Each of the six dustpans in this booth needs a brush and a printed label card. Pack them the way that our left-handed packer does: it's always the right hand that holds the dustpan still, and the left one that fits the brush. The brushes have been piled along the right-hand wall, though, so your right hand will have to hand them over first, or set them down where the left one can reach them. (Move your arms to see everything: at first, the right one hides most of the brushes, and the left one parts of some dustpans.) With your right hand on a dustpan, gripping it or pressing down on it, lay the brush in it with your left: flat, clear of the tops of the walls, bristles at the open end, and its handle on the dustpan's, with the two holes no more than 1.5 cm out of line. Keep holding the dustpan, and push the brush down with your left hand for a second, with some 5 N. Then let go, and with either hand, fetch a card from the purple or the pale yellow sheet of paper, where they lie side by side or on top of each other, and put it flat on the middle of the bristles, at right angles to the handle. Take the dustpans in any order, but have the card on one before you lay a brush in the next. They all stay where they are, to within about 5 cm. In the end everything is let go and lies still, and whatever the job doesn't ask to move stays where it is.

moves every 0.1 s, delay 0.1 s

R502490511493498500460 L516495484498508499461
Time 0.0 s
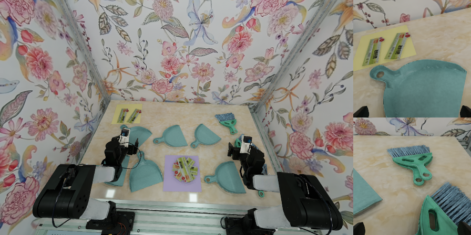C550 R595680354506534594600498494092 L438678360507534594598518487091

R505479523486495500460 L533489469496517498461
R507480539478492499466 L548484455494524497478
R508493544470489499487 L556486450492529497500
R506523540460487498493 L557498446487530498500
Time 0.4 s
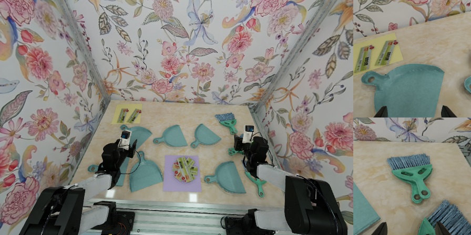C550 R598668369503541591600496498041 L448668351523530592595516471052

R504543533453486499500 L556508442483531499500
R504544528452486498500 L556512440481531500500
R504535526454486498500 L555508441481530500500
R504528522457487497500 L552502445483529500500
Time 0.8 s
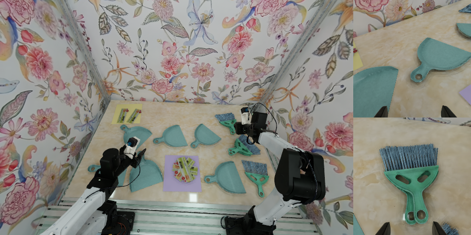C550 R602675390495575565599495513041 L467666332552540575580509440052

R504527517458488497500 L547494449486527500500
R503527504462490497500 L538494457488522500500
R502527495466491498500 L532494462490518500500
R499524479473494499500 L519496475493511500500
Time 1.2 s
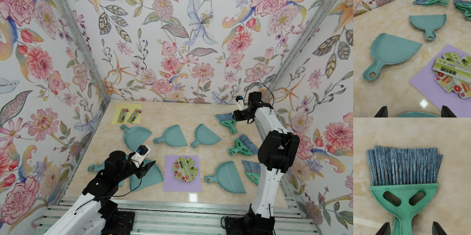C550 R605678403493590544597497522041 L479665320567547557564503423052

R498518473480496500500 L510495486496506499500
R497514470484497500500 L504495494498503499500
R498507481490498500500 L504493497
R499504490494498500500 L504491498
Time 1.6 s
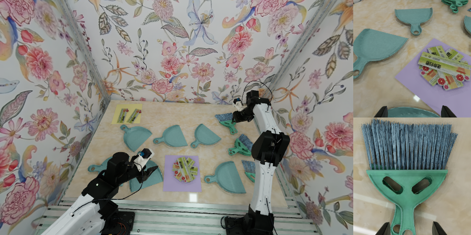C550 R605681397492594532597500524041 L479666318568549555563501422052

R500505493496499500500 L504490498
R500508495497499500500 L504491498
R499507496 L502495499
R499506498 L501498499
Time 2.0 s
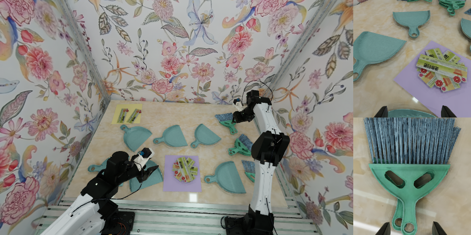C550 R604681395492595530597501525041 L480664318569548554561500421052

R500502500
hold
hold
hold
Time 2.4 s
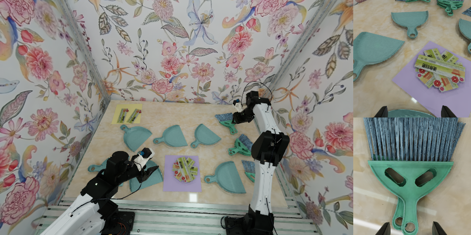C550 R604682395492595529597501525041 L480664317570548553561500420052

hold
R500512498496500499500
R500521496493501498500
R500527494491501497500
R500525493491501497500
R498513494494501498500
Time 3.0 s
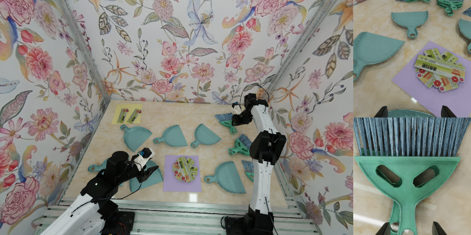C550 R606691393494598521597501525041 L480664317570548553561500420052

R497506498497500499500
R496504499
R497505500
R496508500
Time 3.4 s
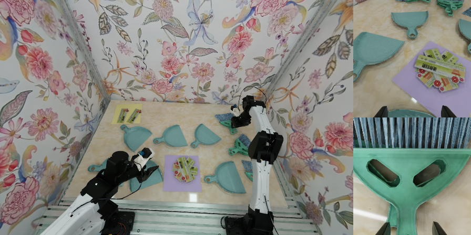C550 R606693393494598518597501525041 L480663317570548553561500420052

R497509500
R497505502501501499500
R497501504
R497497504
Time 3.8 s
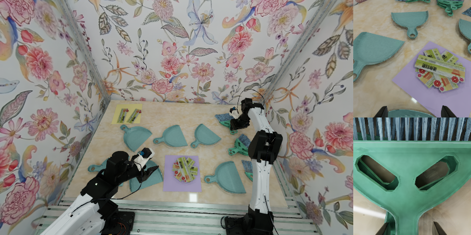C550 R606698392494599516597502525041 L480663317570548553561500420052

R496494504
R496491503
R497491504
R496491503
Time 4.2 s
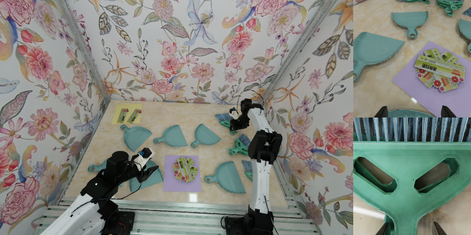C550 R606699392495599516597501524041 L480663317570548553561500420052

R496491503
R497492503
R497492503
R498492502
R499493501
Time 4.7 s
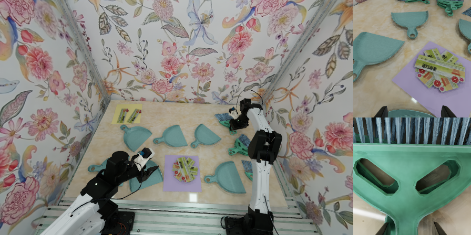C550 R605699392495598517597500524041 L480663317570548553561500420052

R501493500
R502493500
R501495500
R501497500
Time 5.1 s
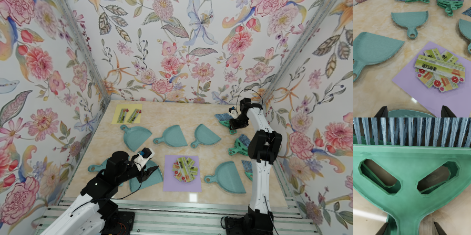C550 R604697393495598518597500524041 L480663317570548553561500420052

hold
hold
hold
hold
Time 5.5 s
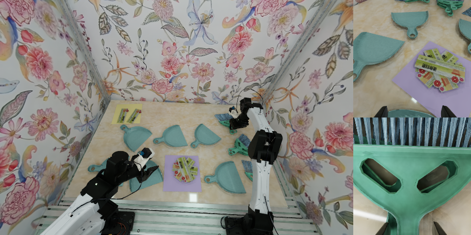C550 R604697393495598518597500524041 L480663317570548553561500420052

hold
hold
hold
hold
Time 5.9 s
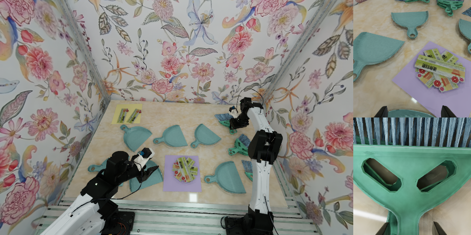C550 R604696393495598518597500524041 L480663317570548553561500420052

R500502499
R500503499
R500503499499499500460 L514501507501501499500
R500503499499499500460 L528501513502503497500
R500502500499500500478 L539499519504504495500
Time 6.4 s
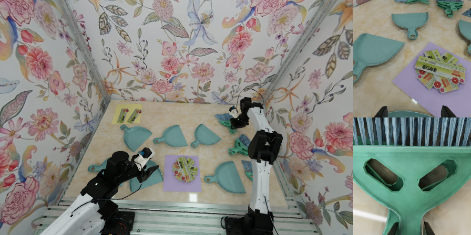C550 R604696393495598518597500524023 L483664318571548552559500419052

R500503500499500500478 L542497524505504493500
R500479500503500501478 L543488527508503491500
R500458499505500502490 L544481528510503489500
R493441490505503502490 L546480527510504489500
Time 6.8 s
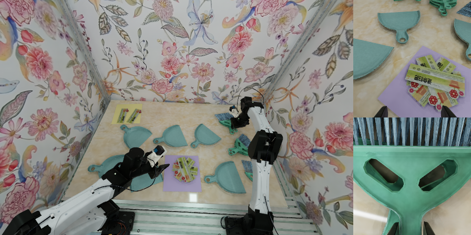C550 R604694392495598518597501524023 L496668324574547547554498416052

R487425483506506501490 L545483526509504489500
R469437469503517500490 L544486524508504490500
R454459460498527500490 L543487523508504490500
R439483456495534500490 L538488519507504491500
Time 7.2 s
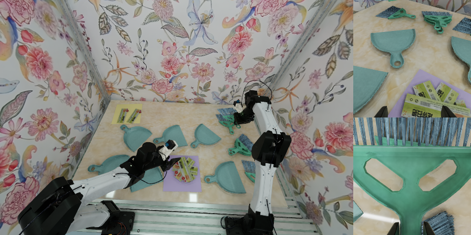C550 R598675384497598520599501513023 L510667332580540546550499413052

R437496462495539500490 L533489516506503491500
R443499463495543499490 L527491512505503493500
R450495464496547499490 L525494509504503494500
R452490461497548499490 L517496505502502496500
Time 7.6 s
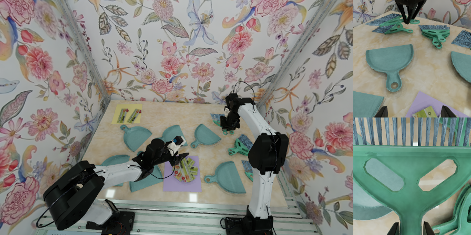C550 R574676371501599511598501481023 L519665337583532545548500412052

R451489456496548500490 L510498501501502497500
R450489454496548500490 L504500498
R450491453495547501490 L503502498
R454493455495545501490 L503503497
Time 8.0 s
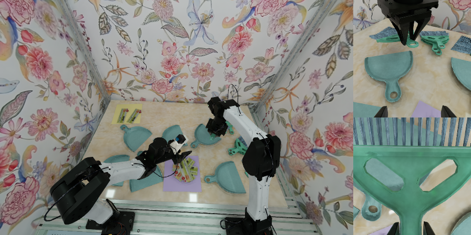C550 R554674359503600505582501443023 L521664338584530545547501412052

R458494456495543502490 L503504497
R465494461496539502490 L502504497
R469493465496535502490 L502504497
R483494477498525500490 L501503497
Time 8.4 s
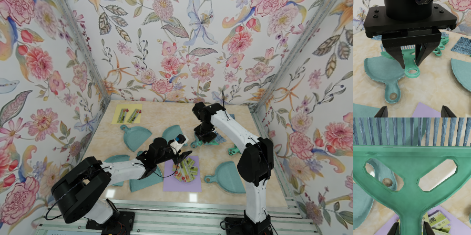C550 R539673349501600500558500419023 L521664338584529545547500412052

R495495486498516499490 L501503497
R504495492499510498490 L500503498
R506495494500506498490 L499503499
R506495495500503498490 L499503499
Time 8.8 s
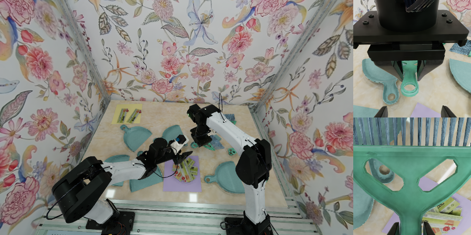C550 R536673346500600499548499412023 L522664337585529544546500411052

R506495495 L499503499
R506496495 L499503500
R505498496 L499503500
R504500498 L499503499
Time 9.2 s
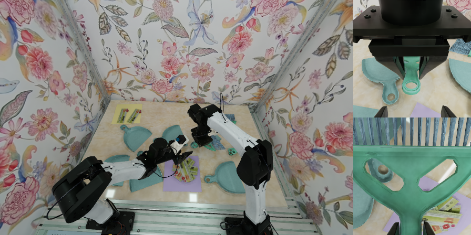C550 R537671345500600499546499411023 L522664337585529544546500411052

R503501500 L499502500
R502501501
R501501501
hold
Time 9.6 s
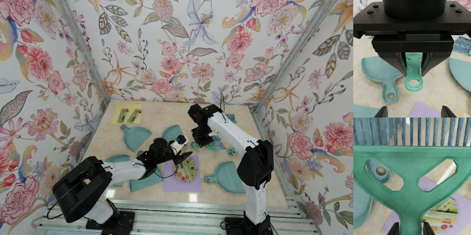C550 R537671345502600499546498411023 L522664337585529544546500411052

hold
hold
L508503504
L515506508
L519505511
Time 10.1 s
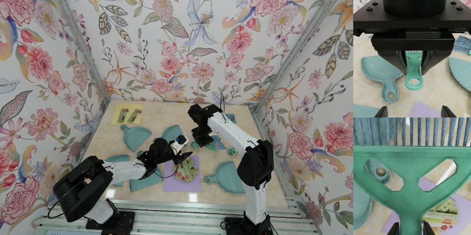C550 R537671345502600499546498411023 L524669337585533542545498411052

L516495512
L514487513504499497500
L514486512504498497500
L514490512503499497500
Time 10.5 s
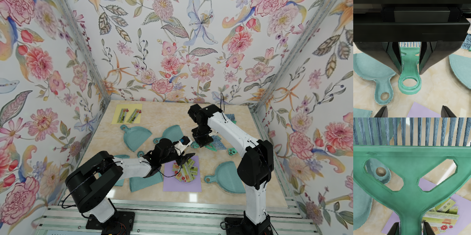C550 R537671345502600499546498411023 L527670339585533541544498410052

L513491511503499498500
L511491511503498498500
L512490511503498497500
L512491510503498497500
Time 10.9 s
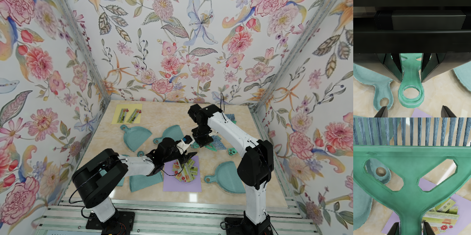C550 R537671345502600499546498411023 L530671340585533542544499410052

L510491510503498498500
L508489508503499498500
L506487508503499498500
L505488507503499498500
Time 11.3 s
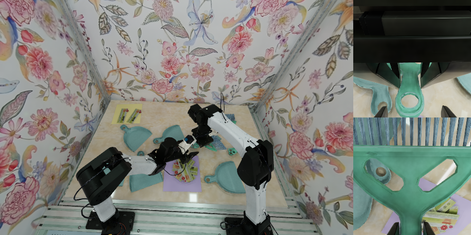C550 R537671345502600499546498411023 L531671341585532541544499410052

L504490506502498498500
L504491506502498498500
L504491506502498498500
L503491505
L502494504
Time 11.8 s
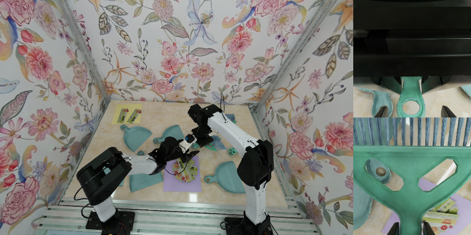C550 R537671345502600499547498411023 L532669342585530543545499411052

L501497502
hold
hold
hold
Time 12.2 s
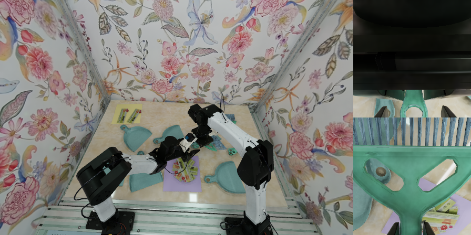C550 R537671345502600499547499412023 L532668342585530543546499411052

hold
L500500500500500500460
L500500500500500500460
L500500500500500500466
L500500500500501500475
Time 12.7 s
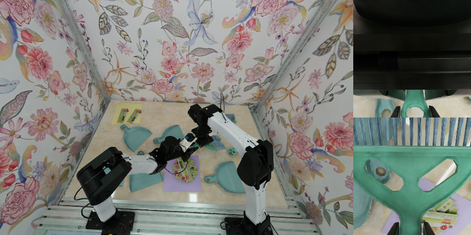C550 R537671345502600499547498412023 L532669343585530544546500411026

L500500500500501500475
L500500500500501500475
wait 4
R500501500500501500514
R500501500500501500512
R500501500500500500511
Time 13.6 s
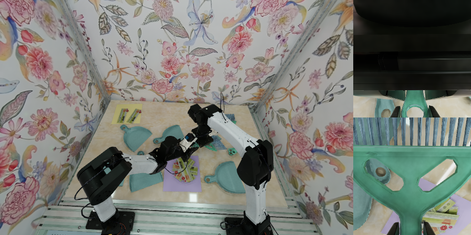C550 R537671345502600499547498412034 L533669342585530543545499411026

hold
hold
hold
R505484500502497496500
R510467501504493493500
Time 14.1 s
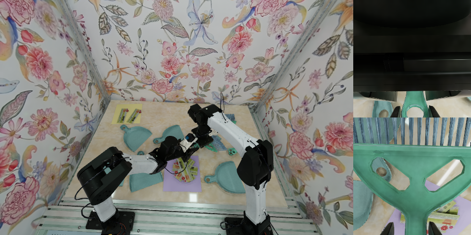C550 R537671345502600499547498412034 L533669342586530542545499410026

R507469497509487486500 L477502504500500501490
R503480489512481481500 L455504507500501502490
R496497482513477476500 L435504514499503503490
R492498484517475476500 L429499517500505502490
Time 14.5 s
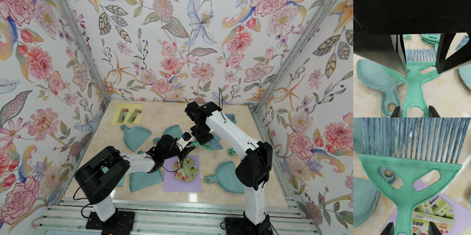C550 R537667343516598508559496420034 L522671347584532544547498412026

R487497500523476480500 L434495515500508502490
R485498512526477482500 L438498510499511502490
R477504525528477484500 L440502507498512503490
R470509532529477485500 L441500508498513502490
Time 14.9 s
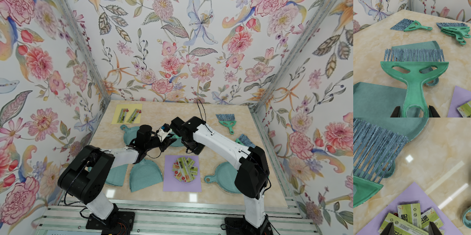C550 R530672342531589534579496439034 L495670359584534543546499411026

R463515539530477486500 L442496511499513502490
R458523544531477487500 L442498511498514502490
R461531543528479488500 L447509509496514502490
R464533541526482491500 L451518507493513502490
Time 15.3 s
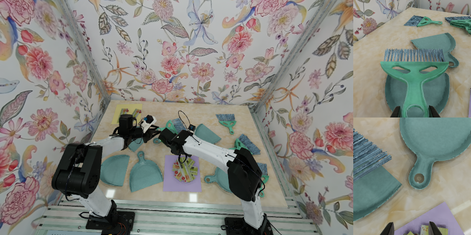C550 R520682350531576557590496457034 L477666369585535540541505409026

R474525534520488495500 L478527499493512500490
R482519527516492498500 L502529494493510499490
R489506518511496500500 L514523486494508497490
R494498512508498500500 L514512487495506497490
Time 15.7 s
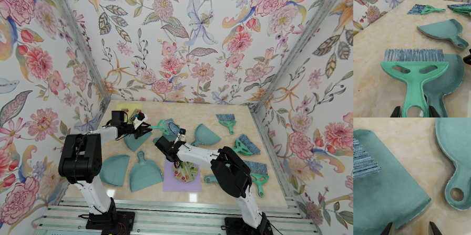C550 R514692357527566570594497467034 L470674373586538533535501407026

R496494508506499500500 L509503489497505497490
R499495505505500500500 L505502490498504497490
R500496504504500499500 L505502490497503497490
R501497503504500499500 L505502491497503497490
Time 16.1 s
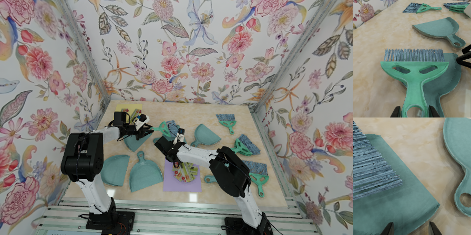C550 R513691359526565572594499467034 L471674372587538532534502406026

R502498502 L504503491497503498490
L504504492497502498490
L503504493497501499490
R499498500 L502504495
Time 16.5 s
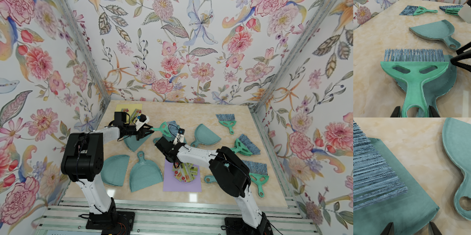C550 R514691359527563573594498467034 L472674370588536530532500405026

L500502498
hold
hold
hold
R497505502499500500466
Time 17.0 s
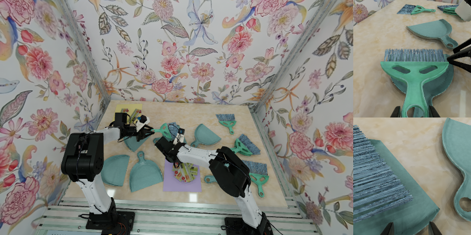C550 R514691359527562573594498467025 L472674370588537529532499405026

R494511504499499500466
R494519504499499500486
R493525505
R496527500496499500500 L507508496
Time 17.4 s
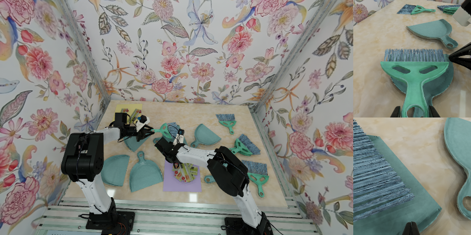C550 R514695360527563573594497467000 L472674370588537529532499405026

R499528494493498499500 L514516491
R500525492492498498500 L517523491
R500524492492498498500 L516523498503499501490
R500524492492498498500 L509515505504498501490
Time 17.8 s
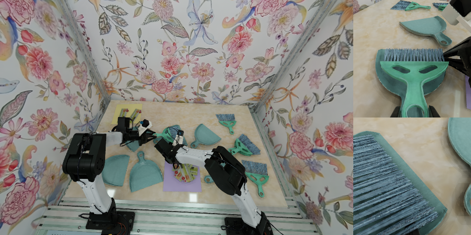C550 R513696360528562574594497467000 L477680366589536528531497405026

R500524492492498499500 L504520505502498502490
R500524492492498499500 L501522504500498502490
R501523493492498499500 L500524502500498502490
R501523493492498498500 L499520501499498503490
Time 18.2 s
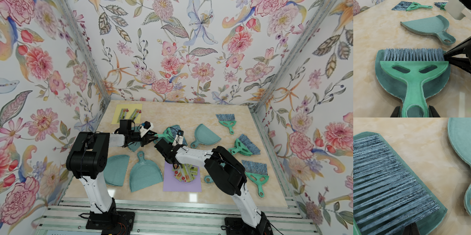C550 R513696360528561574594497467000 L477684366589535529532498405026

R501523492492498498500 L499517501
R501523492492498498500 L498515502500498503490
R501523492491498498500 L498518502499498503490
R501523492491498498500 L497520501499498503490
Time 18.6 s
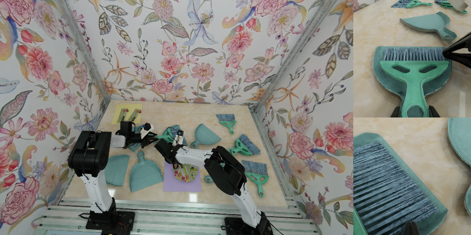C550 R513696360528561574594497467000 L477686366589535529531499405026

R501523492491498498500 L496522500498498503490
R501523491491498498500 L495523499497498503490
R501523491491498498500 L495522499496497503490
R501522491491498499500 L495520499496497504490
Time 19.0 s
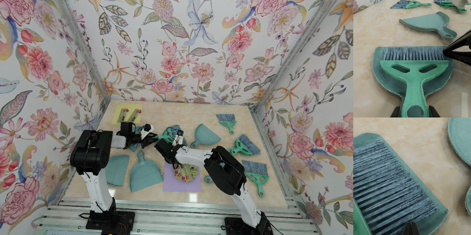C550 R513696361528561574594497467000 L478687366590533528530500405026

R502523491491498498500 L495519499496497504490
R502523491491498498500 L495518499496497504490
R501523491491497498500 L495518499496497504490
R502523491491498498500 L495518499496497504490
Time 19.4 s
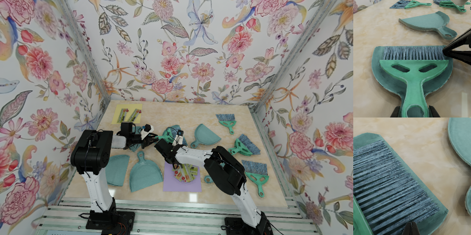C550 R513696361528561574594497467000 L478688366590533528530500405026

R502523491491498499500 L496517499496497504490
R501522492491498499500 L496514499496497503490
R501522492492498499500 L497511500497497503490
R501522492492498499500 L497507501497497502490
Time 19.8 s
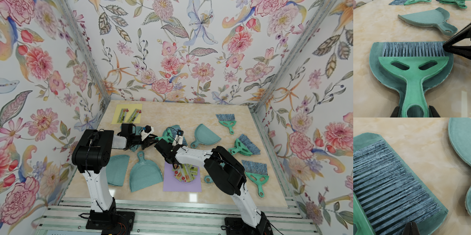C550 R513696361528561574594497467000 L477691366589535528530500405026

R501522492492498499500 L498502502498498502490
R502522491491498499500 L499500502
R502522491491498499500 L499499502
R502522492491498499500 L499497503
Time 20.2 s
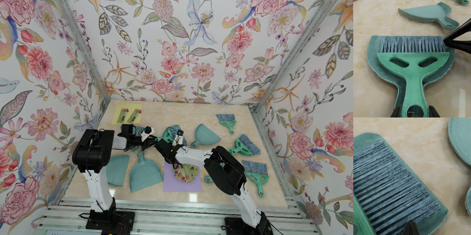C550 R513696361528561574594497467000 L477692365588537528531498405026

R501522492491498499500 L500496503
R501522492492498499500 L500496503
R501522492492498499500 L500495503
R501522492492498499500 L500495503
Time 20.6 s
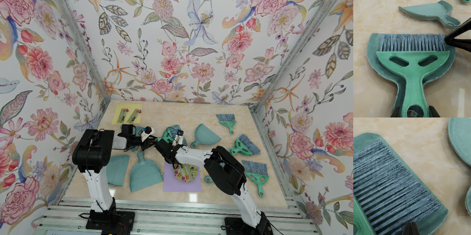C550 R513696361528561574594497467000 L477693365588538529532498405026

R502522491491498499500 L500495503
R501522491491498499500 L500495503
R502522491491498499500 L500495503
R501522492491498499500 L501495502
R501522492492498499500 L501495501
R501522492492498499500 L501496500
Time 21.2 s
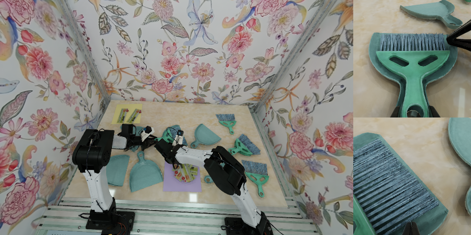C550 R513696361528561574594497467000 L477693366588538529533497406026

R501522492492498499500 L501496500
R501522491491498499500 L501496500501501499514
R501522491491498499500 L501496500501501499508
R501522491491498499500 L501496500501501499506
R501522492492498499500 L502494500503502498500
R501522492492498499500 L502493500504502498500
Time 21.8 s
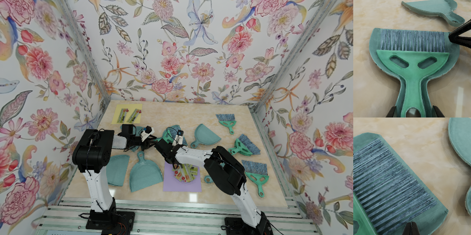C550 R513696361528561574594497467000 L476694366587540530534495406033

R501522492492498499500 L502493500504502498500
R501522492491498499500 L502493500504502498500
R502522491491498499500 L512482503502502501500
R501522491491498499500 L522472506500502504500
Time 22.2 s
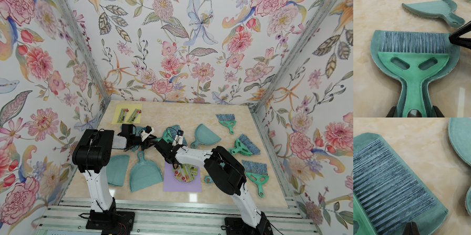C550 R513696361528561574594497467000 L476693366587539530534497406033

R501522492492498499500 L533479511498502509500
R501522492492498499500 L537494513496501512500
R501522492492498499500 L531514510492498513500
R502522491491498499500 L522525506489496513500
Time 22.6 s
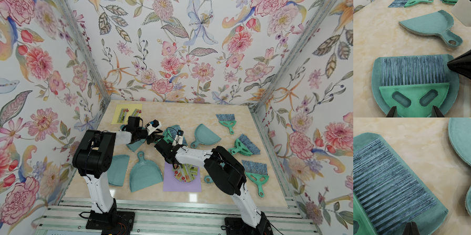C550 R513696361528561574594497467000 L490682371585544527528504404033

R502522491491498499500 L510528504489495511500
R502522491491498499500 L507530504490496509500
R501522492491498499500 L506530503492496508500
R501522491491498499500 L508529503493497507500
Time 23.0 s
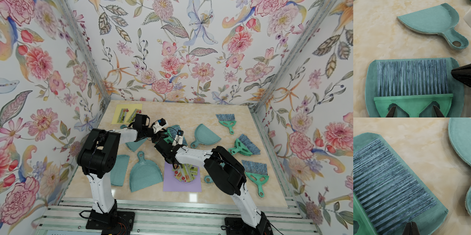C550 R513696361528561574594497467000 L493685372582550527530502405033

R501522492492498499500 L509526502494498506500
R501522492492498499500 L508523503495498505500
R501522492492498499500 L507522504495498505500
R501522492491498499500 L506522504495498505500
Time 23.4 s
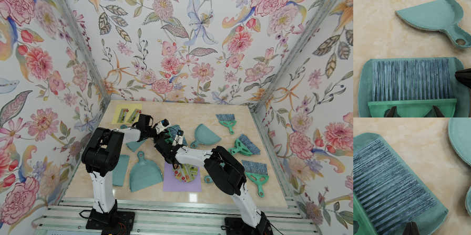C550 R513696361528561574594497467000 L496687372581553527530502405033

R502522491491498499500 L507522503495498504500
R501522491491498499500 L505522501495498504500
R501522492492498499500 L502521500495498504500
R501522492492498499500 L501519501496498503500
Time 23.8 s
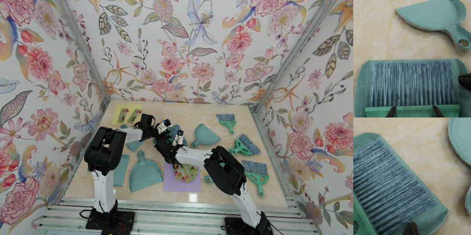C550 R513696361528561574594497467000 L497689373580554526530501405033

R501522492492498499500 L500517501496498503500
R502522491491498499500 L500517501496499503500
R502522491491498499500 L500517501497499503500
R502522491491498499500 L500515500497499503500
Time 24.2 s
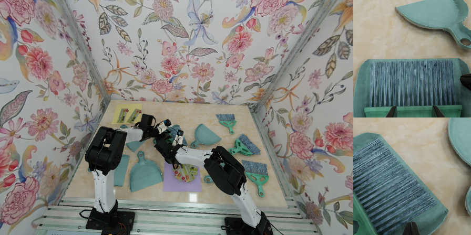C550 R513696361528561574594497467000 L498690374579555526531500405033

R501522492491498499500 L500510498498499502500
R501522492491498499500 L500504499
R501522492492498499500
R501522492492498499500
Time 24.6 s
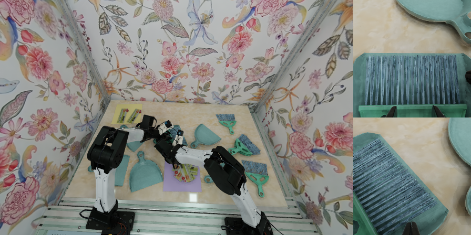C550 R513696361528561574594497467000 L498693373578557526532499405033

R501522492492498499500
R501522491491498499500 L500507499
R502522491491498499500 L500514499
R501522491491498499500 L499520498499500500500
R501522492492498499500 L498522497
R501522492492498499500 L498518496
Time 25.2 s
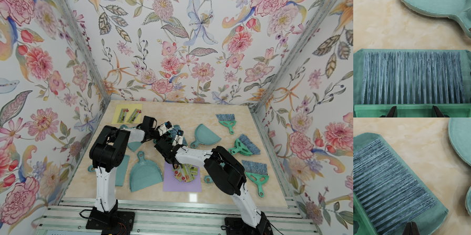C550 R513696361528561574594497467000 L498696374578556526532500405033

R501522492492498499500 L495520491496499502500
R502522491491498499500 L493521488494499503500
R502522491491498499500 L492523485492499504500
R502522491491498499500 L490525483491498505500
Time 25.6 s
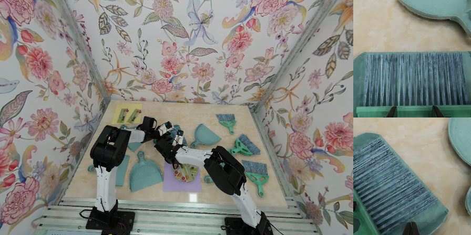C550 R513696361528561574594497467000 L498696375579555527532502405033

R501522491491498499500 L489527481490498506500
R501522491491498499500 L488528479489498506500
R501522492492498499500 L488528480489498506500
R501522492492498499500 L488528480488498506500
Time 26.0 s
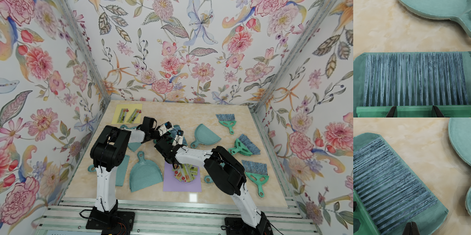C550 R513696361528561574594497467000 L498696375579555527532502405033

R501522492492498499500 L488528480488498506500
R501522491491498499500 L488527480488498506500
R502522491491498499500 L488527480488498506500
R502522491491498499500 L488528480488498506500
R501522492492498499500 L488528480488498506500
R501522492492498499500 L488527480488498506500
R501522491491498499500 L488528480488498506500
R502522491491498499500 L488528480488498506500
R502522491491498499500 L488527480488498506500
R501522492492498499500 L488528480488498506500
R501522492492498499500 L488528480488498506500
R501522492491498499500 L488528480488498506500
R502522491491498499500 L488528480488498506500
R502522491491498499500 L488528480488498506500
R501522492492498499500 L488528480488498506500
R501522492492498499500 L488528480488498506500
R501522492491498499500 L488528480488498506500
R501499496496498500500 L494509490493501503500
R500476500500499501500 L500490499497505499500
R503453500 L500467499497504499500
R507430499499500503500 L501445498498504499500
R529428499495505506500 L506443483499493500500
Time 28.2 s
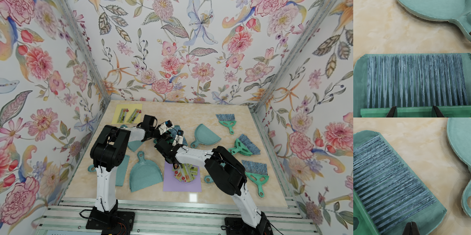C550 R514694359529564571595492469000 L498693375578558523530497405033

R548431500492509509500 L511443470501483501500
R570448499488513510500 L516463458500472502500
R580465496484515510500 L519483457499465503500
R580477490482515510500 L515494464499459503500
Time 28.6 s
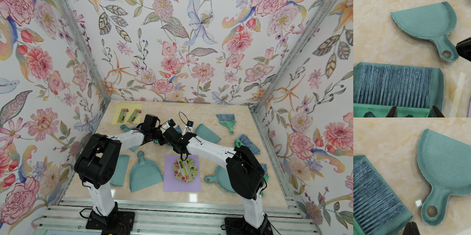C550 R531678359530573561591496459000 L505681359571561534545498411033

R575480487482514512500 L509494471500454503500
R573480486482514514500 L506488476503451501500
R572480485482515516500 L504485476503450500500
R571483485480516518500 L502488474503449500500
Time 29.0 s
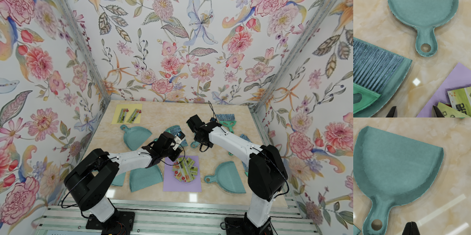C550 R557676357531587538582496443000 L513683343551568553573500431033

R569487483479516520500 L497492472501448500500
R563489484479517523500 L496492470500447501500
R557490486480517525500 L496493470500447501500
R549497486480517527500 L493500466499448502500
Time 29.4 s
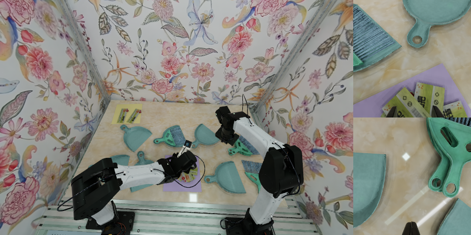C550 R584675353514599509565498424000 L523681328522570568596498471033

R542505485480516528500 L488505461498448504500
R529505485483513524500 L482510464498450505500
R519500487488509521500 L479514468498452505500
R506493492494504513500 L470518487500464506500
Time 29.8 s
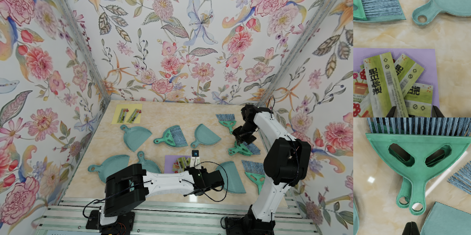C550 R597680350494599491552496414000 L529685317497574567599496509033

R498489496498501508500 L464521502502475507500
R495488498501499504500 L467511508503486507500
R497488500 L475503509503492506500
R499489500 L480499508503495506500
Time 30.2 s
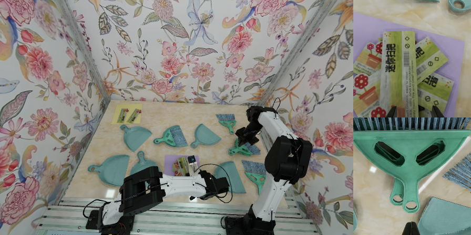C550 R596680349487598489551497414000 L525690315484575564596496528033

R500489500 L482499506503497507500
R501490501 L482499506503498507500
R501491501 L483499506503498508500
R501493501 L485499505502499507500
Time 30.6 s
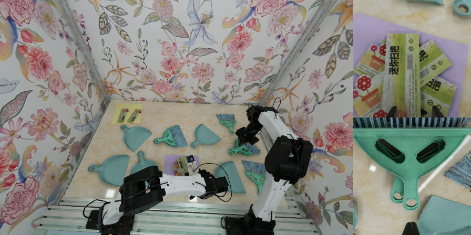C550 R596679349486598489552497414000 L523690316481574565595499530033

R501494500 L490499503502499505500
R501494501 L494500501
R501494501 L497501500
R500496501
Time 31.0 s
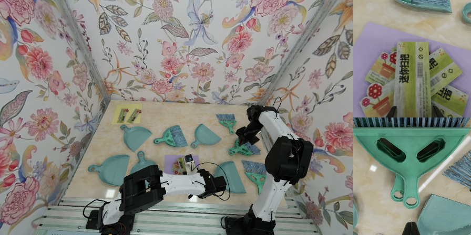C550 R596678349486599490552498414000 L520690317478572566595501530033

hold
hold
hold
hold
R501516500500500500540 L500505502499500499526
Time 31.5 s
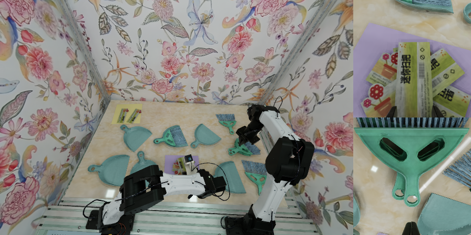C550 R596677349486599491552499414007 L520690317478572566595502530039

R501528500500500500540 L499508503499500499526
R501536500499500500526 L500510505499501499515
R500532502 L502509505
R501528505 L504508504
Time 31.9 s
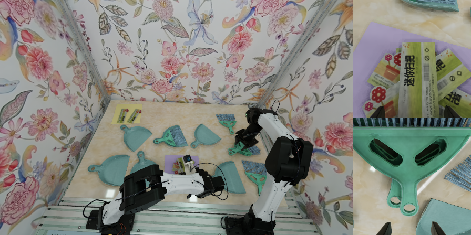C550 R596683349486599491552499414040 L519693318477572566595503531059

R501529504 L505508503
R500530501 L505508502
R500529500 L505507502
R500528499 L505506501
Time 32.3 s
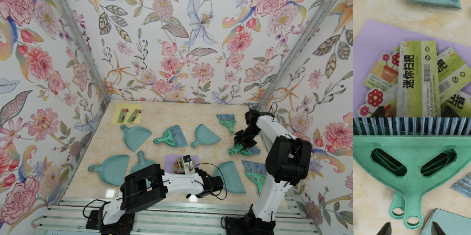C550 R596687349487599493552500414040 L519695318477572566595503531059

R500525499 L505504501
R500522498497499501500 L504506501
R499520498497499501500 L504508501
R499519496496500501500 L504510501
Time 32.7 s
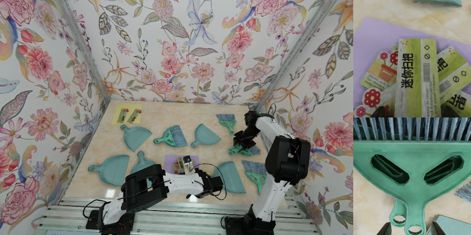C550 R596689350487599494552502415040 L519696318477572566595502531059

R499518496496500501500 L504508501
R499518495495500501500 L504506501
R499516496496500500500 L504506501
R500510498 L504506500
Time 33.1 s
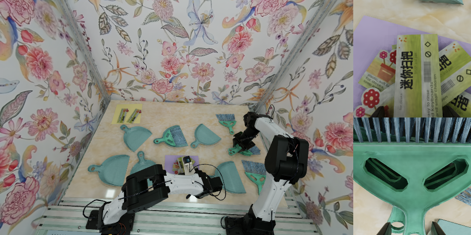C550 R596692349486599491552499415040 L519697318477571566595502530059

R500503499 L504506500
L504505500
L504505500
L503505500
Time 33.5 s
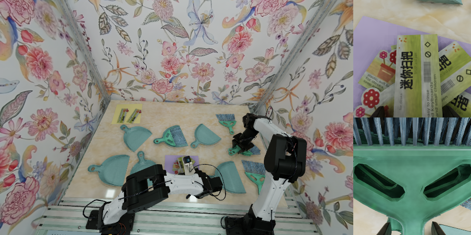C550 R596693349486599490552499415040 L519697319478571567595502530059

L503505499
L502505499
L502505499
L502504498
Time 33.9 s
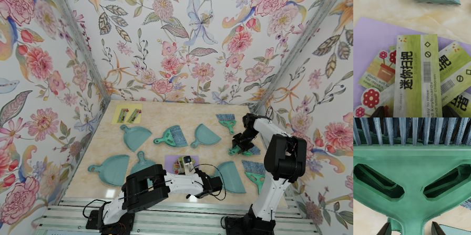C550 R596694349486599490552499415040 L519697319478571567596502529059

R500499500500500500461 L502504498499499498479
R500499500500500500461 L502504498499499498479
R500499500500500500478 L502505498498499499488
R500499500500500500478 L501505497498499499492
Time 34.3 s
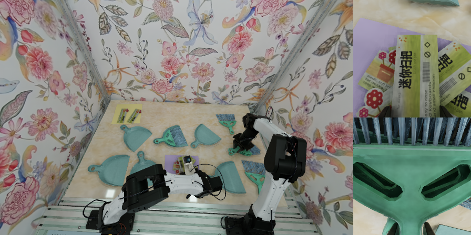C550 R596694349486599490552499415024 L519697319478571567596502529047

R500499500500500500478 L501505497498499499492
L501505497498499499492
L501482497
L501460497
R500478500 L499445508
R500458500 L497432521
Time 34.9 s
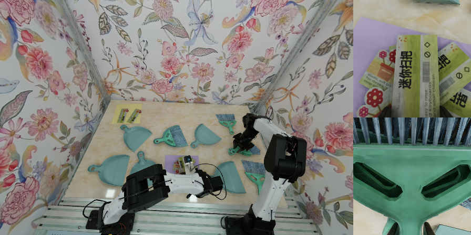C550 R596692349486598489552498415024 L520693320478573565595503530047

R493444496501499500490 L490440541
R486439491502498500490 L486454555
R470455475500496500490 L484469562
R455472467500494499490 L489475565502503500490
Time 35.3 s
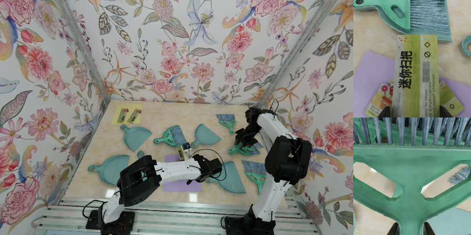C550 R593679348487599491553499415024 L515686335475573563594503534047

R447487462500493499490 L496476566503504498490
R447495462500494499490 L500480567503505498490
R453497471502495499490 L500492563502505500490
R458496478505497499490 L499500559502504500490
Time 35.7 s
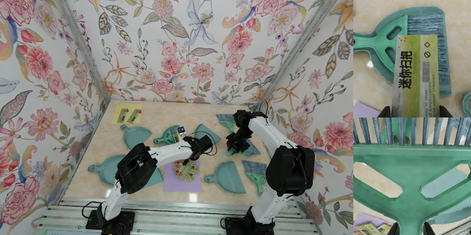C550 R575676334489598486562496422024 L512684357476574563594502534047

R465496484505498500490 L501503545502504500490
R471496487505499500490 L504502535503504499490
R483496495505501500490 L508493521503504499490
R492497500504502500490 L510485513504503498490
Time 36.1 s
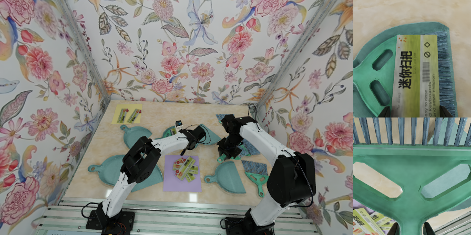C550 R565676328490599487566496425024 L509692368475575561594505533047

R497497503504502500490 L510480508504502497490
R499496504503501500490 L508479506505501497490
R499496503503501500490 L507480505504501498490
R499496503503501500490 L506480505504501498490
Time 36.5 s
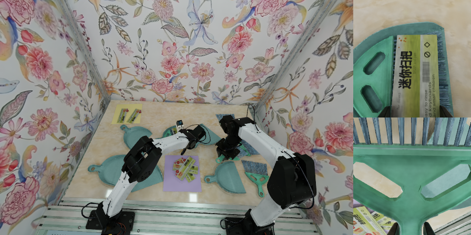C550 R565676328490599487565497424024 L511692369476575562595504531047

R499496503 L505481504504500498490
R499497502 L502485502503500499490
L501487500
L499489500
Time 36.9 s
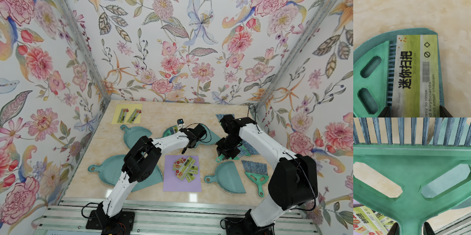C550 R564675329490599490564499423024 L512690370477574563595503531047

L499489501
L499489501
L499492501
L499496501
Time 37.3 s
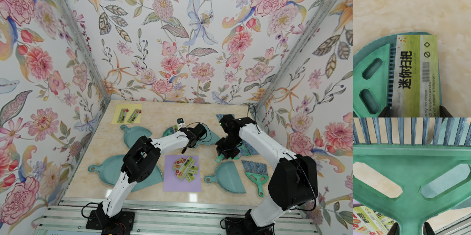C550 R564675329490599490564499423024 L512687370478573565595501531047

L499500500
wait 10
L499509504497499499490
L499514508495498498490
L501518510493497498490
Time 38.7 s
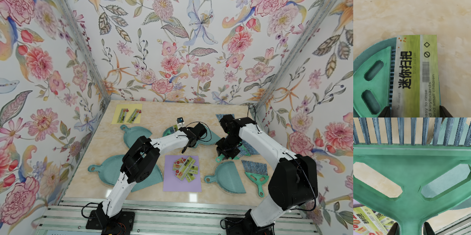C550 R564675329490599490564499423024 L512685371478573565595500532047

L500525511492497498490
L498530505491498499490
L497532498491499500490
L499529496493499500490
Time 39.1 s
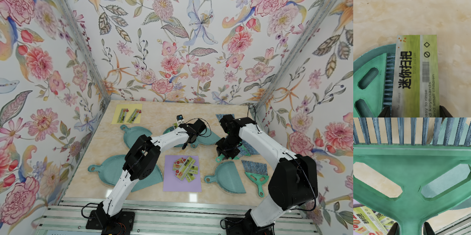C550 R564675329490599490564499423024 L511687374477575562594501534047

L501528497494499499490
L501529497495499499490
L501530497495499499490
L500529497496499499490
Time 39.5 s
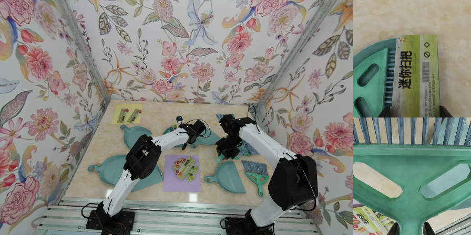C550 R564675329490599490564499423024 L512689374477576561594501534047

L500528497496500500490
L500527497495500500490
L500525497495500500490
L500525497495500500490
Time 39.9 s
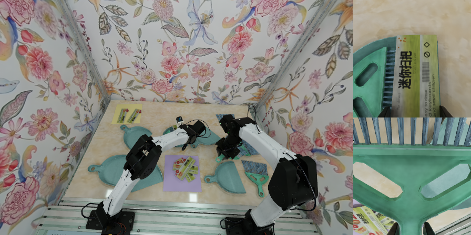C550 R564675329490599490564499423024 L512690374478576561594500534047

L500524497495500500490
L499521498496500500490
L499513499
L499505500
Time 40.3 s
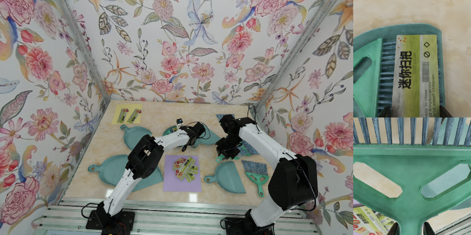C550 R564675329490599490564499423024 L512696373477579558594502534047

hold
hold
hold
hold
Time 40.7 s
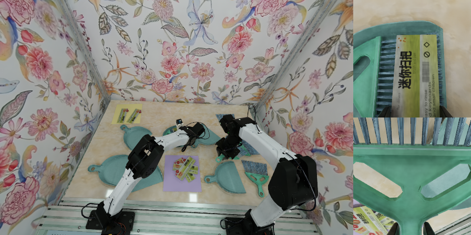C550 R564675329490599490564499423024 L512696373478579558594501534047

L499500499500500501514
L499499500500500501509
L499499500500500501505
hold
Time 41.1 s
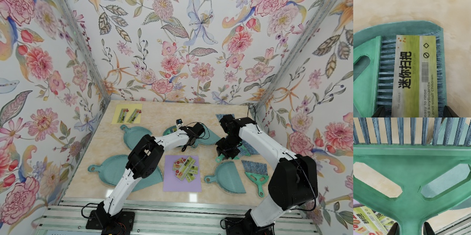C550 R564675329490599490564499423024 L512696373478579558594501534055

hold
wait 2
L500474500
L500450500
L507434490504506500500
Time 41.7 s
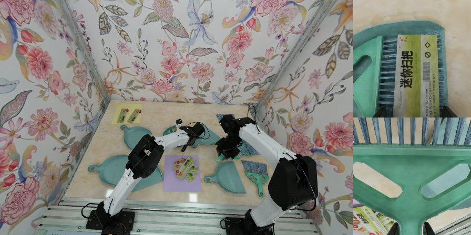C550 R564675329490599490564499423024 L512692373477579557594503534055

L513428478507513500500
L520441458510523502500
L533455444514532502500
R493500495500499500490 L542468440517538500500
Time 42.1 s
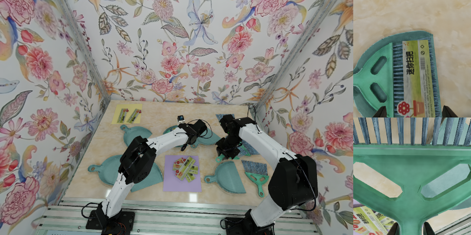C550 R564675329490599490564499423024 L513680361485576563598505518055

R486501490500498500490 L547473445519539497500
R483500489501497500490 L549469451521539493500
R484498491 L551464453522539490500
R487495495503500501490 L553461450522539487500
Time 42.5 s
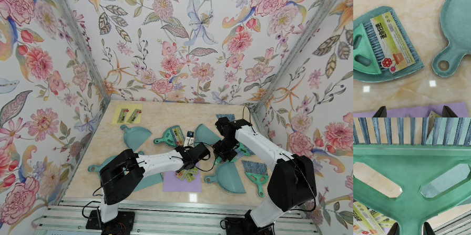C550 R560677325491599487568497426024 L522681340510569572597508479055

R488495495 L556460447521540485500
R491496497 L555461447518539483500
R495497499 L553462447516538482500
R498496502 L547462454514533482500
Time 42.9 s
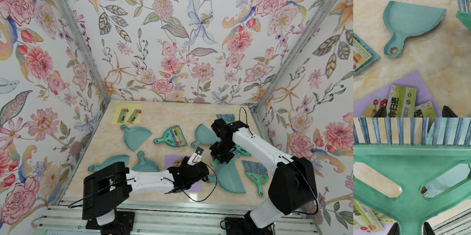C550 R557677323492599488568497427024 L534678321545557569581506442055

R499496502 L542463458512529483500
R500496502 L533464473509521485500
R500496502 L524466484507514487500
R500497502 L516468492505508489500
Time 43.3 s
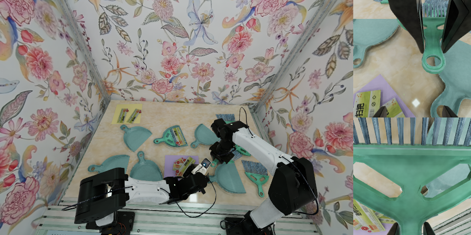C550 R557676323491599489568498426024 L540676314559550563571505429055

R500498501 L512472493504506490500
L510475493503505491500
L509476493502505492500
L508479494502504493500
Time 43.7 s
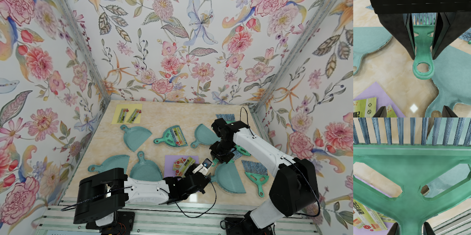C550 R557676324491599490567499426024 L542672313564545562569502427055

L506486495501503495500
L503495497
hold
L499503500
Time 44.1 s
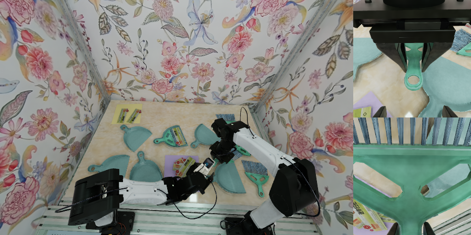C550 R557676324491599490567499426024 L544669312567542561567500426055

L499503500
L499502501
L499502501
L499502501
L499502501
L499502501
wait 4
L506505507
L512508512
L517510514
L515504514
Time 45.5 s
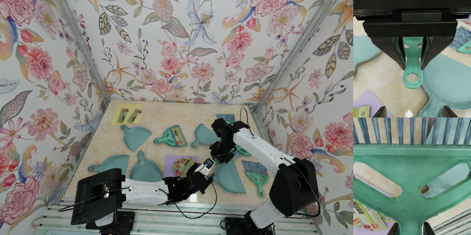C550 R557676324491599490567499426024 L545673313566545560567501425055

L515498513
L515495512501501497500
L516497512501501497500
L514499512
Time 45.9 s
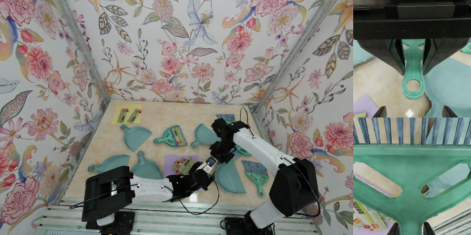C550 R557676324491599490567499426024 L548674316567544560566501425055

L513499511
L513498511
L514498511
L512497510
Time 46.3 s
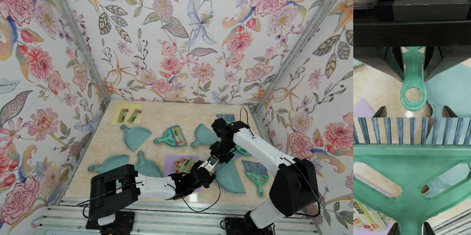C550 R557676324491599490567499426024 L550675318567545559566501425055

L510497508
L507496506
L507495506
L507495506
L507496506
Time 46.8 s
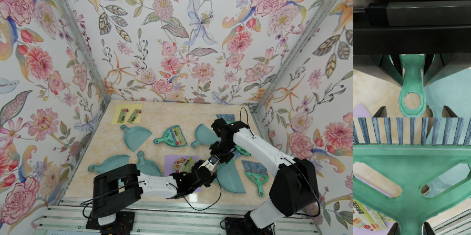C550 R557676324491599490567499426024 L551675319567544559566501425055

L505496505
L503498503
hold
hold
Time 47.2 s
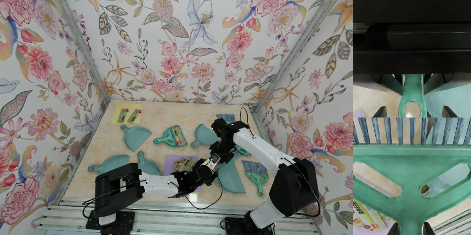C550 R557676324491599490567499426024 L552674320568543560566500425055

hold
hold
hold
L500500500500501501460
L500500500500501501460
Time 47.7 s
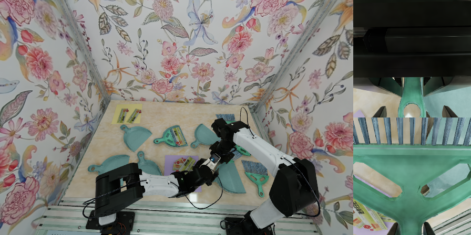C550 R557676324491599490567499426024 L552674320568543560566501425031

L499500500500501500464
L500501499500501500475
L500500499500501500475
L500501498500501500475
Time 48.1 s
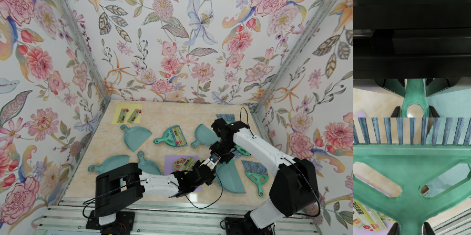C550 R557676324491599490567499426024 L552674320567543560566501425026

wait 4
R500500500500499500514
R499500501500499500512
R500500500500499500510
hold
L498500501
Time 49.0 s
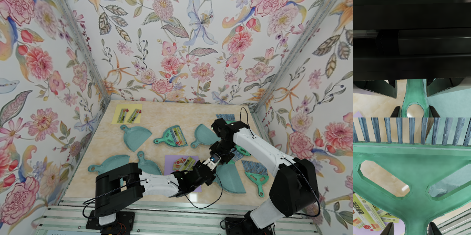C550 R557676324491599490567499426034 L553674319569543559565501424026

L498500501
R505484511 L498500501
R511468522499499501500 L498501501
R513466540496499503500 L488505490500506501490
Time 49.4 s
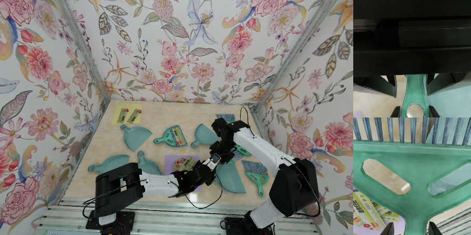C550 R557669329489599493568503426034 L552675319569543559565501424026

R515478549492499505500 L479510478499514501490
R522511527491497500500 L475509470499524501490
R527532505493496497500 L482496471500530498490
R530542479498495492500 L490485473500534495490
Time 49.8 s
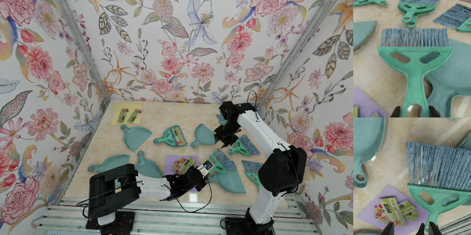C550 R564669340487599489567500426034 L542684313573550546552502415026

R530541474507496490500 L492485471501537494490
R528538481513497490500 L499489470501535495490
R525535493516498491500 L505492471501532496490
R519534510513499494500 L516496478501523496490
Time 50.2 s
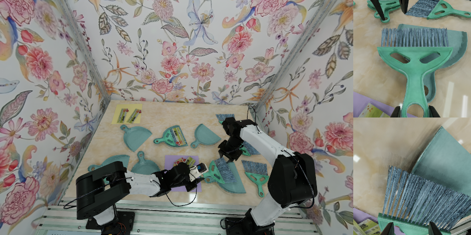C550 R572684326496600491570496429034 L539683306585549519522500402026

R514533515509500495500 L521503486501515497490
R509521517507500497500 L519503494500509497490
R506514513505500497500 L515497498501505497490
R505510508 L511488499501504496490
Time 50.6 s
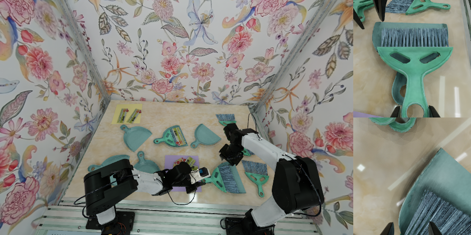C550 R574689330498600499571501429034 L541688304585551512515499401026

R505508504 L511485500502503495490
R505508501 L510486500501503496490
R505508499498501498500 L509487500501503496490
R504507499498501498500 L508490500501502497490
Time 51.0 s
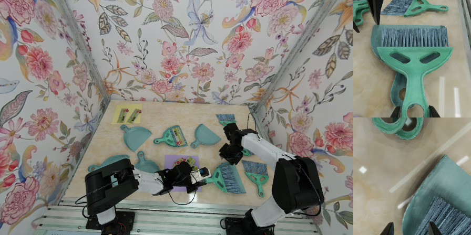C550 R574689330499600499571500429034 L543686304587548511513500401026

R503505499 L504494500
R501502500 L501498499
hold
hold
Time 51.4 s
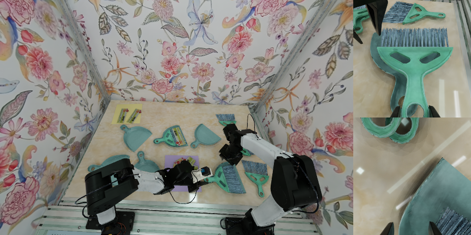C550 R575691330500600498570499429034 L544684304588547511512500401026

hold
hold
R501504502500500500474
R502509505500500500474
R502514506499499500486
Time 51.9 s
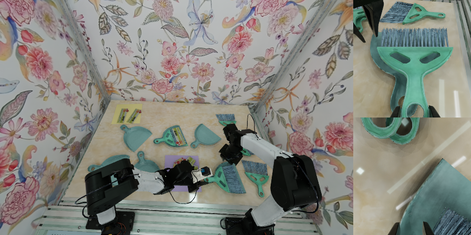C550 R575692331500600498570498429007 L544684304588547511512500401026

R502517506
R502517501499499500500 L505505505
R502516497498499500500 L509508510
R501511497 L510510511500499500490
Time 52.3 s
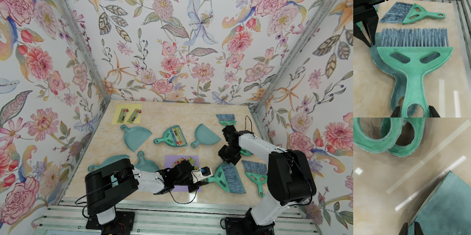C550 R576696331500600497570497429006 L545684305588547511512500401026

R501509496 L509514511
R501509496 L506514509
R501509496 L506512510
R501509496 L505510509
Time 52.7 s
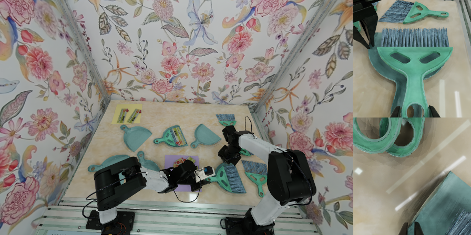C550 R576696331500600497570497429006 L548688306587547510512500401026

R501509496 L504509508
R501509496 L503510507
R501509496 L502512507
R501509496 L501513506500498500490
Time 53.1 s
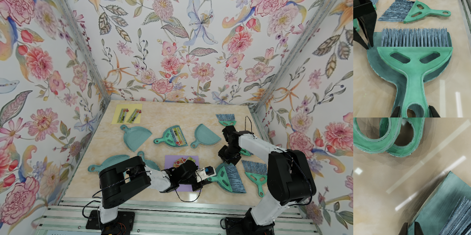C550 R576696331500600497570497429006 L549690307588547510512500401026

R501509496 L501510506
R501509496 L500506506
R501509496 L500505506
R501509496 L500505505
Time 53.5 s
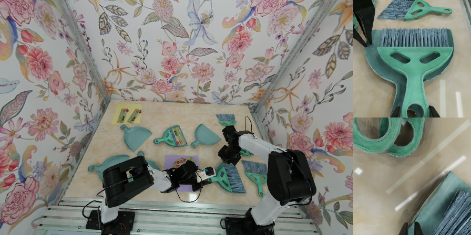C550 R576696331500600497570497429006 L550691307588547510512500401026

R501509496 L499505505
R501509496 L499506506
R501509496 L499505505
R501509496 L499503505
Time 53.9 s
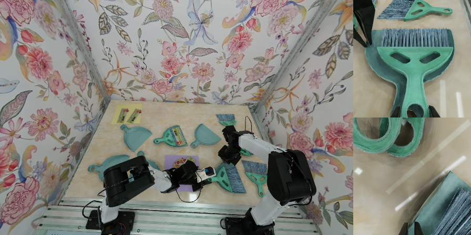C550 R576696331500600497570497429006 L550692307588547511512500401026

R501509496 L499501504
R501509496 L499500503
R501509496 L499500502
R501509496
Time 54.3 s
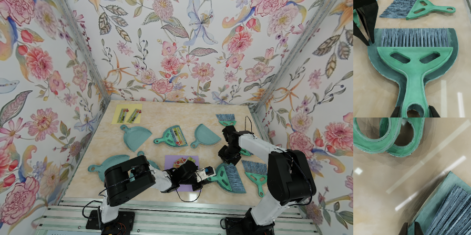C550 R576696331500600497570497429006 L550692308588547512513501401026

R501509496
R501509496
R501509496
R501509496 L500501499499500500514
R501509496 L500501499499500500508
R501509496 L500501500499500500506
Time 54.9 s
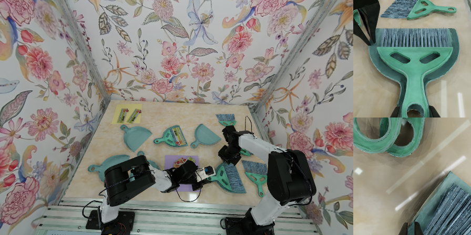C550 R576696331500600497570497429006 L550691308588546512514500401035

R501509496
R501509496 L499502499
R501509496 L499502499
R501509496 L499502499
R501509496 L509489500500501502500
R501509496 L519476501499501504500
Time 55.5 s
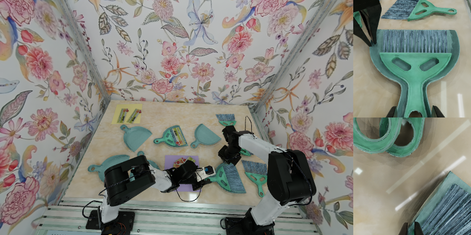C550 R576696331500600497570497429006 L550691309588547512514500401033

R501509496 L531481503499501506500
R501509496 L534492502499501508500
R501509496 L530508497498501511500
R501509496 L522525494497501514500
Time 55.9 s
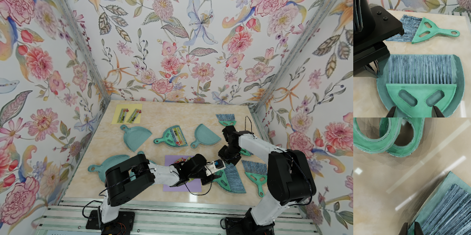C550 R576696331500600497570497429006 L563682312588546512513501401033

R501509496 L508528493497501513500
R501509496 L505523494498500510500
R501509496 L506516495499500507500
R501509496 L510513495500501505500
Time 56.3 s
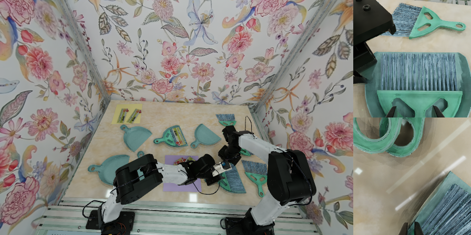C550 R576696331500600497570497429006 L567688312584554511513499401033

R501509496 L510511494500501504500
R501509496 L508510494500501504500
R501509496 L508510494500501504500
R501509496 L508509495500501504500
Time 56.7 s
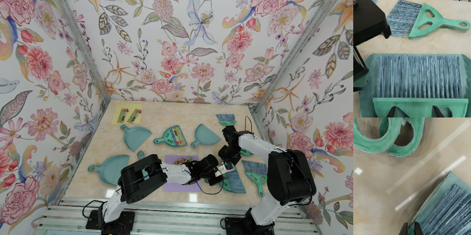C550 R576696331500600497570497429006 L570690313583555511513499401033

R501509496 L508509495500501504500
R501509496 L505508494500501504500
R501509496 L502507493500501503500
R501509496 L500507493500501503500
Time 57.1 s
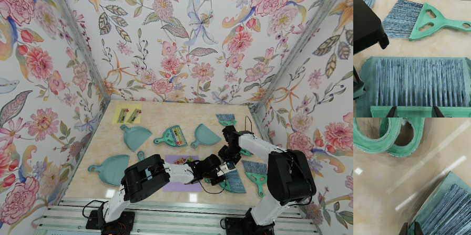C550 R576696331500600497570497429006 L572691313582556510513499401033

R501509496 L500506493
R501509496 L500506493
R501509496 L500506493
R501509496 L500505494
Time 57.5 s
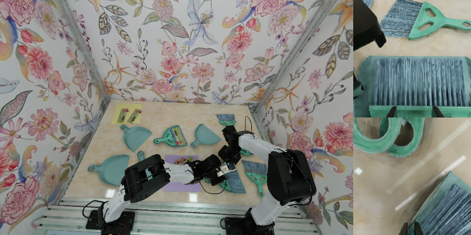C550 R576696331500600497570497429006 L572692312582557510513499401033

R501509496 L500503496
R501509496
R501509496
R501509496
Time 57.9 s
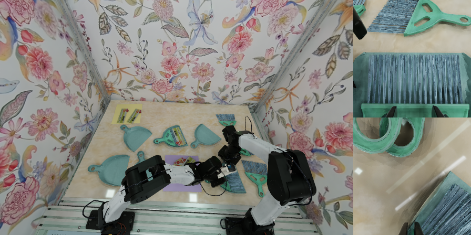C550 R576696331500600497570497429006 L572693311581558510512499401033

R501509496
R501509496
R501509496 L500505500
R501509496 L500511500
R501509496 L500518500
R501509496 L500522500
R501509496 L495520499500500501500
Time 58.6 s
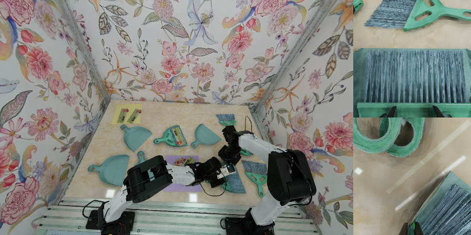C550 R576696331500600497570497429006 L573696311581557510512500401033

R501509496 L489524496499500504500
R501509496 L484527494497500507500
R501509496 L483527494497500508500
R501509496 L481529493496499509500
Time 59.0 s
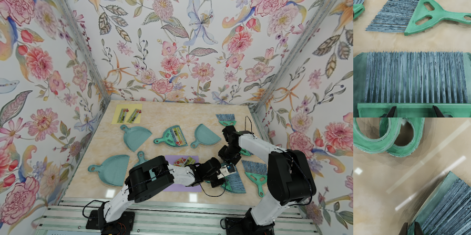C550 R576696331500600497570497429006 L573696312582556510512500401033

R501509496 L479531492496499510500
R501509496 L477534492496499511500
R501509496 L475536491495500512500
R501509496 L473538489494500514500
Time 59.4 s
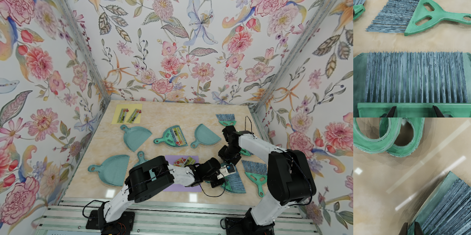C550 R576696331500600497570497429006 L573696312583555511512501401033

R501509496 L472539489494499515500
R501509496 L472539489494499515500
R501509496 L473538489494500514500
R501509496 L473538490494500514500
R501509496 L473538489494500514500
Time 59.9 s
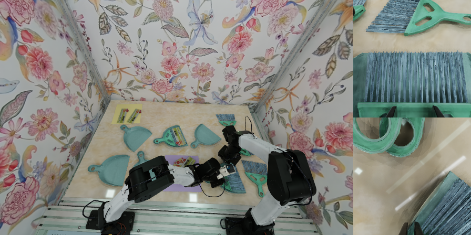C550 R576696331500600497570497429006 L573696312583554511512501401033

R501509496 L473538489494499514500
R501509496 L473538490494499515500
R501509496 L474538490494500515500
R501509496 L474538490494500515500
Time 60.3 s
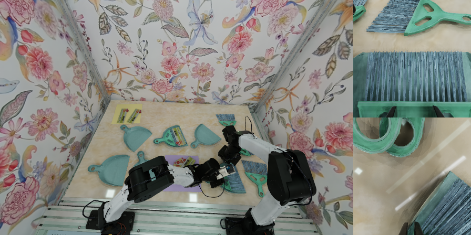C550 R576696331500600497570497429006 L573696312584554511512501401033

R501509496 L475538490494500515500
R501509496 L475538490494500515500
R501509496 L474538490494500515500
R501509496 L475537490494499515500
R501509496 L475538490494499515500
R501509496 L475538490494500515500
R501509496 L475538490494500515500
R501509496 L475538490494500515500
R501509496 L475538490494500515500
R501509496 L475537490494499515500
R501494498499500501500 L487516495496501508500
R500479500501500501500 L500494500498503500500
R499465501 L499469500
R497451502 L499445500
R483455499504499500500 L486429498499500500500
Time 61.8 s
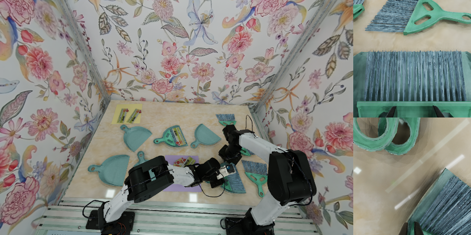C550 R576690333500600497570498429006 L571693311580559509512499401033

R470466491503497500500 L477413501501497496500
R459481482502497499500 L456427503502493495500
R454488482502497499500 L435454505501489497500
R455489485503499498500 L422481508499486500500
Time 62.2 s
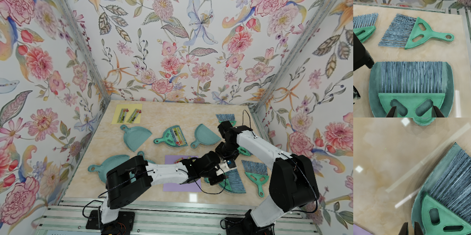C550 R565686329501600498574498433006 L561674309582556512514501401033

R457490486504500498500 L421488510499484500500
R457490487504501498500 L425481510500484497500
R457490490505501499500 L428473510502484494500
R456491491505501499500 L429472510502485494500
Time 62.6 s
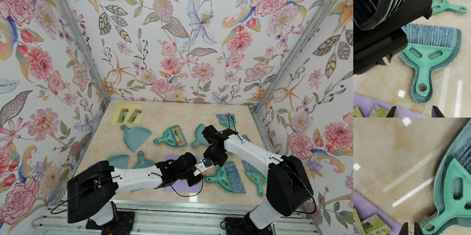C550 R551685324504600501577498436006 L534675310576560523529500404033

R456493491504501498500 L427476509502485495500
R456495490503500498500 L426481507501485497500
R456495490503500498500 L425485505500485498500
R457495489504500498500 L424488503500485499500
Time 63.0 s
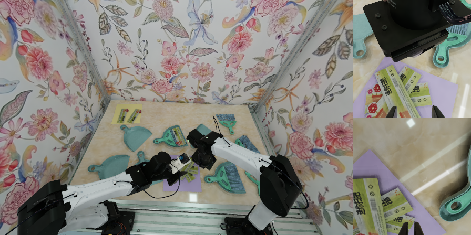C550 R536685321505600504579498439006 L510668313573558536544501410033

R457495489504500498500 L423491502499486499500
R457497489504500497500 L423494499499488500500
R457499490503500497500 L425497496498490501500
R470506497503501497500 L427499491497492502500
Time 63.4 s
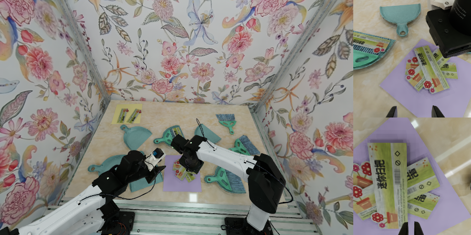C550 R521685318507599508581499442006 L483664317565555553562502422033

R483512502502501498500 L429502488496494502500
R497514507 L438502485496497501500
R500513511 L450498484497501499500
R502509509 L461490485500504498500
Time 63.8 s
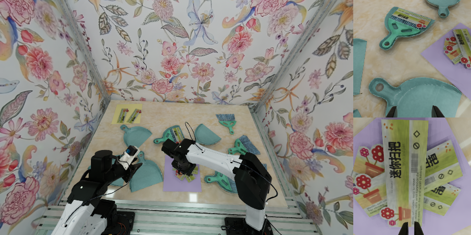C550 R517690318508599508581498442006 L456666318551561561577500436033

R502506506 L466484488503505497500
R501502503 L485485490505508497500
L502486492507510497500
L514486493508511498500
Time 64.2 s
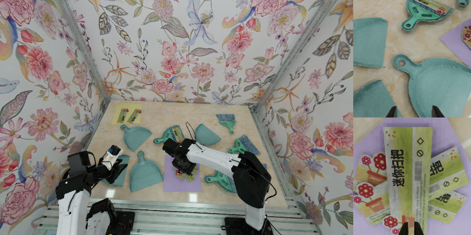C550 R517691319508599509581499441006 L445666316551563559577497437033

L510486497507507498500
L507486499506505498500
L506486500506504498500
L504488501505502498500
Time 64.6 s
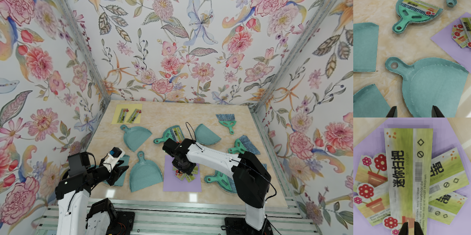C550 R517691320508599510581499441006 L447664315554561559574499433033

L502492501504501499500
L501496501
L500498501
hold
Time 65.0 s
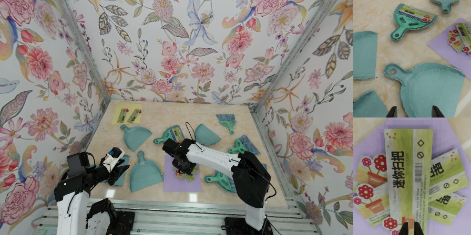C550 R517691320509599510581499441006 L448662315556558560573500432033

L499499501
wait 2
L498501501
L498501501
hold
R500500500500500500540
R500500500500500500540
R500500500500500500537
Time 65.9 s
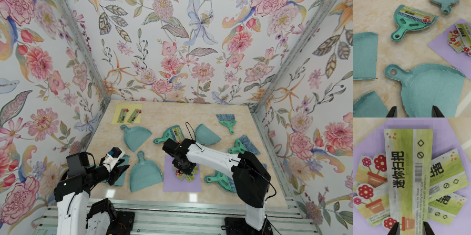C550 R517691320509599510581499441044 L448662315555558560573501432033

R500500500500500500516
R500500500500500500508
hold
hold
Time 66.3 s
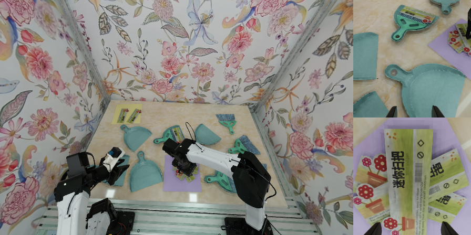C550 R518691320509599509581498441059 L448662315555558560573500432033

hold
R500506503
R501511505
R501512506
R500513505
R498512504
R498511503
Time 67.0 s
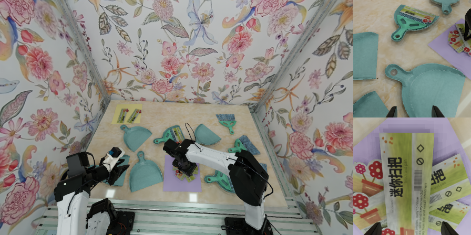C550 R518695320510599509581497441059 L448662315555558560573500432033

R498508503
R498508503
R498508503
R498510502
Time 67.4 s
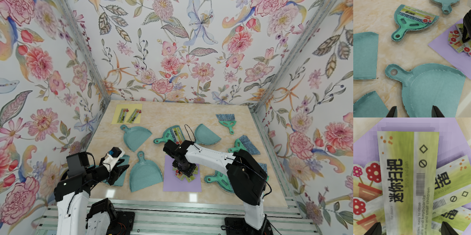C550 R518697321509599509581498441059 L448662315555558560573501432033

R499509502
R498506502
R499504502
R499503502
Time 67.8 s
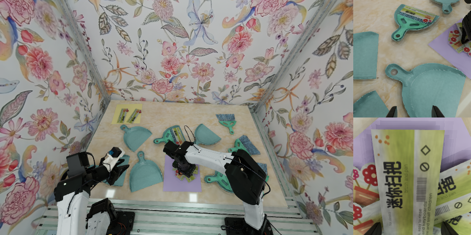C550 R518698321509599509581498441059 L448662315555558560573501432033

R499503502
R499503502
R499503502
R500503501
R500503501
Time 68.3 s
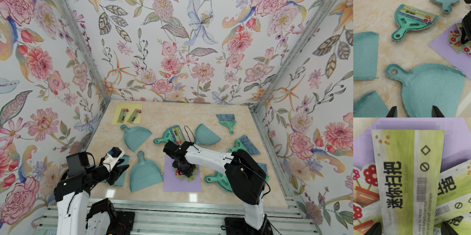C550 R518699321509599509581498441059 L448662315555558560573501432033

R500502501
R501502500
R501502500
R501502500500501500479
R501502500500501499479
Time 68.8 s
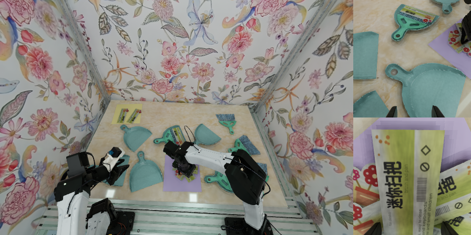C550 R517699321508599510581500441051 L448662315555558560573501432033

R502502499499501499488
R503502498499501499493
R503501498499500499493
R503502498499500499493
R503478498
R503454498
R517443495499496499490
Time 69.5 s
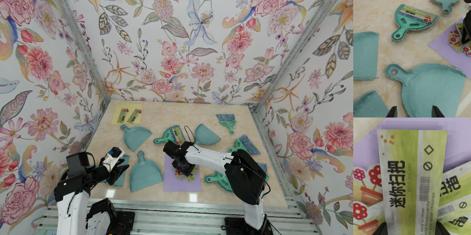C550 R518697321510599509581497441046 L448662315555558560574501432033

R527438494501491501490
R549453487501484501490
R562469482501479501490
R567484480501475501490
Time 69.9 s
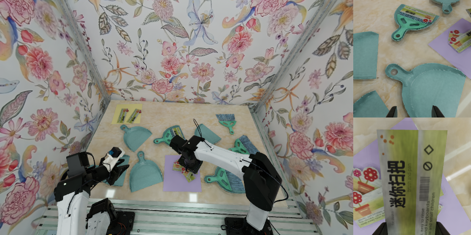C550 R532686318510599508586495448046 L448662315555558560574501432033

R562490485502472503490
R556490490504470506490
R553490492504469507490
R552491492504468507490
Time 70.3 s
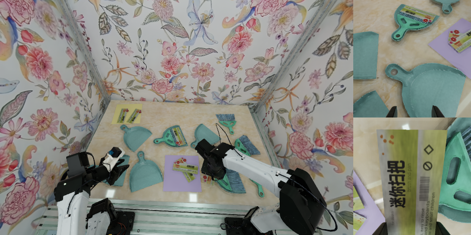C550 R558687311510599507594493467046 L448662315555558560574501432033

R552492491504467506490
R550495491504466506490
R548496491504466506490
R536497494505468505490
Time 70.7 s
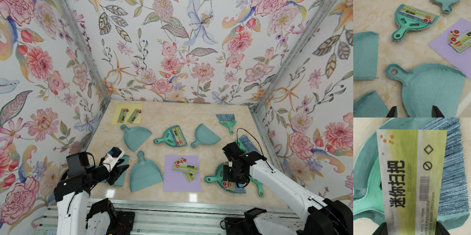C550 R579688305505600507599495487046 L448662315555558560574501432033

R526496497505471505490
R509494503506477504490
R498492507506483504490
R492491509507488504490
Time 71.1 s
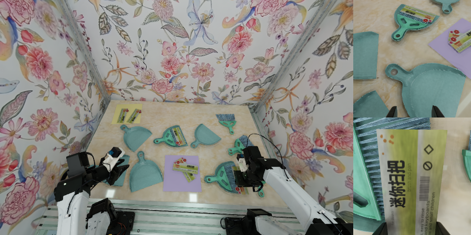C550 R588689302503600506600496505046 L448662315555558560574501432033

R491490509507492504490
R491490508507495504490
R491490508507496504490
R493492507506498504490
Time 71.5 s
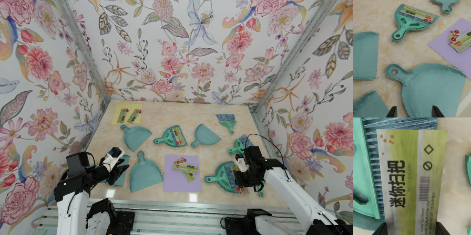C550 R588689303501600509599498510046 L448662315555558560574501432033

R494495506504498503490
R496497504
R498498503
R499498502
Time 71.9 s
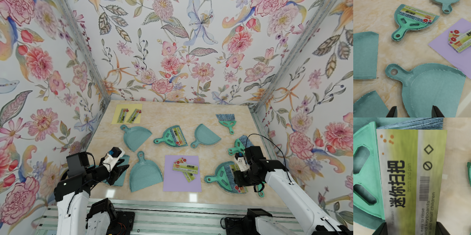C550 R586688304498599511599500512046 L448662315555558560574501432033

R500498502
R500498502
R500498502
R501498502
R501498502
R501498501
hold
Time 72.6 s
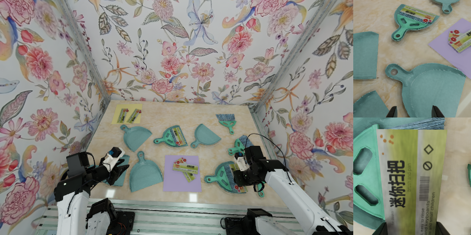C550 R586687304498599512599500512046 L448662315555558560574501432033

hold
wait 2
R501508506
R501513512499499500490
R501516514
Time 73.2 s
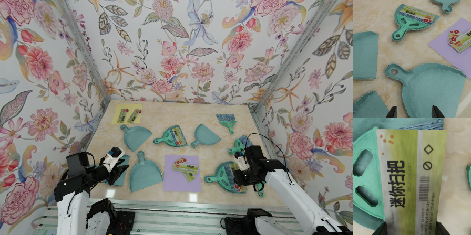C550 R586689306498599512599500513046 L448662315555558560574501432033

R501517512
R500515510
R501515507501499500490
R501516503
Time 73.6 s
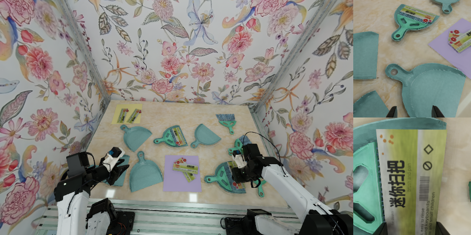C550 R586691310498599514599500514046 L448662315555558560574501432033

R501517498
R501518495
R501518493
R501518492
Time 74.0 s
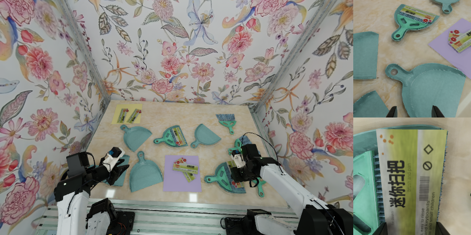C550 R586694311498599514599500514046 L448662315555558560574501432033

R501514493
R501511494
R501509494
R501509493497500500490
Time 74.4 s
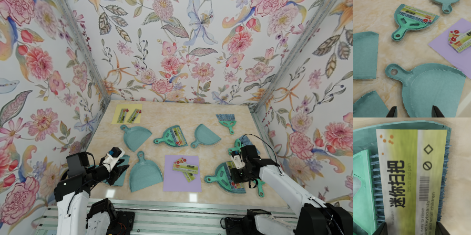C550 R586695311498599515599500515046 L448662315555558560574501432033

R501510492497500500490
R501508493497500500490
R500505496
hold
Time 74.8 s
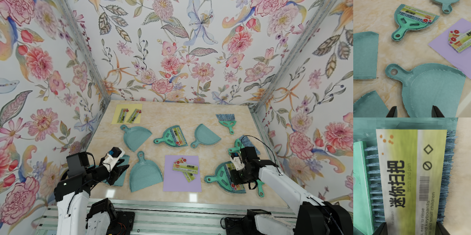C550 R586697309498599512599500515046 L448662315555558560574500432033

hold
hold
hold
hold
R500500499500500500514
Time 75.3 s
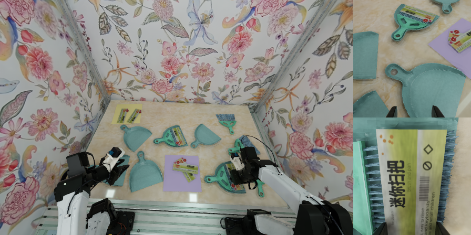C550 R586698309498599512599500515046 L448662315555558560574500432033

R500500499500500500509
R500500500500500500506
hold
hold
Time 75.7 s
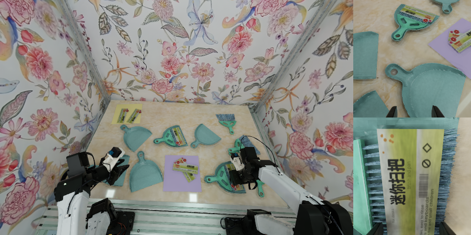C550 R586698309498599512599500515056 L448662315555558560574500432033

hold
R500474501
R500450501
R503447515498512500500
R505459525495524500500
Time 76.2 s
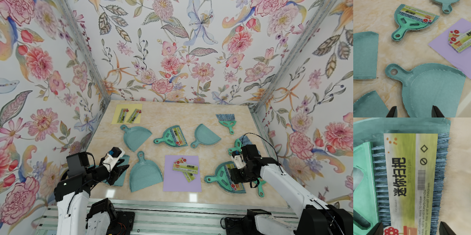C550 R586687312498599515599500513056 L448662315555558560574500432033

R508483525488534500500
R510496525486540501500
R512495529488543501500
R512492533490544501500
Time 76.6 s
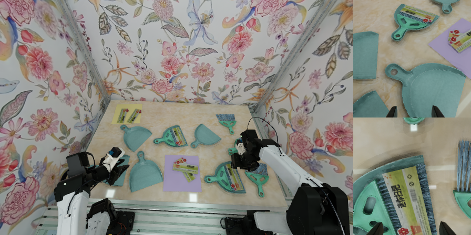C550 R587684323499600504598502481056 L448662315555558560574500432033

R511491535491545501500
R510492533491545502500
R509492531490545504500
R508493530490545505500
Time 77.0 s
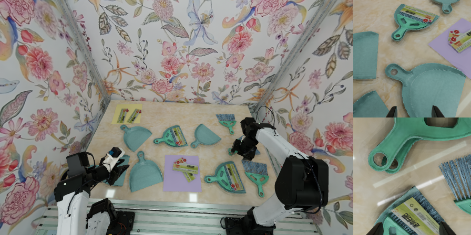C550 R591682339497600498578501438056 L448662315555558560574500432033

R507494528491542506500
R505494525491540507500
R503495519492535507500
R502495517492531506500
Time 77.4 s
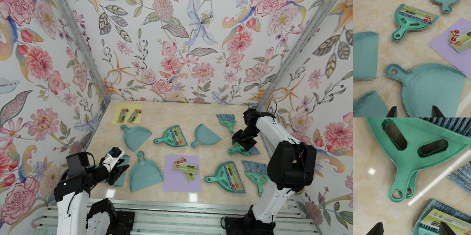C550 R593681349489599496553503415056 L448662315555558560574500432033

R500497506493521504500
R499498500494513502500
R499498494495507501500
R501498495496505500500
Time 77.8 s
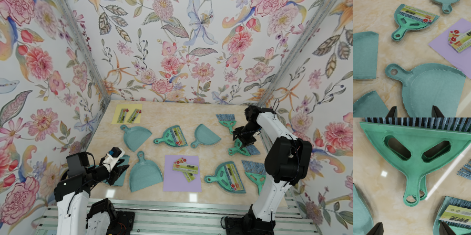C550 R593680352485599495539501408056 L448662315555558560574500432033

R501498496497503500500
R502498497497502500500
R502499498
R501500498
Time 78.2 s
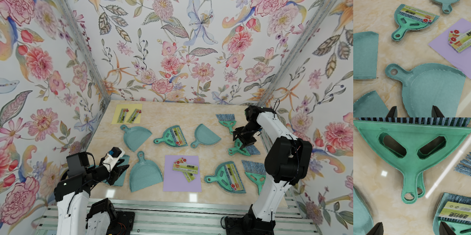C550 R593680352485599493537499407056 L448662315555558560574500432033

R501501498
hold
hold
hold
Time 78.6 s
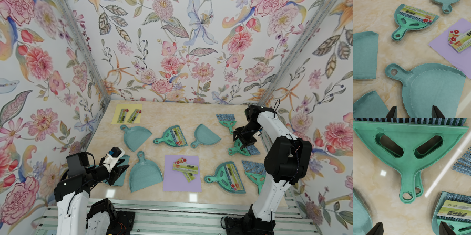C550 R594680351485599492537498407056 L448662315555558560574500432033

hold
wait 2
R500513503501501500485
R501524504501502500485
R501532504501503500492
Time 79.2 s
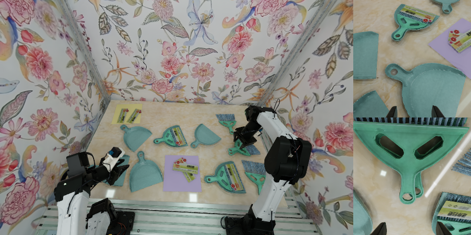C550 R594683351485599492536498407041 L448662315555558560574500432033

R502533504500504500500
R501524506501503500500
R501518506502502500500
R500516504
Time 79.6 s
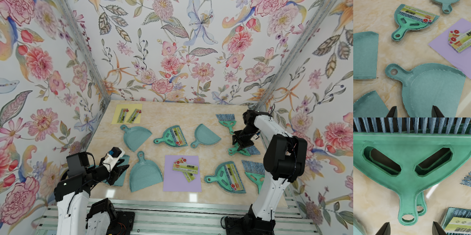C550 R594690352485599493534498406041 L448662315555558560574500432033

R500516501
R500516500
R500515500
R500514500
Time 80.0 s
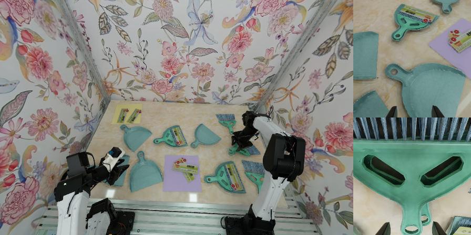C550 R594693353485599493534499406041 L448662315555558560574500432033

R500514499
R500513498
R500510498
R499507499
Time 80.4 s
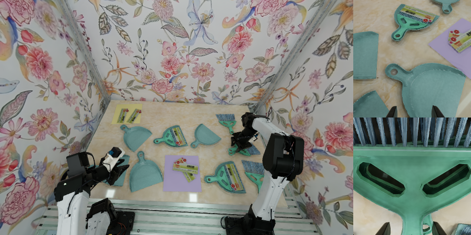C550 R594695353485599493534499406041 L448662315555558560574500432033

R499506498
R499505498
R499505498
R499504498
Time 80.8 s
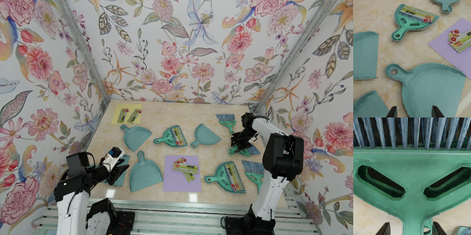C550 R594696353485599493533499406041 L448662315555558560574500432033

R499503499
R499502499
hold
hold
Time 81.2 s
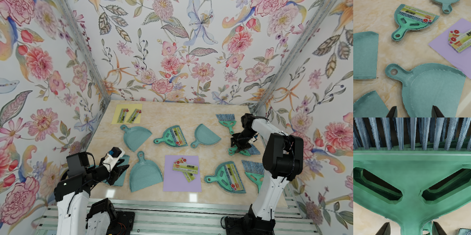C550 R594696353485599493533499406041 L448662315555558560574500432033

hold
R500500500500501500460 L518502506501503499519
R500500499500501500460 L536504511502505498519
R500500499500500500478 L550504517503506497511
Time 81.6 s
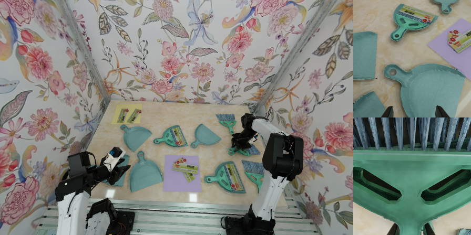C550 R594697353485599493533499405024 L454664315560558555569499427051

R500500499500500500478 L548500524504502497500
R500476499500500500478 L544496532506498496500
R500453499 L544495536507496496500
R486440498500499499490 L546495537508496495500
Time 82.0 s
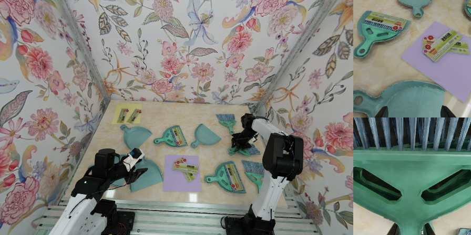C550 R594694352484598492533497405024 L471668317567558547559496420051

R473435497502498499490 L548491537510497494500
R452451489501496499490 L550488537511498493500
R436466484501495498490 L552486536512499492500
R430478485501495498490 L555482535513501491500
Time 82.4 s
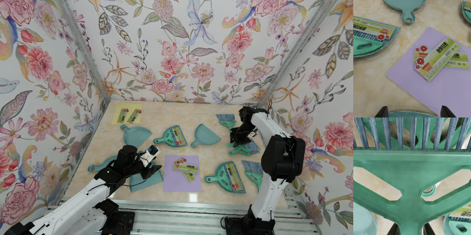C550 R582682352485599492537498407024 L487675322569559542556494417051

R431484485502497498490 L558476536514502490500
R434486487502498498490 L561471537515503489500
R435486489504499498490 L562471536515503488500
R437485492505499499490 L556473531513503489500
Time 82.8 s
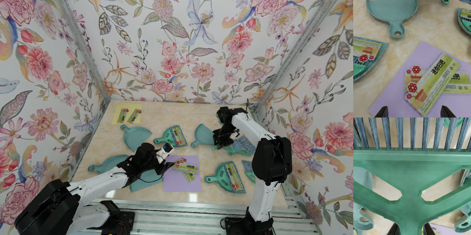C550 R558682346488598488544494410024 L504677329573555540550496414051

R438484496506499499490 L550475527512502489500
R449484501506500500490 L544475523510502490500
R460488503504501499490 L542478521509502491500
R480495502502502498490 L530479516508501492500
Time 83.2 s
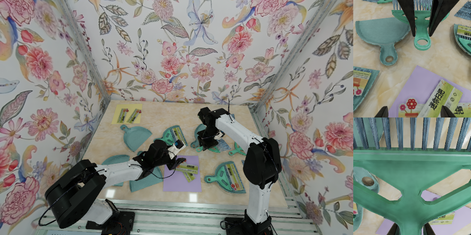C550 R539679344488599491548498412024 L517676334578550539546497412051

R492496502501502498490 L519480512507500494500
R500495502 L511481508506499495500
R502494503 L510482508506499495500
R502493503 L509482508506499495500
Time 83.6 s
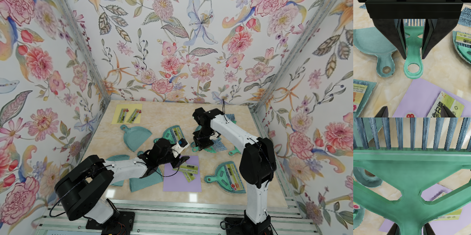C550 R537679344488599491546497411024 L519676335579548539546497411051

R502494503 L510482507506499495500
R502494503 L508486506504499496500
R501496502 L505491504503500498500
R501497501 L502497502
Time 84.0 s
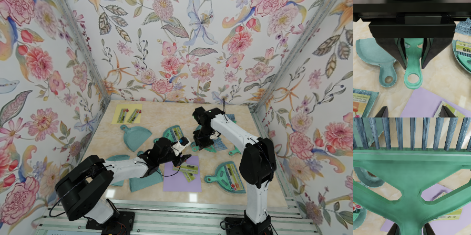C550 R537678345489599492546498411024 L522671337580542542546500411051

hold
L499503500
L499502499
hold
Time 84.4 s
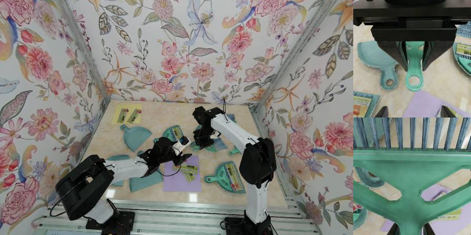C550 R537678345490599492546498411024 L522671337580542542546500411051

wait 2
L508505504
L514508507
L518509509
L513504507
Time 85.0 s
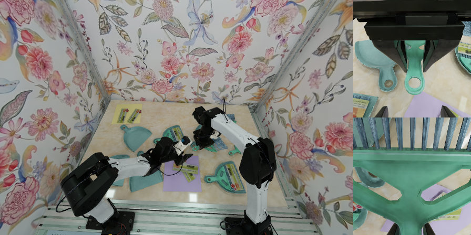C550 R537678345490599492546498411024 L525675339580544541546500411051

L511500507
L510499507
L511501506
L510502505
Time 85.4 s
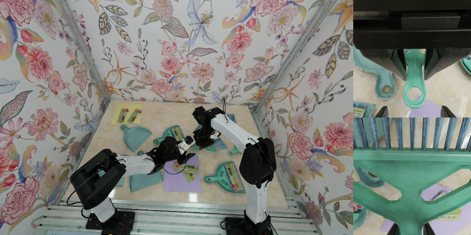C550 R537678345490599492546498411024 L528675340580543541546500411051

L509502505
L509501505500500498500
L509501505
L507500504
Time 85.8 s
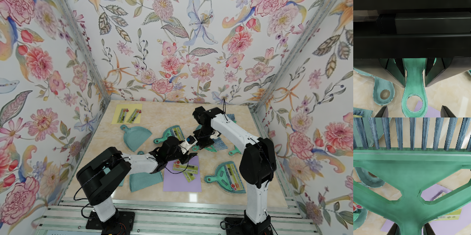C550 R537678345490599492546498411024 L530677342580543541546500411051

L505499502
L503498501
L503498500
L503498500
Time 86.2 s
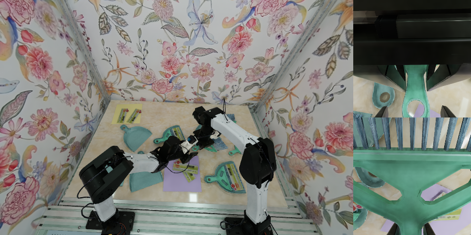C550 R537678345490599492546498411024 L531677342580543541546500411051

L502499500
hold
hold
hold
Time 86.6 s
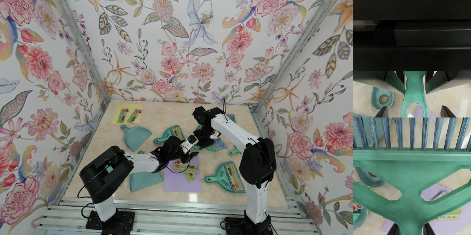C550 R537678345490599492546498411024 L532676342581542541546500411051

L500500500500500500460
L500500500500500501460
L500500500500500501467
L500500500500501501475
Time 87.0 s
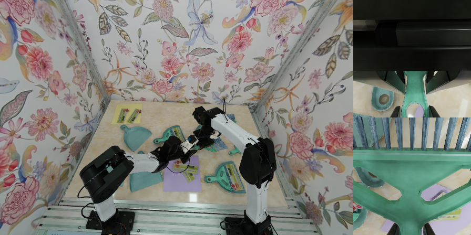C550 R537678345490599492546498411024 L532676342581542541546500411026

L500500500500501500475
L500500500500501500475
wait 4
R499500500500500500514
R500500500500500500512
R499500500500500500510
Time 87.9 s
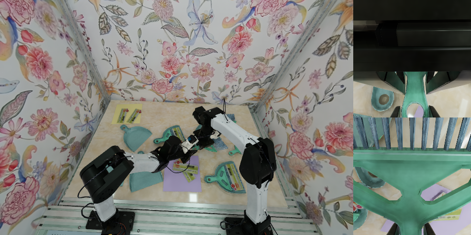C550 R538678345490599492546498411034 L532676342581542540545499411026

hold
hold
hold
R516486509500495499500
R532471518501489499500
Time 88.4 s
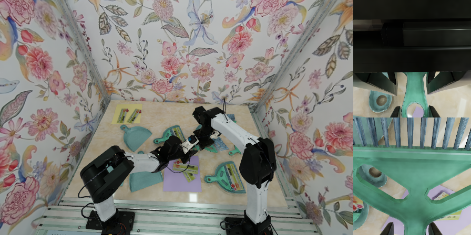C550 R537677345489599493547499412034 L532676342582542540544499410026

R550478530502477497500 L489503506499493502490
R567497534501469493500 L479506512498488504490
R574523530498461489500 L475507525496481506490
R571536529498456489500 L474507535495475508490
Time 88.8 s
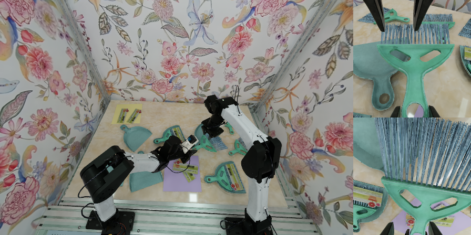C550 R554669358491600499564505423034 L530678344578545544549500413026

R561545528500457491500 L482508539495476506490
R553549530503460493500 L492509538496480504490
R535548524503470495500 L497518530496486503490
R522549518501479497500 L498524522496490503490
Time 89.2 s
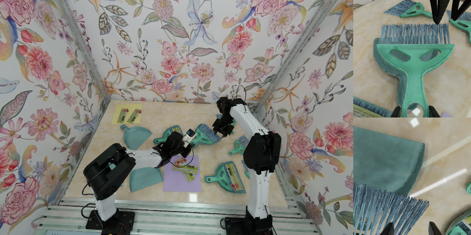C550 R571681366498600497586501449034 L529679354567549555563501422026

R511536511500488498500 L497516514497492502490
R506523506500493498500 L496505510499494500490
R504513502500496498500 L496498508500495499490
R504511500499497498500 L496496507500496499490
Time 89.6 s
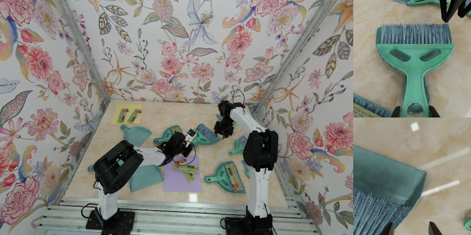C550 R573688369499600499590501457034 L529685356564553556565500424026

R505511498 L497496507500496499490
R505510497 L496497506500496499490
R504510497 L496498505500497499490
R502508497 L497500503
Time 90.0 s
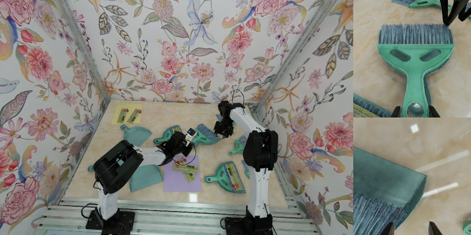C550 R574689368500600498591500459034 L529684357563552557567500426026

R501506498 L498500502
R501503499
hold
hold
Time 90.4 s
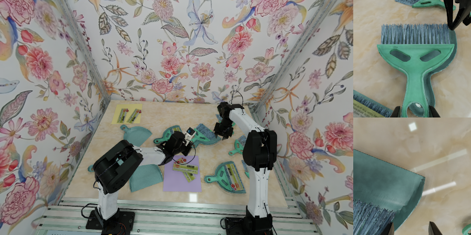C550 R574691368500600497591499459034 L528684358563552558568500427026

hold
R501505501500501500474
R502511501500501500474
R503518501500501500486
R503522502
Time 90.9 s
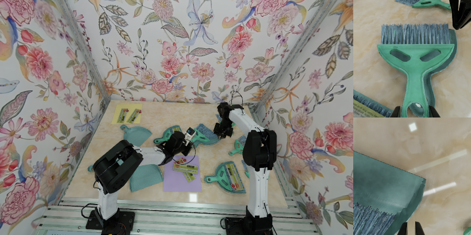C550 R574693368500600497591498459007 L528684358563552558568500427026

R503521501499501500500 L506505500
R503517500 L511509501
R503515499498501500500 L514512502500499501490
R503517498 L515510502
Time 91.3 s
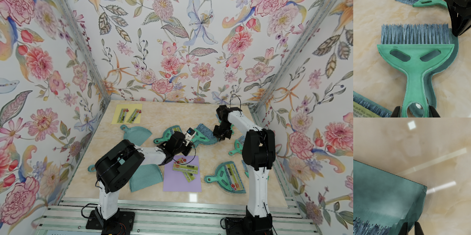C550 R574696367500600496591498459006 L529687359562553558568500427026

R503517498 L513503500
R503517498 L511501499
R503517498 L509503500
R503517498 L509505501
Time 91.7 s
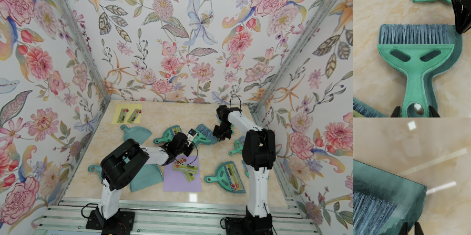C550 R574696367500600496591498459006 L531688359561553559569500428026

R503517498 L509507500
R503517498 L509506500
R503517498 L508504499
R503517498 L507503498
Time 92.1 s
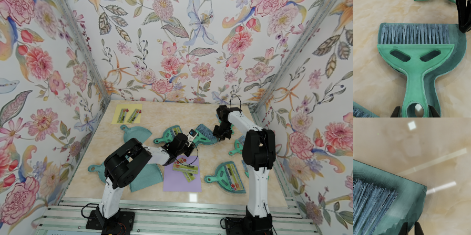C550 R574696367500600496591498459006 L531691360561552559569501428026

R503517498 L506502497
R503517498 L506502496
R503517498 L506502496
R503517498 L506502496
R503517498 L505502497
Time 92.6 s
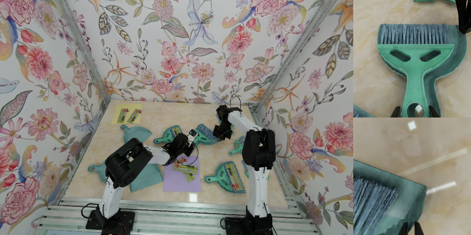C550 R574696367500600496591498459006 L532691360561552560569501428026

R503517498 L503502497
R503517498 L501501499
R503517498
R503517498
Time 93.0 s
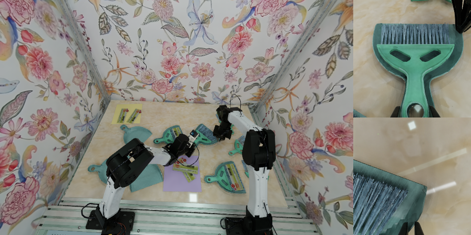C550 R574696367500600496591498459006 L533691360562552559569500427026

R503517498
R503517498
R503517498
R503517498 L500500500500500500514
R503517498 L500500500500500500508
R503517498 L500500500500500500507
R503517498
R503517498
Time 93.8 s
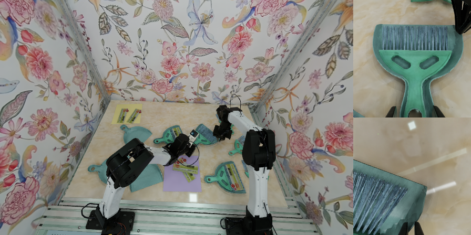C550 R574696367500600496591498459006 L533691360562552559569500427034

R503517498
R503517498
R503517498 L506487506
R503517498 L513474512499501501500
R503517498 L522479521498501502500
R503517498 L525493524496501503500
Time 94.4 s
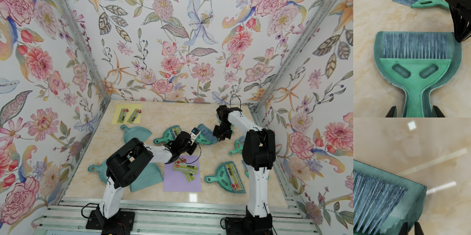C550 R574696367500600496591498459006 L540681366563549560569500427034

R503517498 L521515520494501506500
R503517498 L514532513492501509500
R503517498 L505531505492501508500
R503517498 L504522504494501506500
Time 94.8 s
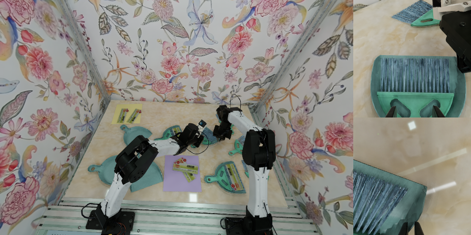C550 R574696367500600496591498459006 L545686371561554558569500427034

R503517498 L505515505496501504500
R503517498 L507513507498501502500
R503517498 L506514505498501502500
R503517498 L504515503497501503500
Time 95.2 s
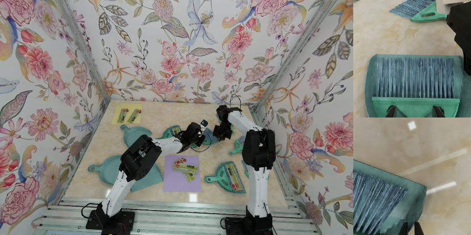C550 R574696367500600496591498459006 L548688374560555558569500427034

R503517498 L504513503497501503500
R503517498 L505510504498501502500
R503517498 L505511504
R503517498 L503512502498502502500
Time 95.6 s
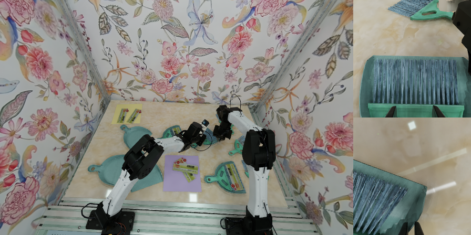C550 R574696367500600496591498459006 L550689375560556557569500427034

R503517498 L501511500498502502500
R503517498 L499509499498501502500
R503517498 L499507499
R503517498 L500506499
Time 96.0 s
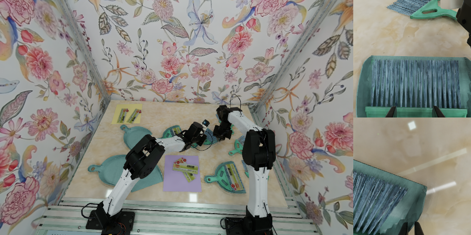C550 R574696367500600496591498459006 L550690376560557557569500427034

R503517498 L500506499
R503517498 L499506499
R503517498 L499505498
R503517498 L500503499
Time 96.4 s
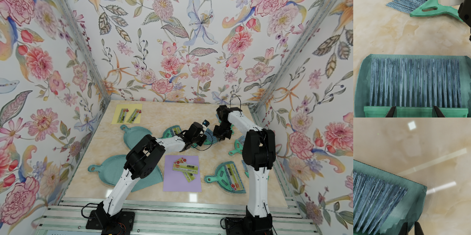C550 R574696367500600496591498459006 L550691375560558556568500427034

R503517498
R503517498
R503517498
R503517498
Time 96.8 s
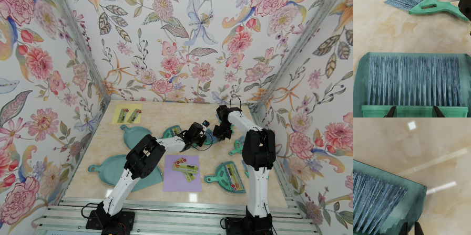C550 R574696367500600496591498459006 L550692375560558555568500427034

R503517498
R503517498 L500506500
R503517498 L500512500
R503517498 L500520500
R503517498 L500524500
R503517498 L496524496499500501500
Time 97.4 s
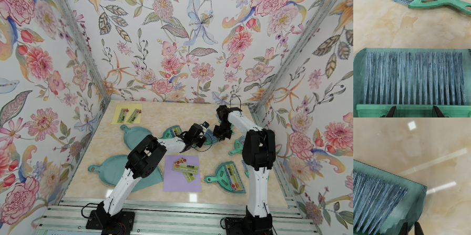C550 R574696367500600496591498459006 L551696376560558556568500427034

R503517498 L491526492497500503500
R503517498 L487530488494500506500
R503517498 L487530488494500506500
R503517498 L485533485492500507500
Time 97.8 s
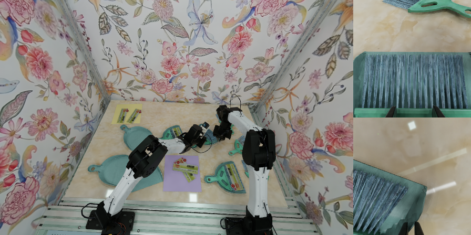C550 R574696367500600496591498459006 L551696376561555557568501426034

R503517498 L484536484491500508500
R503517498 L483538482490500509500
R503517498 L482541481489500510500
R503517498 L480543479489500511500
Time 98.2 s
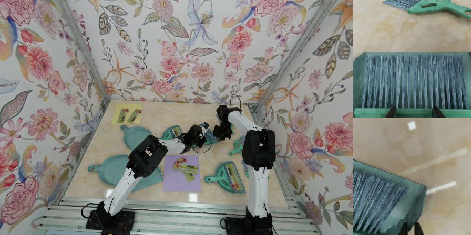C550 R574696367500600496591498459006 L551696376561554557568501426034

R503517498 L479545478488500511500
R503517498 L479545479488500511500
R503517498 L479545479487500512500
R503517498 L479544479487500512500
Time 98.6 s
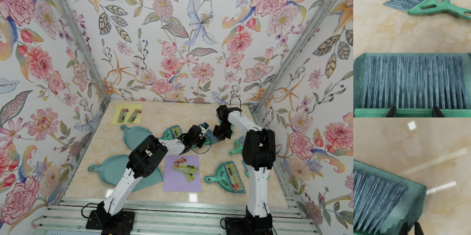C550 R574696367500600496591498459006 L551696376562553558568501426034

R503517498 L479544478487500512500
R503517498 L479544478487500512500
R503517498 L479544478487500512500
R503517498 L479544478487500512500
R503517498 L479545478487500512500
R503517498 L479544478487500512500
R503517498 L479545478487500512500
R503517498 L479544479487500512500
R503517498 L479545479487500512500
R503517498 L479544479487500512500
R503517498 L479544478487500512500
R503517498 L480544478487500512500
R503517498 L479544478487500512500
R503517498 L479544478487500512500
R503517498 L479544479487500512500
R503517498497501500500 L479544478487500512500
R502494499499501501500 L488525488492500507500
R500471500501500501500 L497505497498501501500
R499454496501495501500 L499484498
R499439493502491501500 L500463499499501500500
R498451481501480501500 L498441498
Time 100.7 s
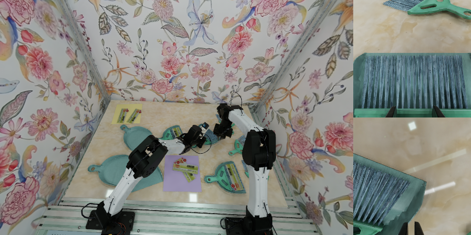C550 R574689368500600496593498464006 L551695376561556556567501426034

R496463470502471501500 L497420498500501499500
R495474464503465501500 L482413494499502501500
R493482466504461501500 L466419488496504504500
R488485473506459502500 L444449480491506510500
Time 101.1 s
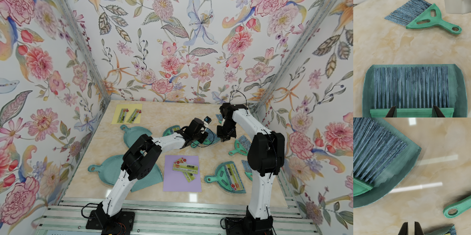C550 R575685356501600492599498489006 L549676374562557554565500424034

R485487477508458503500 L431477475488507514500
R481487477508458503500 L425499468485508517500
R477486477508458503500 L426509462483509519500
R471486477508458504500 L429506459484510519500
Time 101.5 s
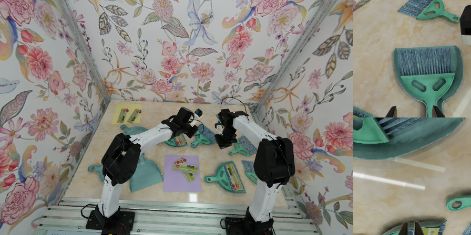C550 R571685346501600494596500529006 L528670370555571544562500421034

R466488477508459504500 L429499459486511518500
R461489476507459505500 L428496458487511518500
R457489475506460505500 L427497458487511518500
R452489475506460505500 L427499457486511518500
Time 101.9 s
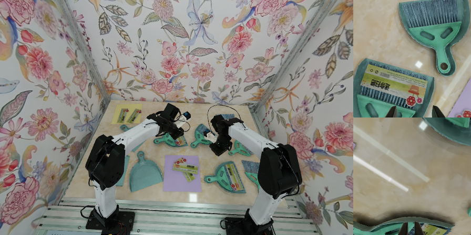C550 R561685337502600497575501566006 L507669363545584531555501416034

R449490473505461506500 L426501455486511519500
R446490472504461506500 L426501454486511519500
R445491471503462507500 L426500453486511519500
R444497475503465507500 L431499456488510519500
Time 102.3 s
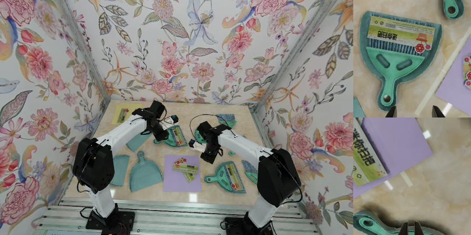C550 R543686327500600499538501592006 L483669355530594516547500412034

R444505477502469507500 L435499459489509519500
R454512486501479506500 L442499461490509517500
R464519493500488505500 L447498464491508516500
R479514499499495504500 L462497471493506511500
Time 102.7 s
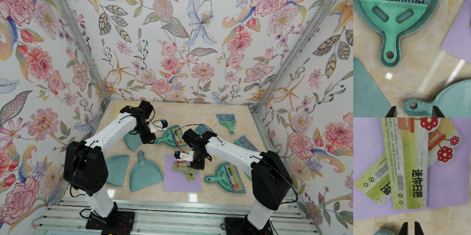C550 R530690323498600500517500599006 L469669349518598509541501409034

R486504500500498504500 L476497477495504508500
R491497500500500504500 L487497482496502505500
R493495499500500504500 L491497484497501503500
R493495498499500504500 L492496485498500502500
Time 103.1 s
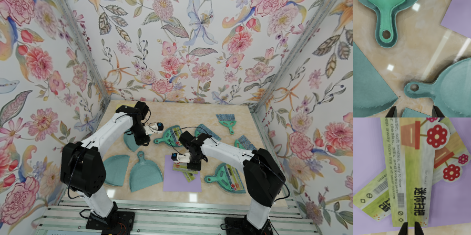C550 R529692324498600501516500599006 L465669347514599506538500407034

R494496497499500503500 L492496486498500502500
R494496498499500503500 L493496488
R495496498 L495497493
R496496499 L497500496
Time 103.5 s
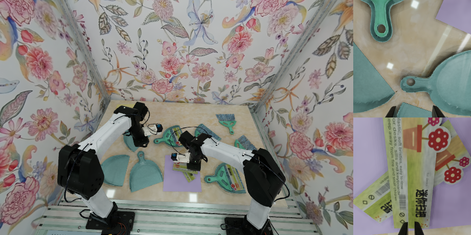C550 R528692323496600499516501599006 L464667344513599505537500407034

R497496500 L498502499
R498496501
R499496501
R499496502
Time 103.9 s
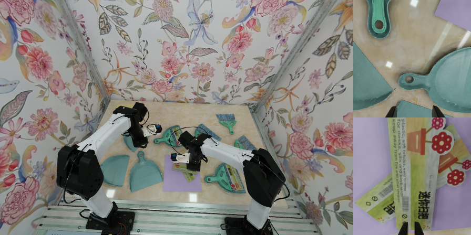C550 R528692323495600499516502599006 L463668343512599504538499407034

R499496502
R499497501
R500498501
hold
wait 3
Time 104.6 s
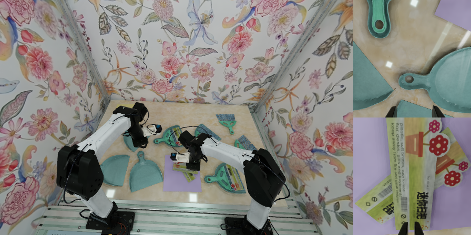C550 R527691323495600500516501599006 L463668343512599504538499407034

hold
hold
hold
R501500500500500500540
R501500500500500500540
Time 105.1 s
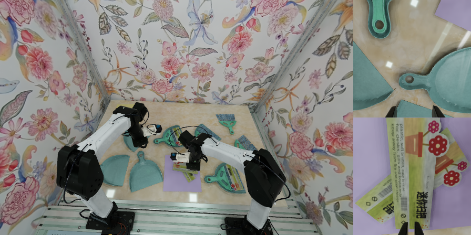C550 R527691323495600500516501599023 L463668344512599504538499407034

R501500500500500500536
R501501499500500500515
R501501499500500500508
hold
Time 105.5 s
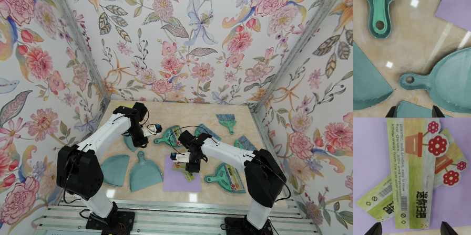C550 R527691323494600500516501599058 L463668344512599504537499407034

R501502499
R501502499
R499509500
R497514500
R496515501
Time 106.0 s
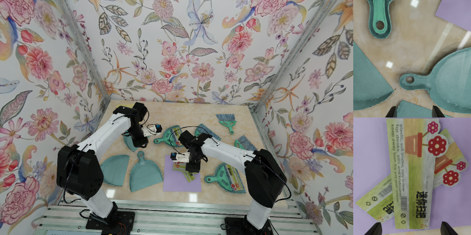C550 R527691323494600501516500599058 L463668344512599504537499407034

R496517501
R496519500
R498522498
R499520497498499497500
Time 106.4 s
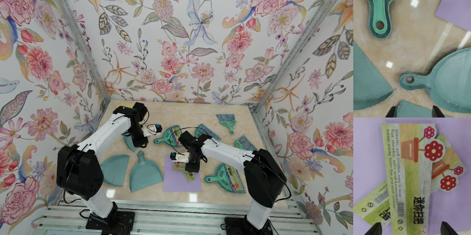C550 R526694324493600502516499599058 L463668344512599504537499407034

R499519498498500497500
R499519498498500498500
R500521498498500498500
R501521498498500497500
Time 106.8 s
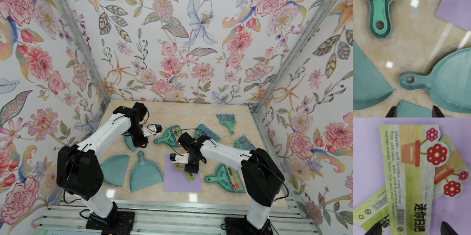C550 R526696324493600502516499599058 L463668344512599504537499407034

R500517498498500497500
R500514499498500498500
R500512498498499498500
R501512498498499497500
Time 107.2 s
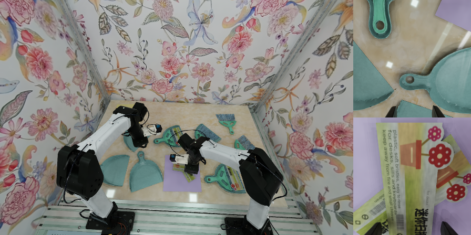C550 R526697324493600502516499599058 L463668344512599504537499407034

R501512497498499497500
R501511497498499498500
R501506499
R501502500
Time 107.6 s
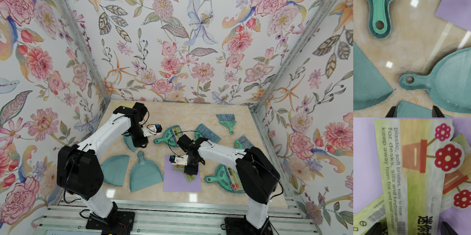C550 R526699323494600500516501599058 L463668344512599504537499407034

hold
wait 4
R501501500500500499480
R501501500500500499480
R500501501500500499488
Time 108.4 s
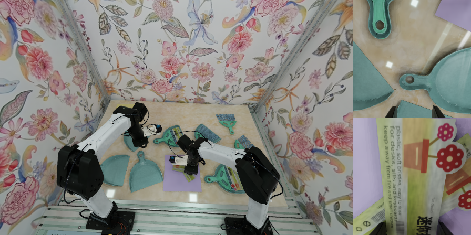C550 R526699323494600499515502599047 L463668344512599504537499407034

R501501503501500499492
R501501503501500499492
R500500503501500499492
R500478502
R500455502
R508444512501504500490
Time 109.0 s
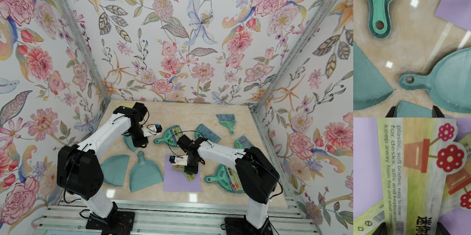C550 R526697324496600501515500599047 L463668344512599504537499407034

R515440519500508502490
R530457530499514502490
R541472540499518502490
R544484545498520501490
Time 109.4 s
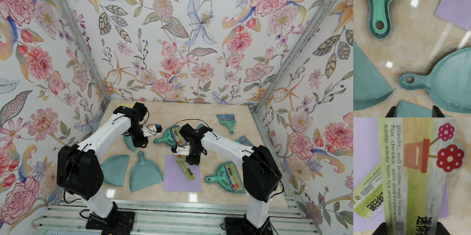C550 R532686335495600503527498596047 L463668344512599504537499407034

R541493546498519501490
R538497547498519502490
R538497546498519502490
R538495548499520503490
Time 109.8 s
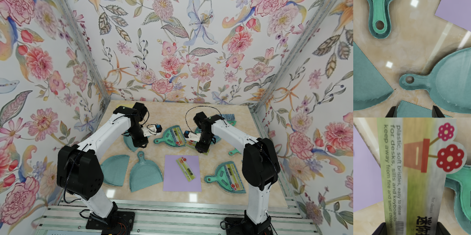C550 R548688355497600503549499587047 L463668344512599504537499407034

R537494549499521503490
R535494544499520502490
R532495540498520502490
R526494530498517502490
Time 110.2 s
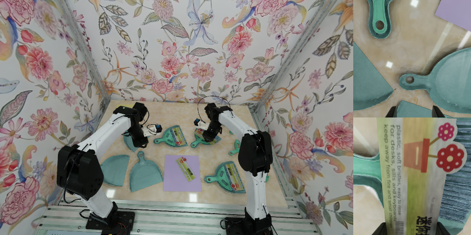C550 R561690372498600506565497576047 L463668344512599504537499407034

R522493524498515502490
R513491509497510502490
R505490500498506503490
R500490493498504503490
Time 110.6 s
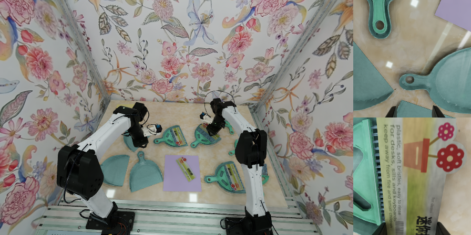C550 R566690378498600505572498570047 L463668344512599504537499407034

R498489494498503503490
R497489494499502503490
R497489495499502503490
R497489497500502503490
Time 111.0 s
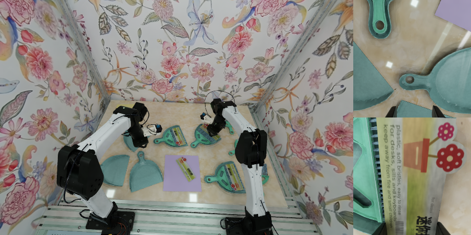C550 R566690376498600503572499569047 L463668344512599504537499407034

R497489499501501503490
R498490501
R498490502
R499490503
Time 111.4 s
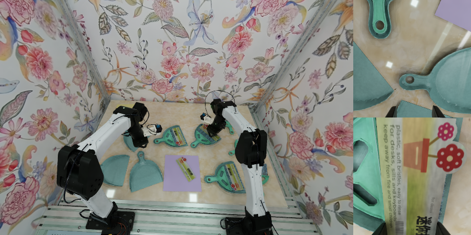C550 R565690375496600501573502568047 L463668344512599504537499407034

R500491503
R501493503
R501497502
hold
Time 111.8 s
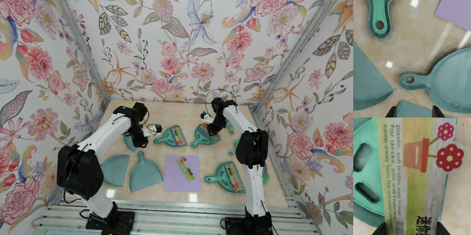C550 R565688376496600504573501568047 L463668344512599504537499407034

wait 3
R499508503499499499490
R497514506498498498490
R496519508497497497490
R497528506495497497490
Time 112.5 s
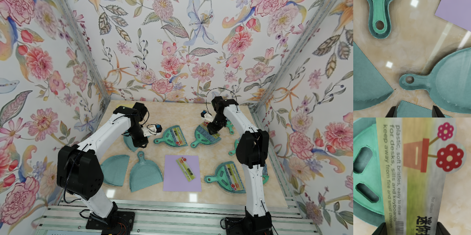C550 R564685380495600508573498568047 L463668344512599504537499407034

R499535499492497496490
R501535494492498496490
R500530494494498496490
R501528494495498497490
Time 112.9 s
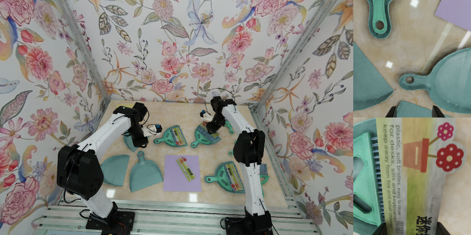C550 R564689380496600505573499569047 L463668344512599504537499407034

R501530493494498497490
R501530494495498497490
R500526496497498497490
R500525496496498497490
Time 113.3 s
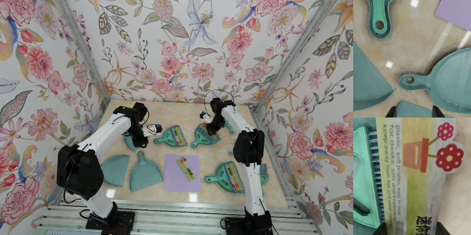C550 R565693379497600503573501569047 L463668344512599504537499407034

R500520497497498498490
R499516499498498498490
R500516498498498498490
R500516497497498498490
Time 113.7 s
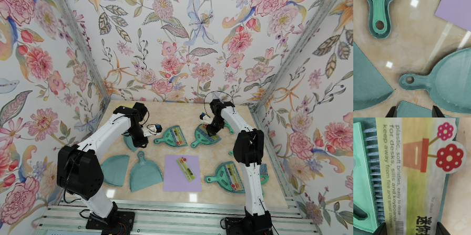C550 R565694379497600503572500569047 L463668344512599504537499407034

R500516496497498498490
R499513497497499498490
R499512497497499499490
R499509497
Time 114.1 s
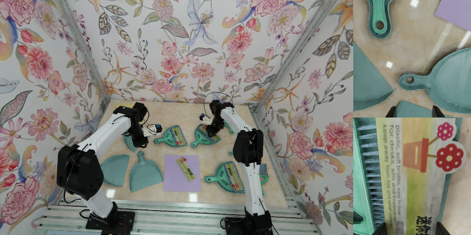C550 R565697378498600501572500570047 L463668344512599504537499407034

R498503498
hold
hold
hold
hold
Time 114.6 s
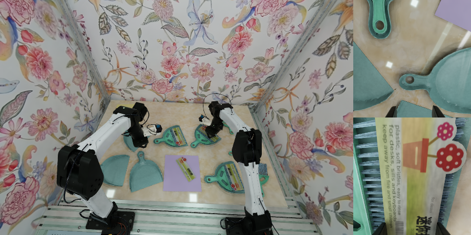C550 R565698378498600501571501570047 L463668344512599504537499407034

hold
hold
hold
R500499500500500500514
R500499500500500500509
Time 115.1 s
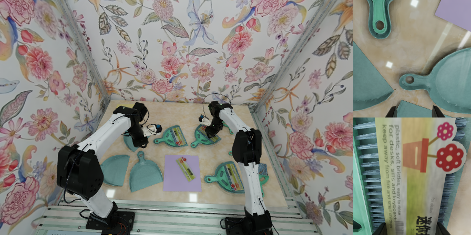C550 R565698378498600501571501570049 L463668344512599504537499407034

R500499500500500500505
R500499501
hold
hold
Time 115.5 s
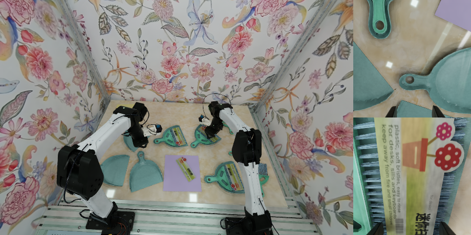C550 R565698378498600501571501570055 L463668344512599504537499407034

hold
R500475500
R500452500
R510442499502506501500
R521446492501511502500
R541473492499521504500
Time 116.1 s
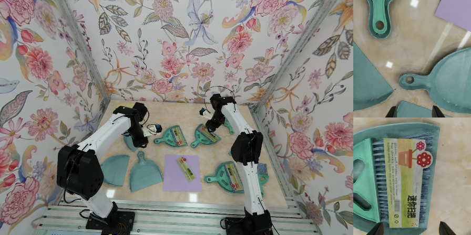C550 R564684381497600505572498569055 L463668344512599504537499407034

R554482507503530506500
R564484521510536507500
R563485531515539507500
R555487532516537506500
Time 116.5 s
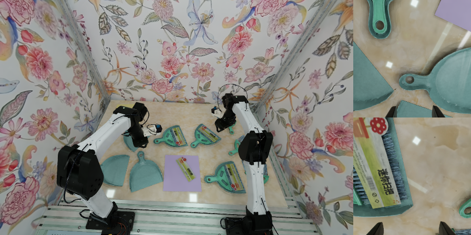C550 R586685382496600506592501539055 L463668344512599504537499407034

R549485536518535505500
R540483533517530503500
R533485528515525502500
R521486520511517502500
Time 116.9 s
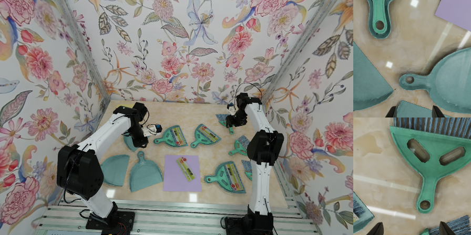C550 R597684388497598517599500514055 L463668344512599504537499407034

R513487514509511501500
R508488510507506500500
R507488508506505500500
R507487507505504500500
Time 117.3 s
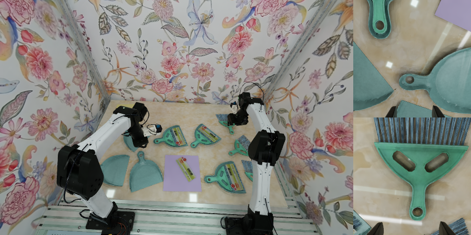C550 R598684390498598521600501508055 L463668344512599504537499407034

R507487506505503500500
R507487506505502499500
R505488505505502499500
R503489504504501499500
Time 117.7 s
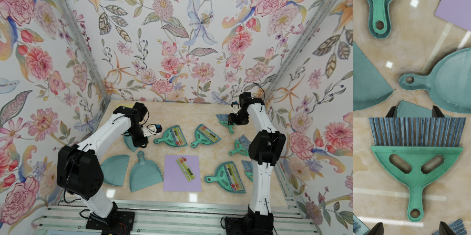C550 R600683392498597524600501505055 L463668344512599504537499407034

R501491502
R500497500
R499502499
R499503499
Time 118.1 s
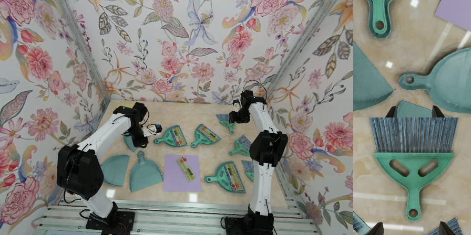C550 R600681392499597526600500505055 L463668344512599504537499407034

R499503499
R499503499
R499503499
R499503499
R499503499
R500502499
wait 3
R500515501496500500486
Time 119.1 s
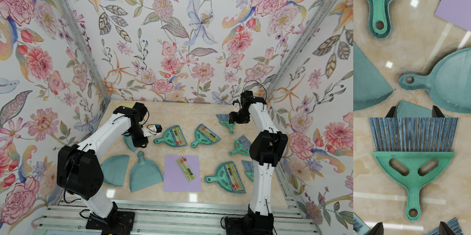C550 R600681392499597525600500505055 L463668344512599504537499407034

R501527502492500500486
R502534502491500500492
R502543498488500500500
R501544490487500500500
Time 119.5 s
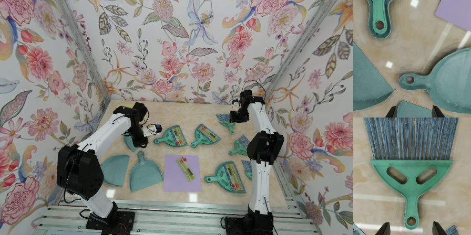C550 R600687394499598522600500505042 L463668344512599504537499407034

R501535493490500500500
R500528493492500500500
R500524496494500500500
R500524496495500500500
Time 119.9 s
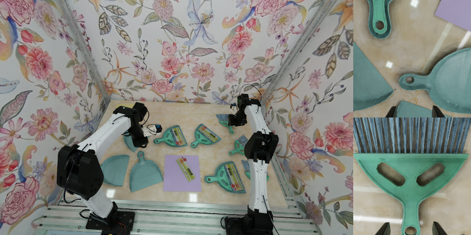C550 R601692394499598517600500505042 L463668344512599504537499407034

R500524496495500500500
R500525496495500500500
R500524497496500500500
R501525497496500500500
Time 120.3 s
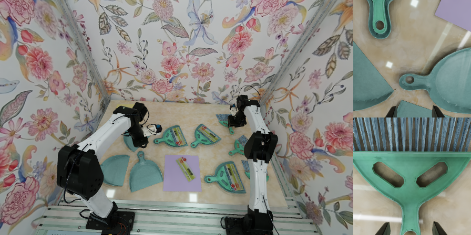C550 R601695393499599516600500505042 L463668344512599504537499407034

R501522497496500500500
R500515498
R500513499
R500514498
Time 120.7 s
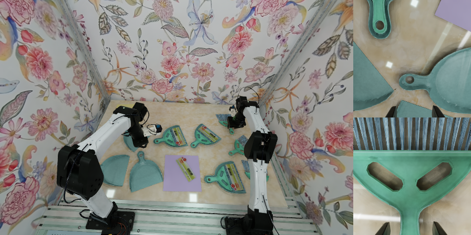C550 R601696393499599515600500505042 L463668344512599504537499407034

R500512498
R500512498
R500511498
R500507498
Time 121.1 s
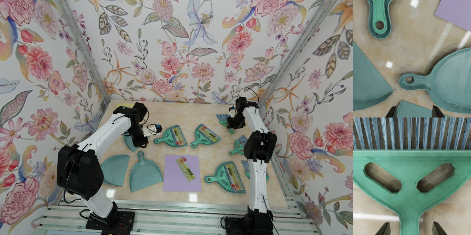C550 R601699392499599513600500504042 L463668344512599504537499407034

hold
R500497500
R500497501
R500497500
R500497500
R500498500
R500498500
R500498500
R500498500
R500498500
R500498500
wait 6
R500498500501500500460 L510501498
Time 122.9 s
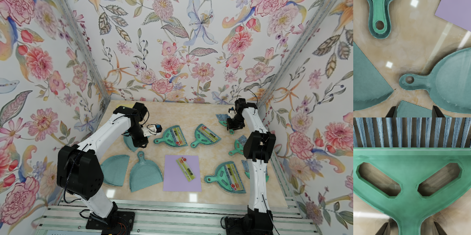C550 R601700392499599513600500504042 L463668344512599504537499407034

R500498500500500500460 L520502497499501501500
R500498500501500500478 L523503496
R500498500500500500478 L523503497
R500474501504500501478 L518502498500499502500
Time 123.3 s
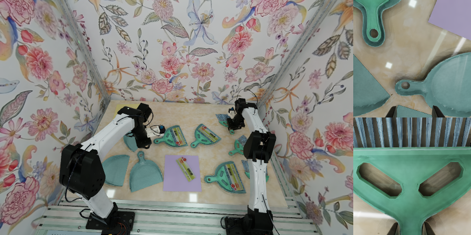C550 R601700392499599513600500504024 L469669342512599502535498406034

R500450501507500501490 L516501500
R494433490508497501490 L512500501
R489422481509493501490 L506500502
R473443469506482501490 L501500503
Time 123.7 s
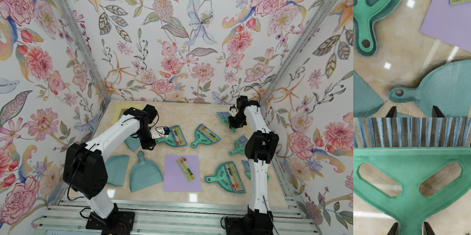C550 R600683387499599517600499507024 L473669341512599502536497407034

R461472465504472501490 L500500503
R448501464500463501490 L500500503
R441514468500459502490 L501500503
R442512472502457502490 L501500502
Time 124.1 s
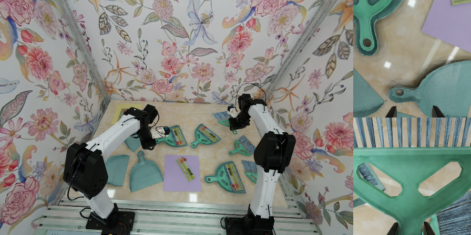C550 R588680374495599512594501534024 L473669342511599503537498407034

R445505471504458503490
R446499472506458503490
R446498470506458503490
R445501468504457503490
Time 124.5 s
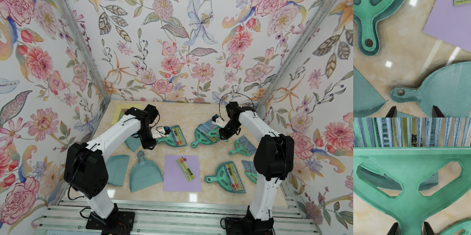C550 R572683362490599509572502569024 L473669342510599503537499407034

R445504466503458503490
R445506464502458503490
R446506462501458503490
R446505462501458503490
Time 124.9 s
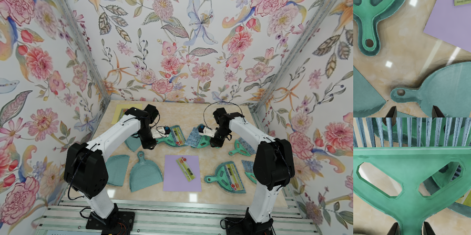C550 R554685349487599503532502595024 L473669342510599503537499407034

R446505461501459503490
R451505462500462502490
R455505465500465502490
R461504469500470502490
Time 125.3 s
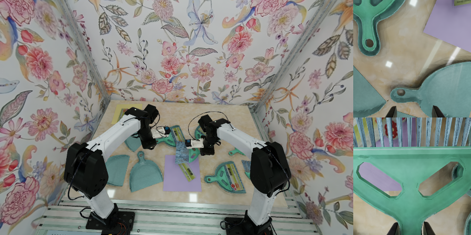C550 R539687338487599498494501600024 L473669342510599503537499407034

R466504470499472502490
R477503479499481502490
R488501488498489502490
R496501494498495502490
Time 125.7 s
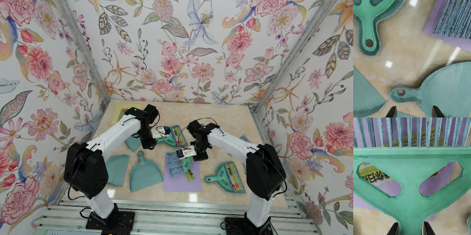C550 R531687333488599497475500597024 L473669342510599503537499407034

R497501495498498502490
R497501496498499502490
R497501496498499502490
R498501496498499502490
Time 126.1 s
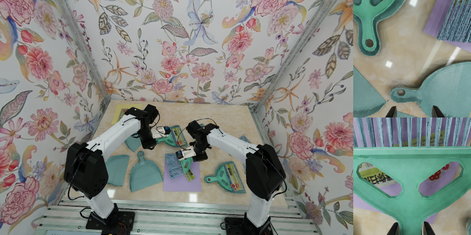C550 R531687332487599496474500596024 L473669342510599503537499407034

R499501496
R499501497
hold
hold
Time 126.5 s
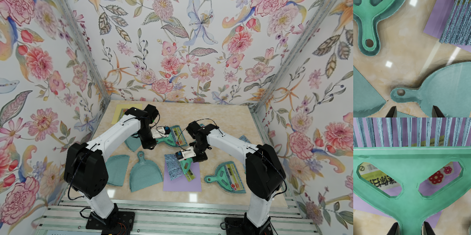C550 R531688332486599495473501596024 L473669342510599503537499407034

hold
hold
R501508501
R501516501500501500490
R501518500
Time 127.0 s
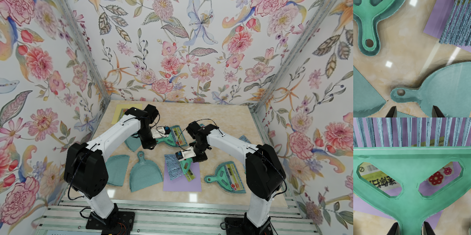C550 R531690331485599495473501596024 L473669342510599503537499407034

R500518502
R499518503
R499518503
R500519502
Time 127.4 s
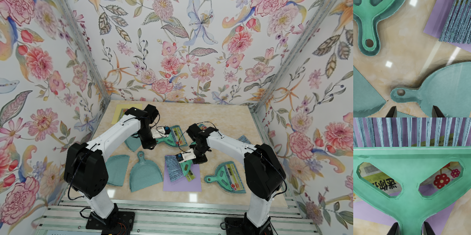C550 R531693331485599496473500596024 L473669342510599503537499407034

R501519501
R501520501
R502522500497502499490
R502522500497502498490
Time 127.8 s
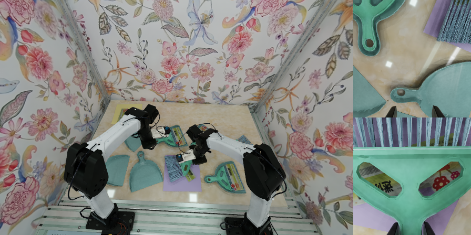C550 R531695331484599497473499596024 L473669342510599503537499407034

R502519499497502498490
R502515500497502498490
R502513500497501498490
R503513499497501498490
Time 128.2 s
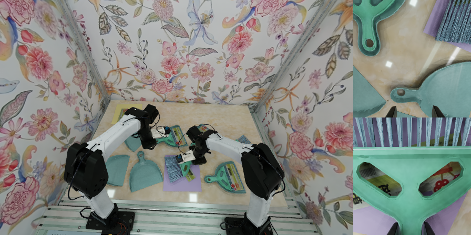C550 R530696332484599497473499596024 L473669342510599503537499407034

R503513499497501498490
R503511499498501498490
R502506500
R502502500
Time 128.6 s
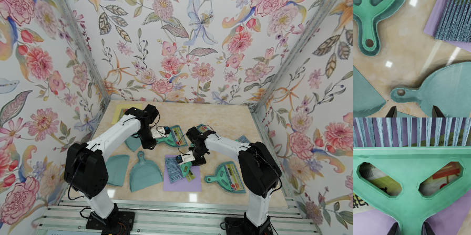C550 R531699331485599495473501596024 L473669342510599503537499407034

hold
hold
hold
hold
hold
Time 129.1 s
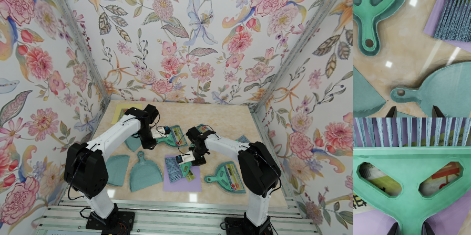C550 R531699332485599495474501597024 L473669342510599503537499407034

hold
R500500500500500500514 L500500500500500500510
R500500500500500500512 L500500500500501500510
R500500500500500500510 L500500500500500500506
hold
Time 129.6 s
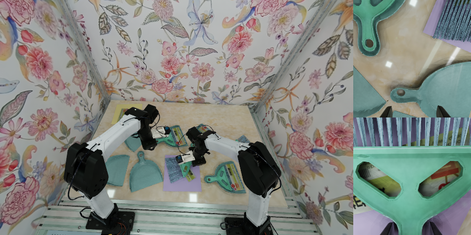C550 R531699332485599495474501597034 L473669342510599503537499407043

hold
hold
R500477500
R500454500
R500445489499508506500 L523504497499501502500
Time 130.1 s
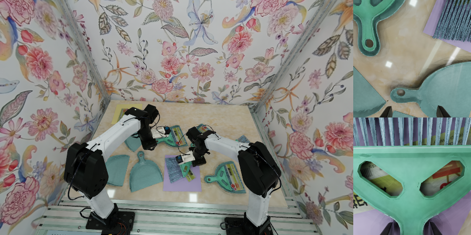C550 R531697331486599494474503596034 L473669342510599503537499407043

R499444477499516512500 L545507493499503503500
R501458459498523518500 L563510491499503504500
R499474452496527521500 L565512492499501505500
R495484453498530524500 L561511494499498506500
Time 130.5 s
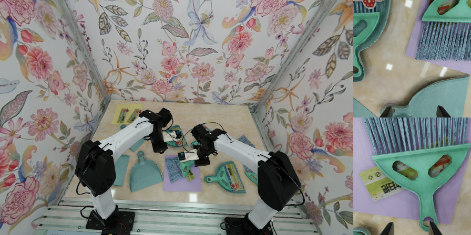C550 R534685318472596497496502600034 L495672337509600500528498404043

R488485460501532527500 L559511495500496507500
R484481466506531528500 L558511494499496507500
R480478470508530528500 L557512492499497508500
R480479480508526525500 L554513492499497508500
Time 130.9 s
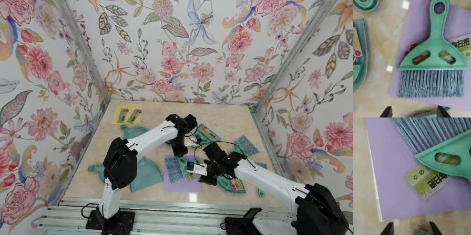C550 R535685304457590508522502598034 L516675335507600500525498403043

R483480488508523521500 L550514492499497509500
R486483501506517515500 L530520493499497508500
R489486508505511510500 L511526496499496508500
R491487512505507507500 L492521497498496508500
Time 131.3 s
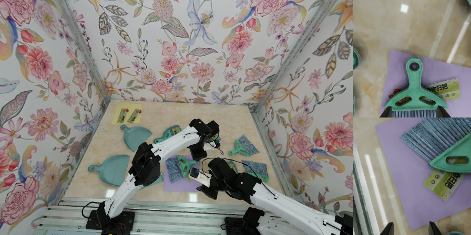C550 R533683298447583519538503592034 L533680331504600499523498403043

R492489509505504505500 L490514503499496506500
R493491507505502504500 L490511504500497506500
R493491506505501504500 L490511504500497505500
R494492505504500503500 L490511504500497505500
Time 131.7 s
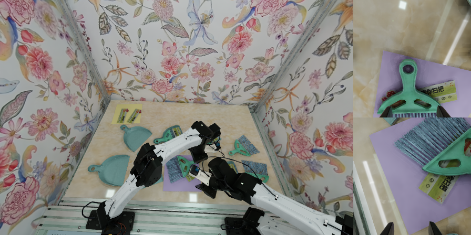C550 R532682300446581523541502591034 L532681330503600498525498403043

R496493503503500503500 L491510504500497505500
R498495502 L493507505501498504500
R499497501 L494505505501499503500
L496501504
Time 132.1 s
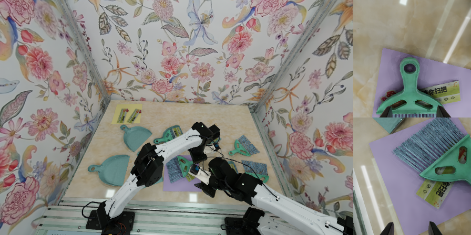C550 R531680301444579525542501591034 L531684331500600499526499403043

L497499502
hold
hold
hold
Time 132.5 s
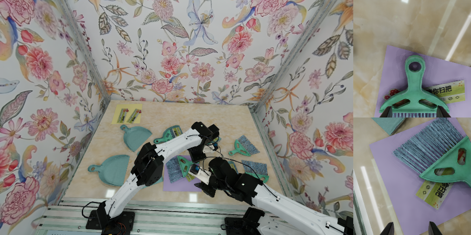C550 R531680301444579525542500591034 L530684332498600499527500404043

hold
L500510499
L500518499
L500522499
L504516503502500497500
L507507505503500495500
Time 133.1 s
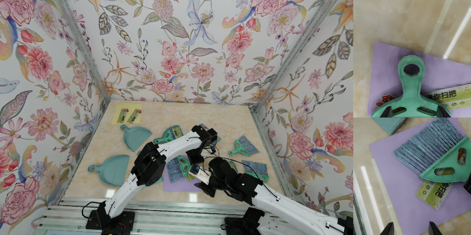C550 R531680301444579525542500591034 L528692330494600496527498404043

L508503506503500494500
L508502505503500495500
L507501505503500495500
L506501505503500496500
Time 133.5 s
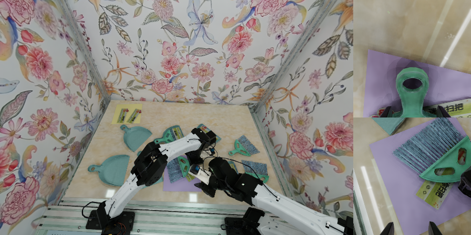C550 R531680301444579525542501591034 L528695330495600497527498404043

L505502504503500496500
L505501504503500496500
L505499504502500496500
L506494504502500496500
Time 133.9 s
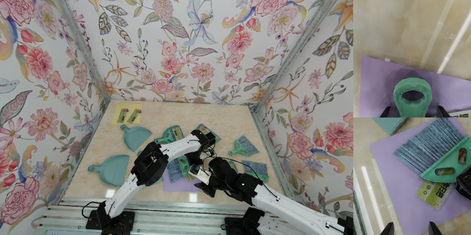C550 R531680301444579525541501591034 L528698330495600497527498404043

L506492504503500496500
L506492504503500496500
L506492504502500496500
L505492503502500497500
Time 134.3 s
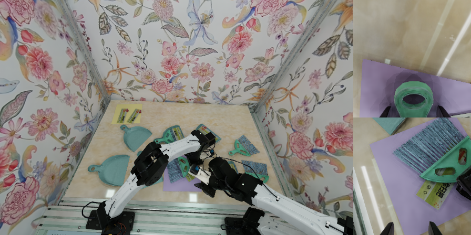C550 R531680301444579525541501591034 L528698331496600498527499404043

L504492503502500497500
L503492503502500497500
L503492502
L502493501
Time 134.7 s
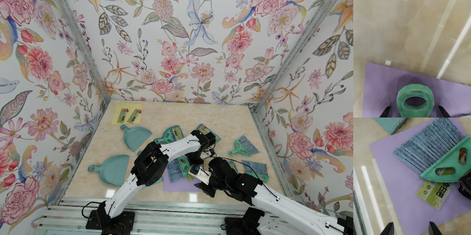C550 R531680301444579525541501591034 L529697331498600499527500404043

L501495501
hold
hold
hold
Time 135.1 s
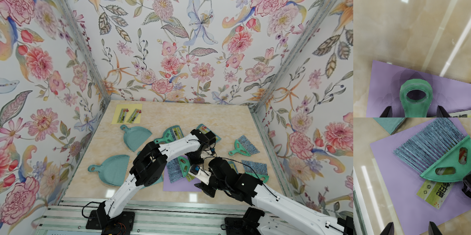C550 R531680301444579525541501591034 L530696331499600500527500404043

L499501499500500501460
L499501499500500501460
L499501499500500501477
L499501499499500500478
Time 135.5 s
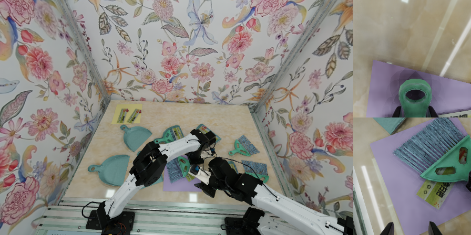C550 R531680301444579525541501591034 L529696331499600500527500404023

L499501499499500500478
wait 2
L499476499
L500451499
L489437499500492500490
L476438497500485499490
L450465490497473502490
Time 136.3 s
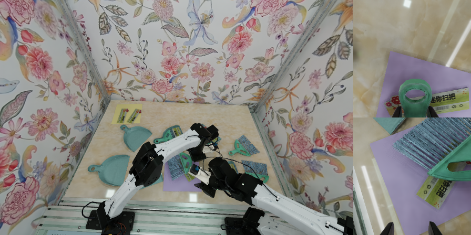C550 R531680301444579525541501591034 L529681333502600502531501405024

L439483490497465502490
L438496491498460501490
L447500498502458498490
L453500501504458496490
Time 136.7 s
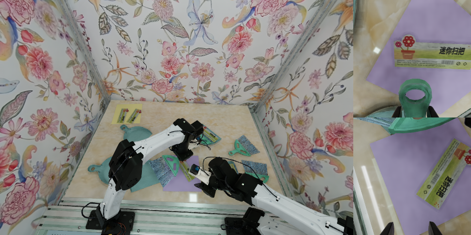C550 R531680301444579525541501591034 L506676328497600498563500423024

L454499502505458496490
R477501506502503504500 L453498503506457496490
R455502513504507509500 L452499503506457497490
R435501520507511513500 L451500502505457497490
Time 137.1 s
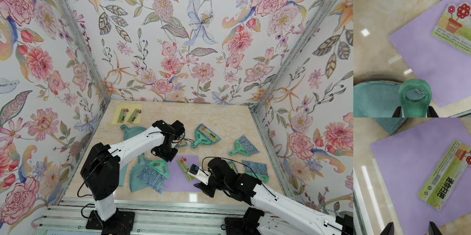C550 R526683300444580523541502591034 L488676327500600500590500456024

R428494529511516518500 L449500503505458499490
R423483536514519522500 L447500502505458500490
R419475540516520525500 L446500502505458500490
R419474542516519525500 L446505505504460501490
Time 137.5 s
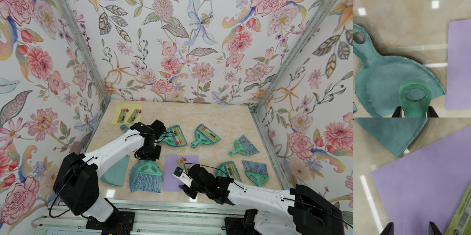C550 R507690304442575532548500588034 L470675326501600504600499499024

R424478540515518525500 L446509509504461502490
R444488533512515521500 L460516517503473502490
R462495526510511517500 L474520522502484502490
R477489519508508513500 L489515520502493501490
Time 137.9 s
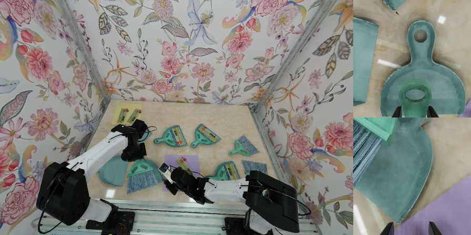C550 R491695311438564545558498582034 L455678329499600506595499532024

R483482515506506511500 L497512514
R487479511505505509500 L499508508
R488481508504504508500 L500507505
R489483507504503507500 L499507503
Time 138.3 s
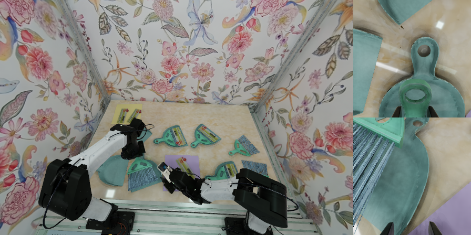C550 R489694313437560549560499580034 L454679332499600508594498534024

R489484507503503507500 L499507503
R491487506503502505500 L499506502
R494492504502502503500 L499503501
R498498501
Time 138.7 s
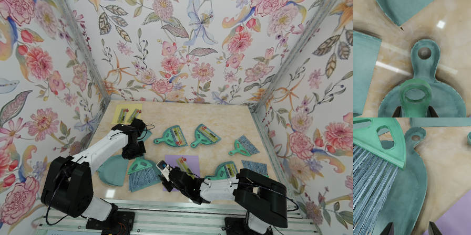C550 R487690315435555552562500579034 L454681332498600507594500534024

hold
R501503500
R501502500
R501502500
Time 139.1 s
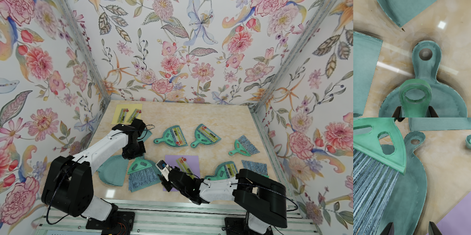C550 R486690315435555552562499578034 L454681332497600507594500534024

hold
hold
R498506501499499500466
R496511501499499500466
R495516501500499500486
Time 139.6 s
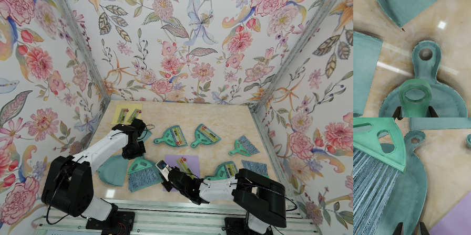C550 R486693315436556552562499578000 L454681332497600507594500534024

R495516501
R496515501
R498517500500499501500
R507522495497499495500 L504509504
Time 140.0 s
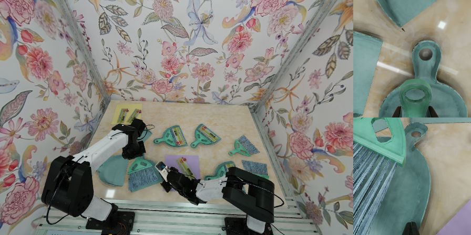C550 R484696316434552553562500578000 L454681332497600507594500534024

R515527491494499490500 L508516507
R518528490493499487500 L508517508
R518527490493499488500 L508518506
R518527490493499488500 L507517505
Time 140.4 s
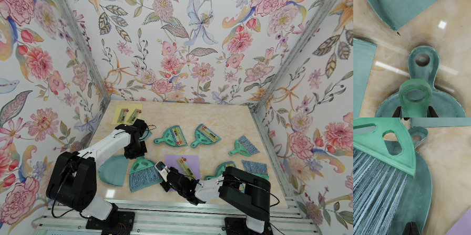C550 R484696316433552553562500578000 L456685334497600506594500535024

R518527490494499488500 L507517504
R518527490494499488500 L506516503
R518527490494499488500 L505514501
R518527490494499488500 L503513499
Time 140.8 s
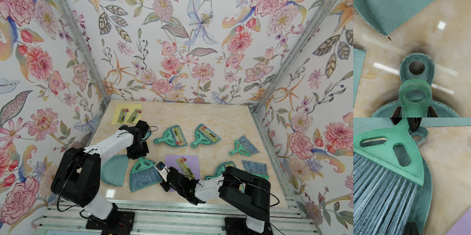C550 R484696316433552553562500578000 L457689335498600507594500535024

R517525490494499489500 L502513498
R517525491494499489500 L501514498
R516525492495499489500 L501512498
R515524492495499490500 L501509498
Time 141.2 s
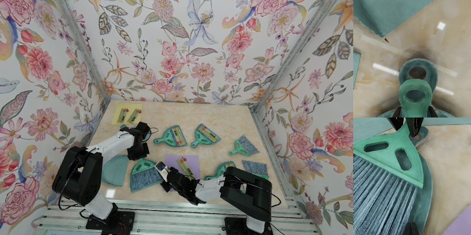C550 R484696316434553553562500578000 L457692335498600507594500535024

R514524493495499490500 L502506499
R514524493495499490500 L502505498
R514524493495499490500 L501505498
R514524493495499490500 L501504497
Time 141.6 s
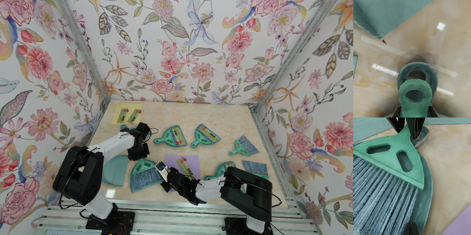C550 R484696316434553553562500578000 L457693335498600507594500535024

R514524493495499490500 L500503498
R514524493495499490500
R514524493495499490500
R514524493495499490500
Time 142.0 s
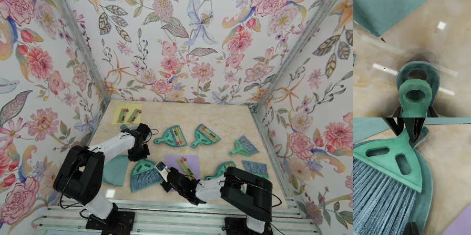C550 R484696316434553553562500578000 L457693335498600507594500534024

R514524493495499490500
R514524493495499490500 L500500500500501500514
R514524493495499490500 L500500500500501500509
R514524493495499490500 L500500500500501500508
R514524493495499490500
R514524493495499490500
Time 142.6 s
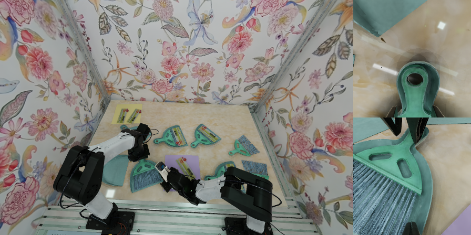C550 R484696316434554553562500578000 L457693335498600507594500534032

R513524493495499490500
R513524493495499490500
R514524493495499490500 L504494492
R514524493495499490500 L507489483
R514524493495499490500 L506489484
R513524493495499490500 L506488482502498500500
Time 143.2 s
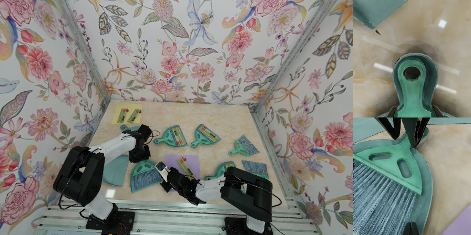C550 R484696316434554552562500578000 L459693331497600506595501531032

R514524493495499490500 L505491483502497501500
R513524493495499490500 L506494481502497501500
R514524493495499490500 L505494485502497500500
R514524493495499490500 L502496489502496500500
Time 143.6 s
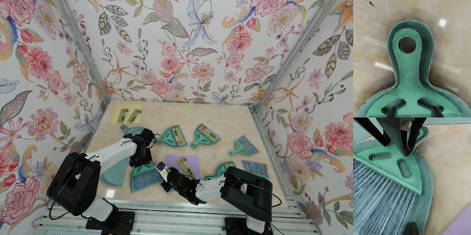C550 R484696316434554552562500578000 L462692326497600507595501531032

R514524493495499490500 L501497492502496500500
R513524493495499490500 L502498493502496500500
R513524493495499490500 L502498494503497499500
R513524493495499490500 L503498496503497499500
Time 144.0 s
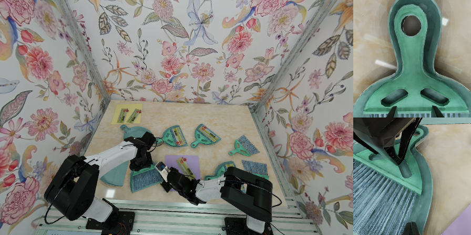C550 R484696316434554552562500578000 L462694322496600506595502532032

R514524493495499490500 L503498497503497499500
R514524493495499490500 L503496500503497499500
R514524493495499490500 L501495501503497499500
R514524493495499490500 L500494502503497499500
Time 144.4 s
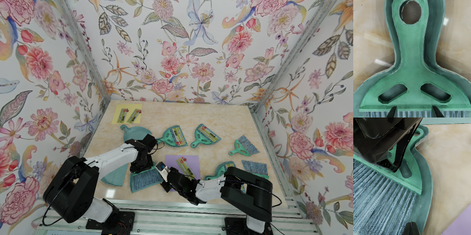C550 R484696316434554552562500578000 L463694321496600506595502532032

R513524493495499490500 L500494502503498499500
R513524493495499490500 L500494503503498499500
R513524493495499491500 L500494502503498499500
R514524493495500491500 L500495502502498499500
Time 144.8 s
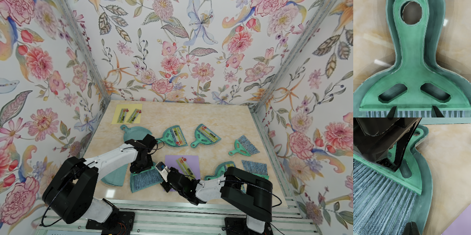C550 R484696316434554552562500578000 L463694321496600507594501533032

R514524493495499490500 L500497501
R514524493495500490500
R514524493495500490500
R514524494495500490500
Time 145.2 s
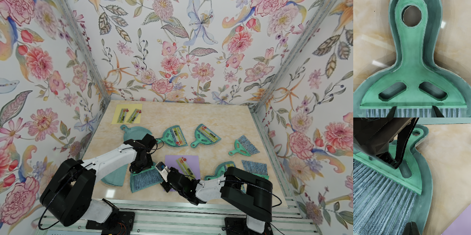C550 R484696316434554552562500578000 L463693321497600509594500534032

R514524493495500490500 L500505500
R514524493495500491500 L500509500
R514524494495500490500 L500512500
R514524494495500490500 L499512499
R514524494495500490500 L499512498498501501500
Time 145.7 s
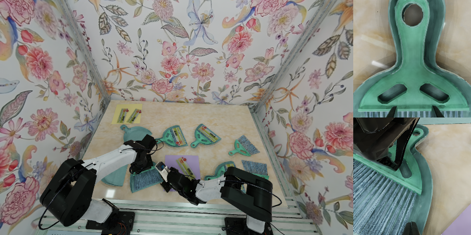C550 R484696316434554552562500578000 L463695321497600509594500534032

R514524493495500490500 L498513496497500502500
R514524493496499490500 L498513495496500502500
R514524493496499490500 L498512495496500502500
R514524494495500491500 L498510496497501501500
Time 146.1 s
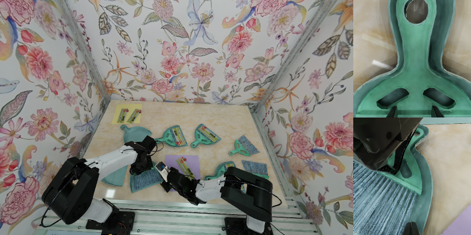C550 R484696316434554552562500578000 L462696321496600508594501534032

R514524494496500490500 L499509496
R514524493496500490500 L499509496
R514524494495500490500 L499509496
R514524494495500490500 L499509496
R514524494496500490500 L499509496
R514524493496500490500 L499508496
R514524494496500490500 L499508496
R514524494495500490500 L499508496
R514524493495499491500 L499508496
R514524494495500490500 L499508496
R514524493496500490500 L499508496
R514524493496500490500 L499508496
R514524494495500490500 L499508496
R514524494495499490500 L499508496
R514524493495500490500 L499508496
R514524493496500490500 L499508496
R514524493496499490500 L499508496
R507501497498500495500 L499494498499500500500
R500478500500501500500 L500479500500500499500
R506457499499502499500 L502465499
R510438500499504499500 L505453501
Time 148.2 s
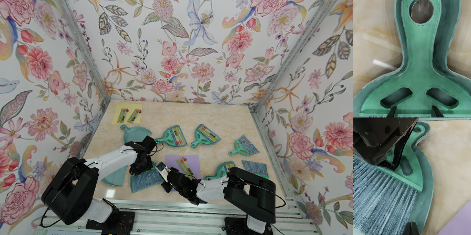C550 R488694313438561550562499579000 L462692321496600508594501534032

R528440501498509499500 L520461500501499500500
R543449503497514499500 L531476494500497501500
R559469503495519496500 L539490489499496502500
R570485502492521492500 L540496492499493502500
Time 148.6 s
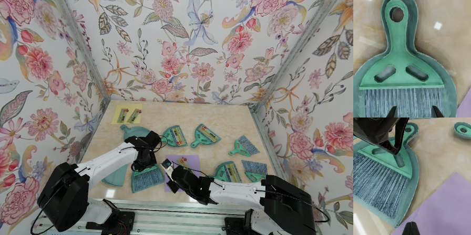C550 R503684310448569550569499572000 L473685319497599510594499533032

R574489503491522492500 L541497496501491502500
R573486504491522493500 L542495499502491502500
R572485502491522494500 L543495499503491502500
R572486501490522495500 L542495499502491502500
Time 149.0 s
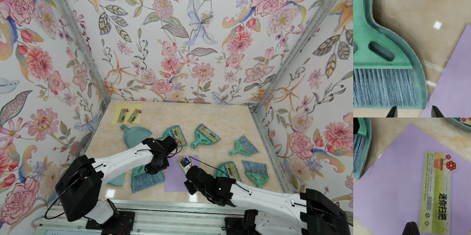C550 R525683308466580549581499558000 L486684318496599512593500536032

R572489499489521495500 L541495498502491502500
R572490497488520496500 L541496498502491502500
R569491495488518496500 L540496497502491503500
R568492494487517497500 L540497496502492503500
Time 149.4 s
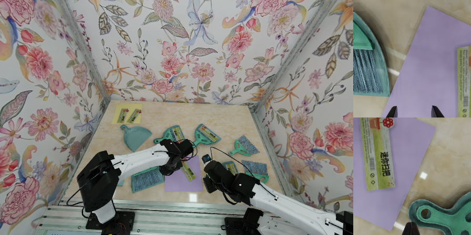C550 R551682306486589542593498536000 L501684317495599514591499541032

R567492494487515498500 L539497496502492504500
R566492494487514498500 L539497496502492504500
R563489495488511500500 L538500498501492504500
R561487498490509500500 L536503499501492505500
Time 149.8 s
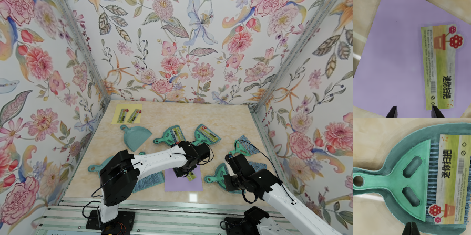C550 R577684301499597523599498510000 L517683316494598517589497546032

R561484503491508501500 L521510503501493505500
R562484506492506501500 L509516506500495505500
R558486509494504501500 L495518508500496505500
R555487510496502500500 L493518510500498504500
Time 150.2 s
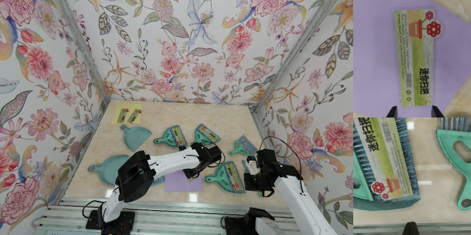C550 R598683296499600503599501488000 L524688316491598517587499550032

R552487512498501499500 L495512509
R554487513499502498500 L494509508
R540488514502499496500 L495508506
R526489514504497495500 L495507504
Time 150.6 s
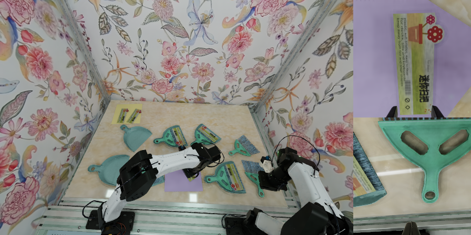C550 R612683295495600494598504480000 L524689318491598518586498551032

R514489514506495494500 L495507503499499503500
R513489516507496494500 L494507503499499503500
R513490517507497494500 L495506503
R513490517508497494500 L496503502
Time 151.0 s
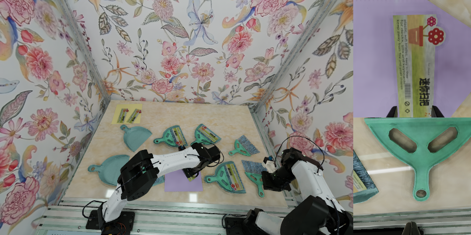C550 R613682295495600494598504483000 L523691319490598517586500552032

R512492515507498495500 L498501500
R508495511505499496500
R505497507503499497500
R503498504
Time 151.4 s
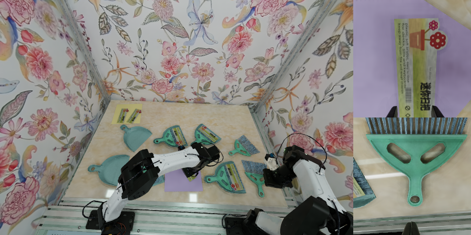C550 R615681298499600498599501484000 L523691319489598517586500552032

R501499502
hold
hold
hold
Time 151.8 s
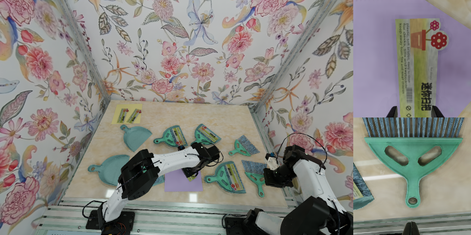C550 R615681298499600498599500485000 L523691319489598517586501552032

hold
hold
hold
hold
R501515500500501500540 L502506501500500500527
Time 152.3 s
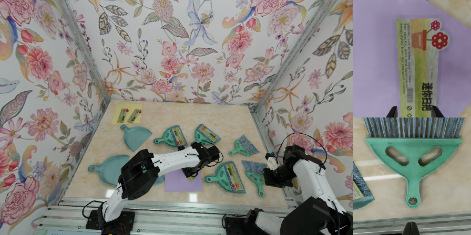C550 R615680299500600498599500485000 L522691319489598517586501552032

R501527499500501500540 L502511503500499500527
R501534498500501501526 L503513504500499500515
R501535497 L504513504
R502531499 L504511504
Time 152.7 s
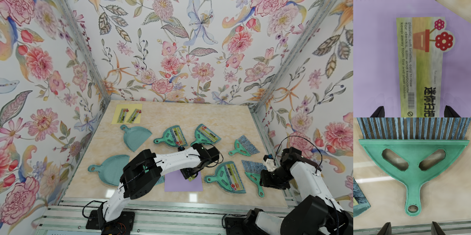C550 R615687298500600499599500485039 L522694319486598516586504552059

R502528500 L504509504501498497500
R502525498 L503509503501498498500
R501522497 L502509503
R500520496 L502509503
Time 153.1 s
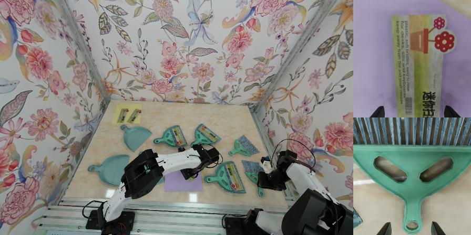C550 R615693299501600500599499486039 L523696319487598516586503552059

R500518495 L501509503
R499518494 L502508503
R499518494497501502500 L502508503
R498517493497501502500 L502507503
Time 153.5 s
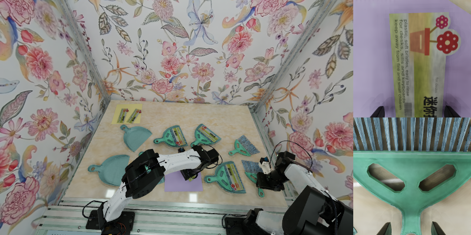C550 R616696300501600501599499486039 L523698319487598516586503552059

R498514493497501502500 L502506503
R498511492497501502500 L501505503
R498510492497501502500 L501505503
R497510492497501502500 L501505503
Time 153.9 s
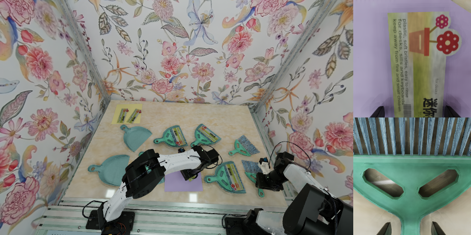C550 R616697300501600501599499486039 L523698319487598516586503552059

R497509491497501502500 L501504503
R496509490496501502500 L501504503
R497508492497501502500 L501504503
R499505495 L501504503
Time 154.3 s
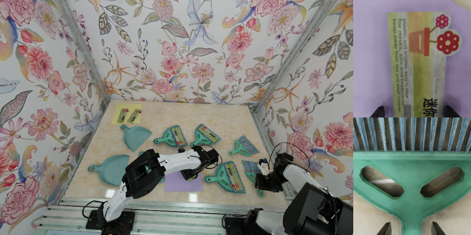C550 R615699298500600499599500485040 L523699319487598516586503552059

R500502498 L501504503
L501504503
L501504503
L501504503
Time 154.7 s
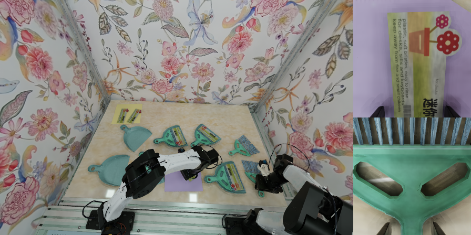C550 R615699298500600498599500484040 L523699319487598516586503552059

R499500500500499500461 L501504503501499498479
R499500500500499500461 L501504503501499498479
R499500500500500500478 L498504501500499500488
R500500500500500500478 L497503500499499500493
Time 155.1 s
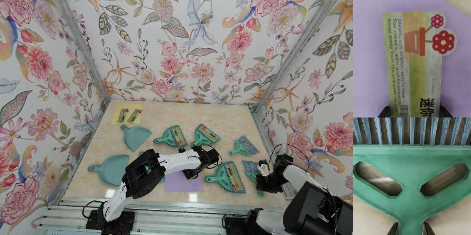C550 R615699298500600498599500485023 L524699320489598517586501552046

R500500500500500500478 L497503500499499500493
L497503500499499500493
L497480500
L497457500
R500476500 L489443498499505500490
R500452500 L483434496500512499490
R486447507501489500490 L468447491500523499490
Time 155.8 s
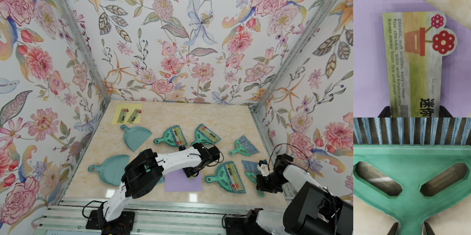C550 R616693299500600499599500485023 L521688320489598518588502547046

R471455511501479499490 L458462489500531499490
R451478508498469501490 L453479488500537500490
R445491507496466502490 L460487493500540498490
R448495511498465501490 L468488495501542495490
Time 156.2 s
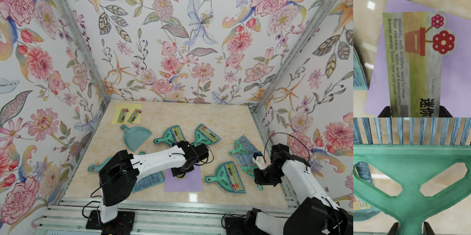C550 R604686303501600499599499513023 L505684315489598517597507522046

R450495515500465501490 L471487495501543493490
R450495517501465501490 L472488495501544492490
R450496520502465501490 L473489494501545492490
R450495522502464501490 L473492494501545493490
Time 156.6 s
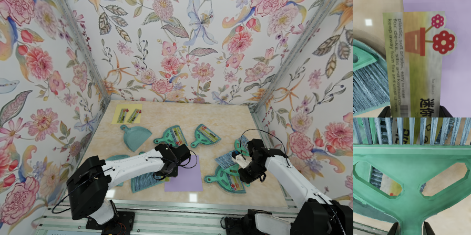C550 R588686307501600497586500551023 L490684313497598517599506484046

R449495524503464502490 L473494493501546493490
R448495525503464502490 L473495492501546493490
R447495525503464503490 L472496492502546493490
R446495525503463503490 L472497492502547493490
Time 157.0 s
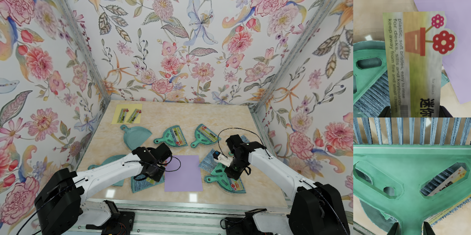C550 R572687313502600497559501581023 L476685310504599514585504448046

R445496524503462504490 L472499491502547493490
R448496522502464504490 L474499491502547493490
R452496520501467504490 L475499490502546493490
R458496517501471503490 L482498492502541493490
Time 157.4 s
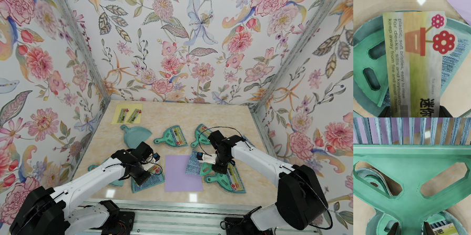C550 R555687321501600499522501598023 L461687308511599509558501418046

R461496515501473503490 L487497492502536494490
R473496509500481503490 L498496493502526494490
R484496505500489503490 L505494495502518494490
R492496501500495502490 L509493497502511493490
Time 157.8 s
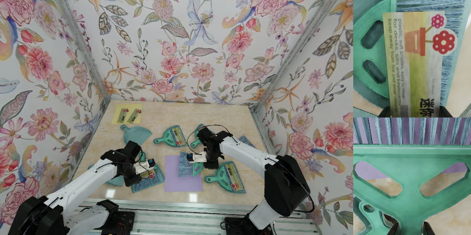C550 R548687324501600500504500600023 L457688307513599505538500407046

R494496501500497502490 L509493499502506494490
R494496501 L509493499502504494490
R494495501 L508493499502503494490
R494496501 L507494499501502495490
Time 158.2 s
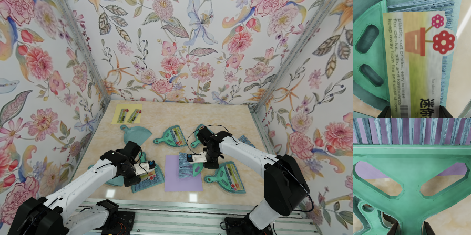C550 R548687324500600500503500600023 L458687307515599506534500406046

R495497500 L505496499501501496490
R498499498 L503498500
R500500498 L501499501
L500500501
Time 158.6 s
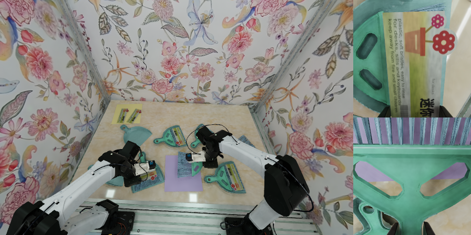C550 R547686324499600500502500600023 L459686306519598506533499406046

hold
hold
hold
R483502507500488501490 L506508503500500501490
R466504513500476501490 L513516505
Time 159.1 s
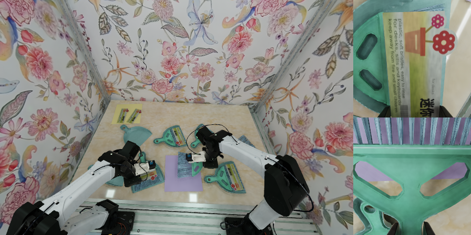C550 R545686325499600500497500600023 L460687306519598505533499406046

R452508517500467502490 L514522505499501502490
R449512516499463502490 L513524506
R468520510499472501490 L506520507
R484528505499482500490 L502519506503499501490
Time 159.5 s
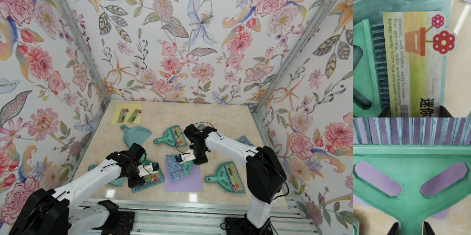C550 R530690331497600499468500595023 L463693306518598503531497405046

R498529500499491500490 L500512505503499501490
R501528500500495500490 L500507505503499501490
R501521499 L501503506
R501513500 L500502505
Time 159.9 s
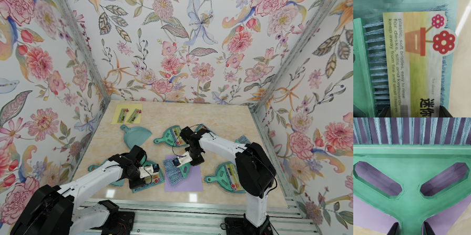C550 R529697331497600498460501592023 L463696307519598504531498405046

R500508500 L499502503
R502506498 L499502502
R503506497 L499502501
R503506497 L499502501
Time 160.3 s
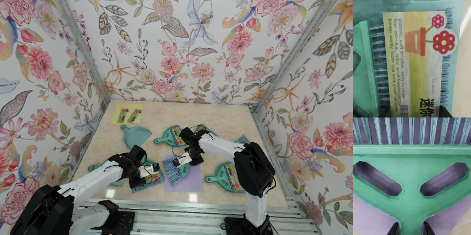C550 R529697331497600499460500592023 L463696307518598505532499405046

R503505497
R501503499
R501502499
hold
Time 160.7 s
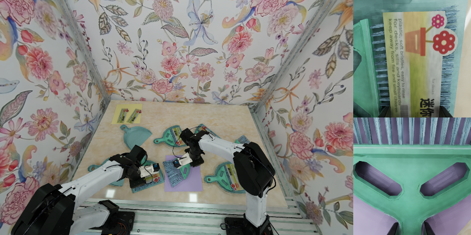C550 R529699331497600498460501592023 L462696308517598506533500405046

hold
hold
hold
R500500500500501500514 L501500499499500500514
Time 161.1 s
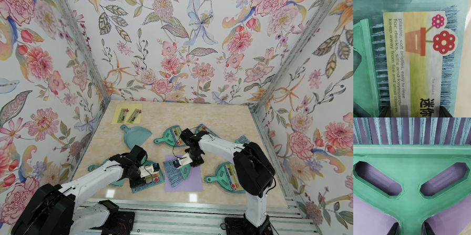C550 R530699331497600498460501592024 L462697307517598506532500405047

R500500500500500500512 L501500499499500500509
R500500500500500500511 L501500500500500500505
hold
hold
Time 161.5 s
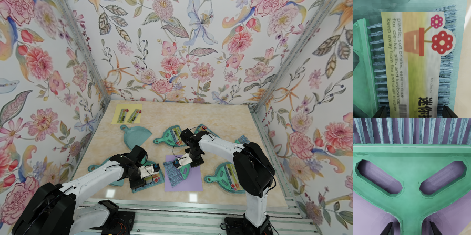C550 R529699331497600498460501592034 L463697307517598505532499405054

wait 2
R500482500 L500476500
R500463500 L500453500
R502450508499503502500 L520448509500499501500
R503443517499505506500 L538458514499499503500
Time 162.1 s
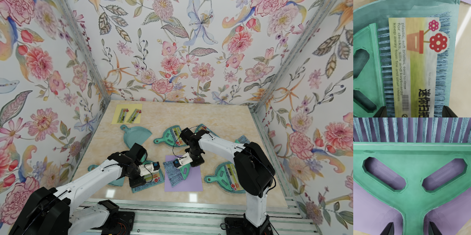C550 R529694331498600497460502591034 L465686310519598509532502405054

R510455530497510511500 L552481513494497506500
R518469540495515514500 L554494515493494508500
R521482547494517516500 L556494521496492508500
R517493548493516517500 L558492524498492507500
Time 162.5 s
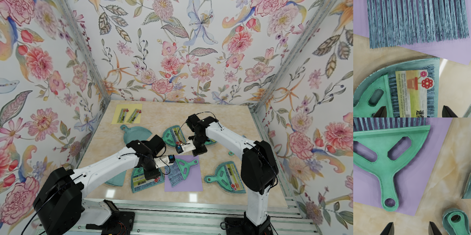C550 R533682344484599498474498596034 L485682315513599503530499405054

R512497547493515519500 L558491525499492507500
R509495547494515520500 L557492524498492507500
R508491550496515522500 L556493523497492508500
R508489551498516522500 L555494522496493509500
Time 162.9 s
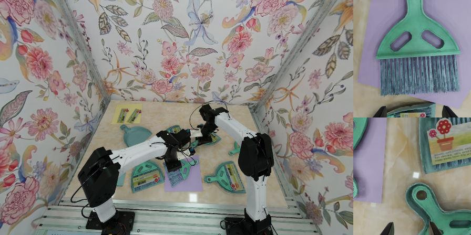C550 R540684363464593498493500600034 L511680325509600503535500406054

R507489546498515521500 L551496519496494509500
R506490541498515519500 L546498516496494510500
R503490535499512517500 L526509508495495510500
R502491529499511514500 L510519502496496509500
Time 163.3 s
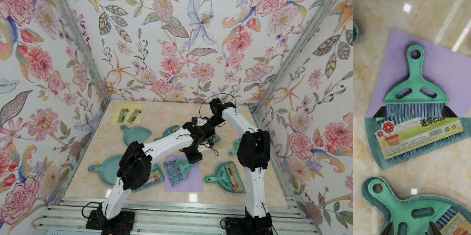C550 R543683375450587503506500600034 L530679331507600503538500407054

R500492519500507510500 L492518495495497509500
R498492511500505507500 L490511497497498507500
R498493506500503505500 L493505499499499504500
R498493506501502504500 L495503500499499503500
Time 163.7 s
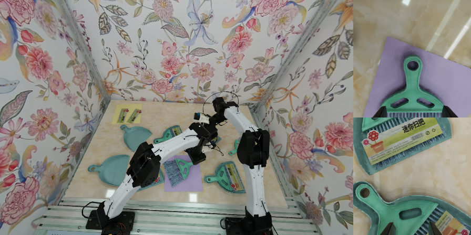C550 R543683378445583504511503599034 L529683330502600499540499408054

R499494506501502503500 L495503500499500503500
R500494506501502502500 L495503500499500503500
R500495506 L496503501
R501497505 L498502501
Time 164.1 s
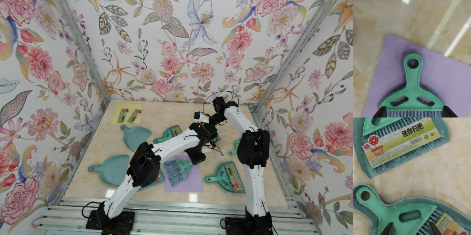C550 R543681379444582505512502599034 L528683330500600499540499408054

R501500502
hold
hold
hold
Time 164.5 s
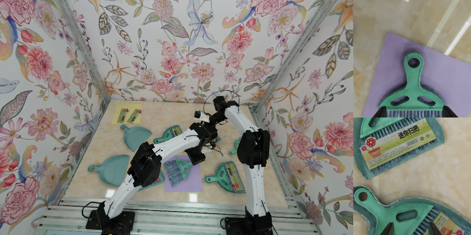C550 R543681379443582505513502599034 L528683330499600498540499408054

hold
hold
L500512500500500500487
L500521500500500500487
L499528500500500500493
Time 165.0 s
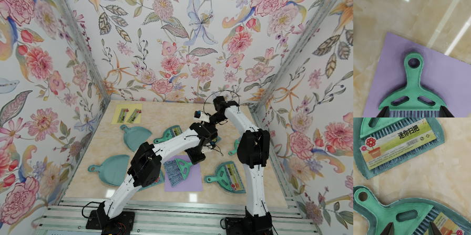C550 R543681379443582505513502599034 L528685330498600498540499408042

L500527501
L502519502
L504515503502501498500
L503514502
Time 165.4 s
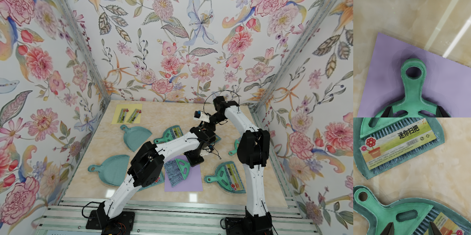C550 R543681379443582505513502599034 L528692330498600498540499408042

L502514501
L501514501
L500514501
L500515500
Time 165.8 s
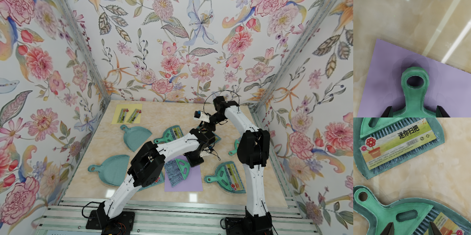C550 R543681379443582505513502599034 L528694330499600499540499408042

L499514499
L499511499
L500508500
L499507500
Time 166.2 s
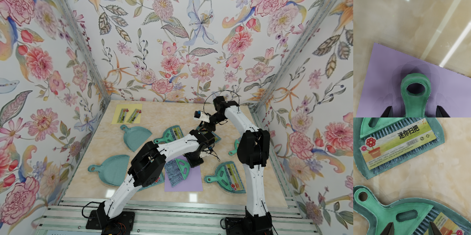C550 R543681379443582505513502599034 L528696330499600499540499408042

L499507499
L499507499
L498506499
L499504500
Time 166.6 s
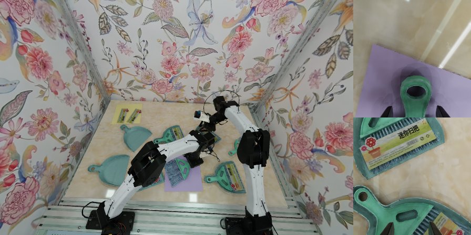C550 R543681379443582505513502599034 L528697330499600499540499408042

hold
hold
hold
hold
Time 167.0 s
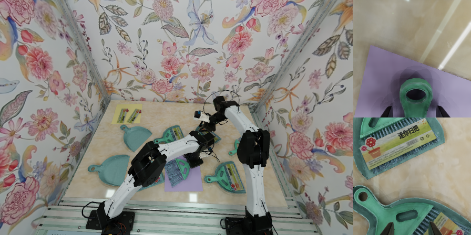C550 R543681379443582505513502599034 L528698330499600499539499408042

hold
L500499499500500500460
L499500499500500500460
L499500500500500500478
L499499500500500500478
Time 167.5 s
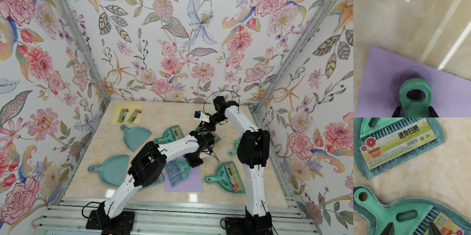C550 R543681379443582505513502599034 L528698330499600499539499408024

L499499499500500500478
L500499499
hold
L499475500
L499452500
L488436502500493499490
L477431505501487498490
R483500501501502502500 L452450504500476499490
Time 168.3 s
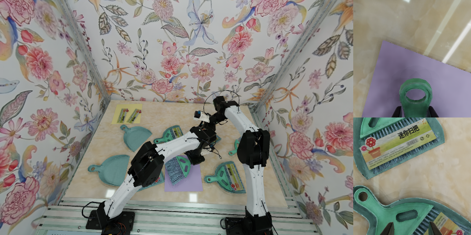C550 R543681379443582505513502599034 L527687330499600499541500409024

R465501502501504505500 L436463508501467498490
R451500503501506507500 L428476510502461498490
R440493504503506509500 L435482516504459496490
R437488507504508510500 L443485520507458495490
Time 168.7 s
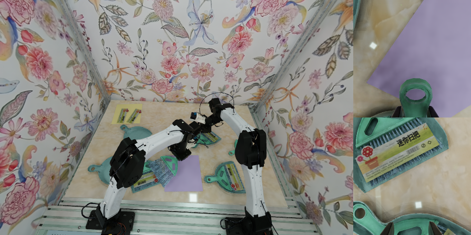C550 R530686379441581507517504599034 L501681333496600496573500432024

R440485509504509511500 L445486522508458494490
R442483511505510512500 L444485525508459495490
R442483512505510512500 L444485528509459496490
R442486511505510512500 L445485531509459497490
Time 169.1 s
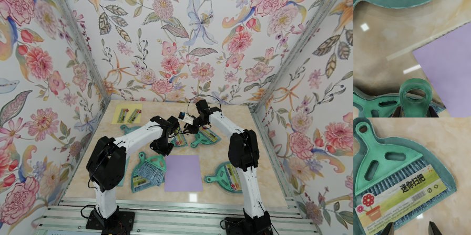C550 R514685380436576512523504597034 L483680338499600498593501462024

R441486512505510511500 L444487531508459497490
R442491512505510510500 L445487534508459498490
R443496512504511510500 L445487536507459499490
R443495514505511510500 L446487540507460500490
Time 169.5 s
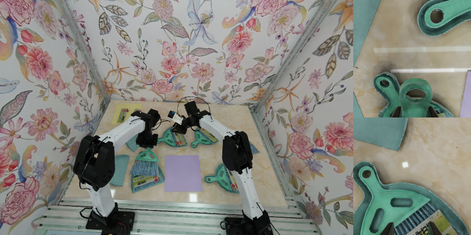C550 R497685380432571518529504596034 L464680347499600501600501503024

R442490517506511510500 L448487544507460500490
R441485518508511511500 L449489548506460501490
R441483518508511511500 L448492547504460501490
R442485515507511511500 L448493545503459502490
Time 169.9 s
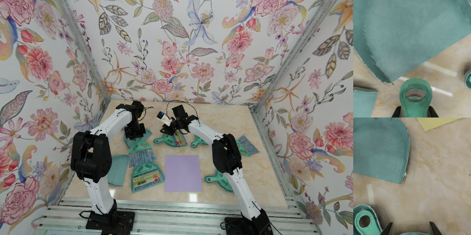C550 R479686382429566525536504593034 L447679362497600506591500542024

R442487515507511511500 L447493544503459502490
R452495514506510509500 L447497540502462502490
R460502513506509508500 L448502537501466502490
R475509513504508506500 L458508527500476502490
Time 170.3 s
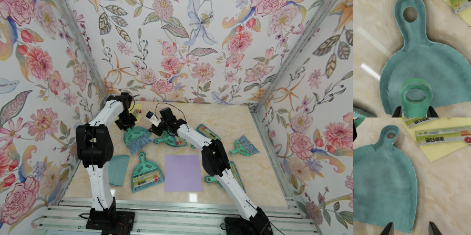C550 R462688383426560532542503591034 L431680378493599508569499572024

R485511513504506505500 L468511518499484501490
R492501512504505504500 L483506506498491501490
R493490511505503504500 L492498503500495501490
R493481510506503505500 L496493502501497501490
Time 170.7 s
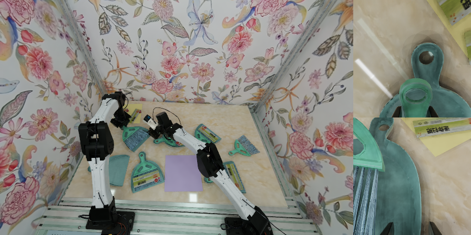C550 R461696385428560534545504589034 L423685382492600505560501580024

R493479508506502505500 L497492502
R495484506505502504500 L497491502
R495485506505501504500 L497491502
R495486504504501503500 L497492502
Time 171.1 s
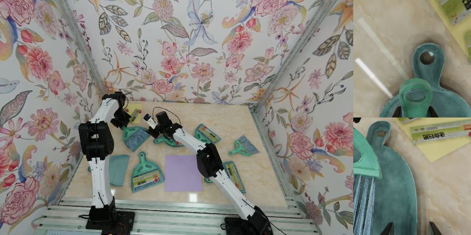C550 R460694386427558536546502589034 L423684382492600505559501580024

R496487503503501503500 L498495501
R497489501 L498498500
R497491500 L499498500
R498492499 L499498500
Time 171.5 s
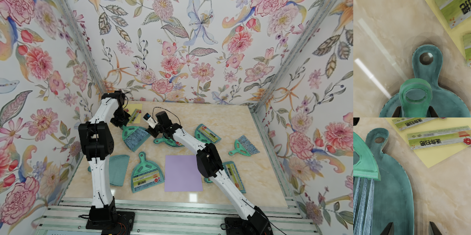C550 R459694387427556538547502588034 L423683382491599506558501581024

R499490500
R500490501
R500490501
R500491501
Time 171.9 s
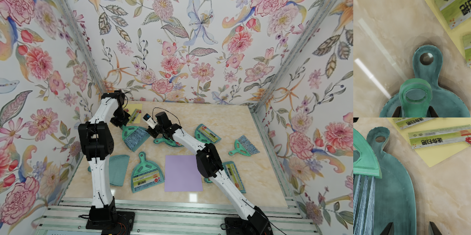C550 R459693387426556538547501588034 L423683382491599506558501581024

R500492501
R500494501
R501498500
hold
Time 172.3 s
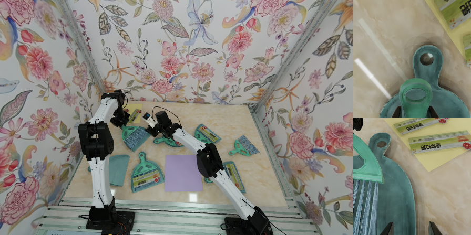C550 R459691387426555539547501588034 L423683382491599506558501581024

hold
R501502500
R501503500
R501504500
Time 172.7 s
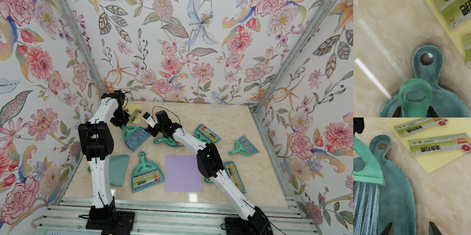C550 R459690387426555539547501588034 L423683382491599506558501581024

R501504500
R501506500499499499466
R501508500499499499466
R501513499499499499486
R500519499
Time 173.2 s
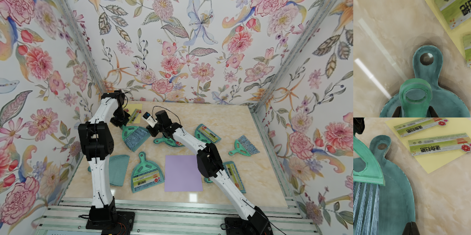C550 R459690387426555539547501588000 L423683382491599506558501581024

R500527499
R500533499
R501540498
R502545496497499497500
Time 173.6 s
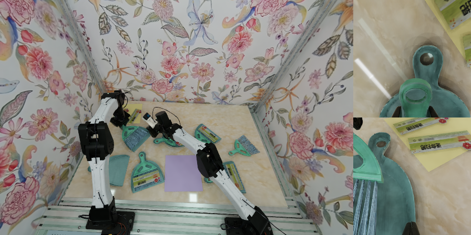C550 R459694387426555539547501588000 L423683382491599506558501581024

R505546494494499494500 L503508505
R508546492492499492500 L505514509
R509548491491500491500 L505515510
R508547491491499492500 L506520510
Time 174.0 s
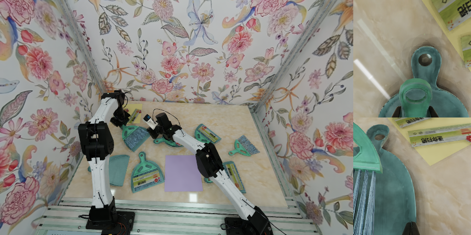C550 R459695386426556538547501588000 L423683383491599507558500581024

R508547491492499492500 L506523510
R508547492492499493500 L507522510
R507547491493499493500 L507519510
R507547491493499493500 L507518507
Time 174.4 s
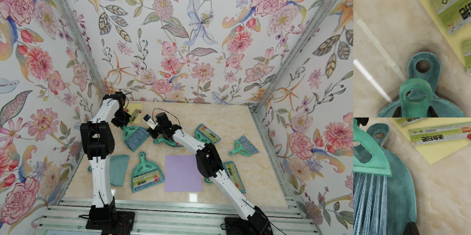C550 R459695386427557538547502588000 L423687385491599506558500582024

R507547491493499493500 L507518506
R507546492493499493500 L507519504
R507545492493500493500 L506522501
R508545491492500492500 L507521499
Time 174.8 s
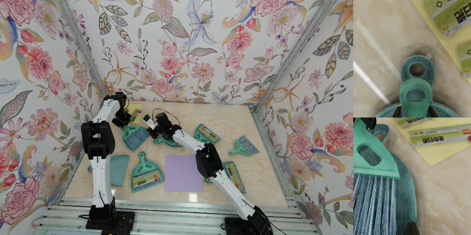C550 R458695387425555538546501589000 L423690386491599507558499582024

R510545490491501492500 L506516500
R511543491492501492500 L506513502
R511543491491501491500 L506512501
R511543490491501491500 L506512500
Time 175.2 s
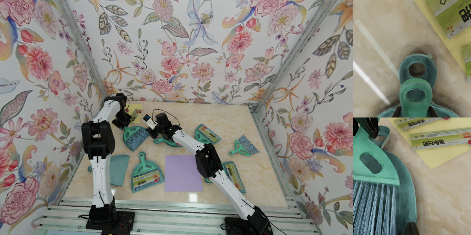C550 R458695387425554538545501589000 L423690386491599508558499582024

R512543490491501491500 L506512500
R512543490491501491500 L506512500
R512543490491501491500 L504510499
R512543490491501490500 L501505500
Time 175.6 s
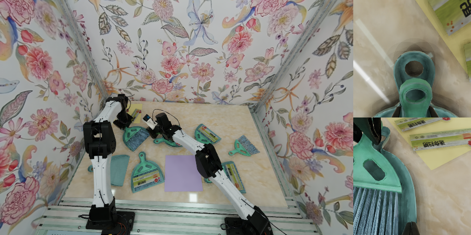C550 R457695387424553538545501589000 L425693386491599506558501581024

R512543490491501490500
R513543490491502490500
R513543490491502491500
R513543490491502491500 L496499502
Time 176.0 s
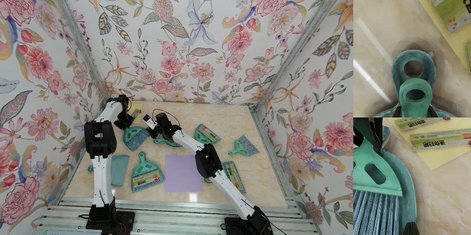C550 R457695387424553538545500589000 L425693386491599506558501581024

R513543489490502490500 L494499503
R514543489489502489500 L493499504
R514543489489502489500 L494499503
R514543489489502489500 L495499502
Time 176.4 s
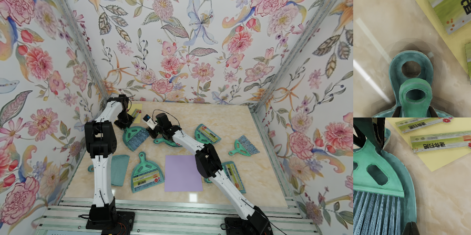C550 R457695387424552538545500589000 L425693386491599506558500581024

R514543489490502489500 L495499501
R514543489490502490500 L495499501
R514543489490502490500 L495499501
R514543489490502489500 L495499501
R515543489489502489500 L495499500
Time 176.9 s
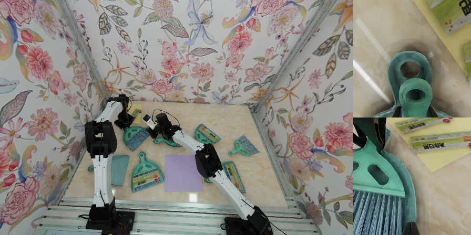C550 R457695387423552538545500590000 L425693387491599506558500581024

R515543489489502489500 L495499500
R515543489489502489500 L496499499
R514543489489502489500 L498499500
R515543489489502489500
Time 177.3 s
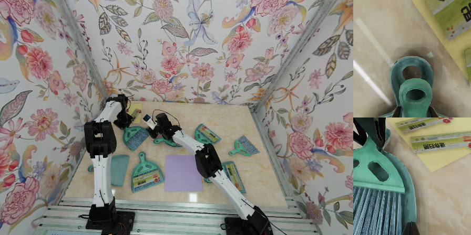C550 R457695387423552538545500590000 L423693387491599506558500582024

R514543489489502489500
R514543488489502489500
R514543488489502489500
R514543489489502489500 L501500499499500500514
R515543489489502489500 L501500499499500500509
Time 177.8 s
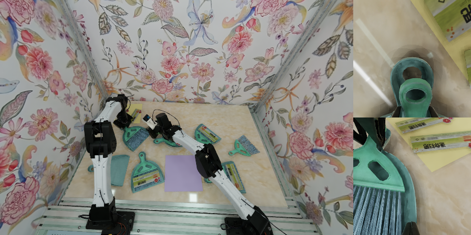C550 R457695387423552538545500590000 L423693387491599506558500582024

R515543489489502489500 L501500499500500500508
R514543489490502489500
R514543489490502489500
R514543489490502489500
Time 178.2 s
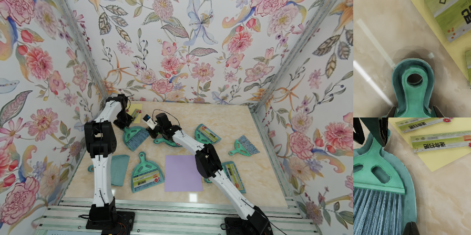C550 R457695387423552538544500590000 L423693387490599505558501582032

R514543489490502489500
R514543489490502489500 L508492495
R515543489490502489500 L514484492
R515543490490502489500 L519482489
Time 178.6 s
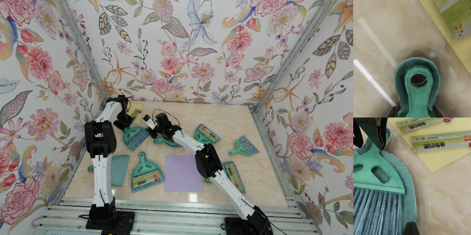C550 R457695387423552538544500590000 L423695385491600502558503581032

R515543490490502489500 L523479490503499500500
R514543489490502489500 L522481492504498500500
R514543489490502489500 L517484496505497500500
R514543489490502489500 L511489498505497500500
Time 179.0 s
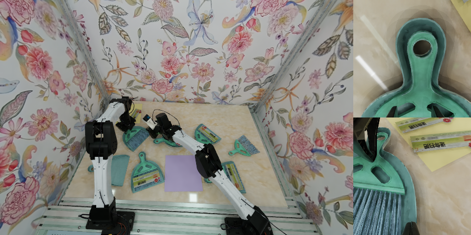C550 R457695387423552538544500590000 L430693380491600501559505581032

R515543490490502489500 L508491500505497500500
R515543490490502489500 L508492502505498500500
R515543489490502489500 L508492502505498500500
R514543489490502489500 L509491502505498500500
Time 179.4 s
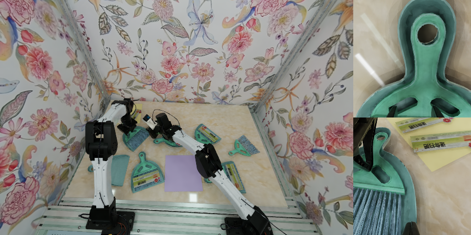C550 R457695387423552538544500590000 L431695378491600501558505582032

R514543489489502489500 L508490502505498500500
R515543489489502489500 L506488504506499500500
R515543489490502489500 L505487505505499500500
R514543489490502490500 L504487505505499500500
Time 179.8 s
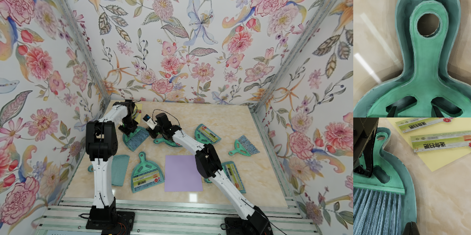C550 R457695387424552538544500590000 L432696378491600501557504582032

R514543489490502490500 L504487505504499500500
R514543489489502489500 L504487504504499500500
R515543489489502489500 L504487504504499500500
R515543489489502489500 L503487504504499500500
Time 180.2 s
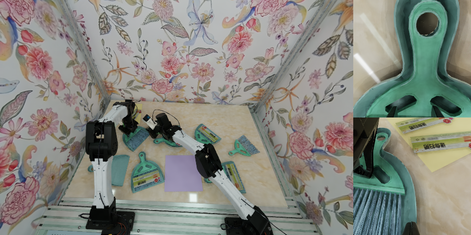C550 R457695387423552538544500590000 L433696378490600502557504582032

R515543489489502489500 L502490503503499500500
R514543488489502489500 L500495502
R514543488489502489500
R514543489489502489500
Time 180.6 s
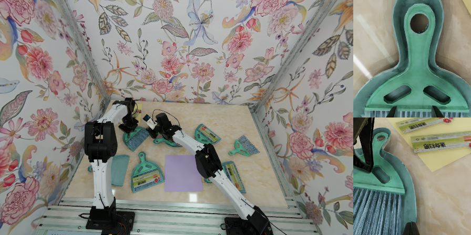C550 R457695387423552538544500590000 L433693379491599505556501583032

R515543489489502489500
R514543489490502489500
R514543489490502489500
R514543489490502489500
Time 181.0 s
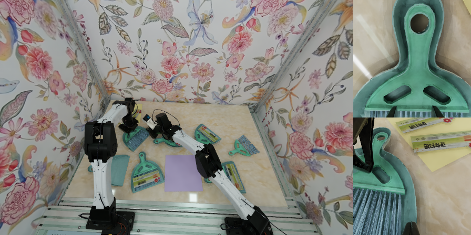C550 R457695387423552538544500590000 L433693379491599505556501583032

R515543489490502489500
R515543489490502489500
R515543489490503489500 L502506500
R515543489489503489500 L504510500
R515543489489503489500 L504516500
R515543490489503489500 L504520499
R515543490489503489500 L503522496
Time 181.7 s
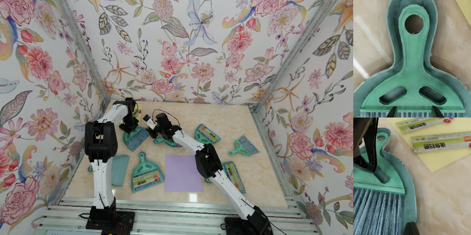C550 R457695387423552538544500590000 L434693380491599507557499582032

R515543490489503489500 L502522494497500500500
R515543490489503489500 L502521492495500500500
R515543490489502489500 L501521490494500500500
R515543490489502489500 L502522489493500499500
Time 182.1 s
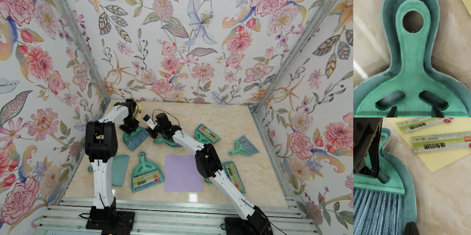C550 R457695387423552538544500590000 L434695380491599507556499583032

R515543489489502489500 L502523487492500499500
R514543489490502489500 L502522487493500499500
R514543489490502489500 L502520488493500499500
R514543489490502489500 L502518488494500499500
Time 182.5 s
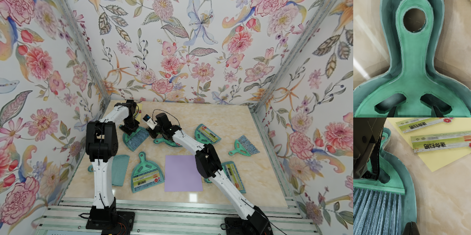C550 R457695387423552538544500590000 L434696379491599506556500583032

R515543489490503489500 L502518488494500499500
R514543489490503489500 L502518488494500499500
R515543489490503489500 L502518488494500499500
R515543490489503489500 L502518488494500499500
R515543490489503489500 L502518488494500499500
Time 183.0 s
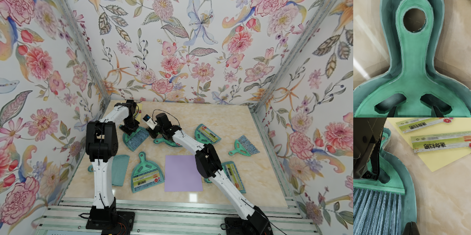C550 R457695387423552538544500590000 L434697379491599506556500583032

R515543490489503489500 L502518488494500499500
R515543490489503489500 L502518488494500499500
R515543490490503489500 L502518488494500499500
R515543490490503489500 L502518488494500499500
R515543490489502489500 L502518489494500499500
R515543490489503489500 L502518489494500499500
R515543490489503489500 L502518488494500499500
R514543489490502489500 L502518488494500499500
R515543490490502489500 L502518488494500499500
R515543489490503489500 L502518488494500499500
R508520494494501495500 L501502494497500500500
R501497499499499500500 L500487500499500500500
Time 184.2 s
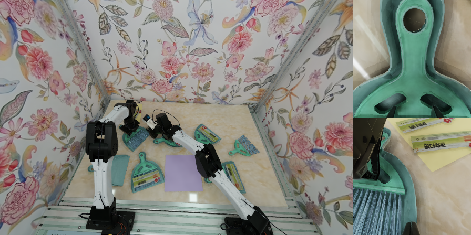C550 R457695387423552538544500590000 L434697379491599506556500583032

R501473500500499501500 L500470500
R501451499500499502500 L500455500
R502429497502499505500 L498455503500505502500
R501407497505499509500 L497461502499511503500
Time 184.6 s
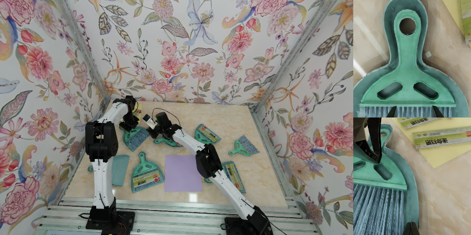C550 R458694386425556535544503590000 L435686382491599509556498582032

R516400493505505507500 L495477504500518505500
R528387491507511506500 L494491508500524506500
R547397492507521502500 L493502511501527507500
R555410500509529501500 L492503517503529507500
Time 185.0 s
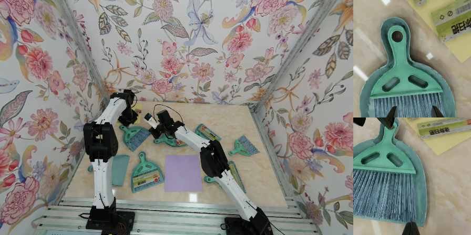C550 R470681377434565537552506585000 L433680385488598513573499569032

R563435503506535498500 L491504523505530506500
R567455504503538496500 L491505524506530506500
R570465504500540496500 L491507525506530505500
R574465502499541496500 L489508525507530505500
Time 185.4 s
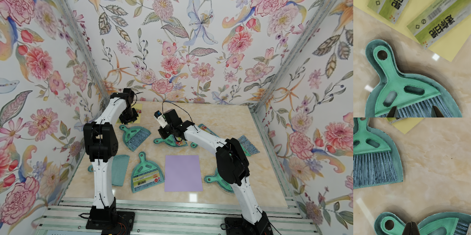C550 R487680373454574548574501568000 L433680390488597521587500549032

R576462501498542497500 L489509525507530504500
R577461500497542498500 L491510526507531503500
R578463497496542500500 L493507527508531501500
R579469494494542500500 L494507528509531500500
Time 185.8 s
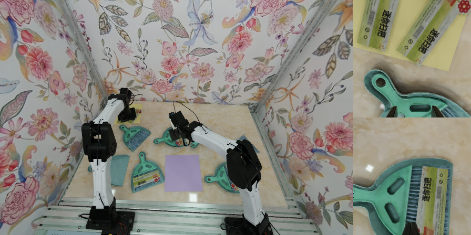C550 R513680369485585551595498531000 L429680397492595531598502521032

R580473491493542501500 L495509528509531500500
R578475489492542501500 L496509528509532499500
R578477486492541503500 L497511529509532499500
R576477485492541504500 L498510532510532498500
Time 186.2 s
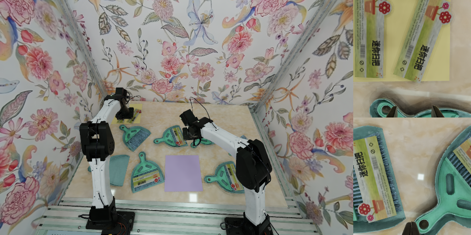C550 R533681365505592539600496498000 L427683401500593536600501497032

R576478484492540505500 L500511535510527497500
R574478485493540506500 L503513535510522497500
R571481483493539508500 L506516531508516497500
R569482481493538510500 L507517526506511498500
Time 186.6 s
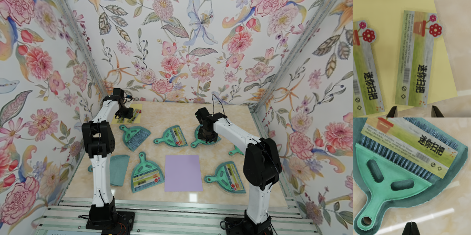C550 R558683360516597520591493459000 L427688409509591540597500477032

R566483481494538511500 L505511519505507498500
R565483482495537512500 L503503514505505498500
R556483485497533512500 L502497511505504498500
R548483487499530511500 L502496511505504498500
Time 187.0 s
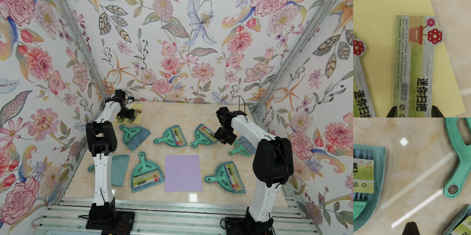C550 R581685354511599501569493428000 L428692411510591539597500474032

R542483489500527511500 L502496510505503498500
R541484490501525511500 L502497510505503497500
R527483494503517507500 L502499508503503498500
R513483498504510504500 L501500505502502498500
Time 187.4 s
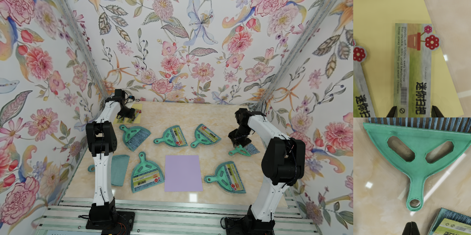C550 R596685350500600494547494412000 L429691414513590542596500471032

R500483501505504501500 L500501503
R495483503506501500500
R497483504506501499500 L498501499
R498483504506501499500 L497501499
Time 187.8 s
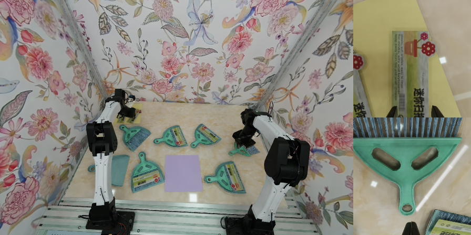C550 R595685349499600493545495411000 L429691414514589543595499470032

R499483504506500499500 L498501499
R500485503505500499500 L499501499
R501491503504500499500
R501498502
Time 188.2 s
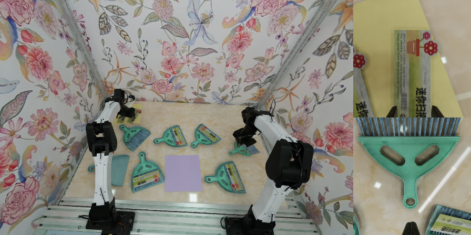C550 R595681350499600498545499411000 L428691414514589543596499471032

R501502501
R501502501
R501502501
R501502501
R501501501
hold
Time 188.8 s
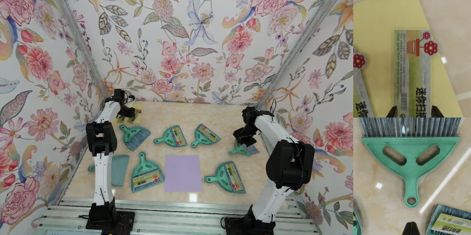C550 R595681350499600499545499411000 L428691414514589543596499471032

hold
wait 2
R500515500499500500540 L499506500500500500527
R500527501499499500540 L498511502500500500527
R500532500499499501526 L498513502500500500515
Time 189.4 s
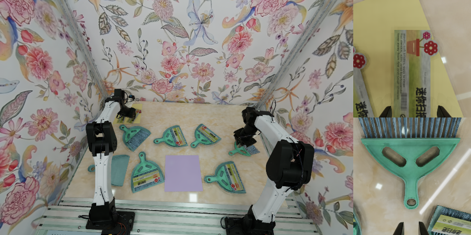C550 R595684349500600498545499411039 L428692415514589543596499471059

R500532503 L498516502
R500530505 L498514501
R500529505 L498511502
R500525503 L498509502
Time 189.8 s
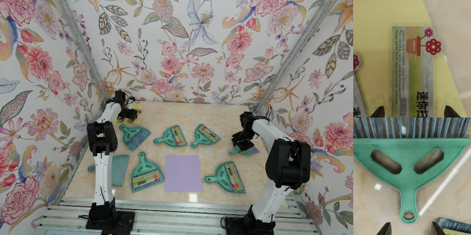C550 R595691350500600499545499410040 L428695415514590542596499471059

R500522502 L498509502
R500519502 L498509501
R500519501 L498510500
R500519500 L498510500
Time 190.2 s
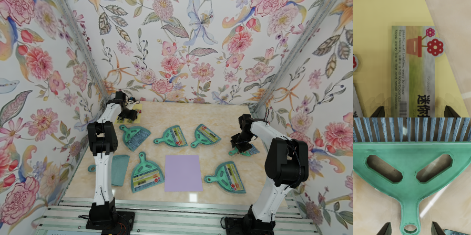C550 R595694350500600499545500410040 L428697415514589543596499471059

R500519499 L498509500
R500517499 L498507501
R500514499 L498506501
R500512499 L498505500
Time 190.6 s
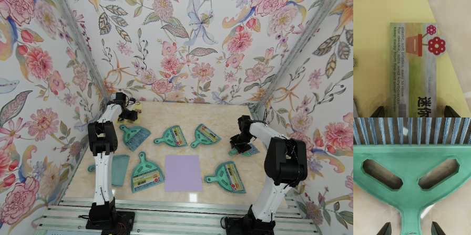C550 R595697350500600500545500410040 L428698415514589543596499471059

R500510498 L498505500
R500510497 L498504500
R500510497497499501500 L498504499
R499510497497499501500 L499504499
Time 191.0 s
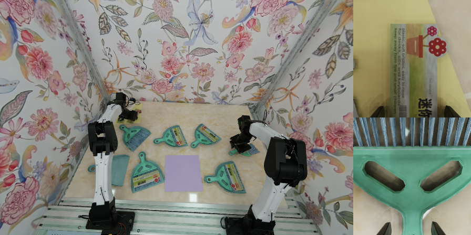C550 R595697350500600500545500411040 L428698415514589543596499471059

R500509497 L499504499
R500505498 L499504498
L499503497
L499503497
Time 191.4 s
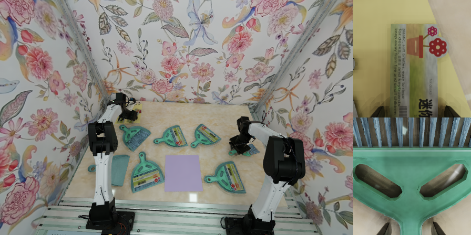C550 R595699350500600498546498411040 L428698416514589544596500471059

L499503497
L499503497
R499500500500500500461 L499503497498500500479
R499500500500500500461 L499503497498500500479
R500500500500500500478 L501504496498501500488
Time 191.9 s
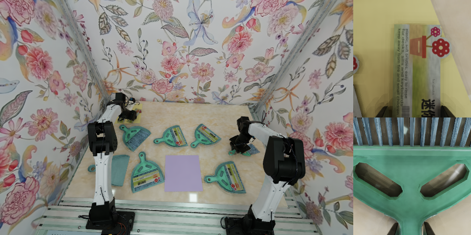C550 R595699350499600498546499411024 L427698416514588545596500471046

R501500500500501500478 L503504496497501500493
R500500500500500500478 L503504496498501500493
L503503496498500500493
L503486497
L502469497
R500475500 L501452496
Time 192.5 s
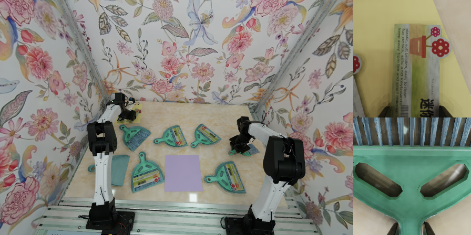C550 R595699350499600498546499411024 L427697415514590542596499471046

R500450500 L500440498
R493440499501491500490 L501438491502500501490
R486440497502482499490 L502441482502501501490
R477458488501470499490 L505455466501503500490
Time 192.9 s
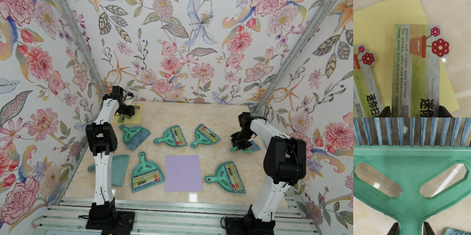C550 R593687351499600498553499415024 L428687410515592537595497470046

R471474485500463499490 L507453459505504501490
R470485486501459499490 L508450459510506501490
R472491487501457499490 L509448469516507501490
R473491488502456500490 L508453474517507501490
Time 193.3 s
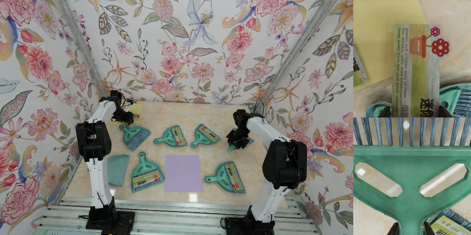C550 R585685347499600496578498438024 L430683392516594529594494467046

R472490491504456500490 L510460473516507500490
R472489493505456500490 L511468473515508500490
R471489495505456501490 L512474472515510500490
R471490496505456501490 L514483475515511500490
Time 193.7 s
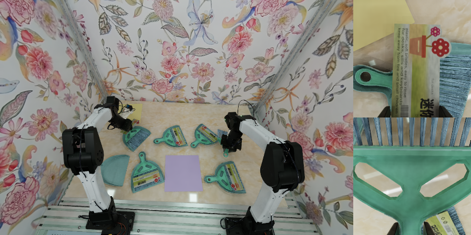C550 R575686343500600494598499482024 L433682374519594529591494459046

R471491495505456501490 L516490477514513500490
R471491494505456501490 L516495487514512499490
R470490494506455502490 L516496494514512499490
R471490495506455502490 L515494502515511499490
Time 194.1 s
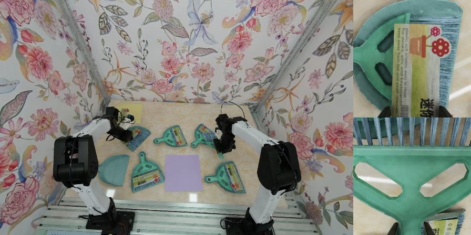C550 R567687340501600494598500520024 L436688363523594527587493452046

R471490495505456502490 L514492506515510500490
R470490496505456502490 L511484513515507500490
R469491495505456502490 L508477517514505500490
R469492495504455503490 L505473519514503499490
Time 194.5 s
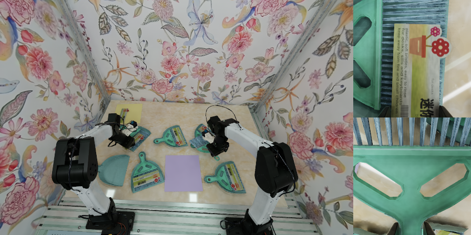C550 R558687338501600495581502559024 L438693360525593527584494446046

R470492495504456503490 L504473517513502499490
R470493495504456503490 L504474516512502499490
R469494495504456503490 L504474515512502499490
R467495495503455503490 L503478513510501500490
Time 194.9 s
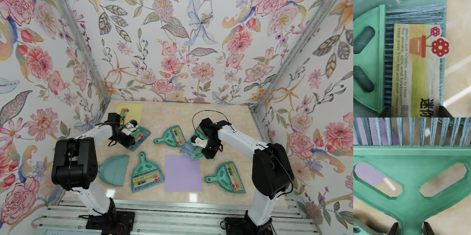C550 R549688336501600497549502587024 L438690362526591532583496445046

R467496495502455503490 L503486509506501500490
R467496497502456503490 L502495504
R467497497502458503490
R469497496501461503490
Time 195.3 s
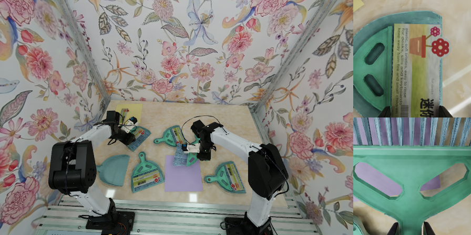C550 R540688334501600498508502600024 L439686364526589537583499444046

R471496496501463503490
R472496496501465503490
R473496495500466503490
R480496496500475502490
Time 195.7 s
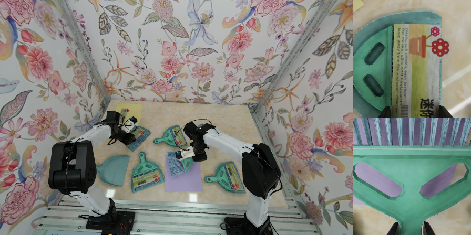C550 R533689333500600499473501596024 L439686364526589537583499444046

R488496497499485502490
R494495497499492502490
R496495498499496502490
R496495498499498502490
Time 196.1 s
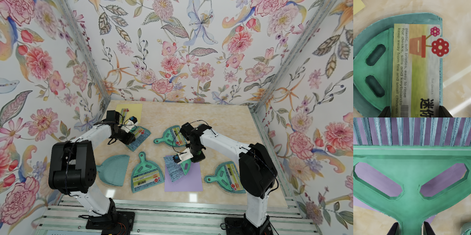C550 R530689333500600499462501592024 L439686365526589537583499444046

R496495498 L500502499
R496495499 L500502499
R497496499 L500502500
R498497498 L500502500
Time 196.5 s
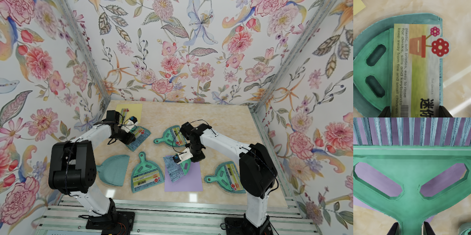C550 R530688333499600499461501592024 L439686365526589537583499444046

R499499498 L500502499
L500503499
L500503499
L500503499
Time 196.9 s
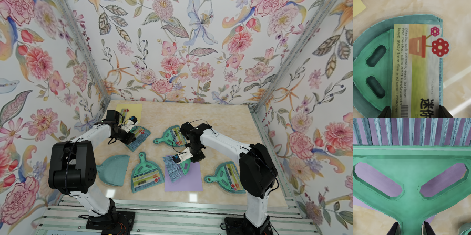C550 R529688332498600498461501592024 L439686365526589537583499444046

hold
hold
hold
R500508501 L504507504
R501515501 L507512508499499500490
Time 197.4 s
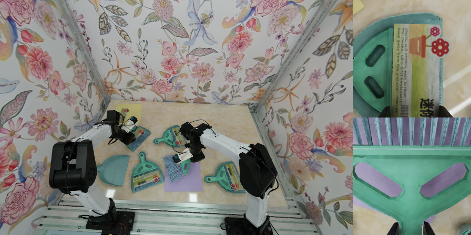C550 R529688332498600498461501592024 L440686365526589537582499443046

R501518501 L508513510
R502522500 L505511511
R502522501 L501507511503497501490
R502522501 L500506511503497501490
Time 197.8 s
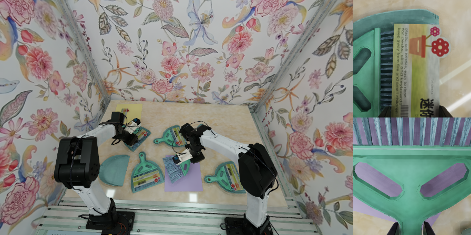C550 R529691333498600499461500592024 L443691366527590534582497443046

R502520500 L500506509503497501490
R502519500 L499508505502498501490
R502518500 L498509503
R503519499 L497511500
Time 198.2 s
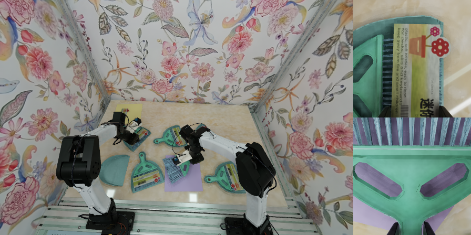C550 R529694333497600499461499592024 L443692368526590536582498443046

R503518499 L496513498
R503515499 L497512496
R503512499 L497508497
R503510499 L497506498
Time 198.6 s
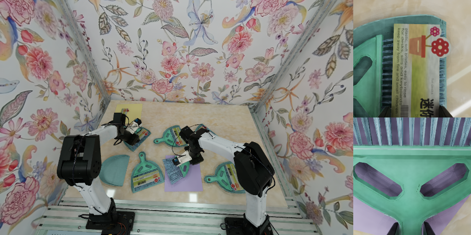C550 R529696333497600500461499592024 L443694368526589536582499443046

R504510498 L497506498
R504510498 L496506497
R504509498 L497506497
R502506499 L497505497
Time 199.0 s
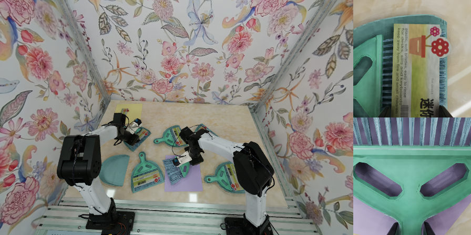C550 R529698332498600499461501592024 L443695368526589536583499444046

R501502501 L497502499
L498501500
hold
hold
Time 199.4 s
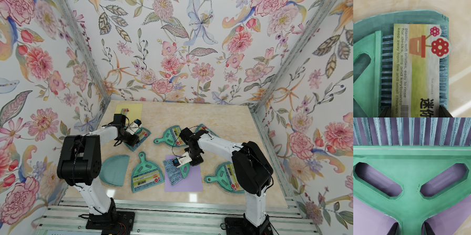C550 R529699332498600498461501592024 L443696367525590537583499444046

hold
hold
hold
R500499500500500500514 L500500500500500500514
R500499500500500500512 L500500500500500500509
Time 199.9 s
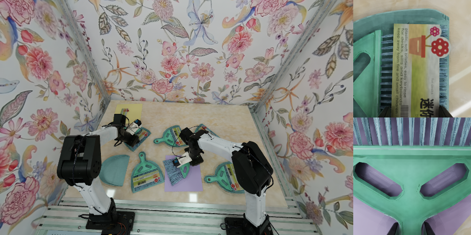C550 R529699332498600498461501592024 L443696367525590536583499444049

R500499500500500500510 L500500500500500500505
hold
hold
hold
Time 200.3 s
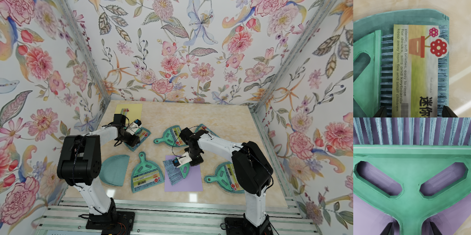C550 R529699332498600498461501592034 L443696367525590536583499444054

hold
R500482500 L500476500
R500464500 L500452500
R503451495499501503500 L515441495498503502500
R508445489498503506500 L530435491499506503500
R519456471495507512500 L550454479495510505500
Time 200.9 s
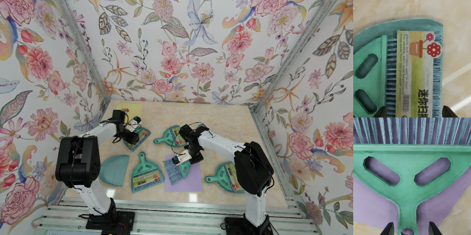C550 R529690332497600497461501592034 L445684368525590536582500443054

R526468462494511518500 L563477467491512506500
R531482453492513522500 L565491464489512507500
R526489454493514524500 L562492465490510508500
R519489459495514527500 L560489471492510508500
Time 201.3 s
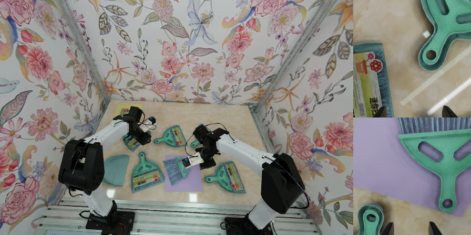C550 R542684315478597490474504596034 L471680356523595522570499428054

R516489461497514528500 L560490474492509509500
R513488467498513527500 L560496472491509510500
R510488470499511525500 L559498470491509511500
R506489476500509522500 L559498469491510511500
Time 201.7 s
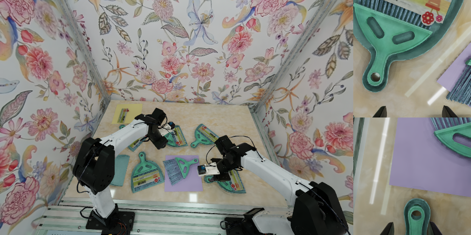C550 R550682303455589491488504599034 L493679348518598512559500419054

R505491479500506519500 L558496470492510512500
R500492487501503513500 L557496470492510512500
R497494494501501509500 L556497468492510513500
R495496497501499506500 L552498467492509513500
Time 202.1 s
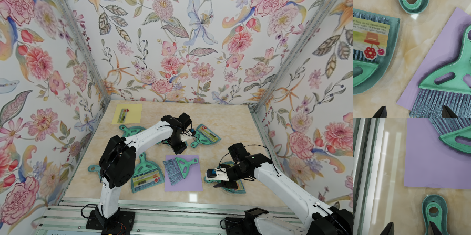C550 R551680300446584494493502600034 L514679341512599506548500412054

R496497498501500504500 L549499467492509514500
R497498498501500503500 L529508473493506513500
R498498498 L511517479495504511500
R498498499 L491514484495501510500
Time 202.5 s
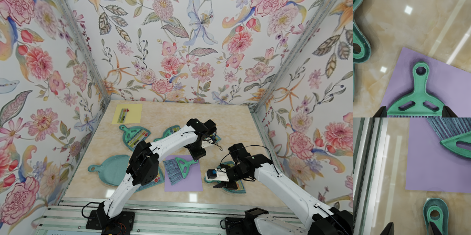C550 R550680299444583493492503600034 L532682333505600501538499408054

R499498500 L488506493497499507500
L491502496498499505500
L492502497498499504500
L493502497499500504500
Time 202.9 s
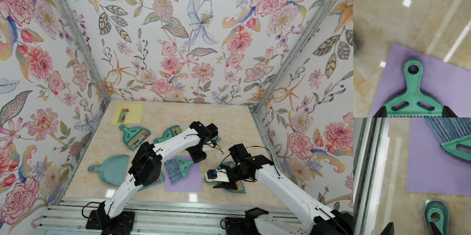C550 R550680299443582494492502600034 L530683332502600500539499408054

L493502497499500504500
L494502497499500503500
L495501498
L497501498
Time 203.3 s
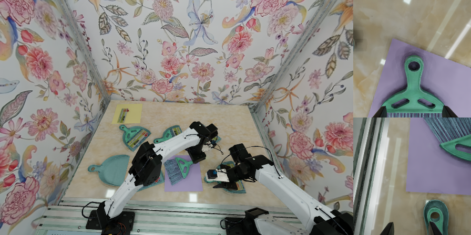C550 R550680299443582494492502600034 L529683332500600500539500408054

L498501499
hold
hold
hold
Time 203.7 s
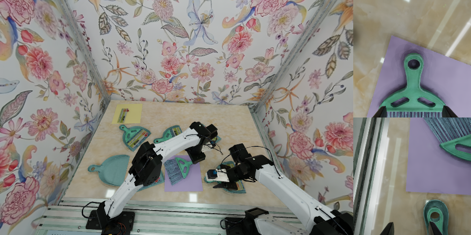C550 R550680299443582494492502600034 L528684332499600499539500408054

L500510500500500500487
L500519500500500500487
L500523501500500499493
L504519504502501497500
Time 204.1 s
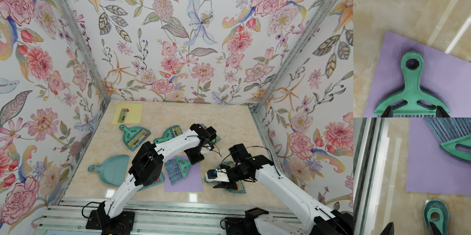C550 R550680299443582494492502600034 L526690330495600496539498408042

L507512507503501495500
L509507507504501495500
L509504507504500495500
L508503507503500495500
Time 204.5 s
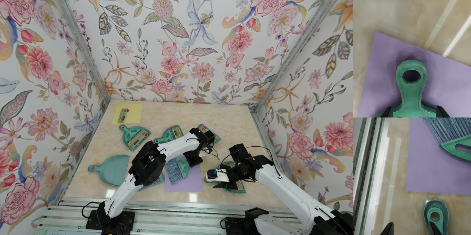C550 R550680299443582494492502600034 L526695330495600497539499408042

L507503506503501496500
L507503505502501496500
L506504505502501496500
L505503505502500497500
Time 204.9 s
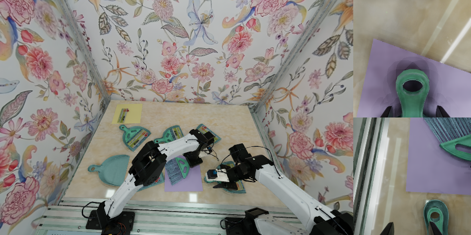C550 R550680299443582494492502600034 L526698330496600497539499408042

L505501504502500497500
L506498505502500497500
L505498504502501497500
L505497504501501497500
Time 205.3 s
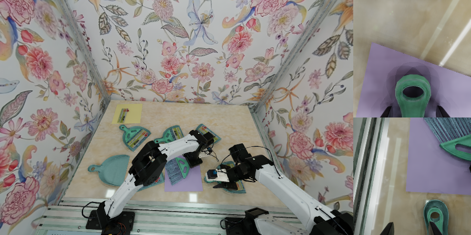C550 R550680299443582494492502600034 L527698331497600498539499408042

L504497504
L504497503
L503497503
L502497503
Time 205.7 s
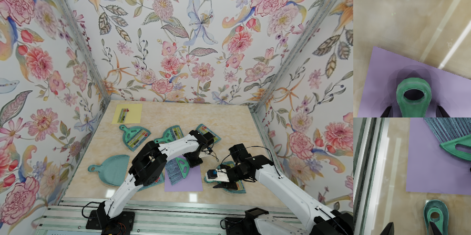C550 R550680299443582494492502600034 L527698331498600498539499408042

L501497502
L501497501
L501497501
L501497500
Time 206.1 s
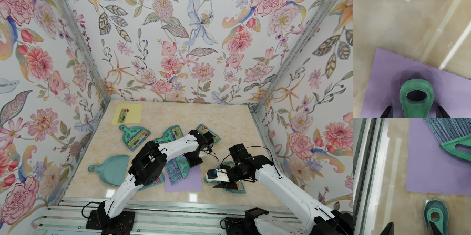C550 R550680299443582494492502600034 L527698332498600499538499408042

L501497500
L501497500
L501497500
L501497500
L501497500
L501498500
L501498500
L501497500
L501498500
L501498500
L501498500
L501498500
L501498500
L501498500501499500460
L501498500501499500460
L501499500501500500477
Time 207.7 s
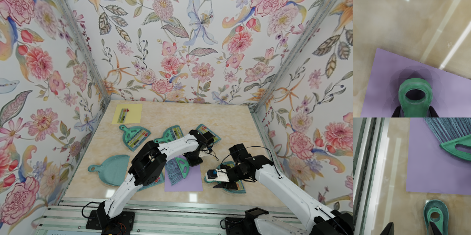C550 R550680299443582494492502600034 L528698332499600499538499408024

L500500500500500500477
L500500500500500500477
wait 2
L500475500
L500450500
L484438499500492500490
L465442494499485502490
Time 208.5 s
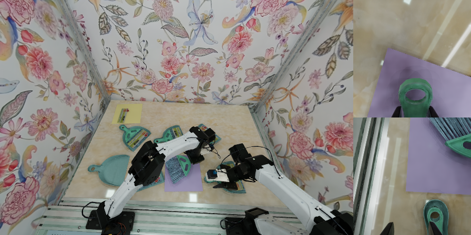C550 R550680299443582494492502600034 L529683333504600503540501409024

L435468489496473504490
L420491490495465505490
L415508492495460504490
L423511497499458501490
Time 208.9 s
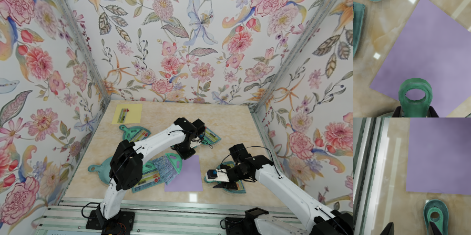C550 R550680299443582494492502600034 L507675330500600500564500423024

L430509500502458499490
L432506501503457499490
R475500500500501502500 L432506502503457499490
R451500499500502505500 L431507501502457500490
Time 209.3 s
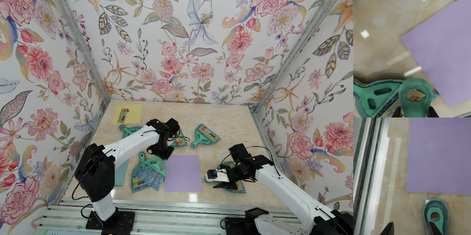C550 R550680299443582495493502600034 L483675329502600502591499458024

R430500500500504507500 L432509498501458501490
R425499505499508508500 L433509497500459502490
R422499512499512509500 L436509497500459502490
R420499514500513509500 L437509496500459503490
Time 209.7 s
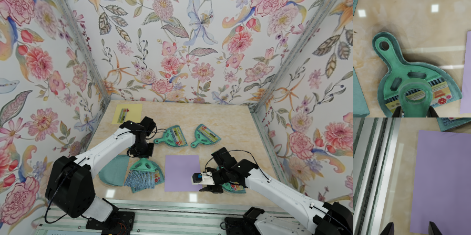C550 R526683295440580491490504599034 L459675329502600506600497506024

R417494516501513511500 L441509495499459503490
R414489518503513513500 L443508493499460503490
R411485520504512514500 L447509493498460503490
R410485517504511514500 L449509491498459503490
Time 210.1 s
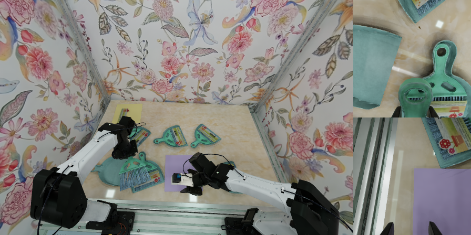C550 R506685295436577494497505600034 L443674329500600508590497543024

R410485515504510515500 L453509491498459503490
R410485513504510515500 L454509490497459503490
R411486512504510515500 L455509490497459503490
R411486511503509514500 L455509490497458503490
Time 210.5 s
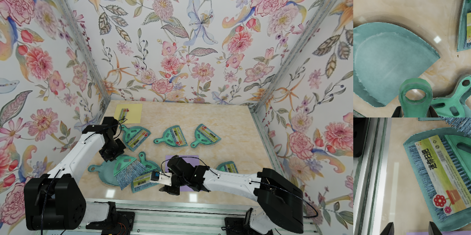C550 R478685297430571500503503600034 L427674328496600508560496580024

R412486509503509514500 L456509490496458503490
R413487508503509514500 L456509490496458503490
R414489506503508514500 L453513491496460503490
R415490504502508513500 L450516493495461503490
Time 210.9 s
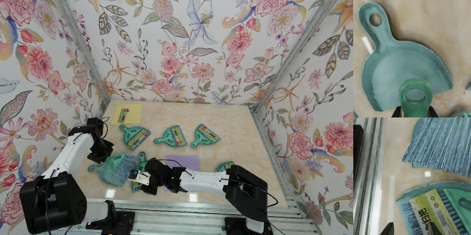C550 R453685299424565506509501600034 L413675325492600505522497597024

R419496504502507512500 L454521496496472503490
R424501503502507512500 L461525499496483502490
R445512503502506509500 L476521500497493502490
R463521502501505507500 L487516499496497502490
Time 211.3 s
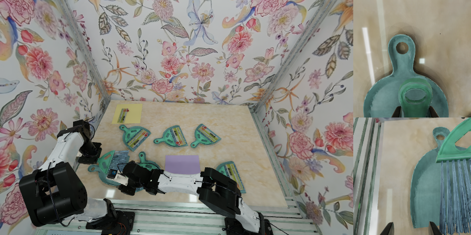C550 R433687299420559509512501599034 L403679325490599503502497600024

R479515502501503505500 L495512498496500501490
R484503503502502506500 L497512495495500500490
R485491502502501507500 L498512495494500500490
R484486501502501508500 L498512494494500500490
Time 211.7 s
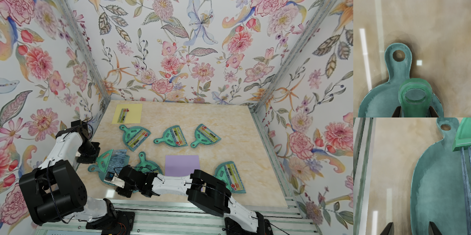C550 R432694300421561510514502599034 L402679326489599504502496600024

R485487501502501508500 L498511494495500500490
R486489501502501507500 L499508495496500500490
R488492500502501506500 L500504496
R493497499501500503500 L500502498
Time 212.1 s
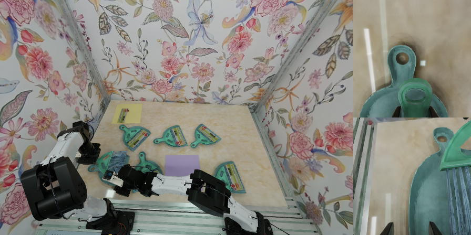C550 R429690301418556512515501599034 L401682325489599500502500600024

R497501498 L500501498
R499502499
hold
hold
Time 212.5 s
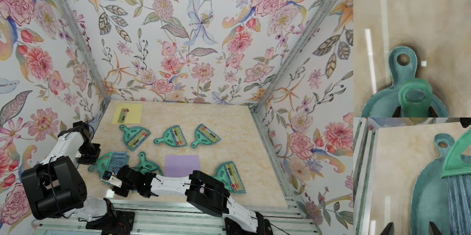C550 R428690300418555512515501599034 L401682325489599500502500600024

hold
hold
hold
R502503501500500500466
R502506502500500500466
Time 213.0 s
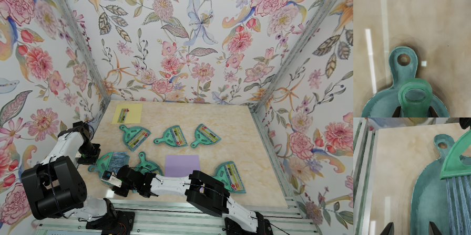C550 R428690300417555512515501599015 L401682325489599500502500600024

R502510503500499500486
R503515503
R504523504
R504528502
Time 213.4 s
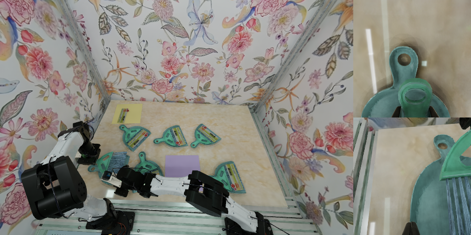C550 R427692300417554512515500599000 L401682325489599500502501600024

R506532501500499497500
R509534500499499496500
R515534498498499492500 L500509496
R521541497497500487500 L500516493
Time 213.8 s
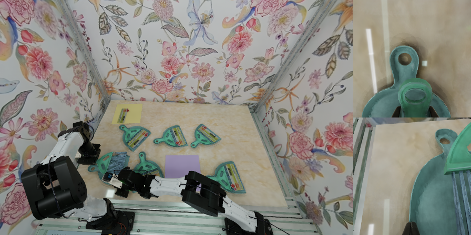C550 R426695301416552512515500599000 L402684323490599498502502600024

R523542496496500485500 L499516494
R523542497496500485500 L497512500503500502490
R523542497496500485500 L495509505505500502490
R523542497496500485500 L495509505505500502490
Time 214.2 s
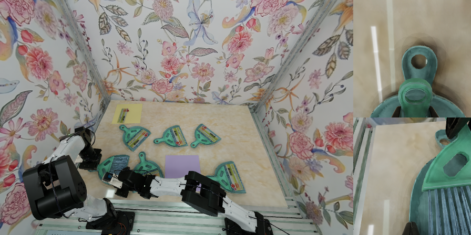C550 R426695301416552512515500599000 L402689320491599496502505600024

R523541497496500485500 L495507505505500502490
R523542497496500485500 L496506507505501502490
R522541495496499485500 L497506508504501502490
R521539496496500486500 L497506508504500502490
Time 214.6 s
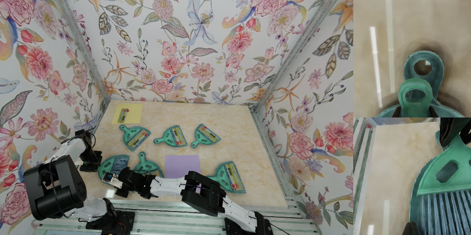C550 R426695301416552512515500599000 L402692319490599496502504600024

R521539496496500486500 L497507508504500502490
R521539496496500486500 L498505507503500501490
R521539496496500486500 L498502507503500501490
R521538496496500486500 L498500508503500501490
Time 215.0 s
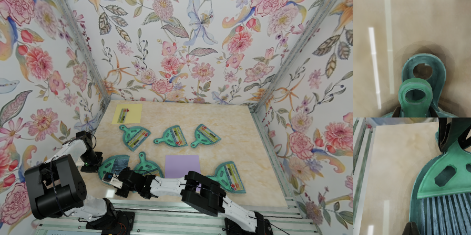C550 R426695301415552512514500599000 L402693319490599497502503600024

R521538496496500486500 L497500507503500501490
R521538496496500486500 L498500507503500501490
R521538496496500485500 L498500507503500501490
R521538495496500485500 L498500506
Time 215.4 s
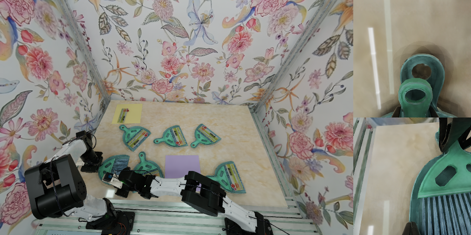C550 R426695301415552512514500599000 L401693320490599498502502600024

R521538496496500485500 L498500505
R521538496496500485500 L499500503
R521539496496500485500
R521538496496500485500
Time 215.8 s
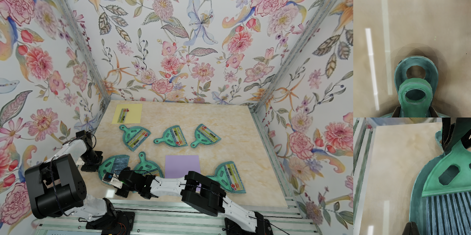C550 R426695301415552512514500599000 L401694321490599500502501600024

R521538496496500485500
R521539496496500485500
R521538496496500485500
R521539496496500485500 L500499500500500501514
R521539496496500485500 L500499500500500501509
R521538495496500485500 L500499500500500501507
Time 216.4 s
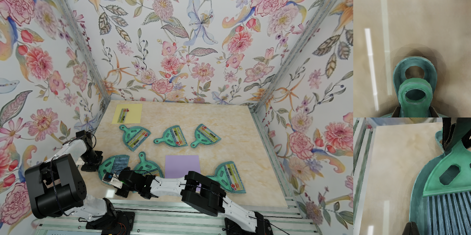C550 R426695301415552512514500599000 L401694321489599500502500600033

R521538496496500485500
R521538496496500485500
R521539496496500485500
R521538496496500485500
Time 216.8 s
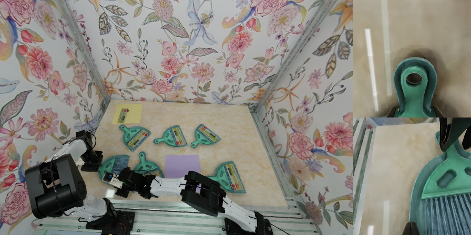C550 R426695301415552512514500599000 L401694321489599500502501600032

R521538496496500485500 L511495500
R521538496496500485500 L519492500
R521539496496500485500 L525490499
R521538496496500485500 L520491496
R521538496496500485500 L517497493
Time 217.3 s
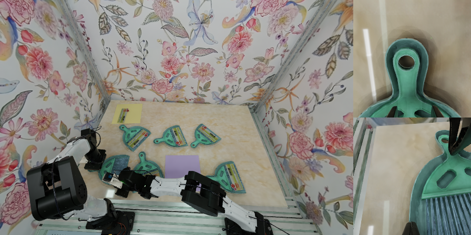C550 R426695301415552512514500599000 L406691323488599502504499600032

R521538496496500485500 L515501492498498499500
R521539496496500485500 L515503493498498499500
R521538496496500485500 L513502494
R521538496496500485500 L511501496
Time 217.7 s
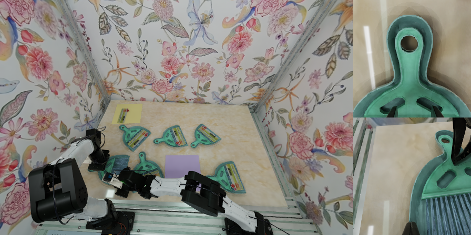C550 R426695301415552512514500599000 L410692322489599500502500600032

R521538496496500485500 L510501496
R521538496496500485500 L510501497
R521539496496500485500 L509501497
R521538496496500485500 L506500498
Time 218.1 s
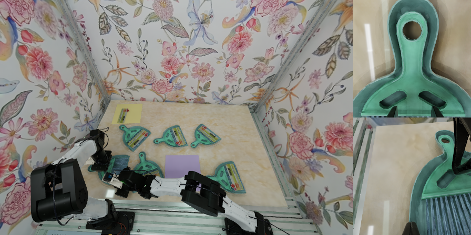C550 R426695301415552512514500599000 L413693321489599499502501600032

R521539496496500485500 L503499498
R521538496496500485500 L501498499
R521538496496500485500 L501498499
R521538496496500485500 L501498499
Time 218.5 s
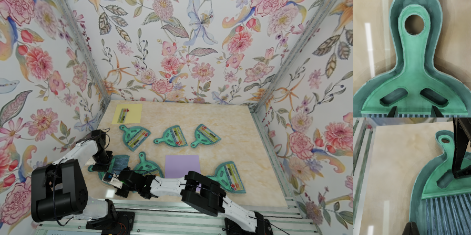C550 R426695301415552512514500599000 L414693321489599499501501600032

R521539496496500485500 L501498499
R521538496496500485500 L501499499
R521538496496500485500
R521539496496500485500
R521538496496500485500
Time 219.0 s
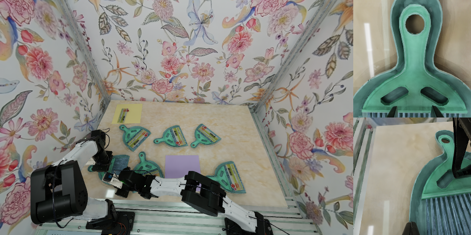C550 R426695301415552512514500599000 L414693321489599500501501600032

R521538496496500485500
R521538496496500485500
R521538496496500485500 L500505500
R521538496496500485500 L500509500
R521538496496500485500 L500510500
R521539495496500485500 L501510500
R521538496496500485500 L501510499498500499500
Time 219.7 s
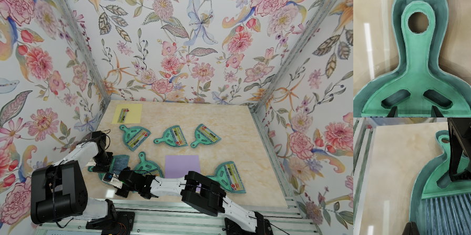C550 R426695301415552512514500599000 L414695321489599500501500600032

R521538496496500485500 L502511497497500499500
R521538496496500485500 L502512496497500498500
R521539496496500485500 L502511496497500498500
R521538496496500485500 L502509497497500498500
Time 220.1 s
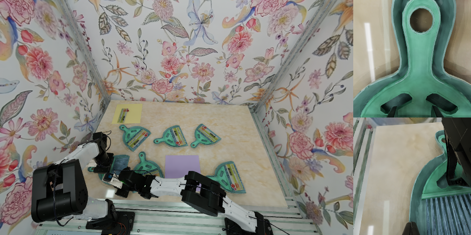C550 R426695301415552512514500599000 L414696320489599499501501600032

R521538495496500485500 L502508497497500498500
R521539496496500485500 L502508497497500498500
R521538496496500485500 L502508497497500498500
R521539496496500485500 L502508497497500498500
R521539496496500485500 L502508497497500498500
R521539496496500485500 L502508497497500498500
R521538496496500485500 L502508497497500498500
R521538496496500485500 L502508497497500498500
R521538496496500485500 L502508497497500498500
R521538496496500485500 L502508497497500498500
R521539496496500485500 L502508497497500498500
R521538496496500485500 L502508497497500498500
R521538496496500485500 L502508497497500498500
R521539496496500485500 L502508497497500498500
R521539496496500485500 L502508497497500498500
R521538496496500485500 L502508497497500498500
R521538496496500485500 L502508497497500498500
R511515498498500493500 L501486499499500499500
R500492500500500500500 L500464500501500500500
R501467500 L499457516501508502500
R502445499 L497456534502516505500
R508423501499501499500 L496473549500526507500
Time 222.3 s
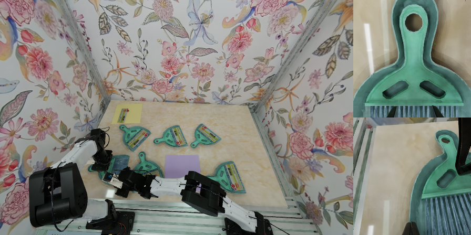C550 R427695300417555512514501599000 L414686326487599504506497600032

R511401504500502502500 L495489553498532509500
R528400512502506506500 L493497557498535510500
R545407521503510508500 L491496563501537510500
R563429527503514507500 L490493570505538510500
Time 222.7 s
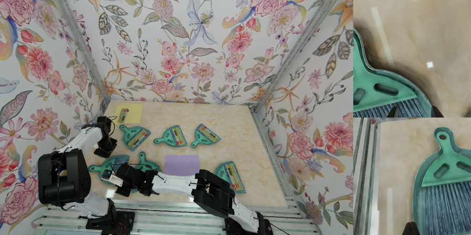C550 R437681300422562512517502599000 L414685342481598506536501593032

R568449530503516505500 L490492573507538511500
R566459530503516505500 L491492573508539510500
R564458528503515507500 L492492575508540510500
R562453528504515508500 L492492576509540509500
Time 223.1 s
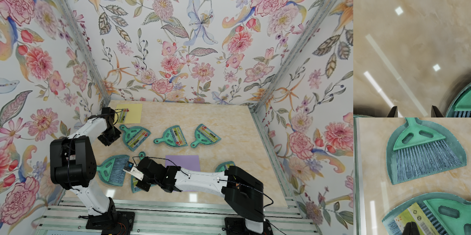C550 R464680306431569522531501595000 L412685361478596518567501575032

R562451529504515509500 L493492578511540508500
R561452529505515509500 L495493577512540506500
R564458527504515507500 L495493577512541505500
R565463526504515506500 L495492578513541504500
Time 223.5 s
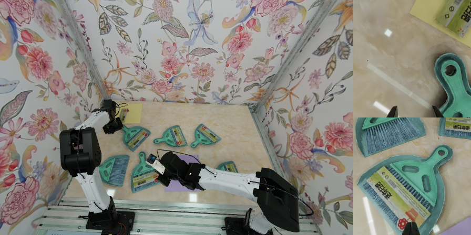C550 R487676313436570532545501589000 L411685383482593533589501545032

R566465525503514505500 L493491579514540503500
R562468524503513505500 L495499574513536502500
R558469522503512505500 L497506569512532501500
R549472517504509504500 L500514553508523500500
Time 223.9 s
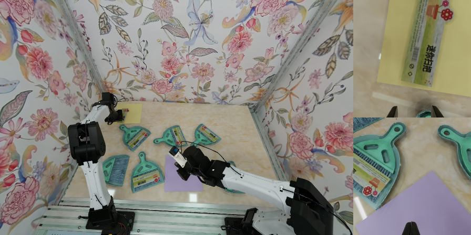C550 R511673321445572542561501579000 L409686405493588546599501514032

R542474513504506504500 L501518539506516500500
R523475508505502505500 L500511522504510499500
R508476505505500505500 L499502514504506499500
R497476502506498506500 L498494511505504499500
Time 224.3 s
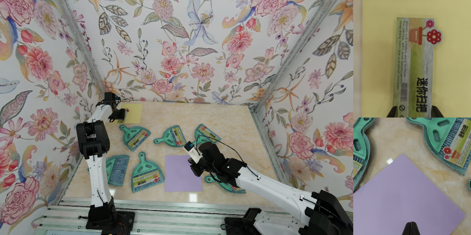C550 R523673324450574544567501574000 L410693412498588547600501503032

R494475503507498507500 L498491511505503499500
R493474504507498507500 L498492511505503499500
R493473504507498507500 L498492511505503499500
R493475505507498507500 L497494509504502499500
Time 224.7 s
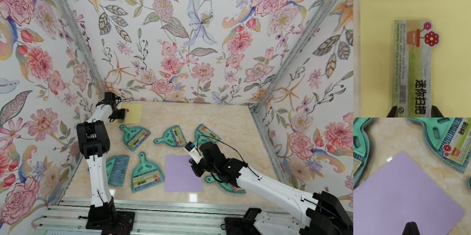C550 R523671323448573544566501575000 L410691413499587550600500501032

R494479505506499506500 L497499506502502499500
R494486505504499504500 L498502503
R496491504503500502500 L500502501
R497494503
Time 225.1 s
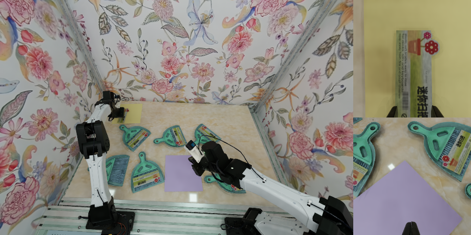C550 R522668323445570546565500576000 L409691414500586550600500500032

R498495503
R499497503
hold
hold
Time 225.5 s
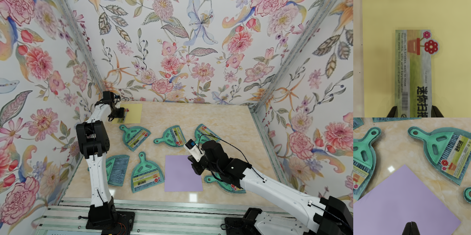C550 R521666324444568547565500576000 L409691414501586550600499500032

R501502500
R501502500
R501502500
R501502500
R501502500
R501502499
R501502499
hold
R500502499
R500502499
R500502499499500500540 L499505502501499500527
R500502499499500500540 L499510504501499500527
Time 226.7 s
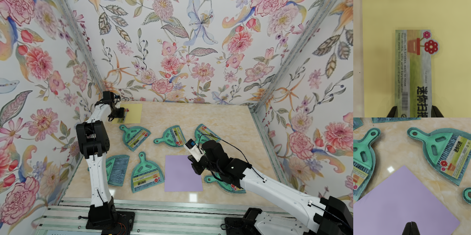C550 R521666324445568548565500576014 L409691414501586551600500500043

R500502499499500500540 L499512504500499500515
R500502499499500500522 L499517502
R500502499499500500514 L499521500
L499520500
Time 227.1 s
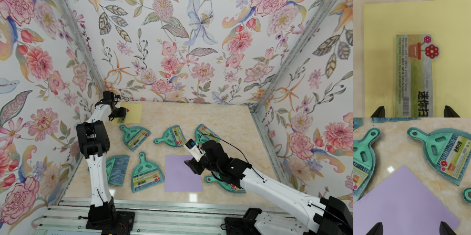C550 R521666324445568548565500576059 L409693416500586552600500500058

L499518500
L499518499
L500521498
L500522496
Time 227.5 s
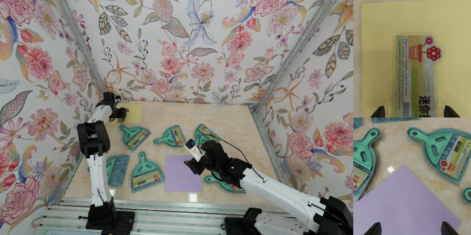C550 R521666324445568548565500576059 L409694417500585553600500500058

L500520496
L500517496
L500515497
L500515496
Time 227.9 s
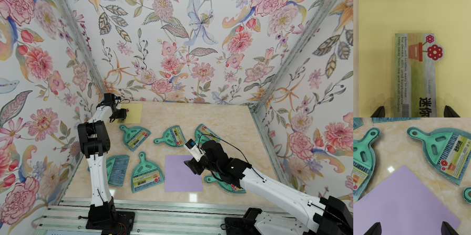C550 R521666324445568548565500576059 L409695417500585553600500500058

L500515496
L500514496
L500510497
L499503498
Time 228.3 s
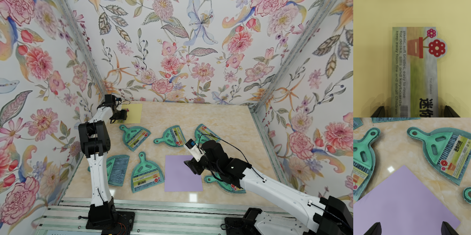C550 R521666324445568548565500576059 L409698416500586552600500500058

L500503498
L500502498
L500502498
L500502498
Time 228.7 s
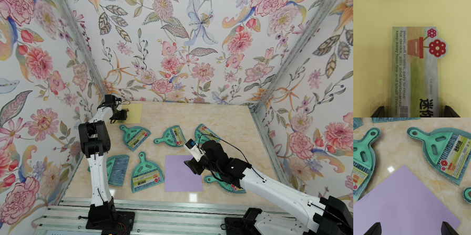C550 R521666324445568548565500576059 L409698416500586552600499500058

L501502498
L501502498
L500502498
L500502498
L501502498
L501502498
L500502498499500500480
L500502498499500500480
L501502497499501500488
L501502497499501500493
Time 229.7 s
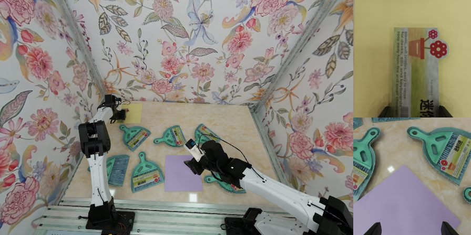C550 R521667324445569547565500576059 L408698416499585552600500501046

L501502497499501500493
L501502497498501500493
L501477497
L501452497
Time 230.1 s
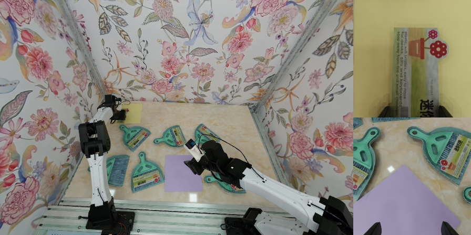C550 R521667324445569547565500576059 L409697416500586551600500501046

L502429492
L502415489
L507431463
L511440443504501501490
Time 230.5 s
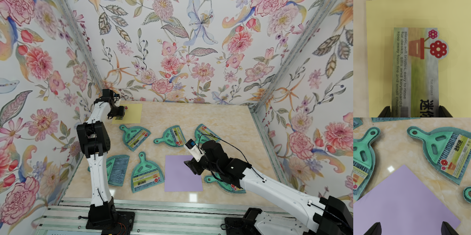C550 R521667324445569547565500576059 L409687411501589546600499501046

L513448431507501501490
L511451442513501503490
L510457451515501503490
L510463452515502503490
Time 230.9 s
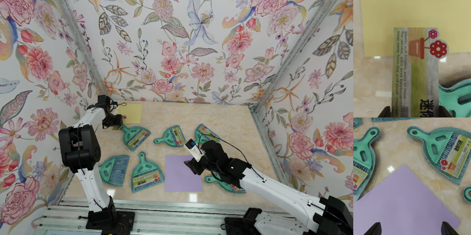C550 R521667324445569547565500576059 L415682382502592540600498501046

L510466451514502503490
L509466449514502503490
L509467448514502503490
L509469446513502503490
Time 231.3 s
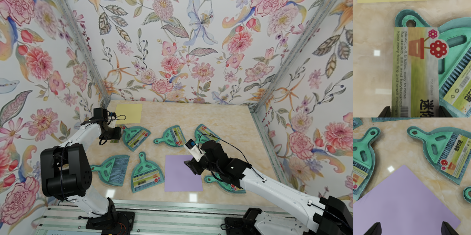C550 R521667324445569547565500576059 L420679355501590543600498501046

L510474445511502502490
L511478444510503502490
L511489441508503501490
L513499438507503501490
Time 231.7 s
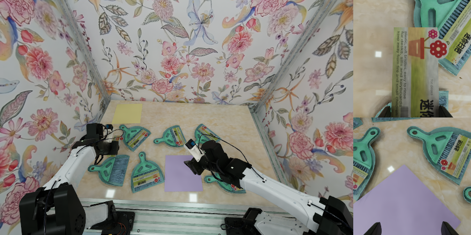C550 R521667324445569547565500576059 L422677337500588547600500501046

L513511441505503501490
L513519445505503500490
L510518459504503500490
L508515471504504500490
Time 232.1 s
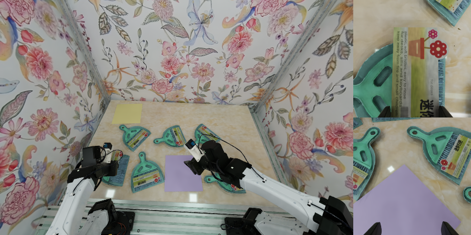C550 R521667324445569547565500576059 L425686315499588548600499502046

L505503489505504501490
L503495499505504501490
L502490506506503501490
L501488508506503501490
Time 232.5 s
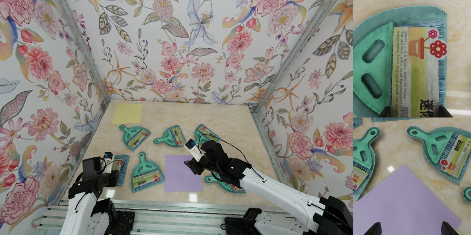C550 R521667324445569547565500576059 L426689311500588548600500501046

L501488508506503501490
L501488508506503501490
L501489507506503501490
L500490507505502500490
L499492506504501500490
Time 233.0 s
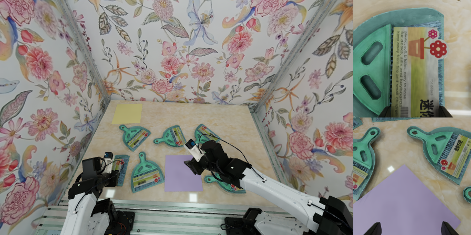C550 R521667324445569547565500576059 L427688312501586551600500499046

L498494505
L498495504
L498495504
L499496503
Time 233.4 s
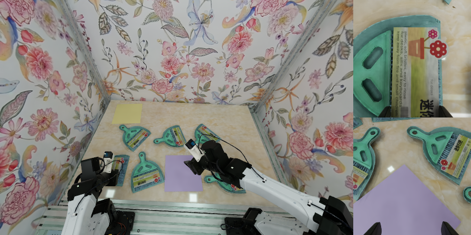C550 R521667324445569547565500576059 L427687312501585552600500498046

L499498502
hold
hold
hold
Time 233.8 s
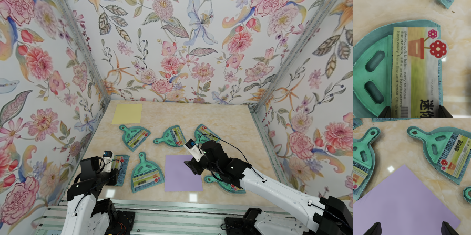C550 R521667324445569547565500576059 L427686313501585553600500498046

L501507505499499500490
L502512510498499500490
L501515511
L500516508
L499516505
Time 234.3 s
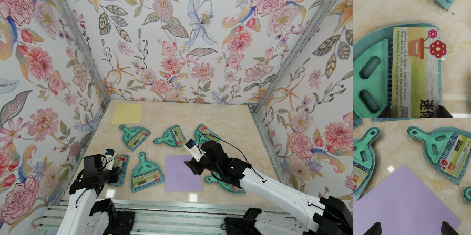C550 R521667324445569547565500576059 L427689316502586551600499498046

L500518501
L501516499498498501490
L500515497
L500516495
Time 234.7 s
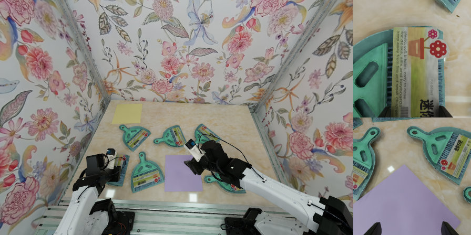C550 R521667324445569547565500576059 L427691318502585552600499498046

L500518492
L500518491497499501490
L500514493
L500511493
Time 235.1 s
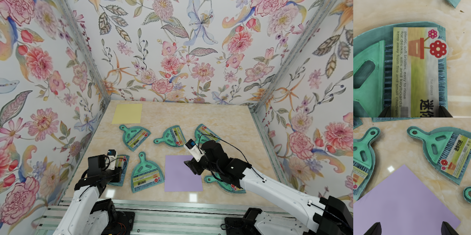C550 R521667324445569547565500576059 L427694318501586552600499499046

L500510493
L500510492
L500510492497499501490
L500510492497499501490
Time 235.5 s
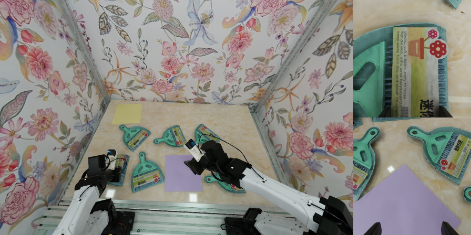C550 R521667324445569547565500576059 L427694318501586552600500499046

L501508493
L500504496
L500501499
hold
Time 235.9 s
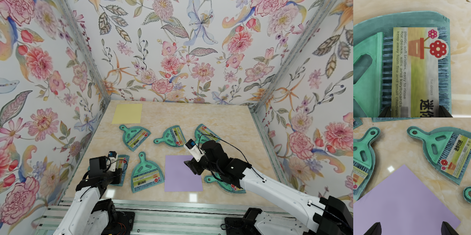C550 R521667324445569547565500576059 L427696316500587550600500499046

hold
hold
hold
L501501499500500499514
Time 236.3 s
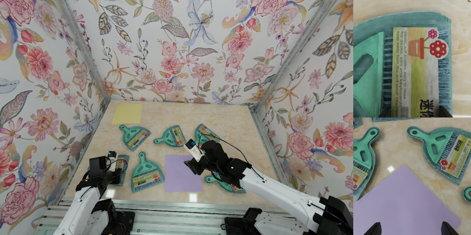C550 R521667324445569547565500576059 L427696316500587550600500500046

L501501499500500500509
L501501499500500500505
L500499500
hold
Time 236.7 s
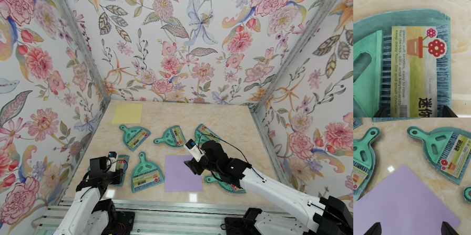C550 R521667324445569547565500576059 L428696316500587550600500500054

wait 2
L499476500
L499452501
L498432510
L497429515
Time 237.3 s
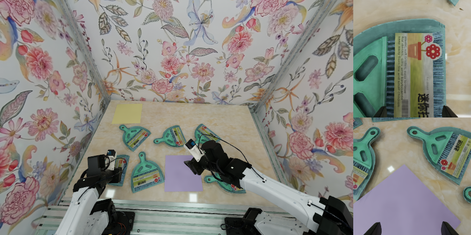C550 R521667324445569547565500576059 L427684319499584554600501500054

L499449510495500499500
L501468505493501498500
L502486499493500498500
L502494496495500499500
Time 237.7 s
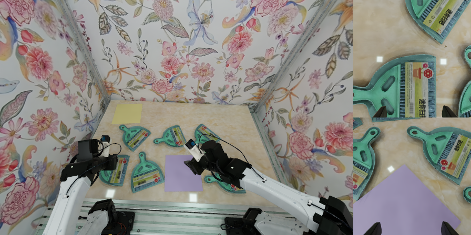C550 R521667324445569547565500576059 L426670323500586551600501500054

L502496496
L501496499
L500494501
L500494501
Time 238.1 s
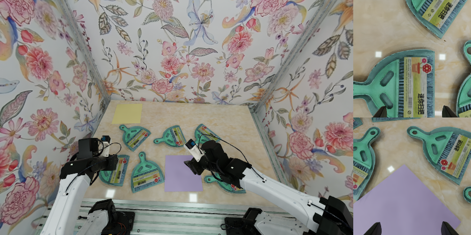C550 R521667324445569547565500576059 L426670322500587549600500500054

L500494502
L500497501
hold
hold
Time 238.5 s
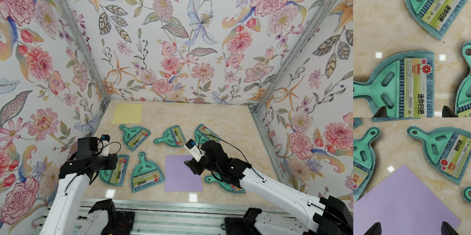C550 R521667324445569547565500576059 L426669322500587550600500500054

hold
hold
hold
hold
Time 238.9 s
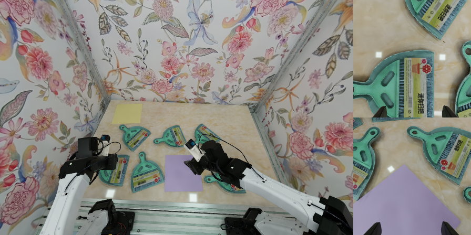C550 R521667324445569547565500576059 L426669322500587549600500500054

hold
hold
hold
hold
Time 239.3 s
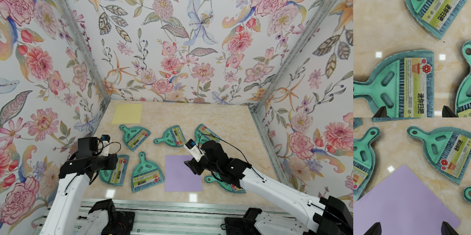C550 R521667324445569547565500576060 L426669322500587549600500500054

hold
hold
hold
hold
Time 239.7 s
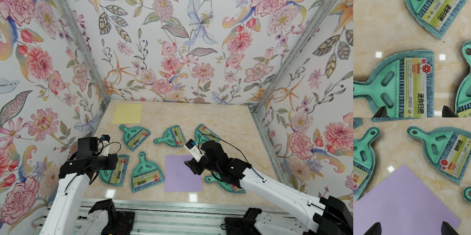C550 R521667324445569547565500576059 L426669322500587549600500500054

done
